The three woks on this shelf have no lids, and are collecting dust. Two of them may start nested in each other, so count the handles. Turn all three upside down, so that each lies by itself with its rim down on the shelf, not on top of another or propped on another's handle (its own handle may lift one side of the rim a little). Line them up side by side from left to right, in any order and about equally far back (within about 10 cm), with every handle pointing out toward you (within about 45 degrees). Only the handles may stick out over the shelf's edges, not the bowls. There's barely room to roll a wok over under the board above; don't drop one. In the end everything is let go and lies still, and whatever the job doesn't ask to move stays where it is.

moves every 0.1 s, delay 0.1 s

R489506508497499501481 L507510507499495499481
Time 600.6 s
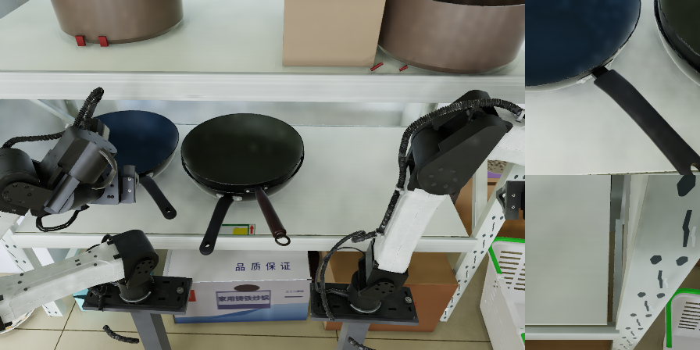C540 R622626388506557582600495496094 L424625399504555583600499495094

R477512516495499502481 L514520515497490498481
R468514522493498503490 L519526520496486497490
R467510524492499501500 L518522523497483495500
R470510524492500499500 L515518524498482493500
R472514522492501500500 L515515524499483492500
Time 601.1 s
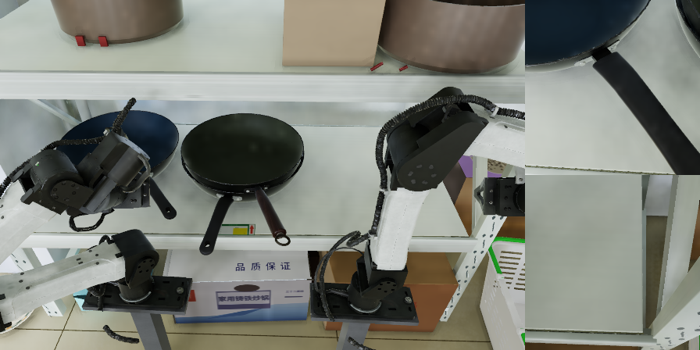C540 R611631395500562579600499501076 L429635403492562578600503508075

R474516523492501500500 L514514525499483492500
R476516523493501499500 L514513526498485493500
R478516524493501499500 L511514526498484493500
R479515524494502498500 L506513526499482493500
R480515524494502497500 L505513527499482493500
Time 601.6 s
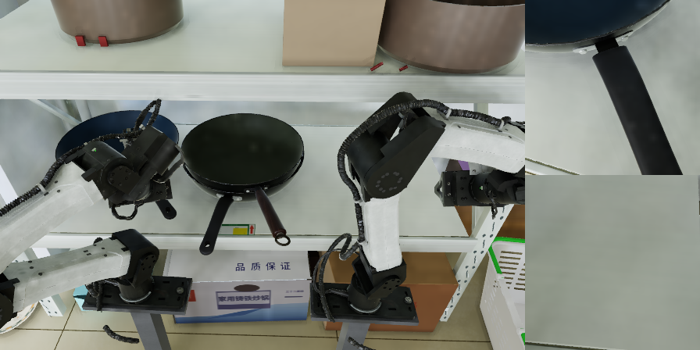C540 R597639406493569572600503506076 L433643411477568569596503529075

R482514523495503496500 L504513525499483493500
R482513523496504495500 L500513527498482493500
R482513524497504495500 L497514527497482493500
R485510522498505495500 L495512526497483494500
R484508522499506494500 L499503519501490495500
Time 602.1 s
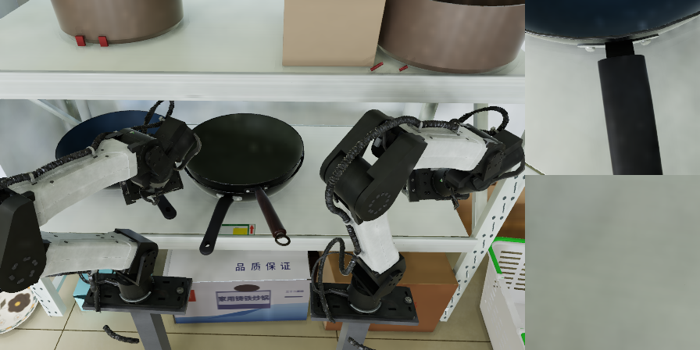C540 R584647416490575565599504511076 L432651420464576555587506549075

R483507523500506493500 L502494514505495495500
R487503520501506493500 L503487510507497495500
R486501520502507493500 L501487508506497496500
R484501521502508492500 L500487506506497497500
R487499518503507493500 L500487506506497497500
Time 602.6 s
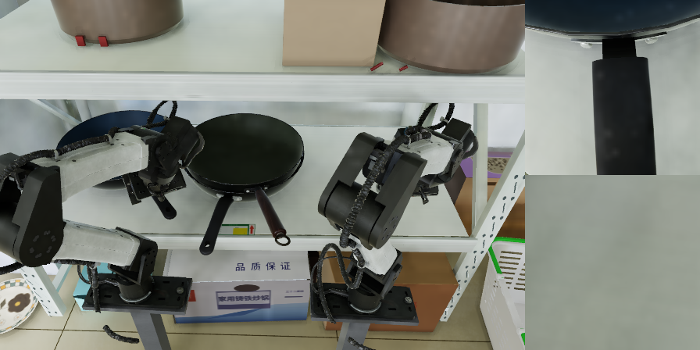C540 R572653422491579561599502512076 L432654423463578551585506553075

R486497517504508493500 L500487506505497498500
R485496517505510493500 L500488505505497498500
R474495517506509493500 L500488505505497498500
R471493515507510494500 L499488505505498498500
R474491513508512495500 L499488505505498498500
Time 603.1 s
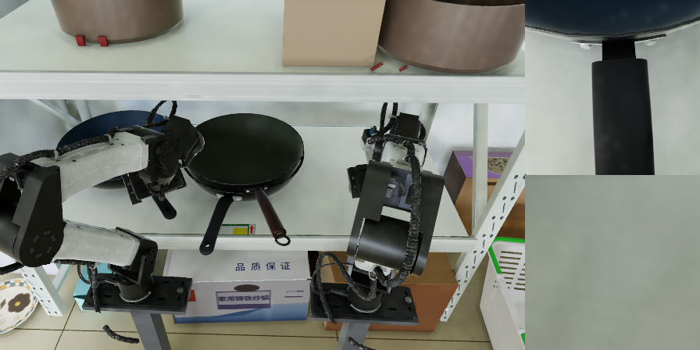C540 R558656426494581558599497514076 L433654423463578551584505553075

R474489511509513496500 L500488505505498498500
R474487509510513497500 L500488505505498498500
R473486507510513498500 L499488505505498498500
R473484504511512500500 L499488505505498498500
R472482503511512501500 L499488505504498498500
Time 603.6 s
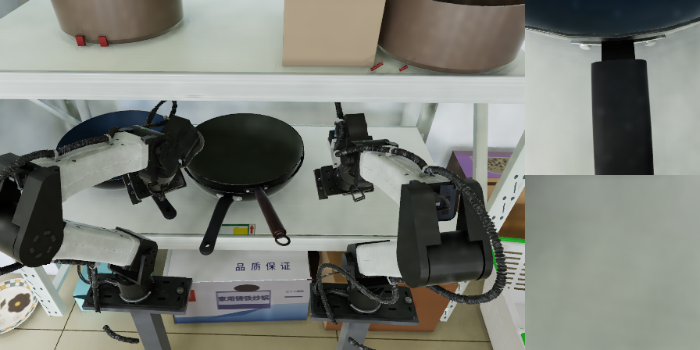C540 R540657426497581558599494515076 L433654423463578551584505553075

R484483504511511501500 L499488504504498498500
R483481503510510502500 L499488504504498499500
R479479501509509503500 L499488504504498499500
R477478500508507503500 L499488505504498499500
R473474500508506504500 L499488504504498499500
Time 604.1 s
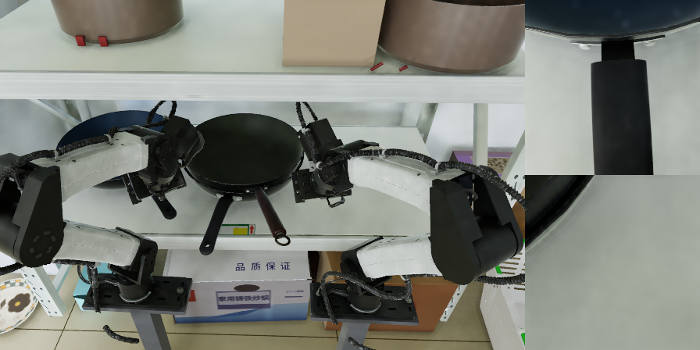C540 R527656423497579561599493514076 L433654423463578551584505553075

R472470499508505505500 L499488504504498499500
R469470497508503505500 L499488504504498499500
R469470495507502506500 L499488505504498499500
R470472493506502505500 L499488505504498499500
R471473493505502505500 L499490503504498499500
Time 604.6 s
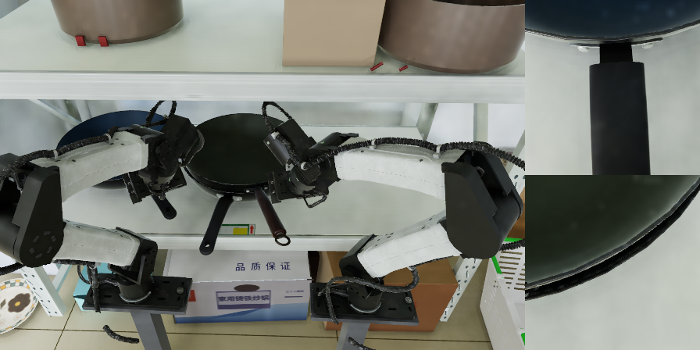C540 R513651418490578562598497519076 L433653423464578552584504554075

R480477497505503504500 L498492502503498499500
R483482497504503504500 L498493502503498499500
R485486496504502503500 L498493502503498499500
R485486496504502503500 L498493502503498499500
R487485497505502502500 L498493502503498499500
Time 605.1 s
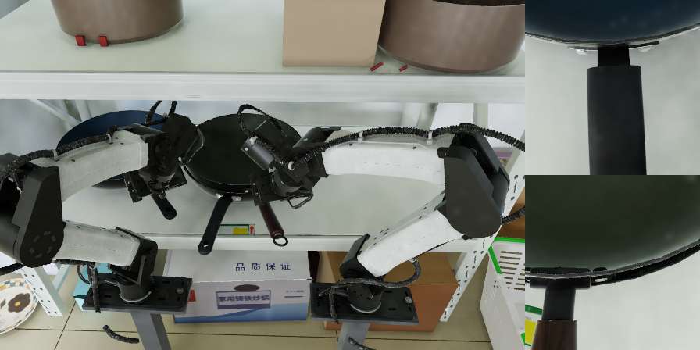C540 R504648414487579560597498523076 L433653424464577552584504554075

R489484500505503503500 L498493502503498499500
R491483502506503503500 L498493502503498500500
R492484503506503503500 L499495501
R492484503506502502500 L499497500
R491484504505502502500 L499498500
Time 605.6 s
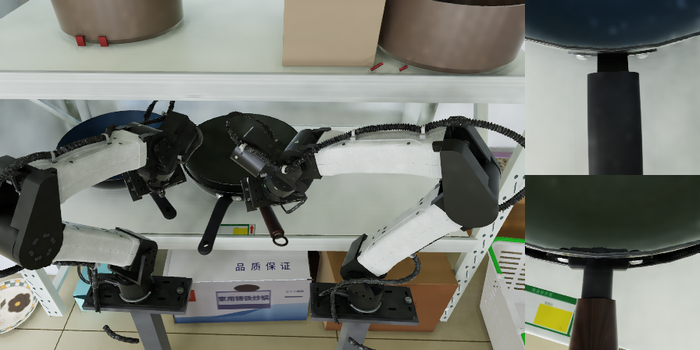C540 R500649410486579559597498526076 L433651424464577553584501555075

R492484504505502503500 L499498500
R494484505506503503500 L498498500
R496484506506503503500 L498498500
R497484507506503503500 L499498500
R498484508506504503500 L499498500
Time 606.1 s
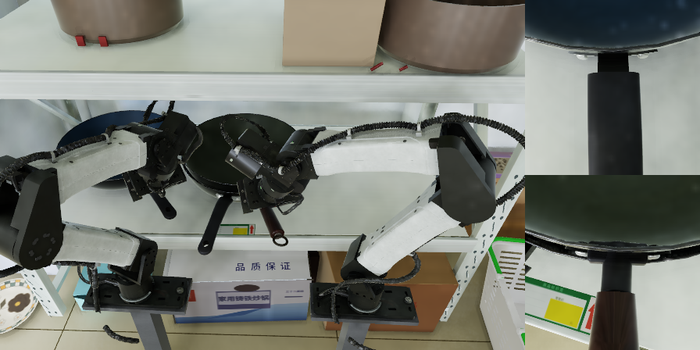C540 R498648409485580559596498527076 L433651424464577553583501555075

R498484508506504503500 L499498500
R498484508506503503500 L498498500
R497484508506503502500 L499498500
R497484508506503502500 L499498500
R497484508506503502500 L499498500
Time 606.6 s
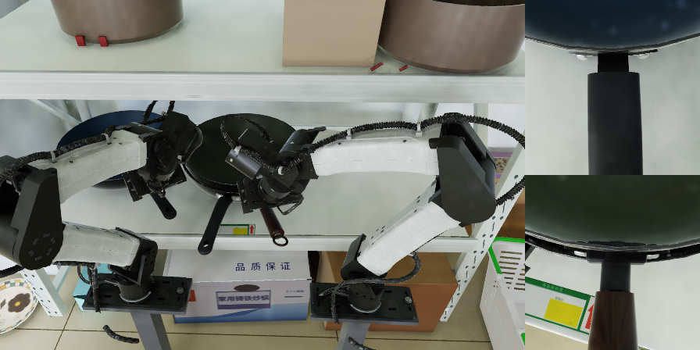C540 R498648409485580558596499527076 L433651424464577553583501555075

R498484508506503503500 L498498500
R498484508506503503500 L498498500
R498486507505503503500 L498499499
R498488506505502502500
R498488506505502502500
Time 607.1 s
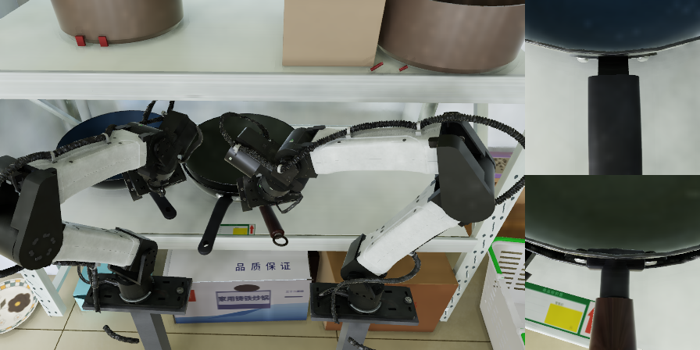C540 R498647410485579560597498526076 L433651424464576553583500556075

R498489506504502502500
R498489505504502502500
R498489505504502502500
R498490505504502502500
R499490505504502502500
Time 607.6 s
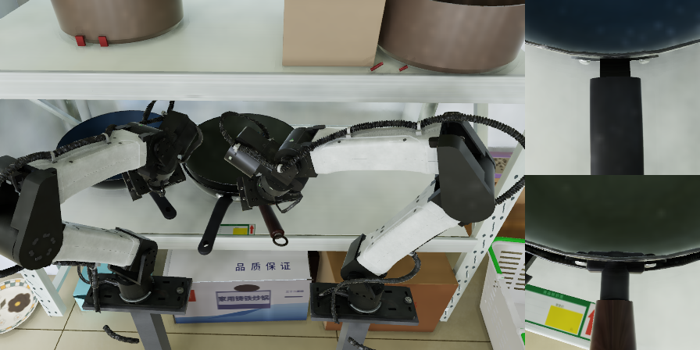C540 R498647410485579560597498526076 L432651424463576554583501556075

R499490505504502502500
R499490505504502502500
R499490505504502502500
R498490505504502502500
R498491504504502502500
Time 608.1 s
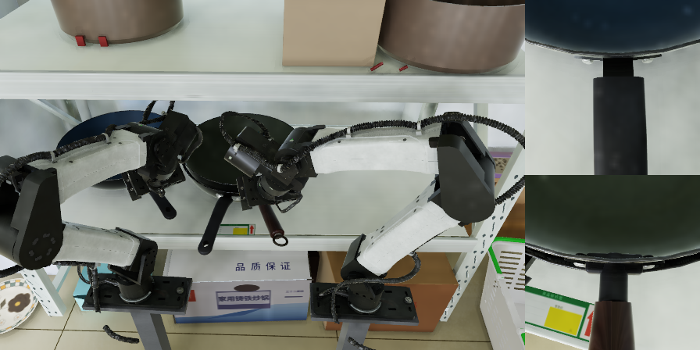C540 R498647410486578561597498525076 L432651424463576553583502556075

R498493503503501502500
R499495502
R499496502
R499496502
R498509503498501500484 L499512504500500499484
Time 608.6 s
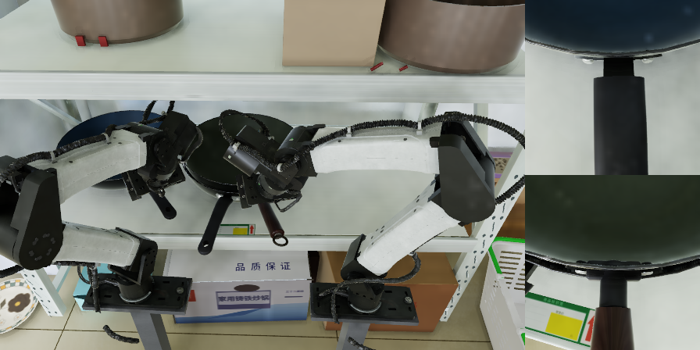C540 R498646411486577562597498524076 L432651424463576553583502556075

R496522504494501499484 L498524507500500499484
R495534504491501499492 L498537508500501499492
R494542503489501500500 L496546507
R496533500491500501460 L499534507499501499460
R495520499494499502460 L503520508500501498460
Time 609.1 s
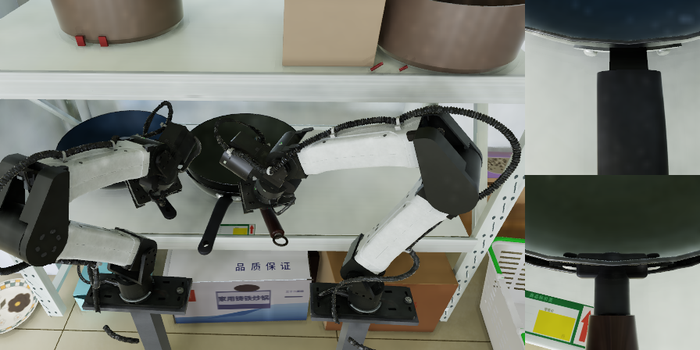C540 R498654412491582557597496522051 L430659425461576552582503557050

R495509499497499504460 L504510507501502498460
R497507500498499503476 L503510504500501498472
R497507500498499503476 L503510503500501498472
R497507500498499503476 L503510503500501498472
R493501508502500505490 L494506502501505498490
R490494516506501508490 L485503500501509498490
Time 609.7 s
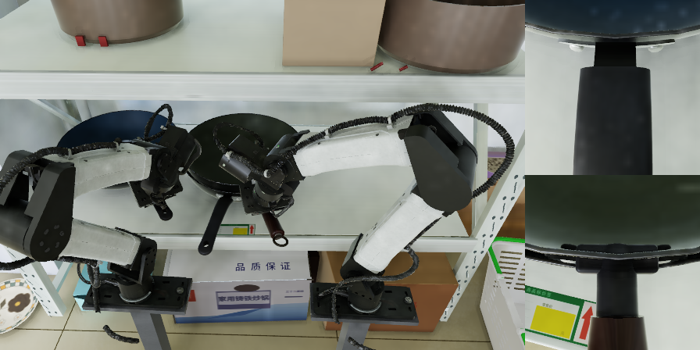C540 R497656411490583555597496523025 L430661426462576553583503556028

R486487521510503510490 L478503499502513499490
R483480526514504513490 L475503499503515500490
R483481526514504512490 L475504501503516500490
R484481526513504512490 L475503503503517500490
R484481526513504512490 L476503505503518500490
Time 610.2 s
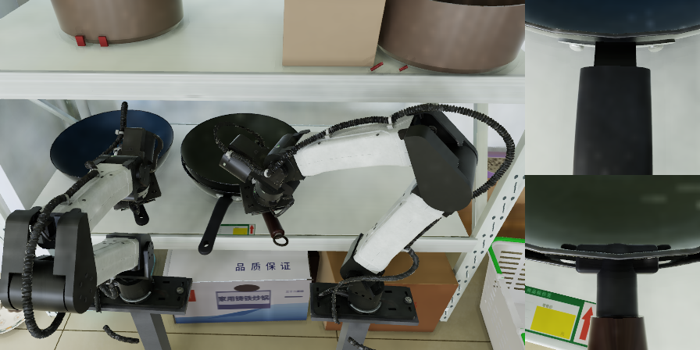C540 R497656412490583555597496523025 L420660423469577557589502546028

R484481525513504512490 L477503506503520500490
R484481525514504512490 L477503507503521501490
R484481525513504512490 L476502507504523501490
R484481525513504512490 L473501509504524501490
R484481525513504512490 L471500509504525501490
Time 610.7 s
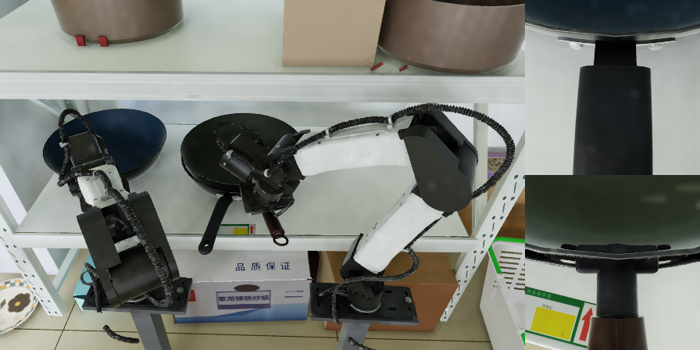C540 R497656412490583555597496523025 L407661421478577560595502532028

R484481525514504512490 L469500510504527500490
R484481525514504512490 L468500509504527500490
R484481524513504512490 L467500510505528501490
R484481523513504512490 L468501509505528501490
R484481523513504512490 L487505506504522498490
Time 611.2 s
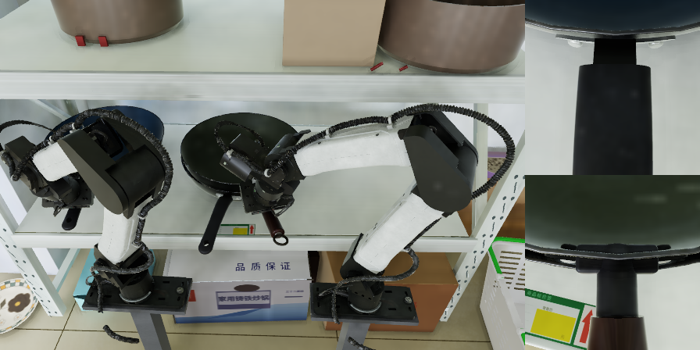C540 R497656412490583555597497523025 L390661423495578562600501507028

R484481523513504512490 L504506503504516497490
R484481523513504512490 L513507502504510497514
R484481523513504512490 L512508503504509497512
R484479523513504512490 L512495500504508497526
R484478523514504512490 L511484497504506494515
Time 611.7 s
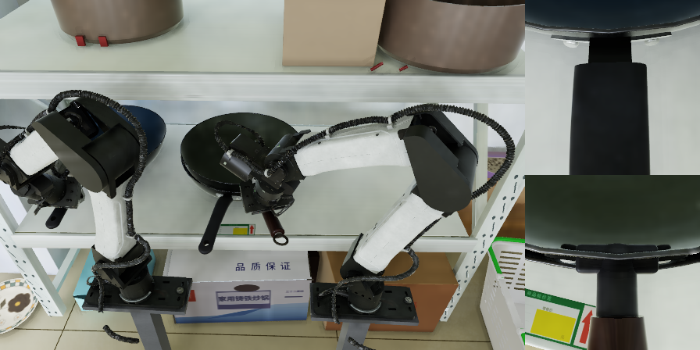C540 R497656412490583555597497523025 L386661423501578562600504494043

R484477522514504512490 L510475496504504494508
R484477522514504512490 L508476499506503495500
R484476522514504512490 L511478500506503495500
R484476522514504512490 L513482498506503494500
R484475522514504512490 L510481499506503495500
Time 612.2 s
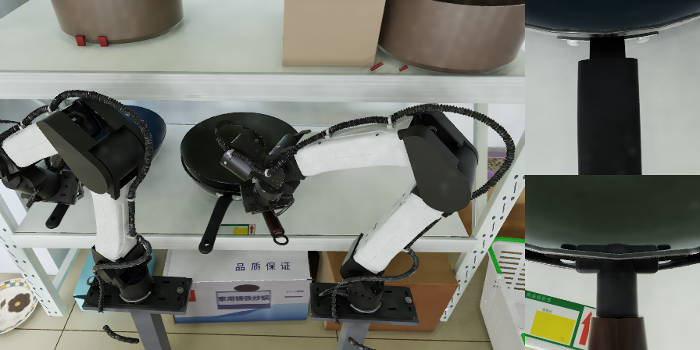C540 R497656413490583555597497523025 L386655421503580561600503492054

R484475522514504512490 L509481500507503496500
R484474522514504512490 L509482501507503496500
R484474522514504512490 L510484501507503495500
R484474522514504512490 L509484502507502495500
R484474522515504512490 L509485502507502496500
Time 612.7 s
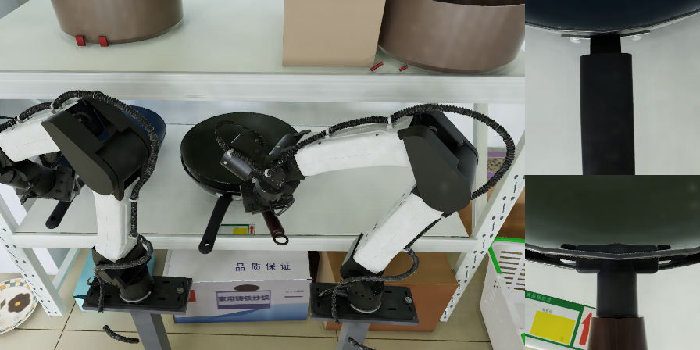C540 R497656413490583555597497523025 L386651419503580560600502492054

R484473522515504512490 L508485503507502496500
R484474521514504512490 L508488504508502496500
R484474521514504512490 L507490505508502496500
R484474521514504512490 L507492506508502496500
R484474521514504512490 L507493506507502496500
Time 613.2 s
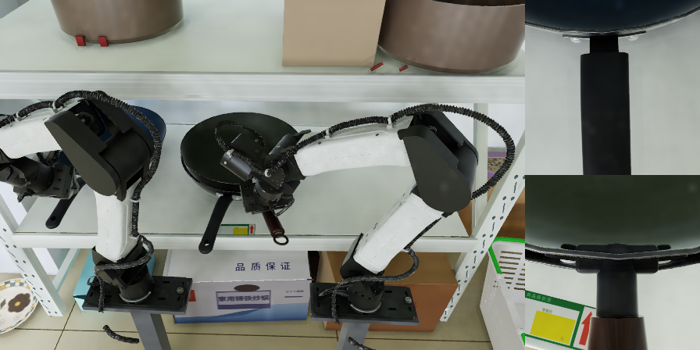C540 R497656413490583555597497523025 L386649418504580560600501492054

R484474521514504512490 L507492506507502497500
R484474521514504512490 L506492506508502497500
R484474521514504512490 L506492506508502497500
R484474521514504512490 L506492507508502497500
R484474520513504512490 L506492507507502497500
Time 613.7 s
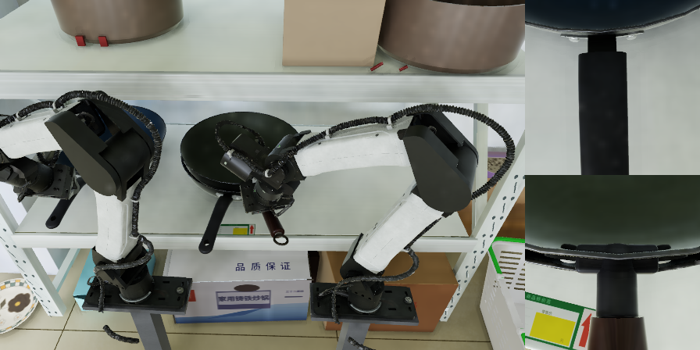C540 R497656413489583555597497523025 L386649417504580560600501492054

R484474519513504512490 L506493507507502497500
R484474519513504512490 L506492507508502497500
R484474519513504512490 L506493506507502497500
R484474519513504512490 L506493507507502497500
R484474519513504512490 L506493507508502497500
R484474519513504512490 L506493506507502497500
R485474519512504511490 L506492507507502497500
R485474518512504511490 L506493507507502497500
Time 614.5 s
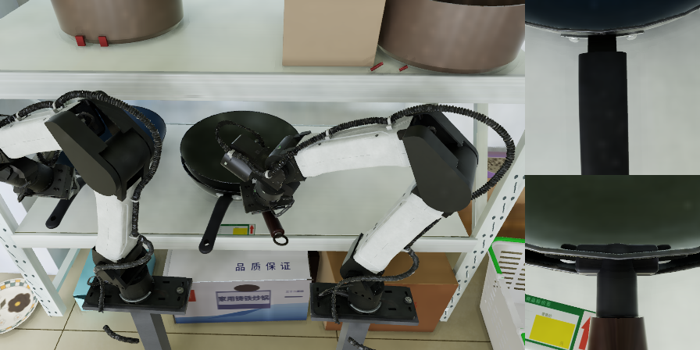C540 R497656413489582556597497523025 L386649417504580560600501492054

R485474518512504511490 L506493506507502497500
R485474518512504511490 L506493506507502497500
R485474518512504511490 L506493507507502497500
R485474518512504511490 L506493507507502497500
R485474518512504511490 L506493507507502497500
R485475518512504511490 L506493506507502497500
R485475518512504511490 L506493506507502497500
R486475518512504511490 L506493506507502497500
R487476517511504510490 L505493506507502497500
R488477516511503509490 L505493505506502497500
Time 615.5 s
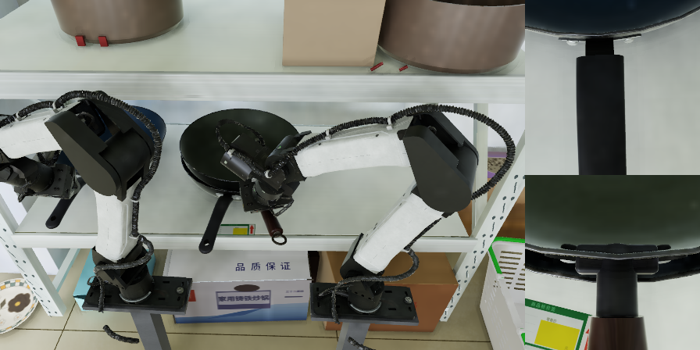C540 R496655414488581557597499523025 L387648418505579561600501491054

R489478515511503508490 L505494505506501497500
R489478515511503508490 L504494505506501497500
R489478515511503508490 L504495505506501497500
R489478515511503508490 L504495505506501497500
R490476514512503508490 L519497507504500498515
R490474512513503508490 L533499510502500499515
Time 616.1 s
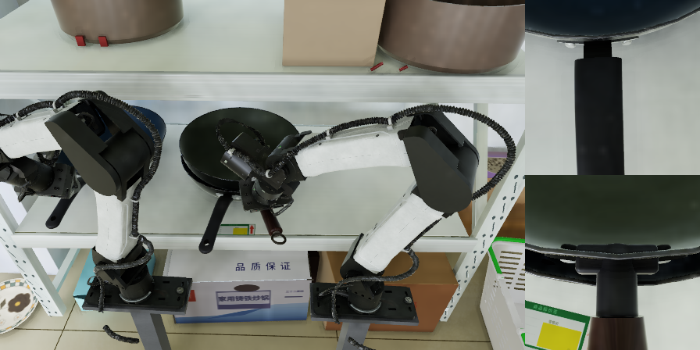C540 R496655414487581557597499523025 L387648418505579561600501491058

R491473512513504507490 L543503511501499499508
R492472512514504507490 L548510509499498498500
R492472512514504506490 L544515506498495497500
R492472511513504506490 L536516504497494497500
R492471511513503505490 L535515503498493498500
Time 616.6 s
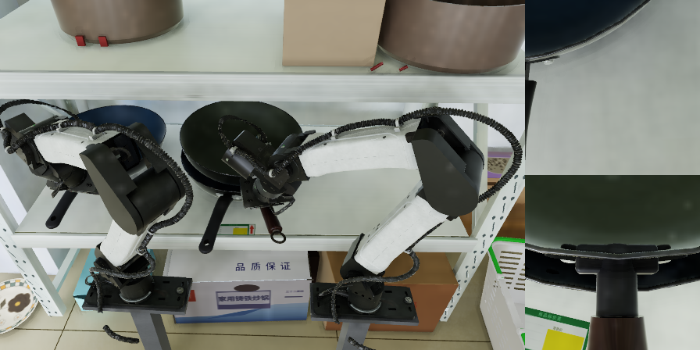C540 R496652414486578561598501521025 L405648420504580560599504488069

R492470511513503505490 L535515502498492498500
R493471511512503505490 L526513501499493498500
R493468512512504505490 L524512500500492498500
R493466512513504505490 L525512499500492498500
R493464513513504505490 L532513497501494499500
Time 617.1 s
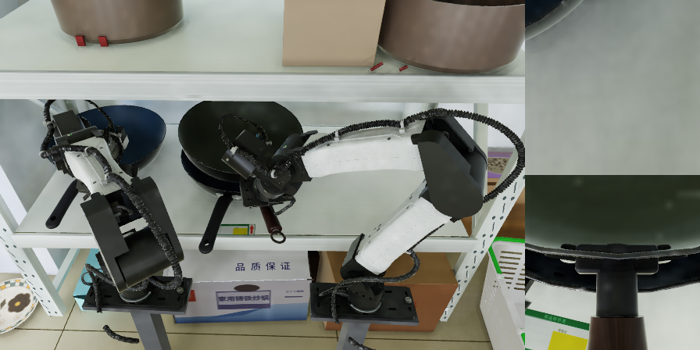C540 R496651414485577563598501522025 L418650419501581558599506490069

R492460513514504506490 L531509496503494499500
R491457514514504506490 L525509494502491498500
R491454514515504507490 L522510492501491497500
R491453515515505507490 L519511490500491496500
R492454514515505507490 L516510489500491496500
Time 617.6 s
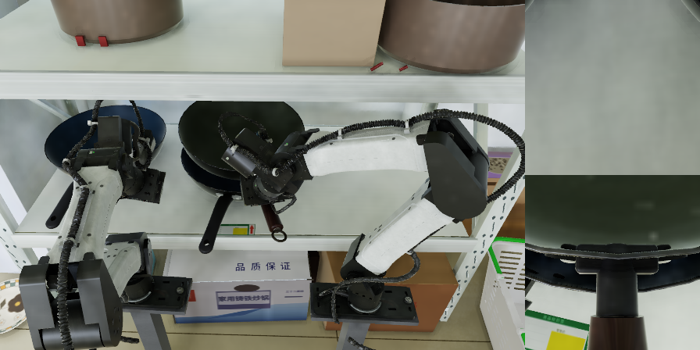C540 R496648414486575564598500522025 L433649417502577563599508487069

R494455514515506506490 L514509489501491497500
R495456513515506505490 L513508489502492497500
R497456513515506505490 L511508489502492497500
R498456512516506505490 L508507490502492497500
R497459513515506505490 L507507492503492497500
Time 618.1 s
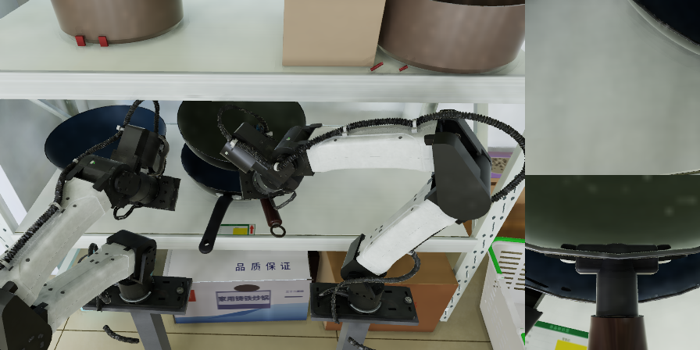C540 R496643414486572567598500521025 L442648412506575566599505485069

R496462513514506505490 L507506493503493496500
R495465513513505505490 L507504494504493496500
R496467513512505504490 L507504494504493496500
R496468512512505504490 L509503495505494497500
R495469512512505504490 L509502497505494497500
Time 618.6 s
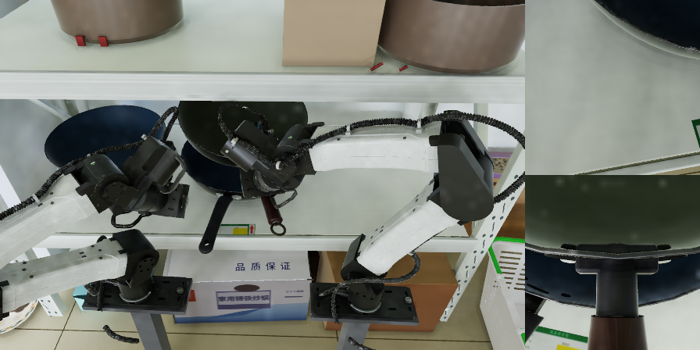C540 R496641414486571569598500520025 L449648407512572569598501482069

R495468512512505504490 L510501498505493498500
R495468512512505505490 L512500499506493498500
R495468513512505505490 L516499498507494498500
R495468513512505505490 L517496498509494497500
R495468513512505505490 L517494497509494496500
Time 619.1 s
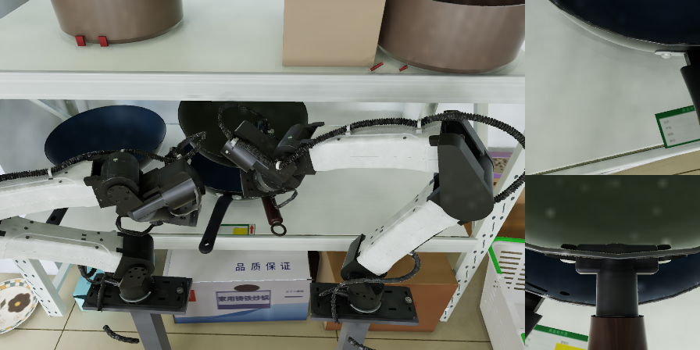C540 R497641414486571569598500520025 L456649404516569571597501478069

R495468513512505505490 L515493498510493496500
R495468513512505505490 L512493499509493496500
R495470513512505505490 L505494501507494497500
R497475513512505503490 L503494501507495497500
R501481512511505501490 L503495501507497497500
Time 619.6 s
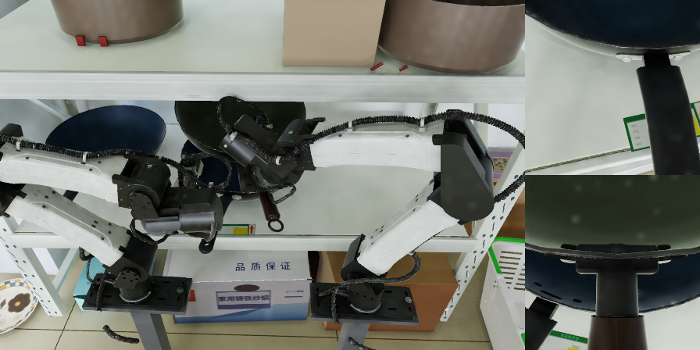C540 R495638414484570570598503520025 L463648401517564575598499479069

R504486512510506500490 L505496499507498499500
R504487512510506500490 L505497499507499500500
R504487512510506500490 L504496499507499501500
R505487512510506500490 L504496499507499501500
R505487513510506500490 L502496501506499501500
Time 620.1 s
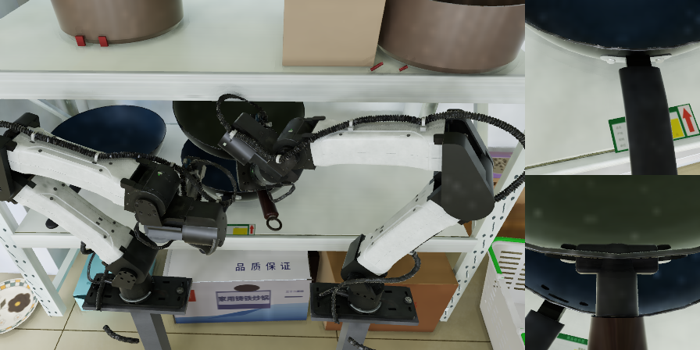C540 R494637414483569570598503521025 L466648399519561577598496479069

R505487513510506500490 L500496502505499501500
R505487513510506500490 L498496504505499501500
R504487513510506500490 L497496503504499502500
R505487513510506500490 L497497503504499502500
R505487513510506500490 L497497503504500503500
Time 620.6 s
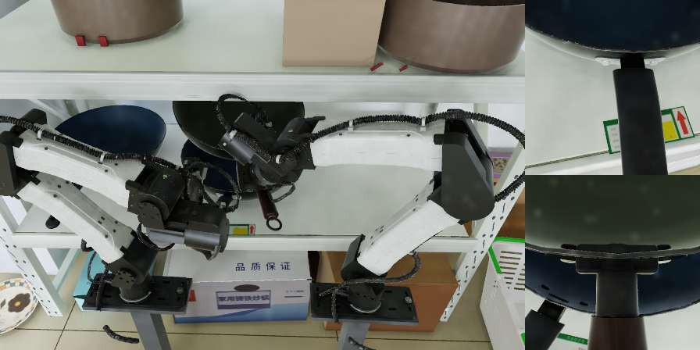C540 R494637414483569570598503521025 L467648398519560578598495480069

R504487513510506500490 L497498503504500503500
R505487513510506500490 L497498503504500503500
R505487513510506500490 L497498503504500503500
R505487513510506500490 L497498503504500503500
R505487513510506500490 L497498503504500503500
R504487513510506500490 L497498503504500503500
R504487512510506500490 L497498503504500503500
R504487513510506500490 L498499502503500503500
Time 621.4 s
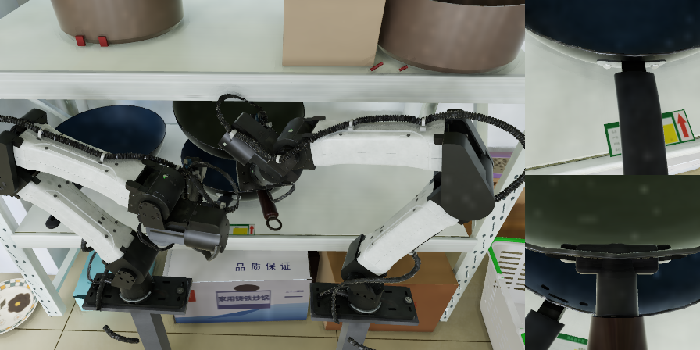C540 R494637414483569570598503521025 L467647399518559579598496480069

R505487513510506500490 L498499501
R505487513510506500490
R505487512510506500490
R505487512510506500490
R504487513510506500490
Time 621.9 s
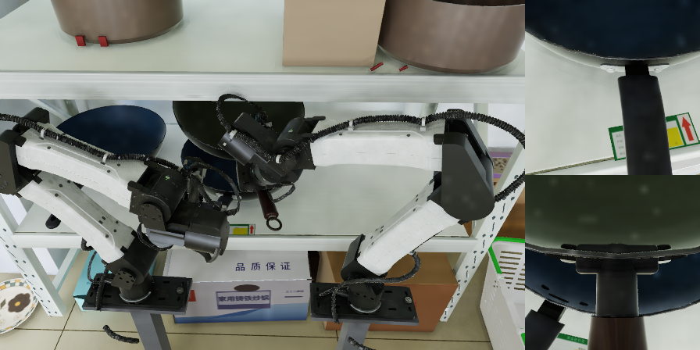C540 R494637414483569570598503521025 L466647399517557580598498480069

R517490512509509497490
R531493512509512495490
R543494511508516493490
R552496511508518491490
R558498512509521490490 L506511503499500500490
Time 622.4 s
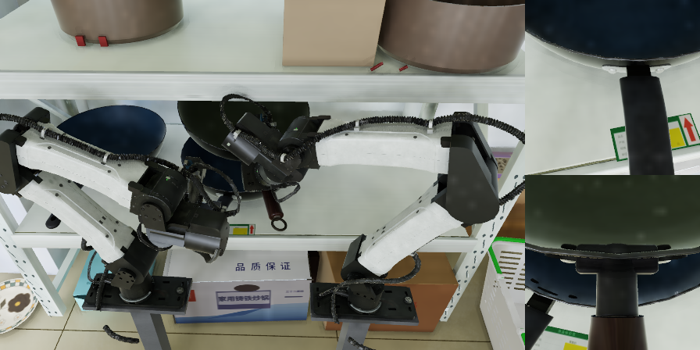C540 R498636413485570570598502518025 L466647399517557580598498480069

R561501512509522488490 L511522507498500501490
R563503510509522487490 L516531511497500501495
R564504509508522486490 L517537513497500502500
R566506507507522485490 L519536514497502500500
R568508505507523483490 L521534514497504499500
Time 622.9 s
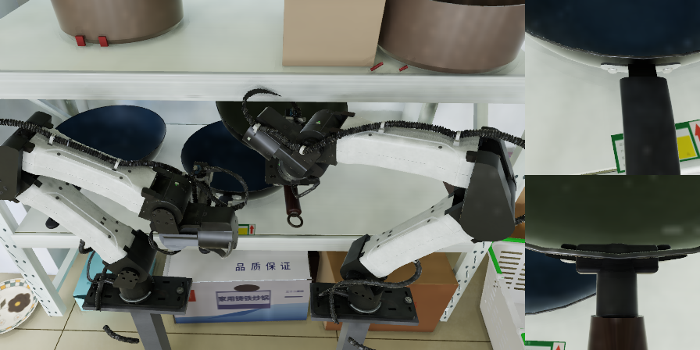C540 R512633414497570571600504500025 L469653403513557581599502483060

R570510504507523482490 L517526509497504498460
R571512503507523480490 L515515504497505497460
R569516504506524480490 L510510500497504498460
R567519504506525479490 L503511500497502500472
R561524507504525480490 L502511499497502500472
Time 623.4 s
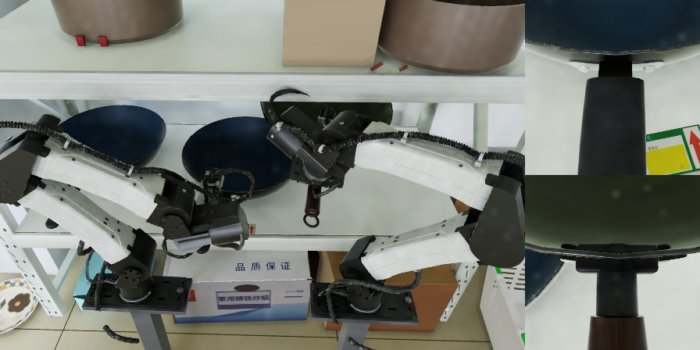C540 R528634414512570571597506478025 L472659406514557581598502482028

R557527508502524480490 L502511499497502500472
R551530513500523482490 L512508507498501499490
R544530517500522485490 L521505514498500497490
R536533523498519488490 L530503521499498496490
R531537525496516490490 L535501524499498495490
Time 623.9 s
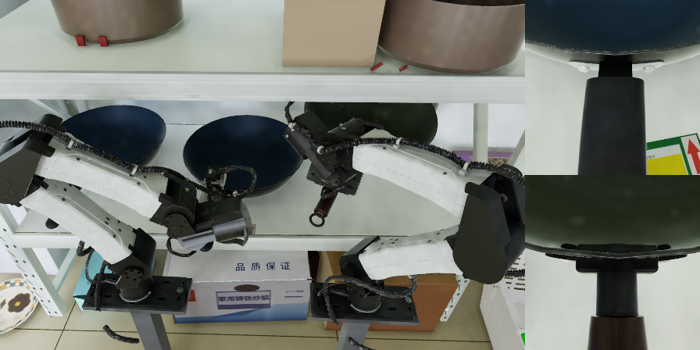C540 R542641417531570564588504452025 L474659408512557581599502484028

R500500500500500500490 L500500500500500500490
R500500500500500500490 L500500500500500500490
R500497497 L495500497
R508499504500502494490 L497501499
R515502503500504490490 L497501500
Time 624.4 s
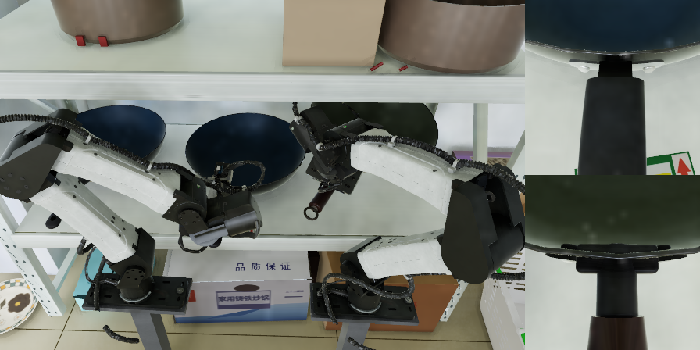C540 R540643420525574562585514449025 L477659410510557581599502487028

R517501503500505488490 L497501500
R517501503500505488490 L497501500
R516501503500504488490 L497501500
R516501503500504488490 L497501500
R522511505498506484490 L497501500
R527520507496507481490 L497501500
R531529509494508479490 L497501500
R534536509492507477490 L498501500
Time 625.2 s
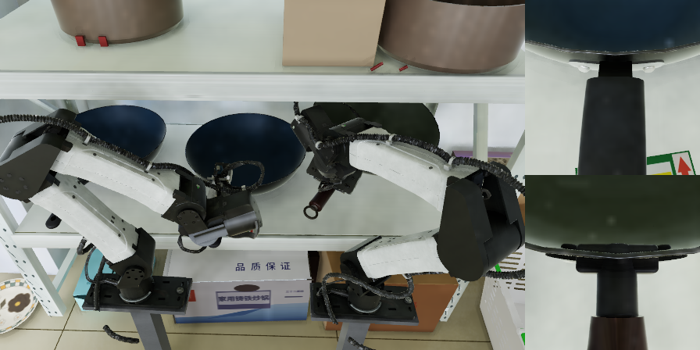C540 R541644421528575560584512447025 L477659410510557581599502486028

R533540510492507480490 L498501501
R532541510493506484490 L498501501
R530539514495503489490 L506500506501499499490
R527537517497500494490 L514499512501498498490
R520535509494497495490 L521499518502497497490
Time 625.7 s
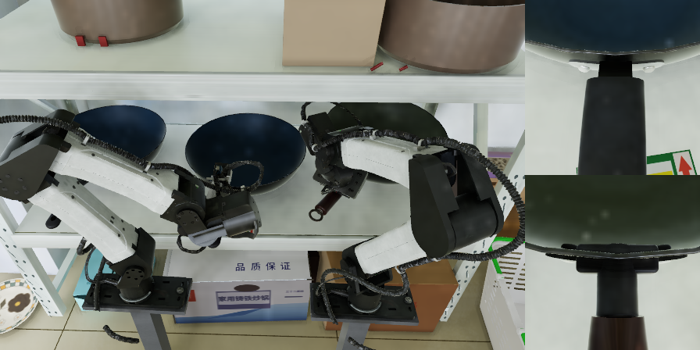C540 R549655426536577553580503441025 L477659410510557581599502486028

R513533500492495495490 L527499523502497497490
R507533492490494495490 L530499525501497497490
R505534487488494496490 L531500525500498497490
R505535485487495497490 L532499525500499498490
R508536482487497497490 L534498525499499497490
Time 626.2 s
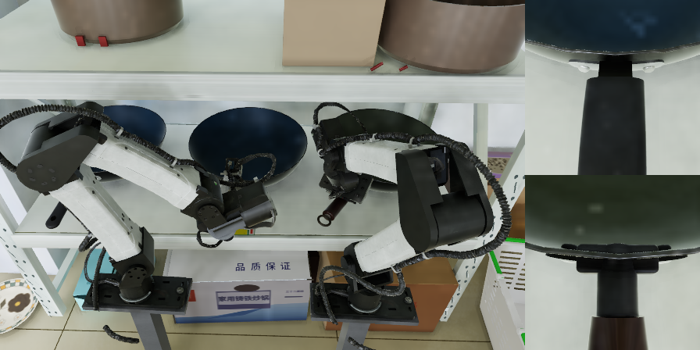C540 R551661426532581549583500445025 L483660417504555583600502493028

R509536479486498497490 L524501517498500499490
R509540475484498499490 L513504510498501501490
R507539475485499500490 L508504505498502501517
R505539475485499500490 L507504504498502501517
R503538475485499500490 L507504504498502501515
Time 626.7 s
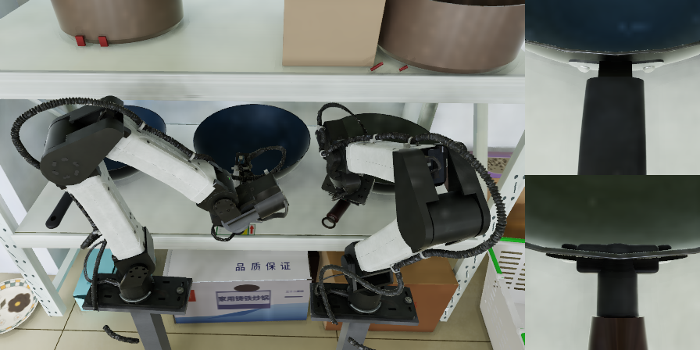C540 R552662426533582547585497447025 L486660421502555583600503496036

R503538474485499500490 L508504504
R503538474485499500490 L508504504
R503538474485499500490 L508504504
R503538474485499500490 L506504491503502498511
R503538474485499500490 L505504480507502498511
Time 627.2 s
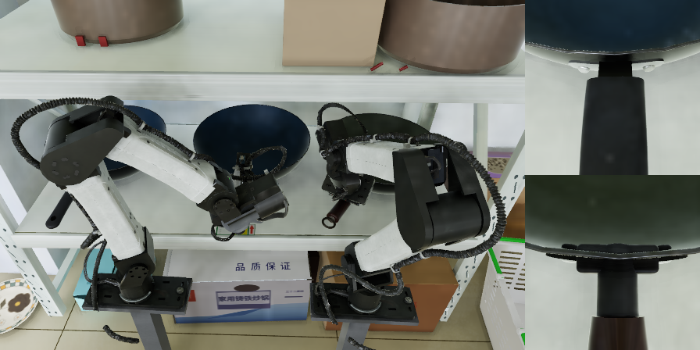C540 R553662426533582548585497447025 L486660421502555583600504495046

R502537474485499500490 L503504477509502497505
R502535472484499501490 L501505481514503497500
R501533469483498501490 L498505489518503497500
R500532467482498502490 L497501493522503497500
R500532467481498502490 L500496495524503494500
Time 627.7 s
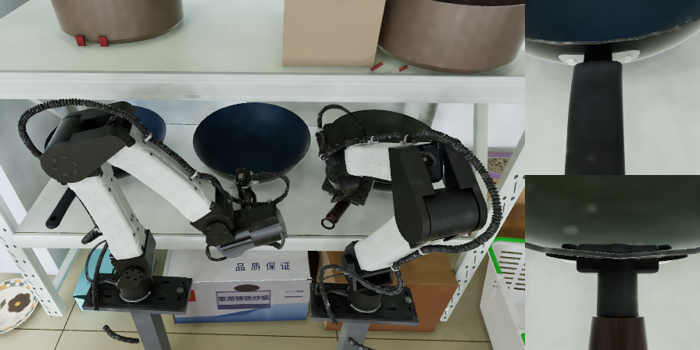C540 R553664428534580550584498446025 L487660414508541591599504489054

R500532467481498502490 L503493498516496477495
R500532467481498502490 L504493500508491461495
R500532466481497502490 L505494501501488448500
R500531466481497502490 L503499500497487442500
R499532466481497502490 L502502499495487439500
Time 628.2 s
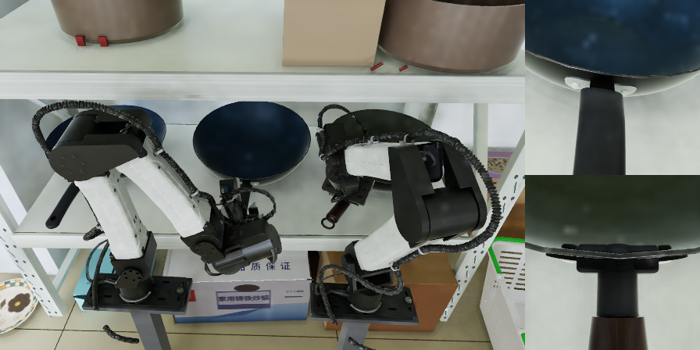C540 R553664428534579550584498446025 L487658413512523597596474495050

R499532466481498502490 L501504499494487438500
R499532466481498502490 L505507499496491446500
R499531466481497502490 L509509499498495455500
R499532466481497502490 L510510499499498463500
R499532466481497502490 L511507499500499467500
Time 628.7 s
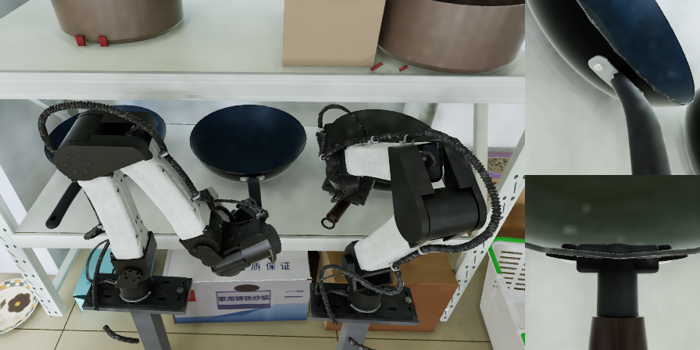C540 R553664428534579550584498446025 L488658413513520597561421508050

R499532466481497502490 L508505499501500470500
R499532466481497502490 L507504499501501471500
R499532466481497502490 L504501499501501471500
R499531466481498502490 L503497499501501471500
R499531465481497502490 L501494498501501473500
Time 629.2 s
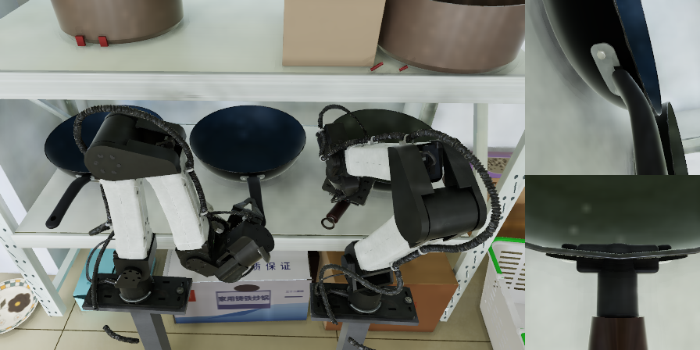C540 R554664428535579550584498445025 L489660413516513598530405508050

R499530465481497502490 L500492498501501473500
R499530465480497502490 L501490498501501476500
R499529465480497502490 L502492498500502482500
R498529465480497502490 L503493498500502488500
R498529465480497502490 L503496498500502492500
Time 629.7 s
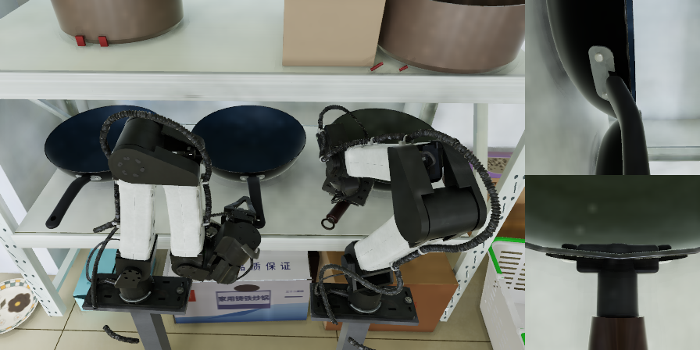C540 R554664428535579551584499445025 L488658413517508598508401507050

R499529465480497502490 L503498498500502495500
R499529465480497502490 L503500498499502497500
R498529465480497502490 L502501498499503498500
R498529465480497502490 L503501498499503498500
R499529465480497502490 L503500498499503498500
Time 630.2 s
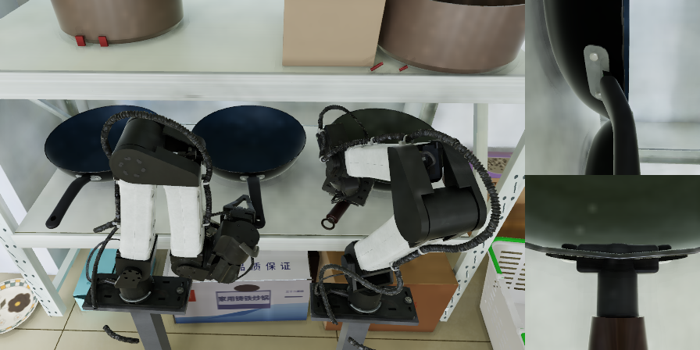C540 R554664428535579551584499445025 L488657413517507598504400507050

R499529465480497502490 L503500498499503498500
R499529465480497502490 L503500498499503498500
R498529465480497502490 L503500498499503498500
R498529465480497502490 L503500498499503498500
R499529465480497502490 L503500498499503499500
R499529465480497502490 L503500499
R498529465480497502490 L503500499
R498529465480497502490 L503500499
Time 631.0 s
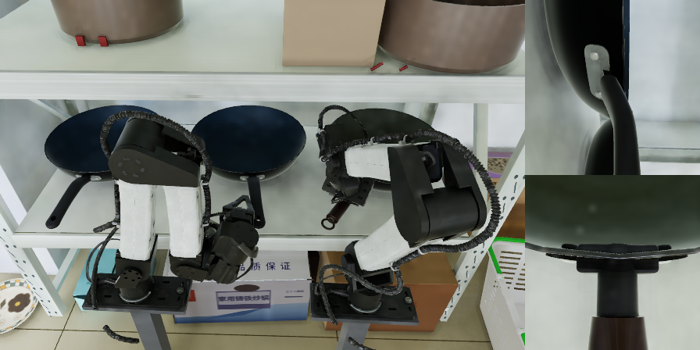C540 R554664428535579551584499445025 L488657413518508598504400507050

R499529465480497502490 L503500499
R499529465480497502490 L504500500
R498529465480497502490 L504500500
R498529465480497502490 L504500500
R499529465480497502490 L503500500
R499529465480497502490 L503500500
R498529465480497502490 L503499500
R498529465480497502490 L502499500
R499529465480497502490 L502499500
R508526470482493503490 L509498499501500498490
R517524476483489504490 L516498498502499498490
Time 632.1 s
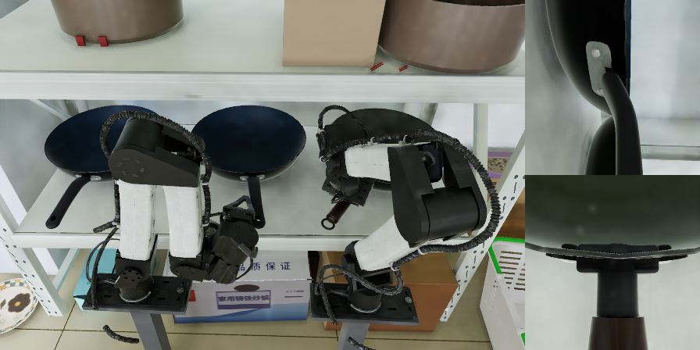C540 R554664429535579551584499446025 L488658413519508598504400507047

R524522478484484505490 L523498497503499498495
R524521478485481505490 L526498497503497499500
R519521478486477506490 L517497499502497499471
R513521479487474508490 L508496500502497500471
R510520480489472509490 L501500500501498502486
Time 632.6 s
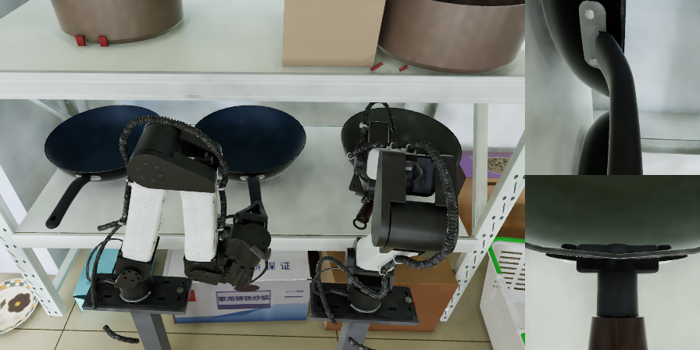C540 R570664429530580553588498453025 L496657412519505598499400506021

R507519481490470511490 L499502500501498503500
R506517483492470511490 L500503500501499503500
R500500500500500500490 L500500500500500500500
R500500500 L500500500500500500506
R487501498499506501490
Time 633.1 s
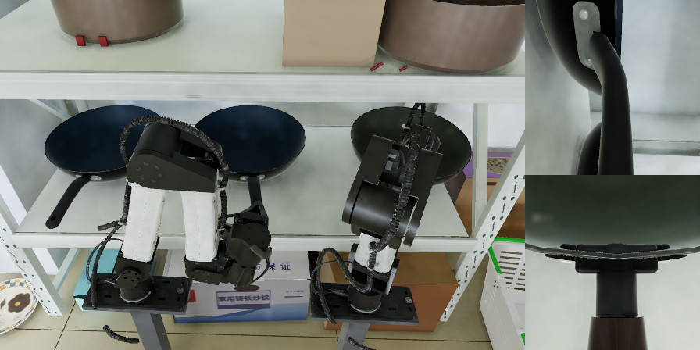C540 R581663428528579554592495461025 L496656412518505598499400505015

R491502496500501504490
R490502497500499505490
R491502497500498504490
R491502497500498504490
R491502497500498504490
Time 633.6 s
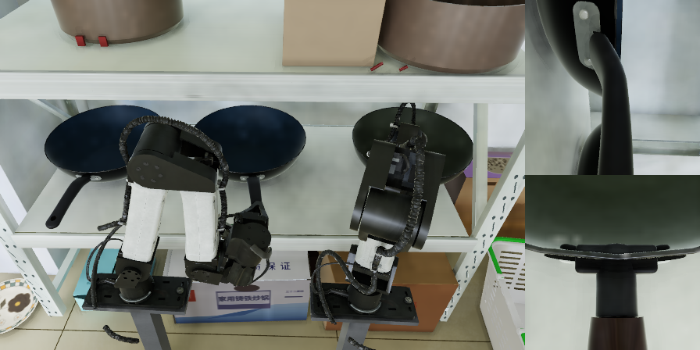C540 R579663428531579553590494457025 L496656412518505598499400505015

R488504496498495506490
R486506495497491508490
R483507493497488510490 L496500501
R480509492496485511490 L492500503500500501500
R476510492495482512490 L488500504499499502500
R472510491494480513490 L485499505
R468511491494478515490 L484499505
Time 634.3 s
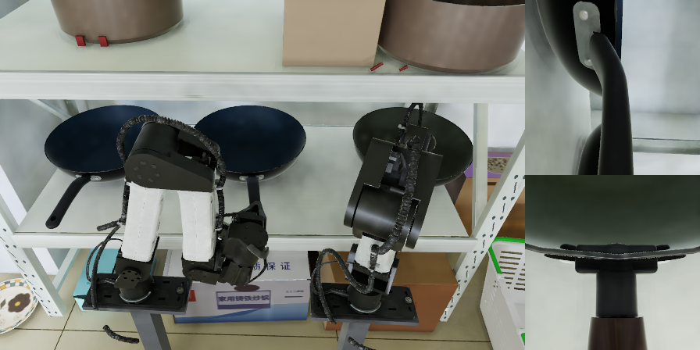C540 R581664427527579555592497460025 L495656411520505598500400506015

R465511490494477517490 L484500507500498502500
R463511490494475518490 L483500508500497502500
R459511489495474520490 L482499509500496502500
R460510489495473520490 L484499509500496502500
R462510488496472520490 L486499508500495501500
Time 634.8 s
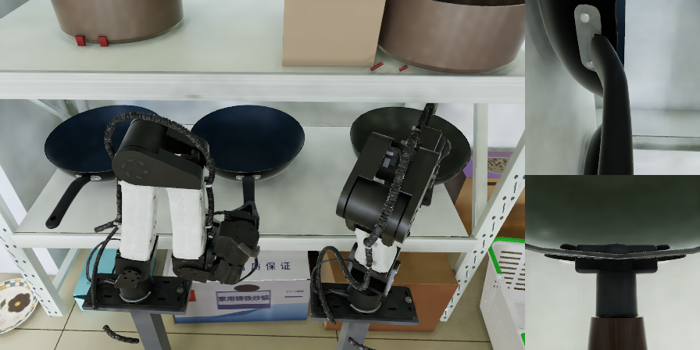C540 R584664426521580557595497469025 L491656412522507597502400506016

R465509489496471520490 L488499508500495501500
R467509489497471519490 L489500507500495501500
R468508490498471520490 L489500507500495501500
R467507490498471520490 L490500507500495501500
R468506491498473520490 L490500507501495500500
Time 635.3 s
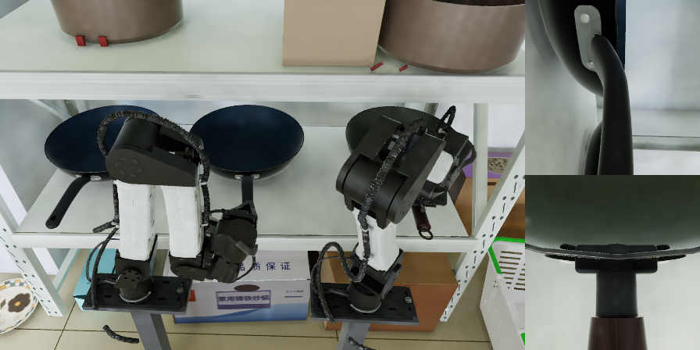C540 R589663426512580559599497485025 L491656412522507597503400507016

R469505492498474521490 L490500507501495500500
R470505493499477521490 L490500507501494500524
R471505493499479521490 L490500507501494500524
R465506493499484521490 L491500506501495500514
R466505492498489519490 L494500504500496500500
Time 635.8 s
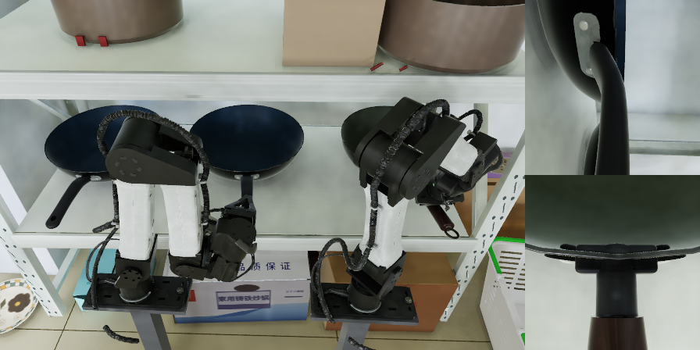C540 R595663426501580560600496502025 L490656413521507598503400507039

R467505491497493518490 L494500504500496500500
R469506491497494517490 L494500504501496501500
R472506491496495516490 L495498504501497500500
R475506491496496515490 L495498504501497500500
R478506491496497514490 L495498504501497500500
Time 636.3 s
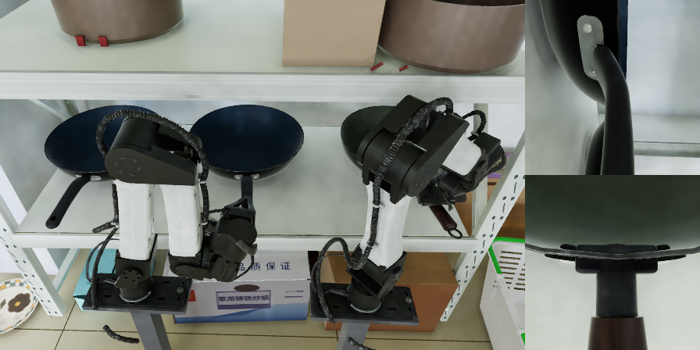C540 R596663426501580560600496504025 L489656413520508598503400507039

R477505491497497514490 L495498504501497500500
R477505491497497515490 L495500504501496501500
R477506491497496515490 L495502504500496501500
R477505491497496514490 L495502504500496501500
R477505491496497515490 L496501504500496501500
R477505491496497514490 L497499504501496500500
R477505491496497514490 L497497504501496499500
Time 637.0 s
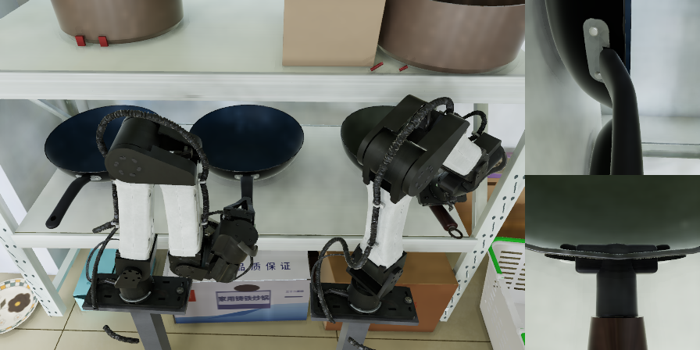C540 R596663426500580560600497504025 L489657413520508598504400508039

R477505491496497514490 L497496504501496499500
R477505491496497515490 L498497504501497499500
R477505491496497514490 L498497504501497499500
R476506491497497514490 L498496504501497499500
R476506491497498514490 L498496504501497499500
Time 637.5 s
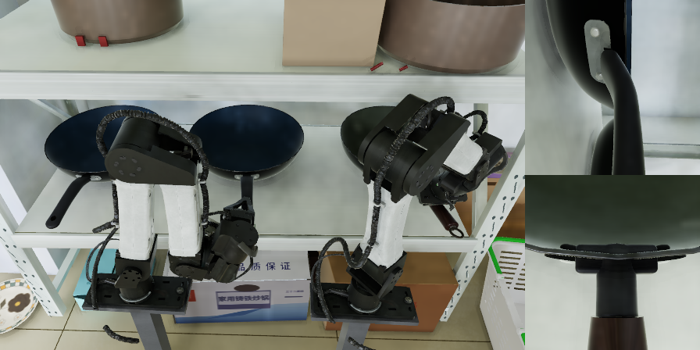C540 R596663426500580560600496505025 L489657413520509598504400508039

R476506491497498514490 L498496504501497499500
R476506491497498515490 L498496504501497499500
R476506491497498515490 L498496504501497499500
R476506491497497514490 L498497503501497499500
R476506491497498514490 L499497502
R476506491497498514490 L500497501
R476506491497497514490 L501498501
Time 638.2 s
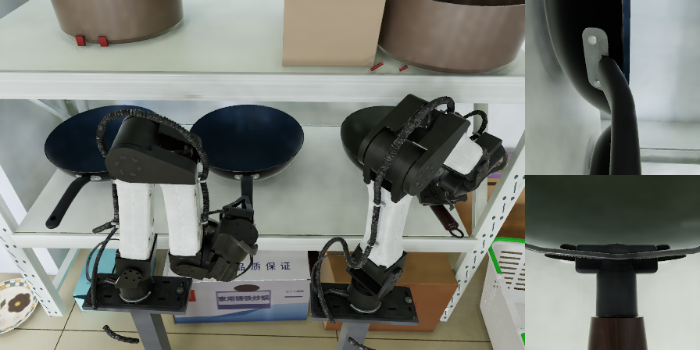C540 R596663426500580560600496505025 L488657414518508598504400508039

R476506491497498515490 L501498501
R476506491497498515490 L501498501
R476506491497498514490 L501498501
R476506491497498514490 L501498501
R476506491497498514490 L501498501
R476506491497498515490 L502498500
R476506491497498514490 L502499500
R477506490496498514490 L502499500
R477506490496498514490 L502499500
R475505491497497515521 L502499500
R472504492498497516521 L502499500
R472504492498497516524 L502499500
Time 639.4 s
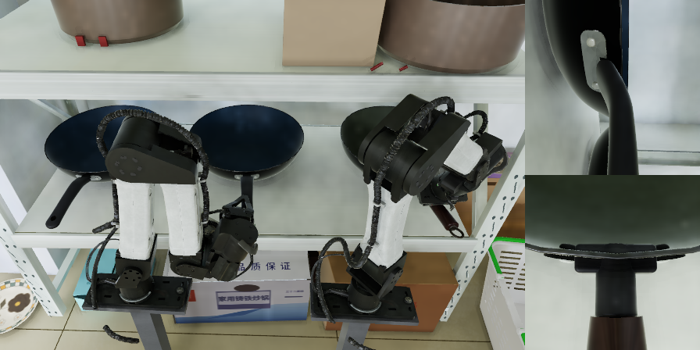C540 R597663426500580560600496504035 L488657414517508598503400507039

R469506493497496517506 L502499500
R469506493497496517500 L502499500
R469506493497496517500 L502499500
R468506492497496517500 L502499500
R468507492497496517500 L502499500
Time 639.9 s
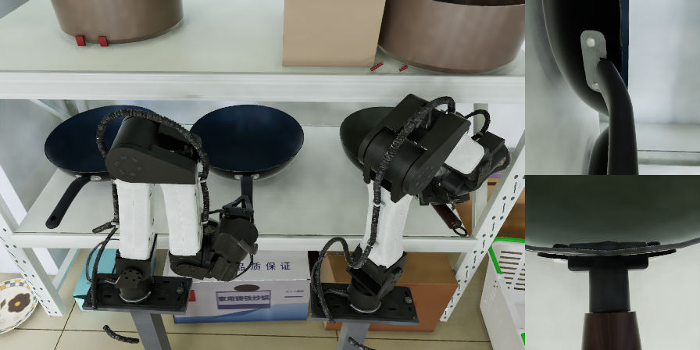C540 R598662426501580560600496504050 L488657414517508598503400507039

R468506489497496517505 L508500498502497499500
R468505486497496517505 L513500495503495500500
R468498482497496517514 L511502495503495500500
R466491480497495518511 L505502495502497501500
R465482481499495518526 L499505496501499503500
R463477483501494518521 L498506496500500503500
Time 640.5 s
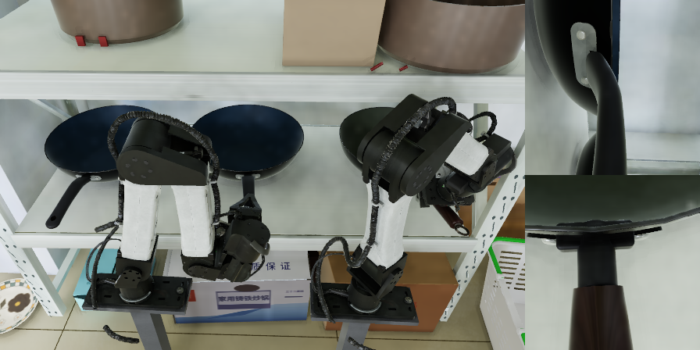C540 R600661423503580559600495502069 L491655414511504599499400504039

R460478485502494519511 L500506496500501503500
R457483489502493519500 L501506496500502503500
R457485491503493520500 L501505496500502503500
R457486493503493520500 L502505496500502503500
R459486494503494519500 L501504496500502503500
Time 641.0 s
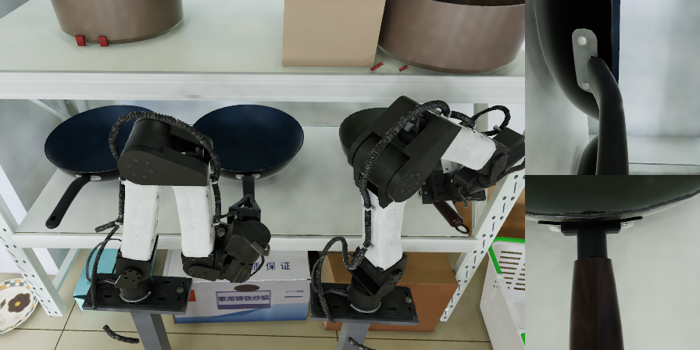C540 R600655420503580560600495502085 L490656414510504599500400504039

R459485495504494519500 L501504496500502503500
R460485495504494519500 L501505496500502503500
R461485495504494519500 L501504496500502503500
R460486496504494519500 L501504496500502503500
R459488497504494519500 L501505496500502503500
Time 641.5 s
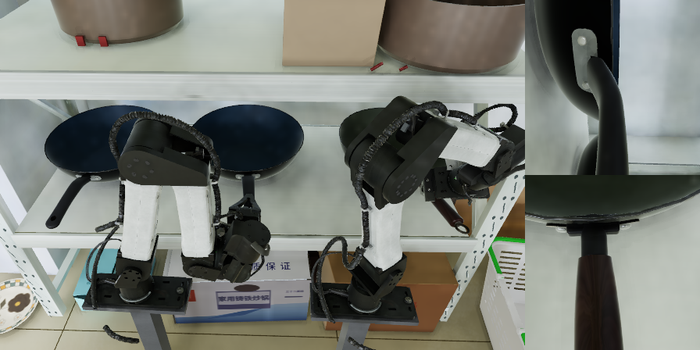C540 R600651419503579561600495502085 L490656414510504599500400504039

R459491497504494518500 L501505496500502503500
R460493498503494518500 L501505496500502503500
R461494498503494518500 L501504496500502503500
R461494498503495518500 L501504496500502503500
R461494498503495518500 L501504496500502503500
R461494498503495518500 L501504496500502503500
R461495498503495519500 L501504496500502503500
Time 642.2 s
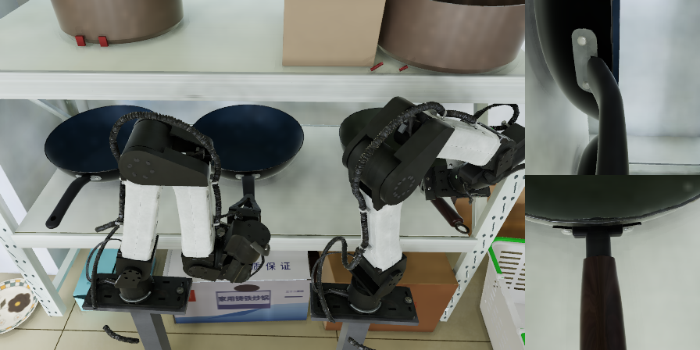C540 R600650418502579562600495503085 L490656414510504599500400504039

R461495498503495519500 L501504497
R464496498502495518500 L500504499
R465496498502495517500 L499502500
R466496498502496516500
R467496498502496516500
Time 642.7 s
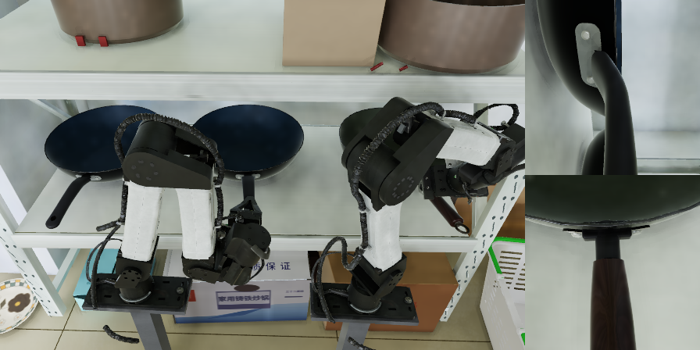C540 R598649418500578562600497503085 L491657413511504599502400504039

R467496498502496516500
R467497498502496517500
R467497498502496517500
R467497498502496517500 L499501500
R467497498502496516500 L499501500
R467497498502496516500
R469498497501496515500
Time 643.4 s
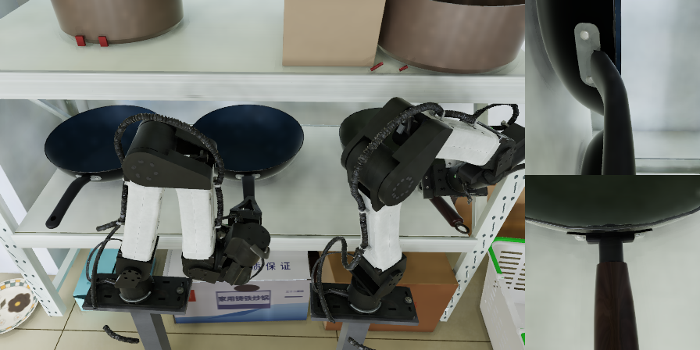C540 R598649419500578563600497504085 L491656413512504599502400504039

R471498497501496515500
R471499497501496515500
R472499498501496514500
R473499498501497514500
R473499497501497514500
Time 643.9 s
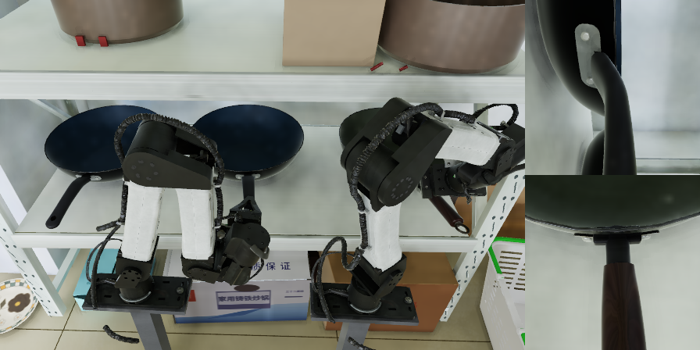C540 R597649419498577563600499504085 L491656413511504599502400504039

R473499497501497514500 L502501499
R473499497500497514500 L505501498
R473499497500497514500 L505501499500500500468
R473499497501497514500 L505500499500500499468
R473499497501497514500 L504499499500499498485
R473499497501497514500 L503503500499501499493
R473499497501497514500 L504503500499501499493
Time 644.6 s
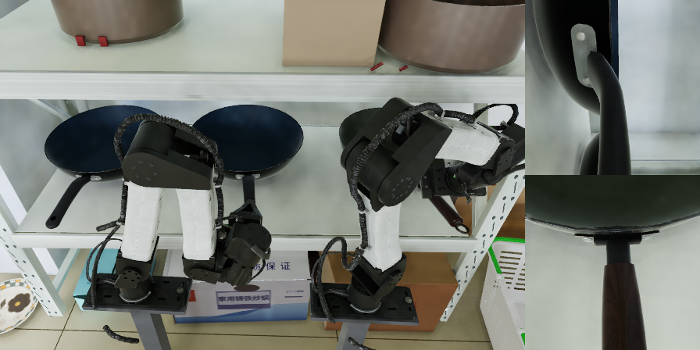C540 R597649419498577563600499504085 L491656413510503599503400503015

R473499497500497514500 L504503500499501499493
R475499497500497513500 L504494507498502507485
R479499497500498511500 L505485514497504515490
R482499498500498509500 L508483513497506523490
R483499498500498508500 L511486511498507529490
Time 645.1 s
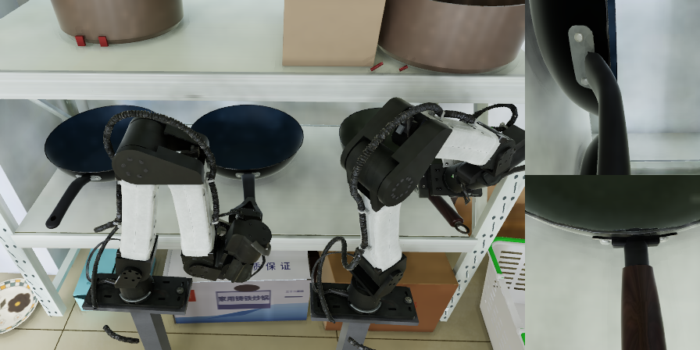C540 R594649419494576564600503506085 L491653414511504599505400504015

R483500497499498508500 L514492506499509534490
R484500497499498508500 L516495503500509538490
R483500497499498508500 L517495503501509538490
R484499497499498508500 L518494502501510538490
R484500497499498508500 L518494501502510538490
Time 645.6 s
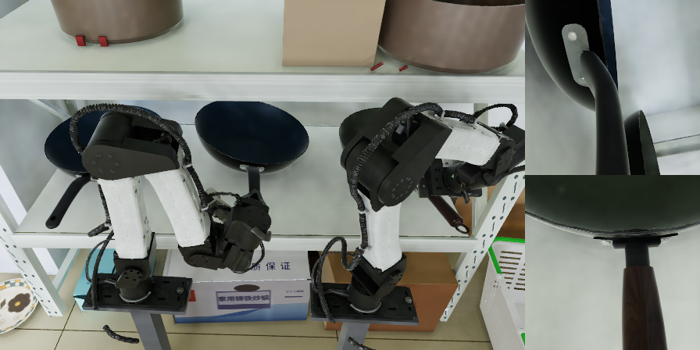C540 R594648419494576564600503506085 L494650415516508598533406502015

R484500497499498508500 L518494501502510539490
R484500498499498508500 L519495500502511540490
R484499498500498508500 L519495500503511540490
R484499498499498508500 L519494499503511540490
R484499498499498508500 L519494499504512540490
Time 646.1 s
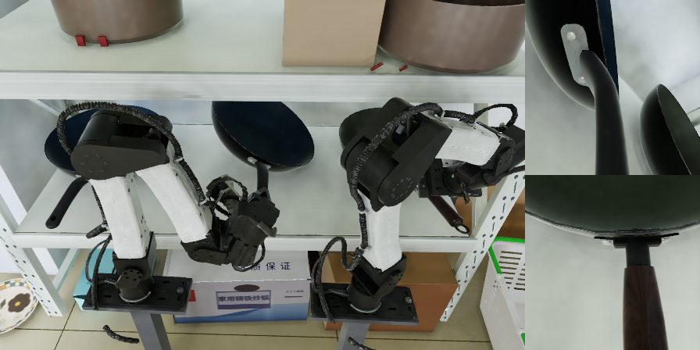C540 R594648419494576564600504506085 L498648415521510597562421495015

R484500497499498508500 L519494499504512540490
R484500497499498508500 L519493498504512540490
R484500497499498508500 L520492498505512541490
R484500497499498508500 L520492498505513541490
R484500498499498508500 L519491499505513541490
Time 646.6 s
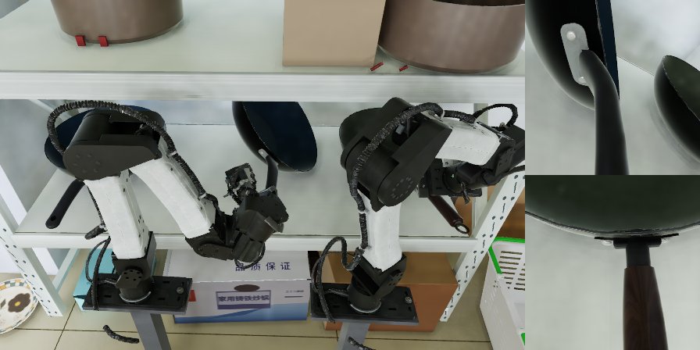C540 R594648419494576564600504506085 L503646415526513596583446485015

R484500498499498508500 L519490499505513541490
R486500498499498507500 L520488499506513540490
R487500498500499506500 L519488499506513540490
R488500498500499506500 L518487499506513540490
R488500498500498506500 L518486500507512540490
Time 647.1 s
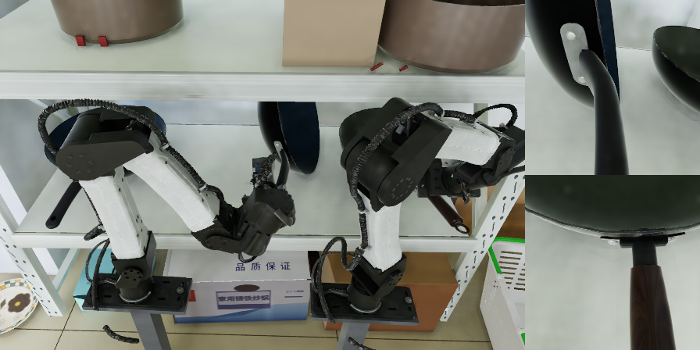C540 R593648419492576564600505506085 L508643414530516594594479473015

R488500498499498506500 L516485501507512540490
R488501498499499506500 L515485502507512540490
R488501498499499506500 L512483504507511540490
R488501498499499506500 L509482505507510539490
R488501498499499506500 L499478507506506538490
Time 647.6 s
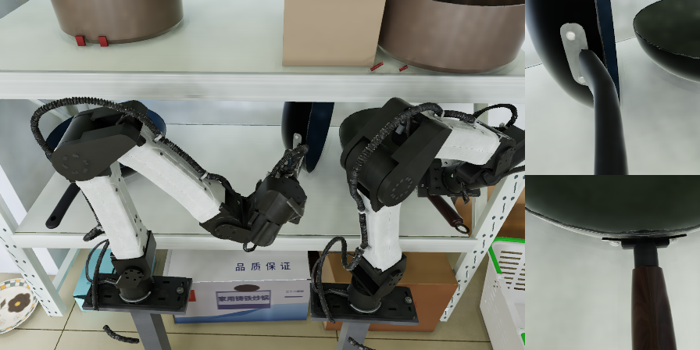C540 R593648419492576565600505506085 L514639414534520592591516462015

R488501498499499506500 L488474509505503537490
R488501498499499506500 L471472510504497531490
R490501498499499505500 L455472512503491526490
R493500498499499504500 L450473513503487519490
R495500499 L443472515504483513490
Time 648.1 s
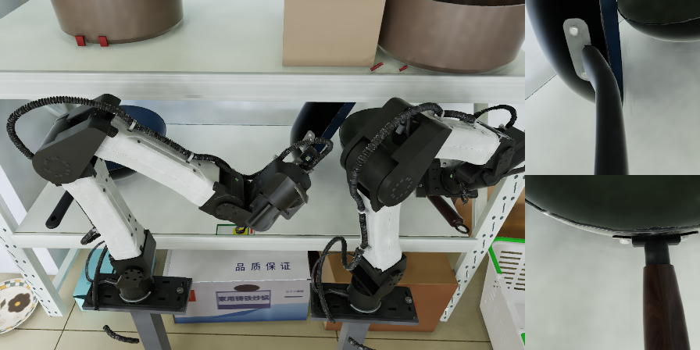C540 R592648418489576564599509507085 L513635413535531588574548454015

R497500499 L436473516505480508490
L430471516506477505490
L441472516507479502490
L440473515509478500490
L439472514510477498490
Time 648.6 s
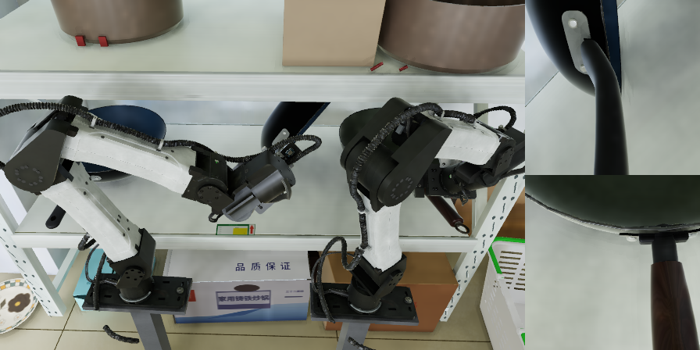C540 R591648418488576564599510507085 L498633414523538590569559458015

L435471512511477496490
L444471512511479495490
L441473512513478495490
L438475511514477496490
L433476510515477496490
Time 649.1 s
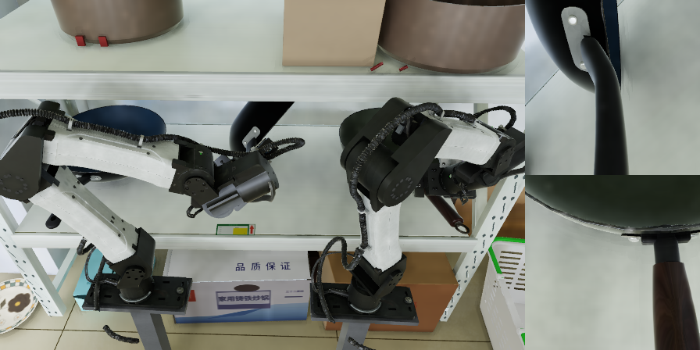C540 R590648418488576564599510507085 L484633415510540591570562465015

L443475510515479496490
L447481506514481499490
L452487501512484501490
L477492498512492503490
L501495497511499506490
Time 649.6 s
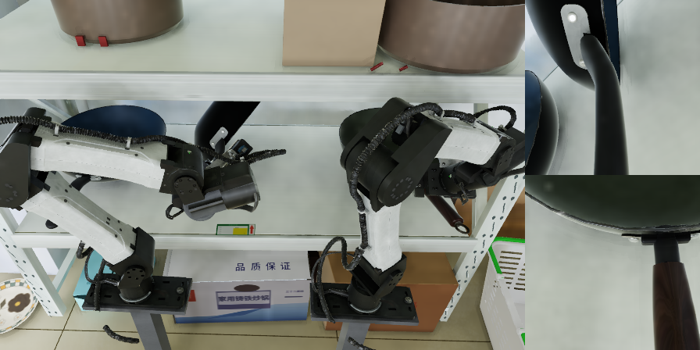C540 R590648418488576564599510507085 L469635416495539592571566476015

L518496498510503507490
L531496498509507508490
L537496498508509506490
L539495499509509504490
L541494499509509502490
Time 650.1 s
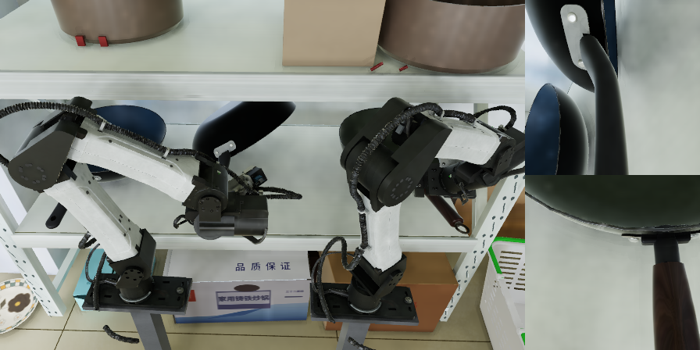C540 R590648418488576564599510507085 L472642413492535593541586471015

L538493499510508501490
L535492500512507502490
L530493500513506502490
L526495499513506504490
L522503497512507506490
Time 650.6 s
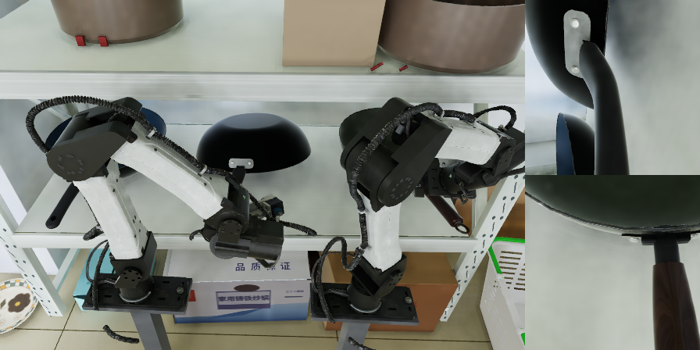C540 R590648418488576564599510507085 L479650411494531595512594470015

L518511495512507510490
L513520493510506507509
L508527492507505506500
L504529491504504504500
L501519494504503503500
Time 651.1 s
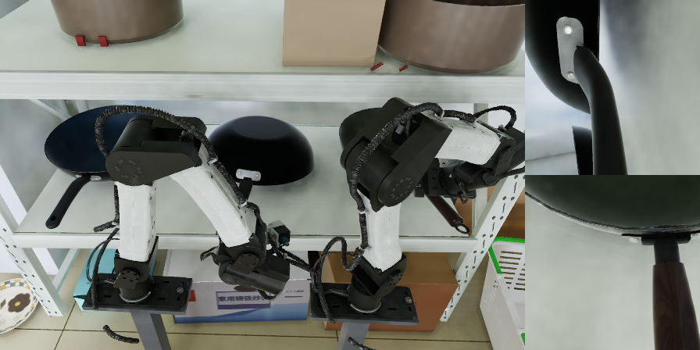C540 R590648418488576564599510507085 L483662409496523597498597477016

L499516496504502502514
L499514496
L499514496502501500496
L500510497502500499488
L500506498503501499493
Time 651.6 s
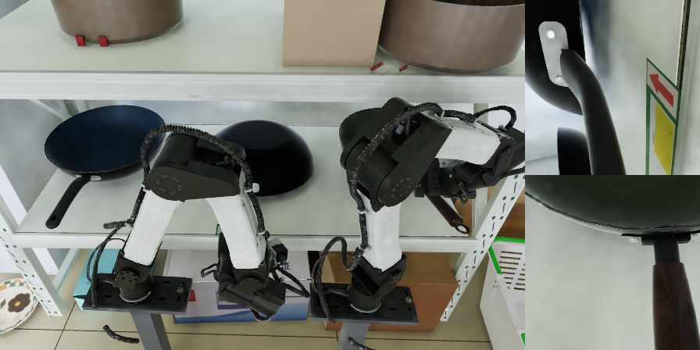C540 R590648418488576564599510507085 L482672407496522597495597478022

L501504499
L501503498
L501503498
L501504498501500501500
L501505497
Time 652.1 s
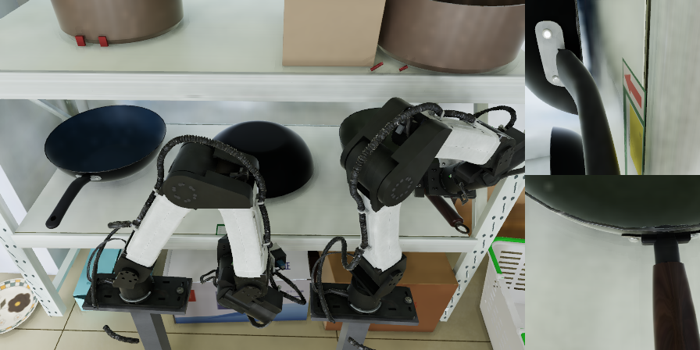C540 R590648418487576564599510507085 L481675407496520598497598480020

L501503497
L502501498
L502499498
L502498498
L502498498
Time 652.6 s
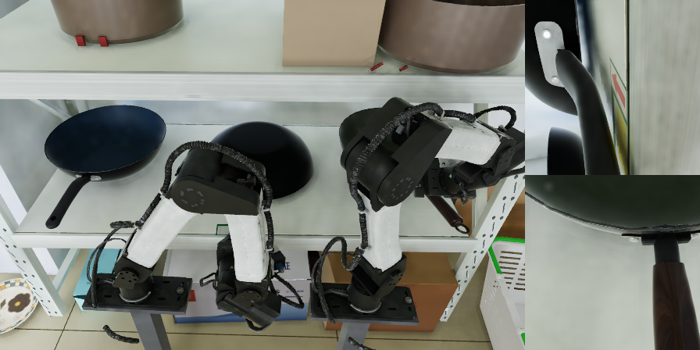C540 R590648418487576564599510507085 L481677407497519598497598481020

L502498498
L502498498
L502498498
L501498498
L499498499499500504500
L497498499499500504500
L497498499499500504500
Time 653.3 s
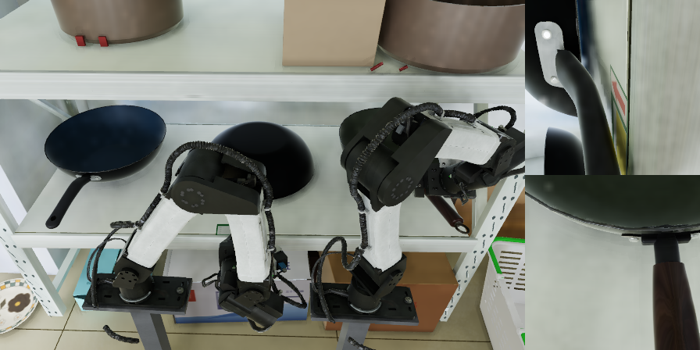C540 R590648418487576564599510507085 L482677406497520598499598480020

L497498499500500504500
L497498500500500504500
L497498500500500504500
L497498500499500504500
L497498500499500504500
L497498500500500504500
L497498500500500504500
L497498500500500504500
L497498500500500504500
L497498500499500504500
L497498500500500504500
L497498500500500504500
L497498500500500504500
L497498500500500504500
R504493491500507504500 L497498500501495481515
R508487482500514508500 L497498500502491457515
R510481474499520511500 L499497500505487437521
R508478471499522513500 L501498501506485423513
R503477472500522514500 L501498501507484416509
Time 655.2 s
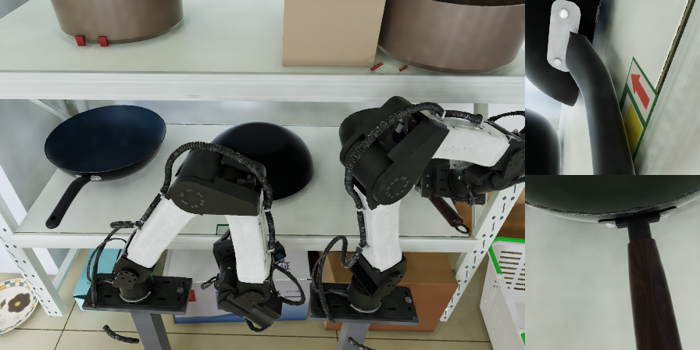C540 R594646413491576565599516494085 L481677406495520598531593482043

R500477472500522516500 L502499501507483413500
R498480475500521516500 L503484500505488435500
R496482477500520515500 L503470498504493457500
R494486482500516513500 L504463498503496474500
R494487481501517514500 L497464503498493479511
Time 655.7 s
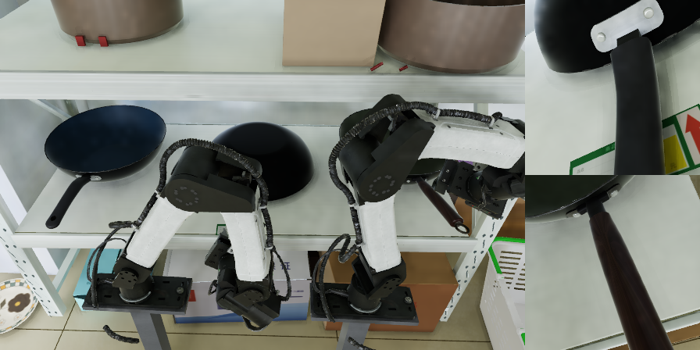C540 R598639402498575566590531468085 L481673406495520598587549494049

R496486480501519515500 L486470510493489482510
R496488479501521517500 L478477515489486481505
R495490480501521518500 L470484519486485483500
R493494482502520520500 L469491518485485484500
R492497483502520522500 L472494517484487483500
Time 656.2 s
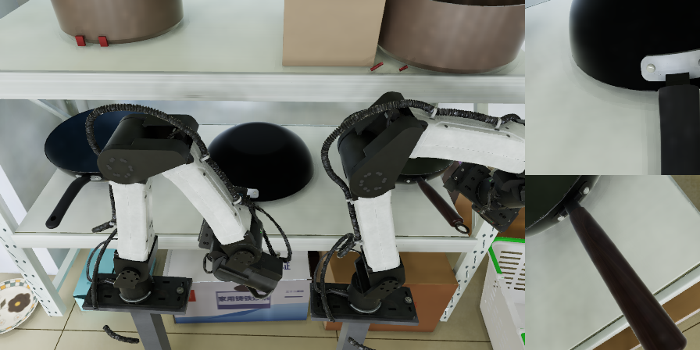C540 R599635394502574567574544448085 L475661409487533593596529503059

R492500485503519523500 L475495517485488481500
R492502487503519524500 L475496517485488480500
R492504490504519524500 L475497517486489479500
R491505491504518524500 L475498516486490479500
R491506493504518525500 L475498516488492478500
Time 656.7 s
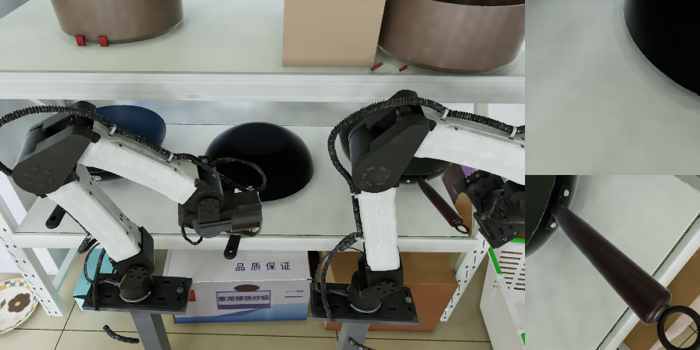C540 R599636388501573569547560436085 L461657416478557580598511519059

R490509494505518526500 L476498516489493478500
R488510496506517527500 L479498515492494479500
R487512498506517528500 L481498514494496479500
R485513500507517529500 L484497513496498480500
R485513501507517529500 L485495514499498479500
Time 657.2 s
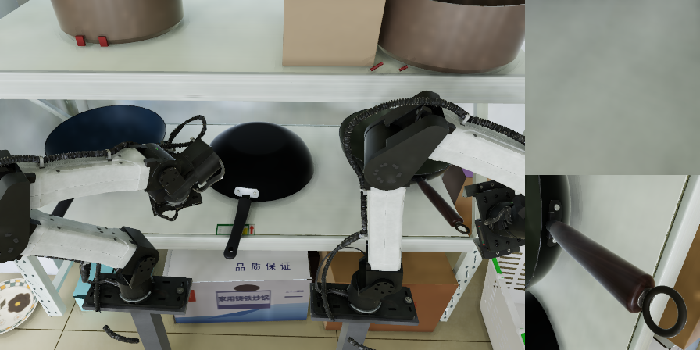C540 R599639385499569573518572432085 L445657419479575563593496536059

R486512503507516530500 L488492514502499480500
R486511504508516530500 L489491515504500481500
R487511505508516531500 L489488516506500482500
R486510505508516531500 L487486516508500483500
R487508507508515531500 L486482517510501484500
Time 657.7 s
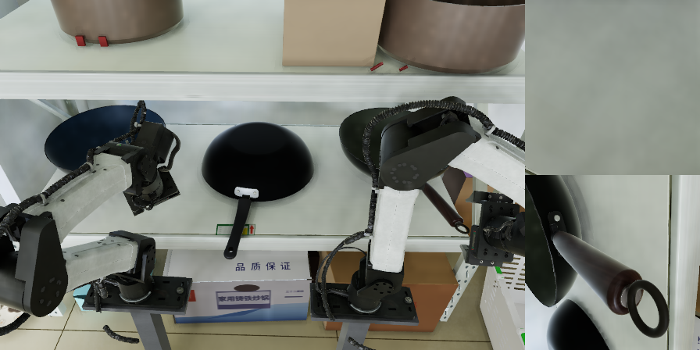C540 R598643385494562578485577438085 L434658418488585552586483548059

R487507507509515531500 L485479517512501485500
R488506508509515531500 L484475517514501486500
R489506508509515532500 L483471518516501487500
R490505509508514532500 L480467519518501488500
R491504508508514532500 L477466518518501489500
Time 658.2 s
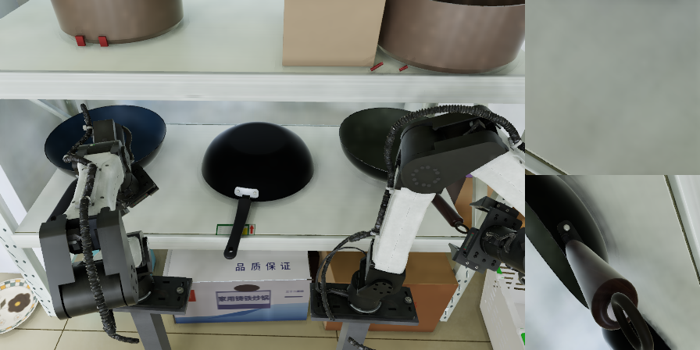C540 R598647387491552585455574450085 L425657416500586550575467558059

R491504508508514532500 L474466516518501489500
R491504509508513532500 L471465515519501490500
R492504509508513533500 L468463512522500491500
R493504509508513533500 L465461510524499492500
R494504509507512533500 L462460507526498492500
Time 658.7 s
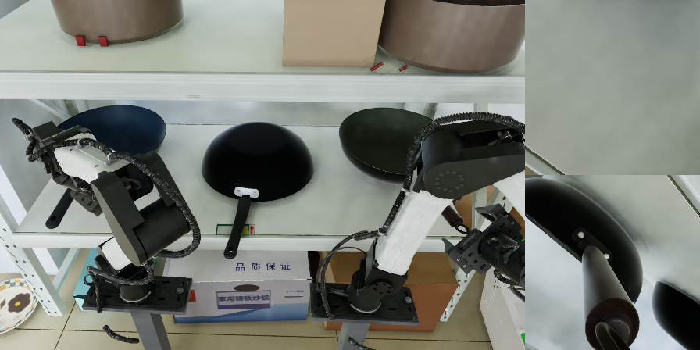C540 R599649389490541591428560465085 L415651416512581558558447562059

R494504509507511533500 L460459506527498493500
R493502507506508526500 L469466507524500498500
R493502507505507526500 L472468505523500499500
R492502508505507525500 L473468503523499500500
R491502508505506525500 L469470501521496500500
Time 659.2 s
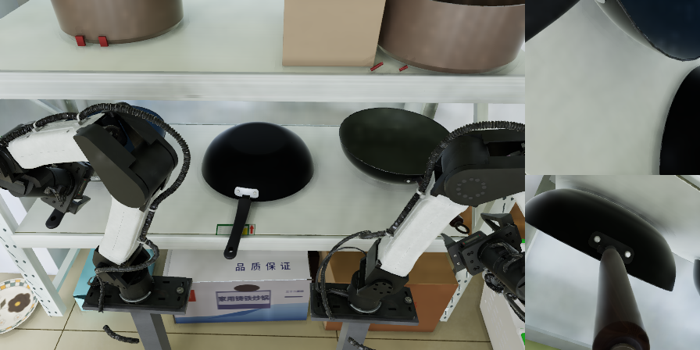C540 R601651390492532594412541478085 L403643415522566572541427555059

R491502508505505524500 L470474500520496501500
R491502507504504522500 L475477501518496503500
R490501507504504521500 L476479500517496503500
R490500506503503519500 L478481500515496504500
R489500506503502517500 L479482500513496504500
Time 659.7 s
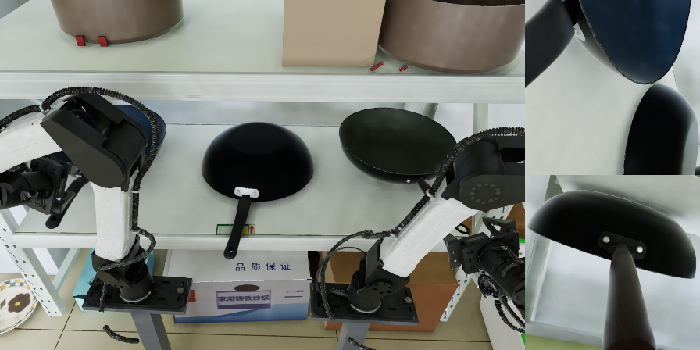C540 R602652391493527596405527485085 L396638414523552582530416545059

R489501506503502517500 L480483500512496505500
R489500505502502515500 L481485500511496505500
R490502506503503520500 L484487501506487488505
R491504507504504525500 L486489501501478471505
R491504508504504525500 L487489501499477469500
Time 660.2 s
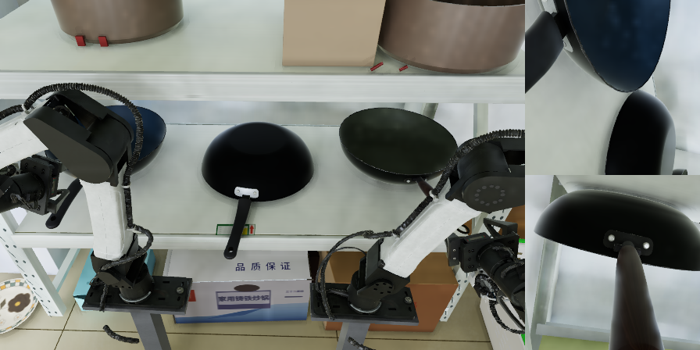C540 R603653392493524597402518489085 L393636413524546585520412542062

R490502506503502520500 L487490501496472458500
R489499505502501514500 L487491501494467448500
R489499504502500512500 L486491501493463439500
R488499504502500511500 L486491501492460435500
R488499503502500511500 L487491500491459432500
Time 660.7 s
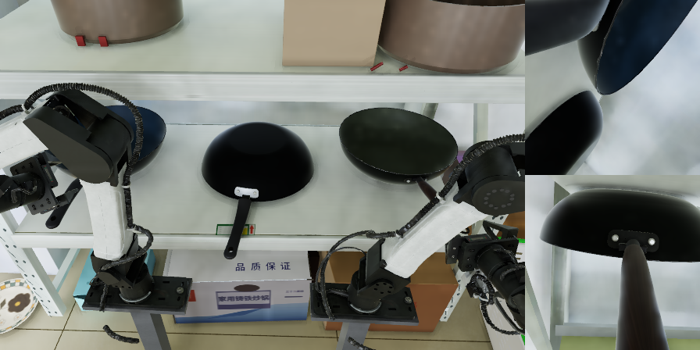C540 R603654393494521598401509492085 L393636414524546586453428551063

R488499503501500511500 L487491500491459431500
R488499503501499511500 L487491500491459430500
R487499504501499511500 L487491500490458430500
R488499503501499510500 L487492500490458429500
R488499503501499510500 L487492500490458428500
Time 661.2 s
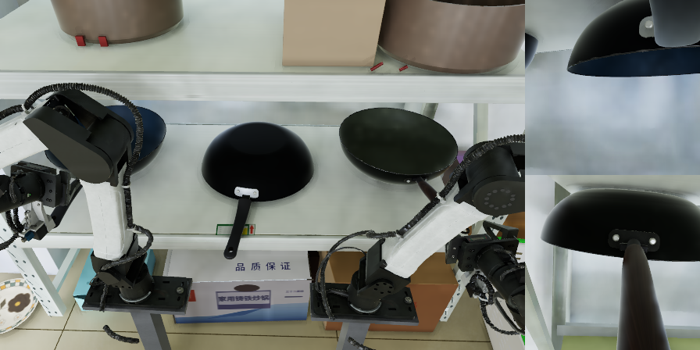C540 R604654393494521598401508492085 L393636414523545586403505524063

R488499503501499510500 L487492500494468449500
R488499503501499510500 L487492500498478470500
R488499503501499510500 L487492500501487487500
R488499503501499510500 L487492500503491496500
R491498502501500508500 L487492500504493500500
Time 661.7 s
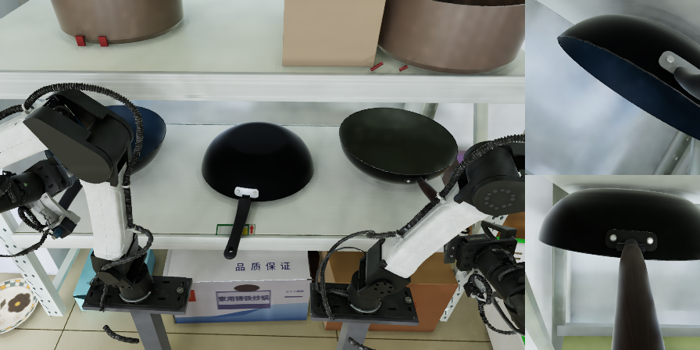C540 R602654393493520598400506492085 L394636414524545586417555494063

R494498501501500506500 L487492500504494502500
R496498501501500505500 L487492500504494503500
R496498501501500504500 L487492500504495503500
R496498501501500504500 L487492500504495504500
R496497501500500504500 L487492500504495504500
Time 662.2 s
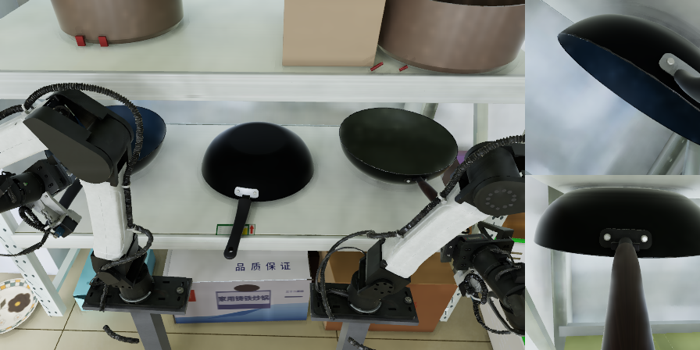C540 R601654394493519598400503492085 L393636414523545586418557492063

R496497501500500504500 L487492500504495504500
R497497501500500503500 L487492500504495504500
R497497501 L487492500504495504500
R497497500 L487492500504495504500
R497497500 L487492500504495505500
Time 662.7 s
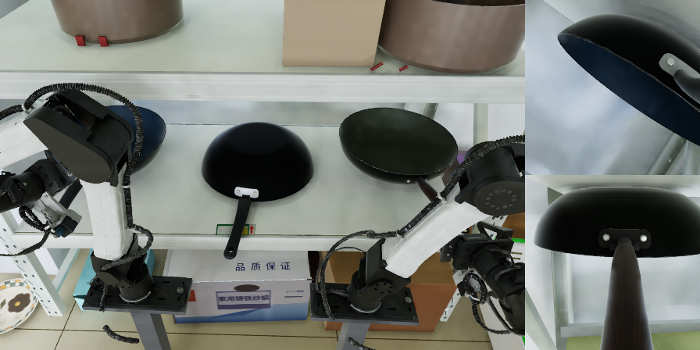C540 R601654394493519598400501492085 L393636414523545586419558492063

R497497500 L487492500504495505500
R497497500 L487492500504496505500
R497497500 L487492500505496505500
R497497500 L487492500505496505500
R498498500 L487492500505496505500
R499498500 L487492500504496505500
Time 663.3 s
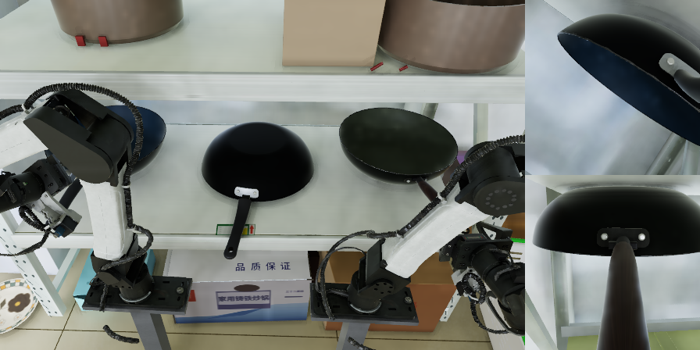C540 R601654394492519598400500492085 L393636414523545586419558492063

L487492500504496505500
L489494500504496505500
L490495500504497504500
L490495500503497504500
L490496500503497504500
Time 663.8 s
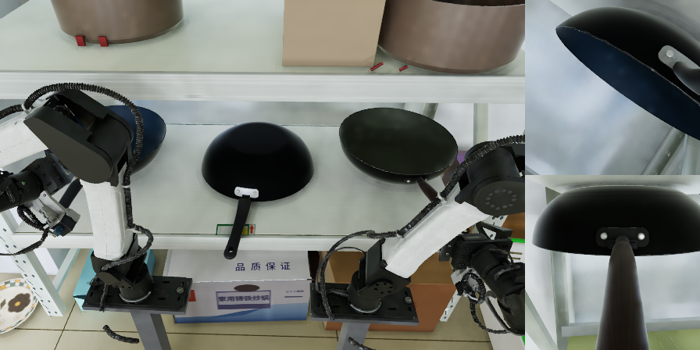C540 R601654394492519598400499492085 L393635414522544587419557491063

L491496500503497504500
R497498514504499500475 L491496500503497504500
R495498528507498501475 L491496500503497504500
R496498525507498500460 L491496500503497504500
R502500514505501499460 L491496500503497504500
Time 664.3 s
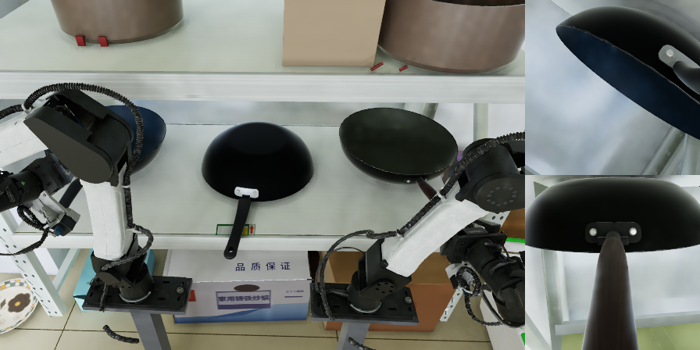C540 R598653399488516598401498488054 L392635414522544587419557491063

R507502503503504498460 L492497500502497504500
R505504500501503499472 L494497500501498503500
R505504500501502499473 L496498500
R505504499501502498473 L498498500
R506497501502501490490 L498498500
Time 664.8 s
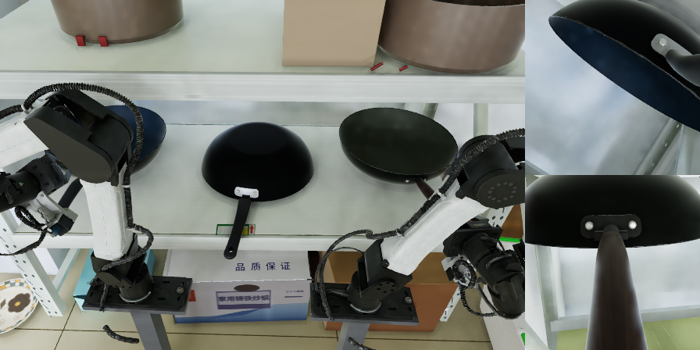C540 R598652402488513598401498488028 L391635414519543588418556491063

R507490503502501482490 L498498500
R507483505503500475490 L499498500
R508477505504500467490 L499498500
R507474507505499462490 L499498500
R507474508506498459490 L499498500
R506474508507497456490 L499498500
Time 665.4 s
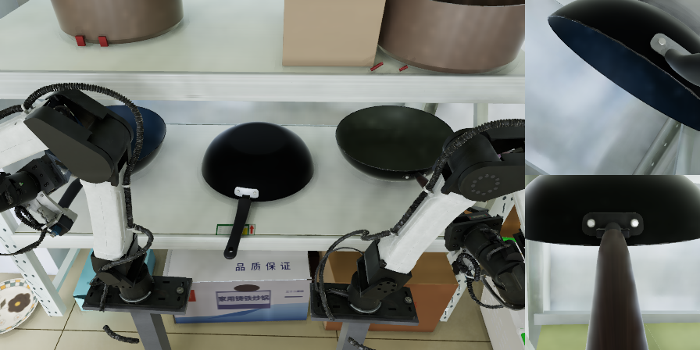C540 R597647403487516598402511485028 L390635414519543588418556491063

R505474509507496455490 L499498500
R504473509508496453490 L499498500
R504473510508495452490
R503473510509495451490
R504473511510494451490
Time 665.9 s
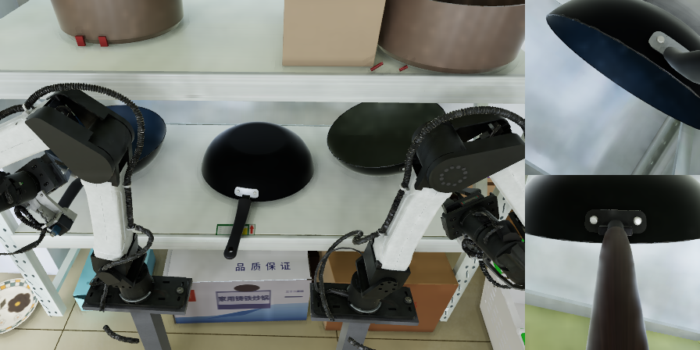C540 R593639405485518597411539478028 L390634414518543588417555490063

R504472511511494451490
R504471511512494451490
R504470512513494450490
R504468512514494449490
R504467513516493448490
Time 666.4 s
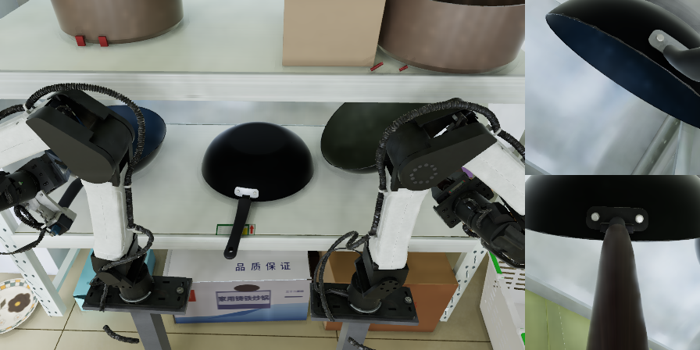C540 R588633408481521596428564472028 L390634414518543588417555490063

R504467513517493448490
R503466514519492447490
R502465514520492447490
R500464515521492447490
R498464515522491447490
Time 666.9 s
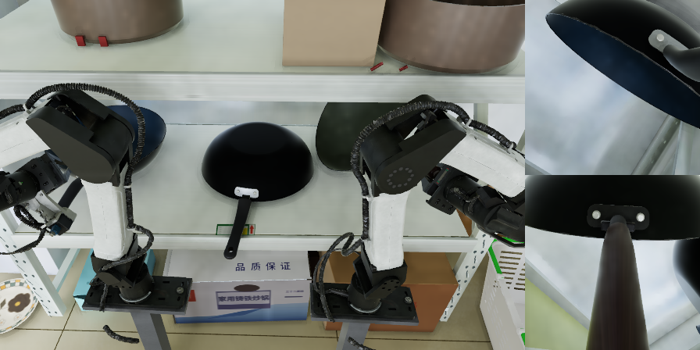C540 R581627411475522594455583469028 L390634414518543588417555490063

R497466515523491448490
R497468515525490448490
R496471515526489448490
R495474515527488449490
R494478514528488450490
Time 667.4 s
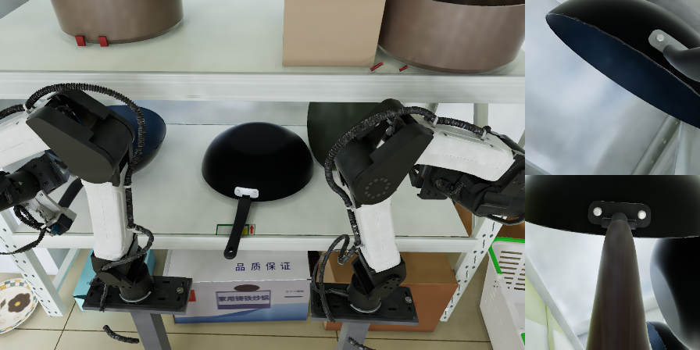C540 R573622414469523592487595471028 L390634414518543588417555490063

R493482513529487451490
R493487513529487452490
R493491512530487453490
R493495512530488454490
R494498511530488454490
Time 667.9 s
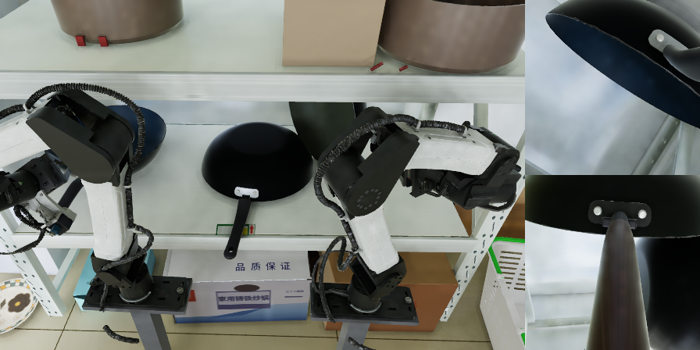C540 R565622416460522589521597485028 L390634414518543588417555490063

R497502511530488455490
R500505510530489456490
R507510509527491456490
R513515507525493456490
R529517504522499458490
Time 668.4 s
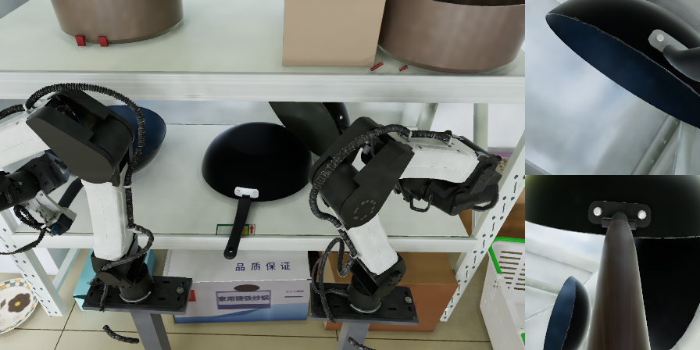C540 R558627417454520587551586507028 L390634414518543588417555490063

R543519502519505460490
R547518501515508466490
R551520498513510467490
R557522495512511464490
R549520496509509469490
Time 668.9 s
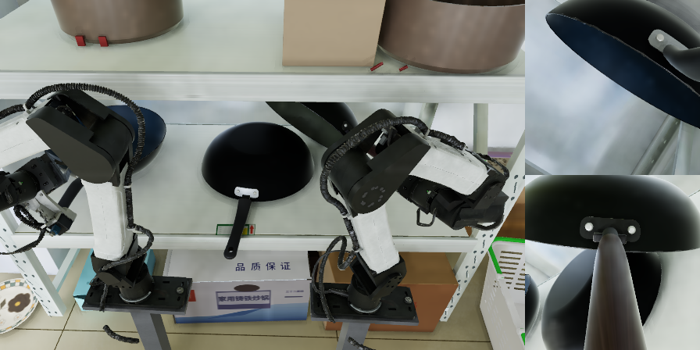C540 R567632416464519592574566516028 L390634414518543588417555490063

R542524493507506469490
R538527492506504468490
R535533490504502469490
R533537489501501469490
R526526492501502477490
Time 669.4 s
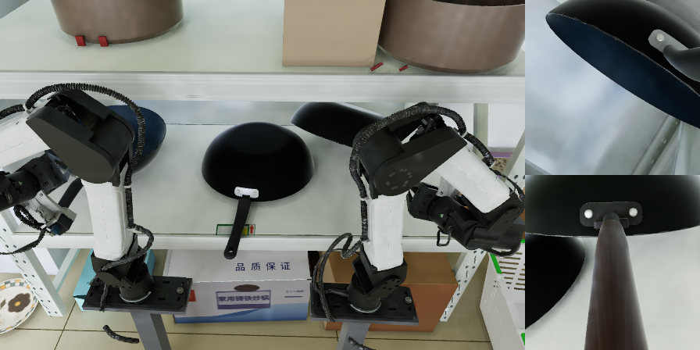C540 R579644412476526593592535514028 L390634414518543588417555490063

R527526491500501478490
R528529490499501478490
R528530490498500477490
R529536488496499476505
R529539486494499477500
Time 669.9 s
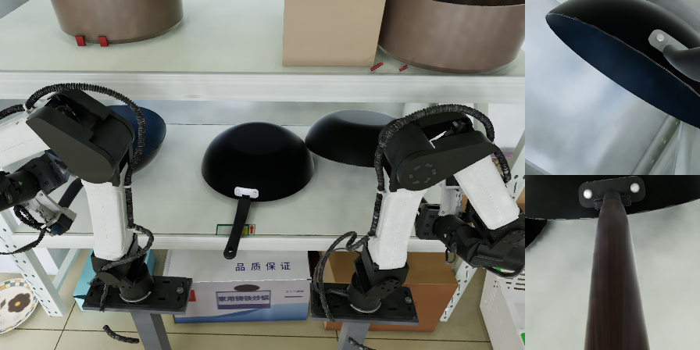C540 R584654408480533592597519514028 L390634414518543588417555490063

R529541484493499479500
R526531488496500480500
R525525490497500482500
R524522491498500484500
R524522491498500484500
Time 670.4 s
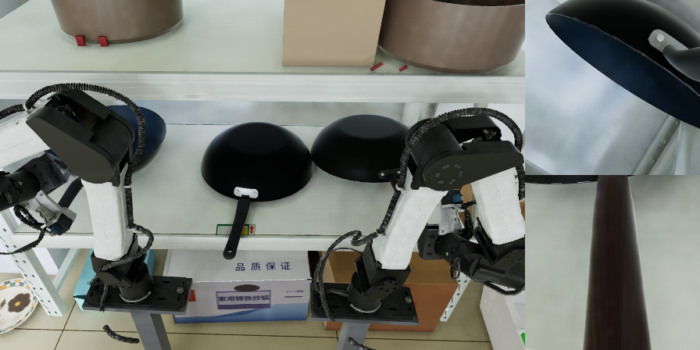C540 R587667403481544588598513515028 L390634414518543588417555490063

R524520492498500485500
R524517493499501485500
R523514494500501485500
R523513494500501485500
R523512495500501485500
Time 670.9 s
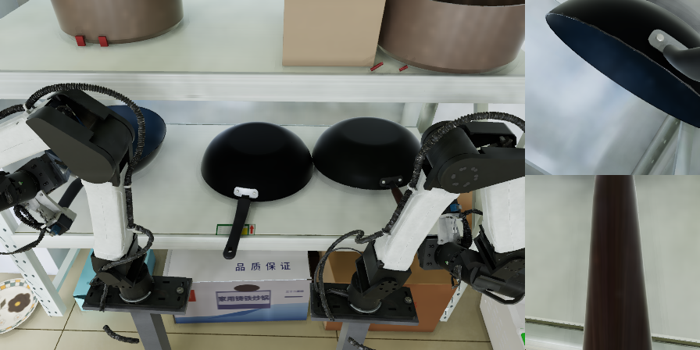C540 R587673401480549585598513516028 L390634414518543588417555490063

R524512495501501485500
R524512495501501485500
R523510496501501486500
R523506498502501486500
R523504499503501486500
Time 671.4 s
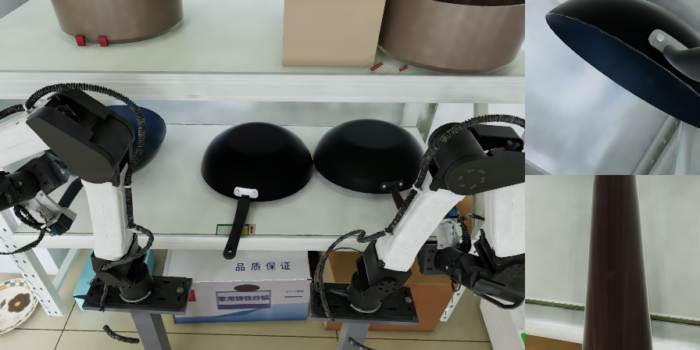C540 R588676399480551583598513516028 L390634414518543588417555490063

R522503499503501486500
R522503499503501486500
R522502499503501487500
R522502500503501487500
R522502500504502487500
R525501501503500488500 L489507494502497493509
R527500503503498490500 L477513487503493486509
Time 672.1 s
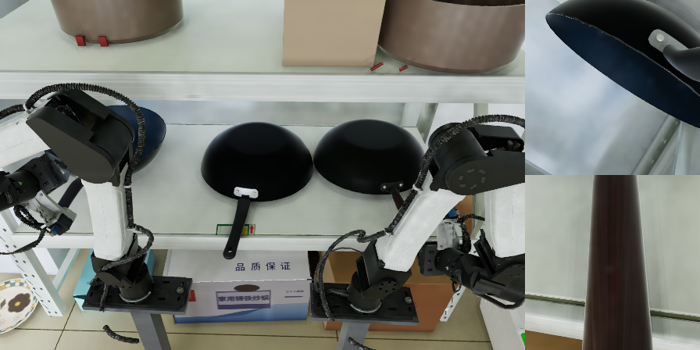C540 R588677399480552583598512516028 L390634414518543589417555490065

R527500503503498490500 L478514488503494486505
R529498505503497491500 L481518489503494482500
R528496506503496492500 L484518489504493479500
R529496507503495494500 L482522487504491474500
R528495507503495495500 L483526486505491472500
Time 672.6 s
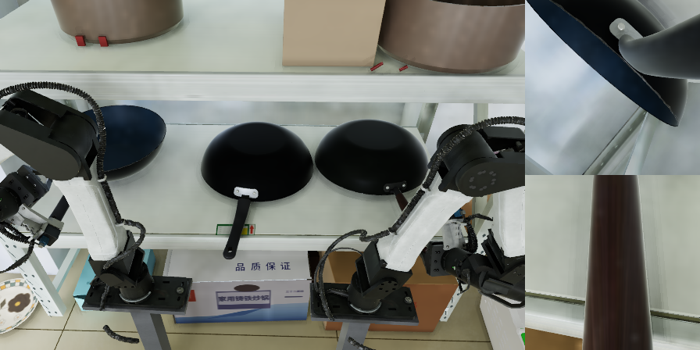C540 R591677399477553582597513519028 L379640408514538592428568483072

R522496506503496495500 L490526490506492471500
R515496505503498495500 L495525492506492470500
R512496504504499495500 L505523497507493469500
R511497503504499495500 L512521501508494467500
R511497503504499495500 L522517507509496466500
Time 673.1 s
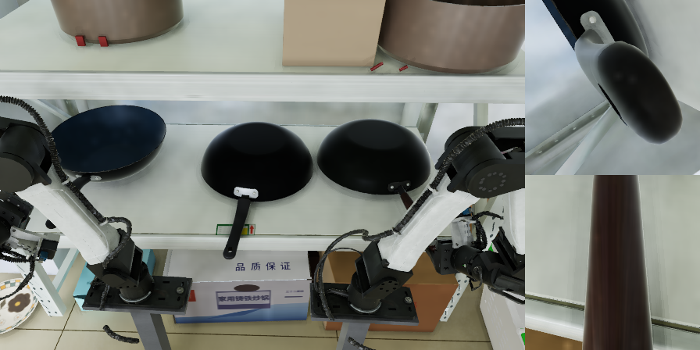C540 R595677400474553581597513522028 L373650404513529595451585481072

R511497503504499495500 L530515510509497466500
R511496503504499495500 L531510511507498470500
R511496503504499495500 L528506511506499474477
R510496503504500495500 L525504510505499477477
R509496503504500495500 L524505510504500477488
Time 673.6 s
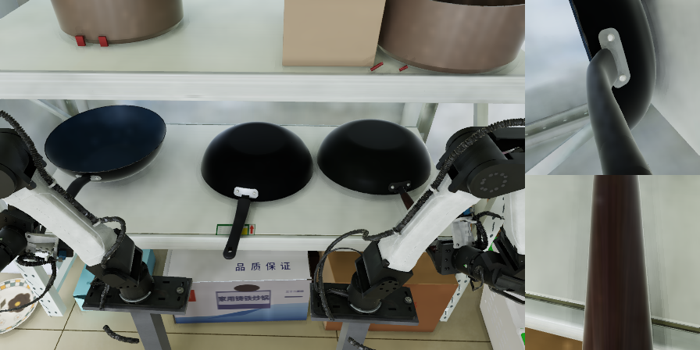C540 R595677400474553581597513522028 L379654406513519597472595486056

R509496503504500495500 L524505510504501478500
R509496503504500495500 L523505510503502479500
R509496503504500495500 L523504509503502479500
R509496503504500495500 L523504509503502479500
R509496503503500495500 L522503508503502480500
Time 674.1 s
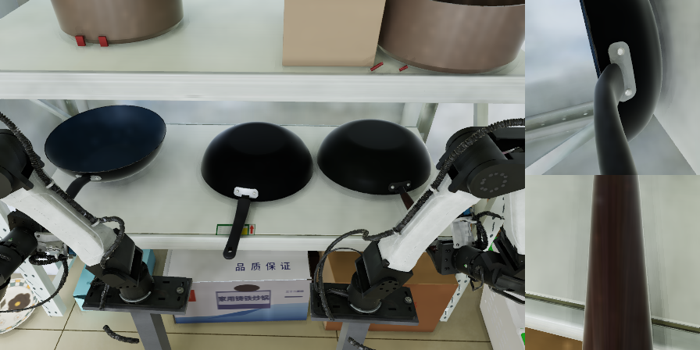C540 R596677400474553581597513522028 L382655407513515598481597488050

R508497503503500496500 L520503507502502481500
R507497503503500497500 L517501506502502484500
R506497503503500498500 L516501505501503485500
R506497503503501498500 L516501505501503485500
R505498503503501498500 L516502505501503485500
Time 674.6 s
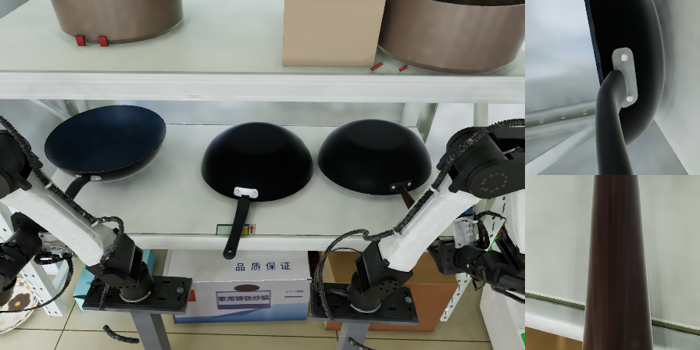C540 R596677400474553581597511523028 L383655408513513598485598489050

R504497503503501498500 L516502505501503485500
R504497503503501498500 L516501505501503485500
R504497503503501498500 L516502505501503485500
R504497503503501498500 L516502505501503485500
R504497503503501498500 L516502505501503485500
R504498503503501498500 L516502505501503485500
R504498503503501498500 L516502505501503485500
R504498503503501498500 L514501504501503487500
R504498503503501498500 L509499502500502491500
R504498503502501498500 L505499500500501495500
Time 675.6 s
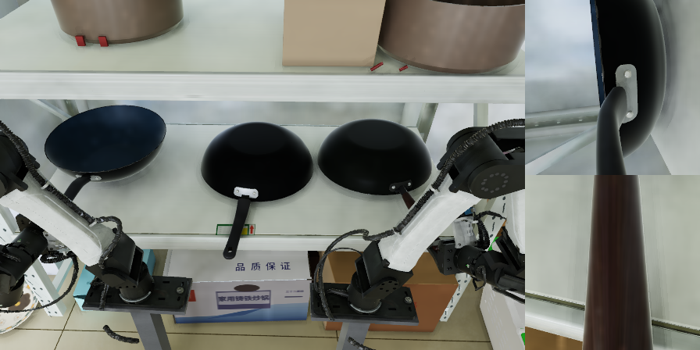C540 R597677400474553581597511523028 L386656409516511598494599490050

R504498503502501498500 L504499500500501497500
R504498503 L504500500
R504498502 L503500500
R504498502 L503500500
R504498502 L503500500
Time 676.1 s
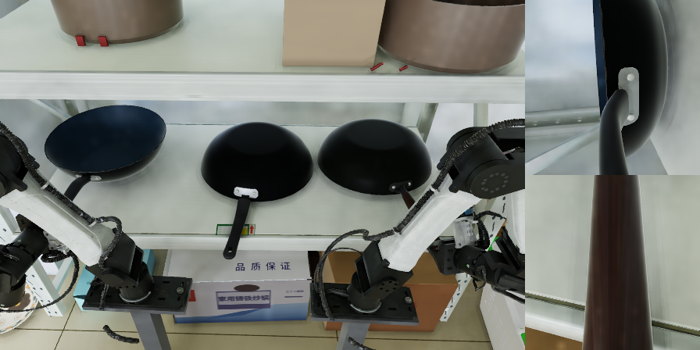C540 R597677400475553581597511523028 L387655409516510598496599490050

R504498502 L503500500
R504498502 L503501500
R503498502 L503501500
R503498502 L503501500
R503499502 L503500500
R503499501 L503500500
R503499501 L502501500
R502499501
R503499501
R503499501 L500502504501501499490
R503499501 L499503509502502497490
R503499501 L498502508502501498464
R502499501 L496500505501500500469
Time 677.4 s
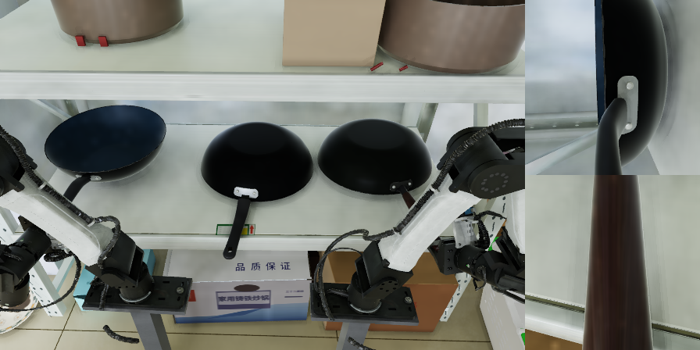C540 R597677400475553581597510523028 L388656411519509598501600491032

R502499501 L493498500500499503485
R502499501 L493501499500499505492
R502499501 L494502499499499505492
R502499501 L493502499499499505493
R502499501 L497489502500499513483
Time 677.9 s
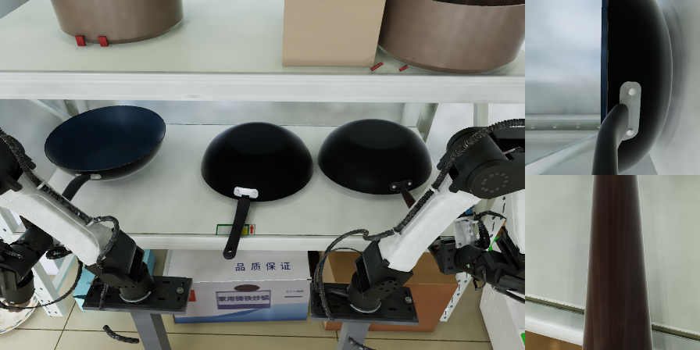C540 R597677401475552582597509523028 L388655412519507598504600492017

L500476504500498521490
L504472505501499528490
L506473505501500532486
L504479505503501536486
L503483505504502540486
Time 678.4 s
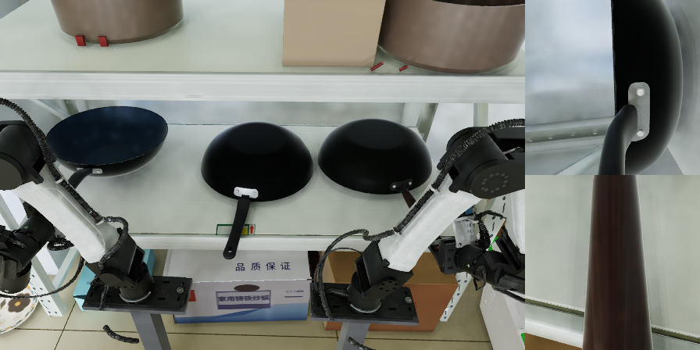C540 R597677401476552582597509523028 L392649413518509598491599492014

L502485506504503544490
L503485506505504546490
L503486507506505548490
L503488507506506548490
L503488507507506548490
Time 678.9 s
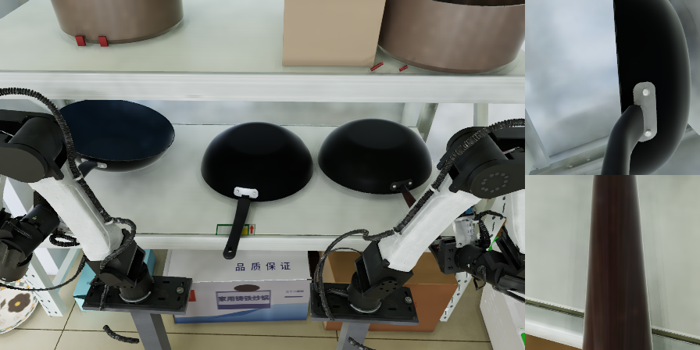C540 R598677401476552582597508523028 L396645414522512597464593497014

L503488507508506549490
L504488507509506549490
L504488507509506548490
L503486507510506548490
L503485508511506549490
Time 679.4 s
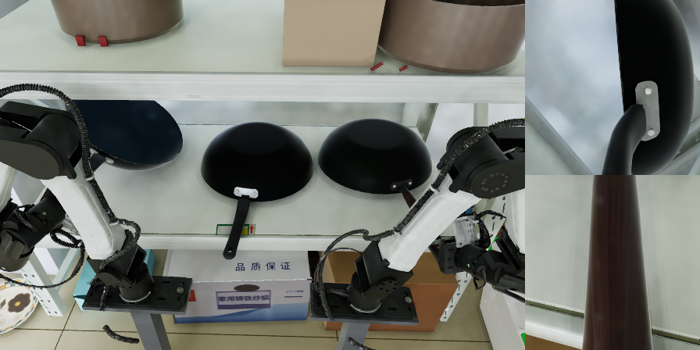C540 R598677401476552582597509523028 L400643416527515595436576507014

L503485509513506548490
L504484509514506548490
L503483509515506548490
L503482510516506548490
L503481510517506549490
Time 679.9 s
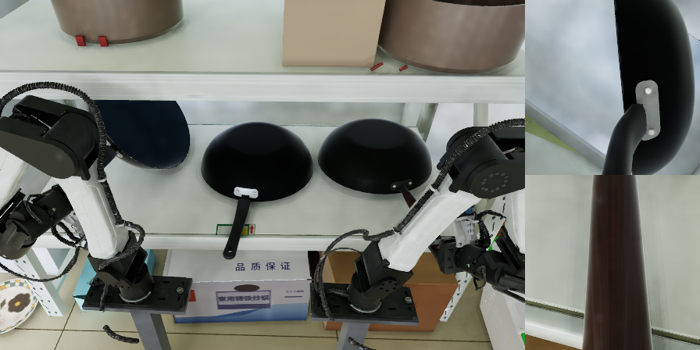C540 R598677401476552582597509523028 L406641417533518593417552520014

L503481510518506548490
L502480511519506547490
L502480511520506547490
L502480511521506547490
L502480511522506547490
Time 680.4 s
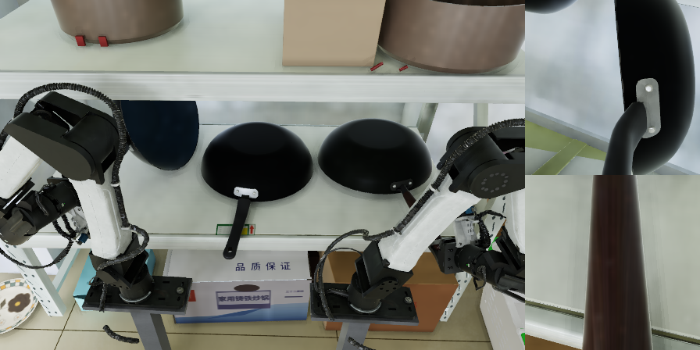C540 R598677401476552582597509523028 L411638419539520590409521535014

L500481511523507547490
L499481511524507548490
L496481511525506548490
L492480511525506549490
L474480510524501548490
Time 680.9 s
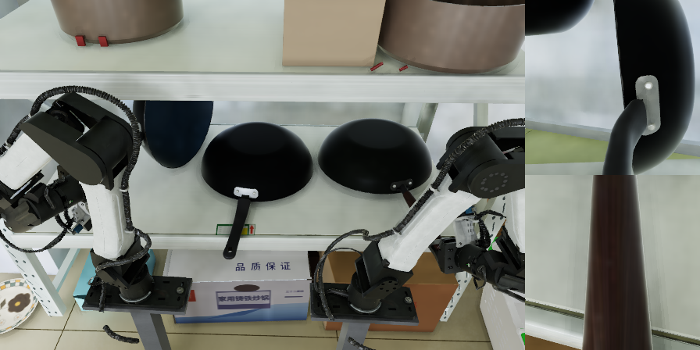C540 R598677401476552582597509523028 L416636420545521587412490547014

L455479509523496548490
L454479508520495542490
L443479505518491538490
L434480502517487533490
L424480499516483532490
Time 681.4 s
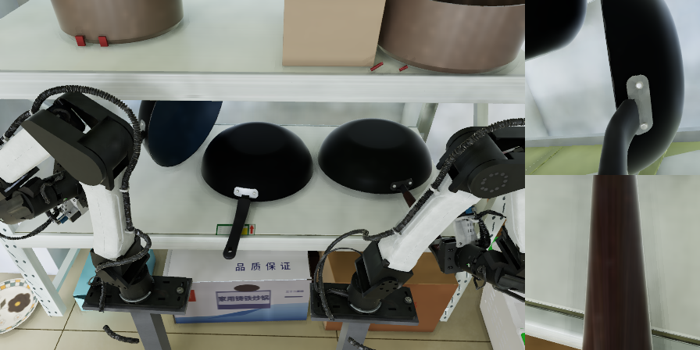C540 R598677401476552582597509523028 L412634421543524587419469549014

L434480500516486531490
L435479498515486531490
L433479495514486531490
L428479492513484530490
L436479493513486530490
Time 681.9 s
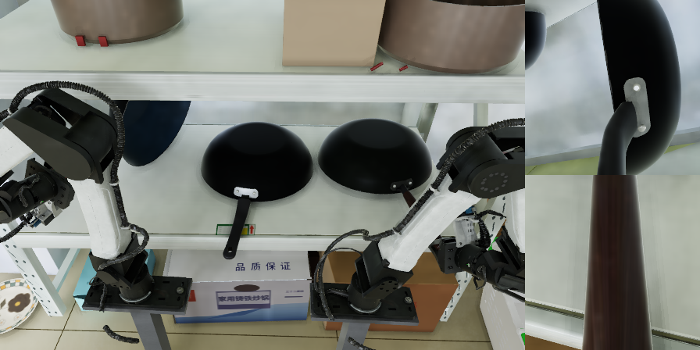C540 R598677401476552582597509523028 L398634419531526591415465539015

L434479490512486530490
L432479488511487531490
L427479485510486530490
L438479487510488529490
L443485487509490532490
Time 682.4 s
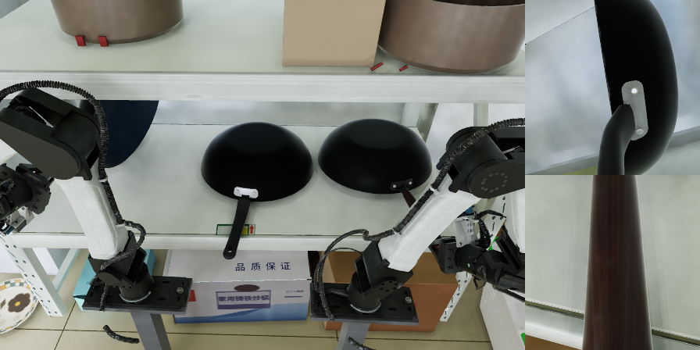C540 R598677401476552582597509523028 L383635416519527594413460529015

L447491487508493534490
L468495493507500537490
L487498498506506542490
L495497500505507541490
L503501502505509541490
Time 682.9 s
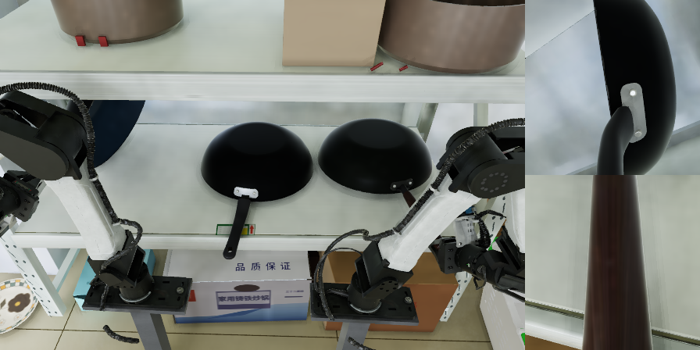C540 R598677401476552582597509523028 L378637414514526595419447526015

L509503503505510540490
L509505502506510540490
L509505502506510539490
L506504501508508538490
L505503501509507535490
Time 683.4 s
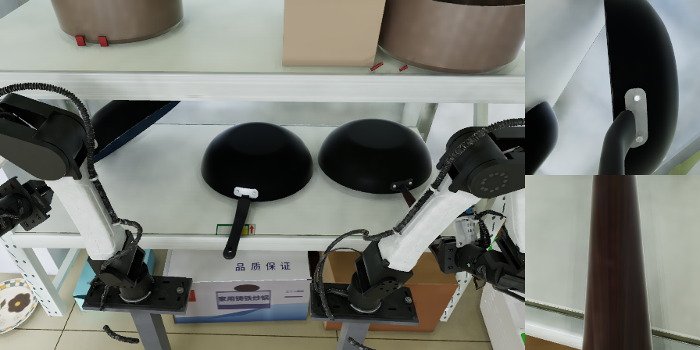C540 R598677401476552582597509523028 L383643413517528594451419533014

L501505500510504531490
L498507499511502528490
L493516495512500525490
L489523493513498523490
L488530490512495518508
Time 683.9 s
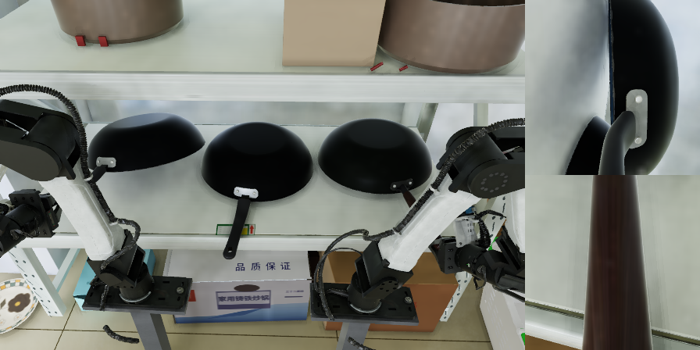C540 R598677401476552582597509523028 L386651412518526595490405528014

L488532490510494515500
L488530491508493513500
L487521493507494514500
L489516494505495513514
L490514495504496511500
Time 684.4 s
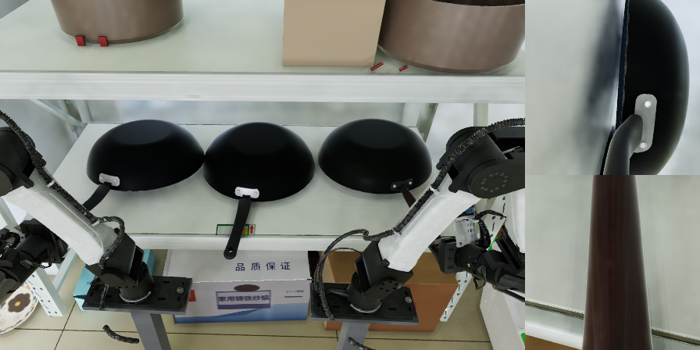C540 R598677401476552582597509523028 L386665409515519597495402520017

L491514495504496510496
L492512495503496509488
L493509496503496509493
L492507497502496509500
L493506497502496508500
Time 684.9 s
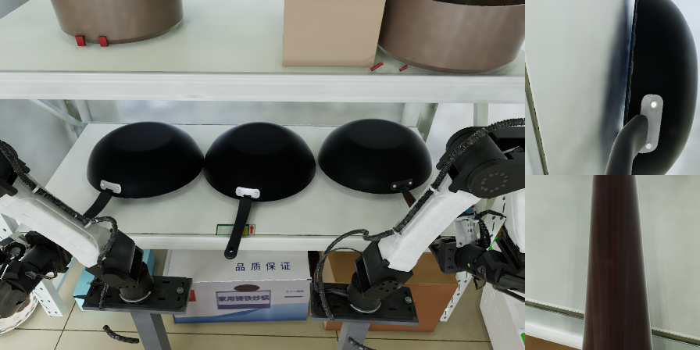C540 R598677401476552582597509523028 L386671408514518597497402518017

L493506496502496507500
L494506496502496506500
L494506496502497506500
L493503497502497506500
L493501497502497506500
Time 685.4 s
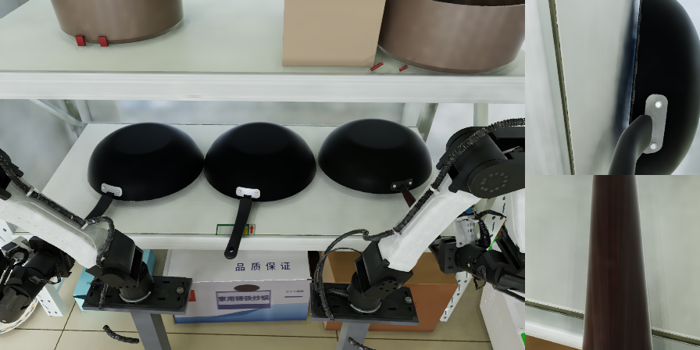C540 R598677401476552582597509523028 L387674408513517598498402518017

L492499497501497507500
L491498498501497506500
L491498497501497506500
L491498497501497506500
L491498498501497506500
L491498498501497506500
R500498500500500500514 L486498497501498506492
R500496501500500500513 L480498496501499506492
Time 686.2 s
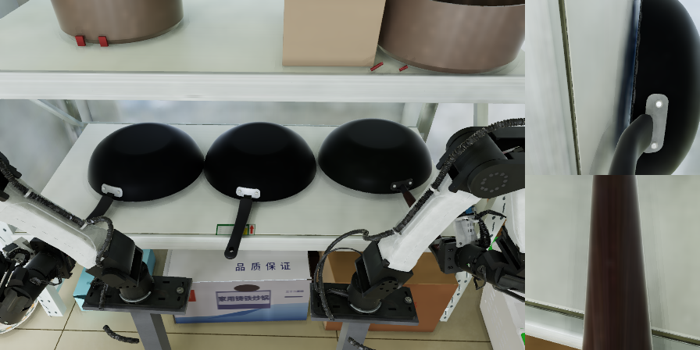C540 R598676401476552582597508523030 L387675408513517598498402518017

R500483497499501500523 L475498495501501506493
R495475492496501503515 L471497494501501506493
R493467487494502504538 L472497494501502506494
R491465482491502506531 L474496494501502506490
R487478482491502509516 L478497495500501506490
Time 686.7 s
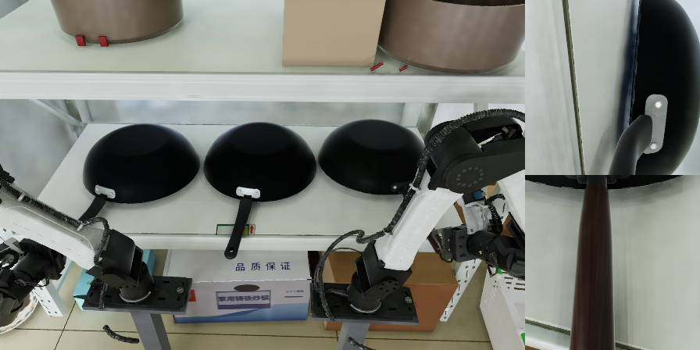C540 R602664401483553583598498521077 L381675407516516597499401516016

R483495486491500511500 L484496496502503524514
R481509490492499512500 L489497496505506543507
R484514491493498511500 L490498497507508558519
R487515492493499509500 L489497497508509566512
R488515492493499508500 L489495497509509568525
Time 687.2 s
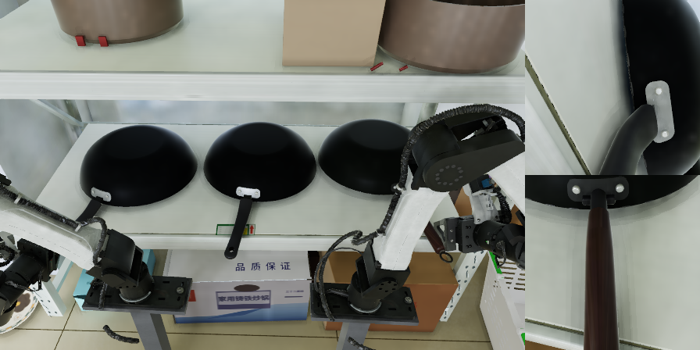C540 R602657399484554583598500519084 L379675407518516597531405510033

R489515492493499507500 L489497497509509572518
R489515492493499507500 L482487496507506555514
R489515492494499507500 L476477496504503538505
R489515492494499507500 L473467493500503523513
R489515492494499507500 L475462491497503516510
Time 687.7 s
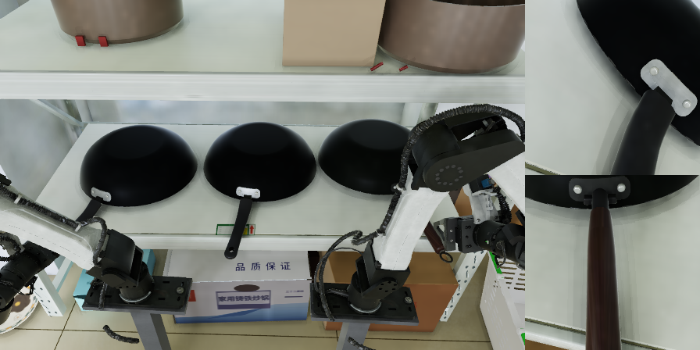C540 R601657399484554582598500519084 L377673407519516597576436496061

R489515493494499507500 L480463490495503513505
R489515493494499507500 L489469489493504510516
R489514494494499507500 L494475488493504507516
R490513494495499507500 L495479488493503506508
R490513494495499507500 L494482488494503506500
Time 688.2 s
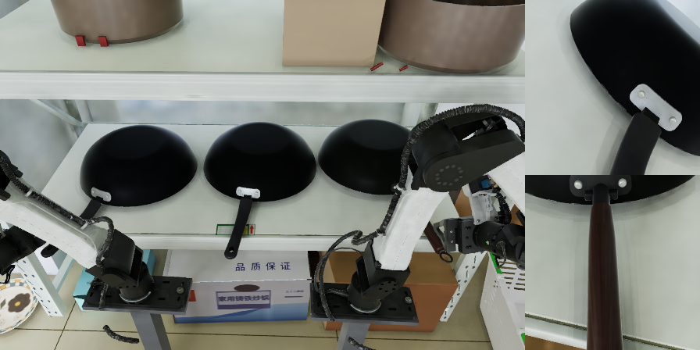C540 R601657398484556582598501519084 L372663405522521595581442494084

R490512495495499507500 L494483489494502507500
R490512495496499507500 L494484490495502507500
R490512495496499507500 L494483490495502507500
R490512495496499507500 L493483490495502508500
R491512495496499507500 L493485490495501508500
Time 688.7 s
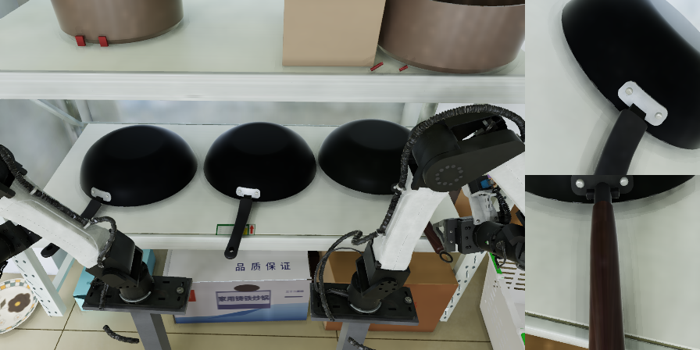C540 R601657398483556581598501519084 L373659404525524594580441494084

R491512495496499506500 L494488491496500508500
R491512495496499506500 L493490492497500508500
R491512495496499506500 L493492493497500508500
R491512495496499506500 L492492493497500508500
R491512495496499506500 L492493493497500508500
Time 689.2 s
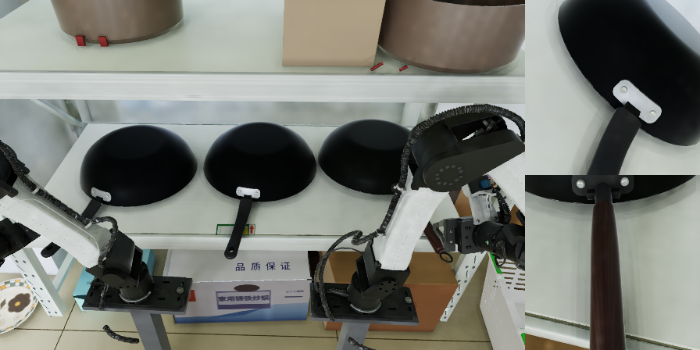C540 R601657398483556581598502519084 L373658403526525593580440494084

R491511496496499506500 L492492493498500508500
R492510497497499506500 L492492494498499508500
R494507498498500505500 L492493494498499509500
R495505499499500504500 L492493494498499509500
R495504499499500503500 L492493494498499509500
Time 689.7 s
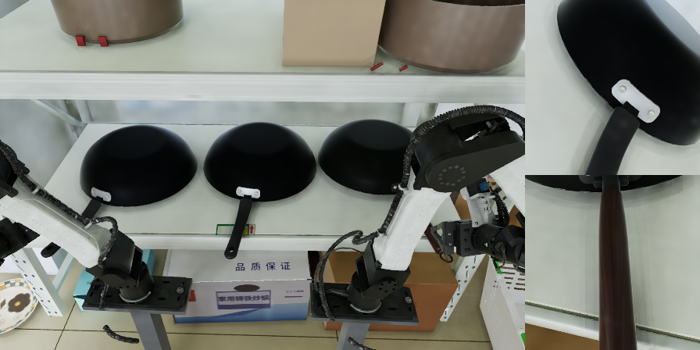C540 R600659397481558579598505520084 L373657403527525593580440494084

R496504499500500503500 L492493494498499509500
R496504499500500503500 L492493494498499509500
R496504500500500503500 L492493494498499509500
R495504500 L492493494498499509500
R496504500 L492494494498500508500
R496504500 L494497496498500506500
R496504500 L496500498499500504500
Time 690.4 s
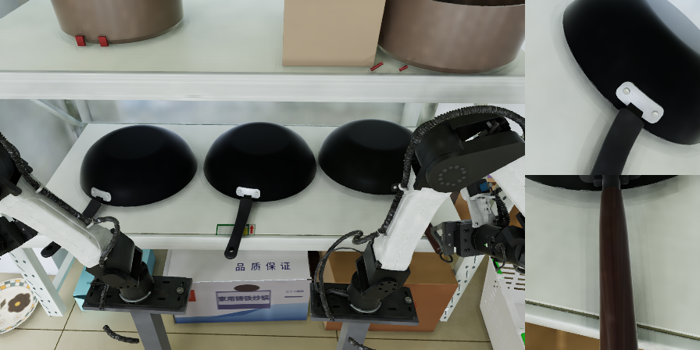C540 R600659397481558579598505520084 L372655402524528593583444495084

R496504500 L499502499
R496504500 L499502499
R496503500 L499502499
R497502500 L499502499
L499502499
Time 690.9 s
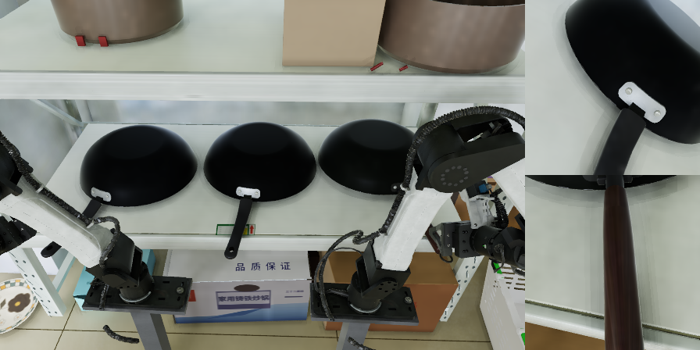C540 R599660397480557579598507520085 L371655402524528593583444495084

L499502499
hold
hold
hold
hold
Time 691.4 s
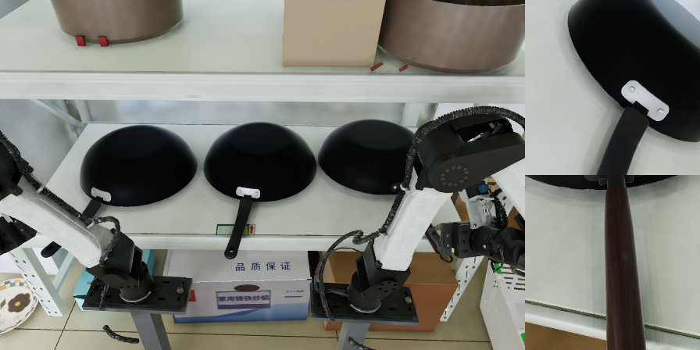C540 R599660397479557579598508520085 L371656401523529593584446496084

hold
hold
hold
hold
hold
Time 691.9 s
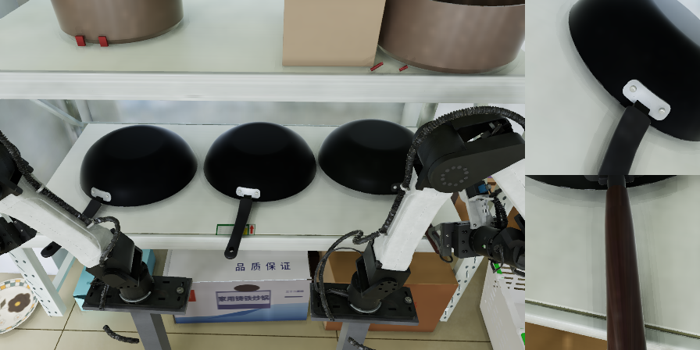C540 R599660397479557579598508520085 L371656401523529593584446496084

hold
hold
hold
hold
hold
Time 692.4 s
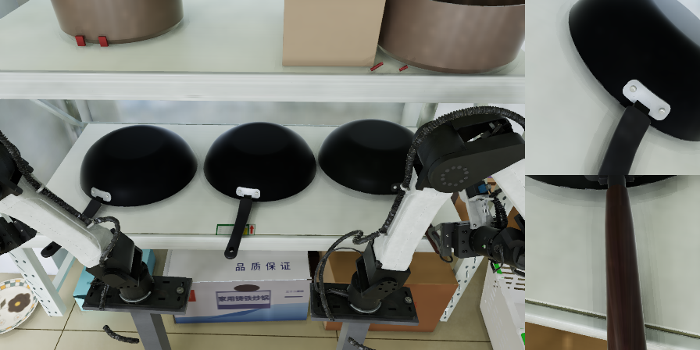C540 R599660397479557579598508520085 L371656401523529593584446496084

hold
hold
hold
hold
hold
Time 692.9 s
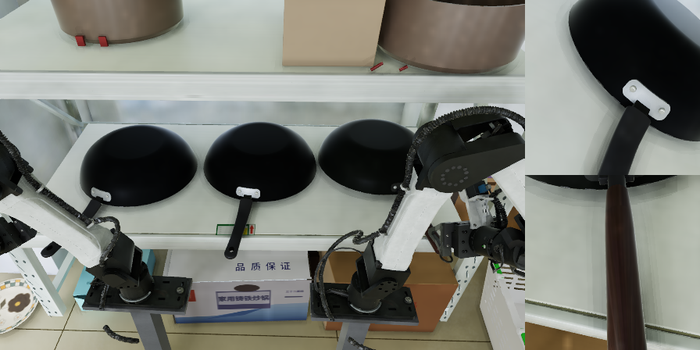C540 R599660397479557579598508520085 L371656401523529593584446496084

done
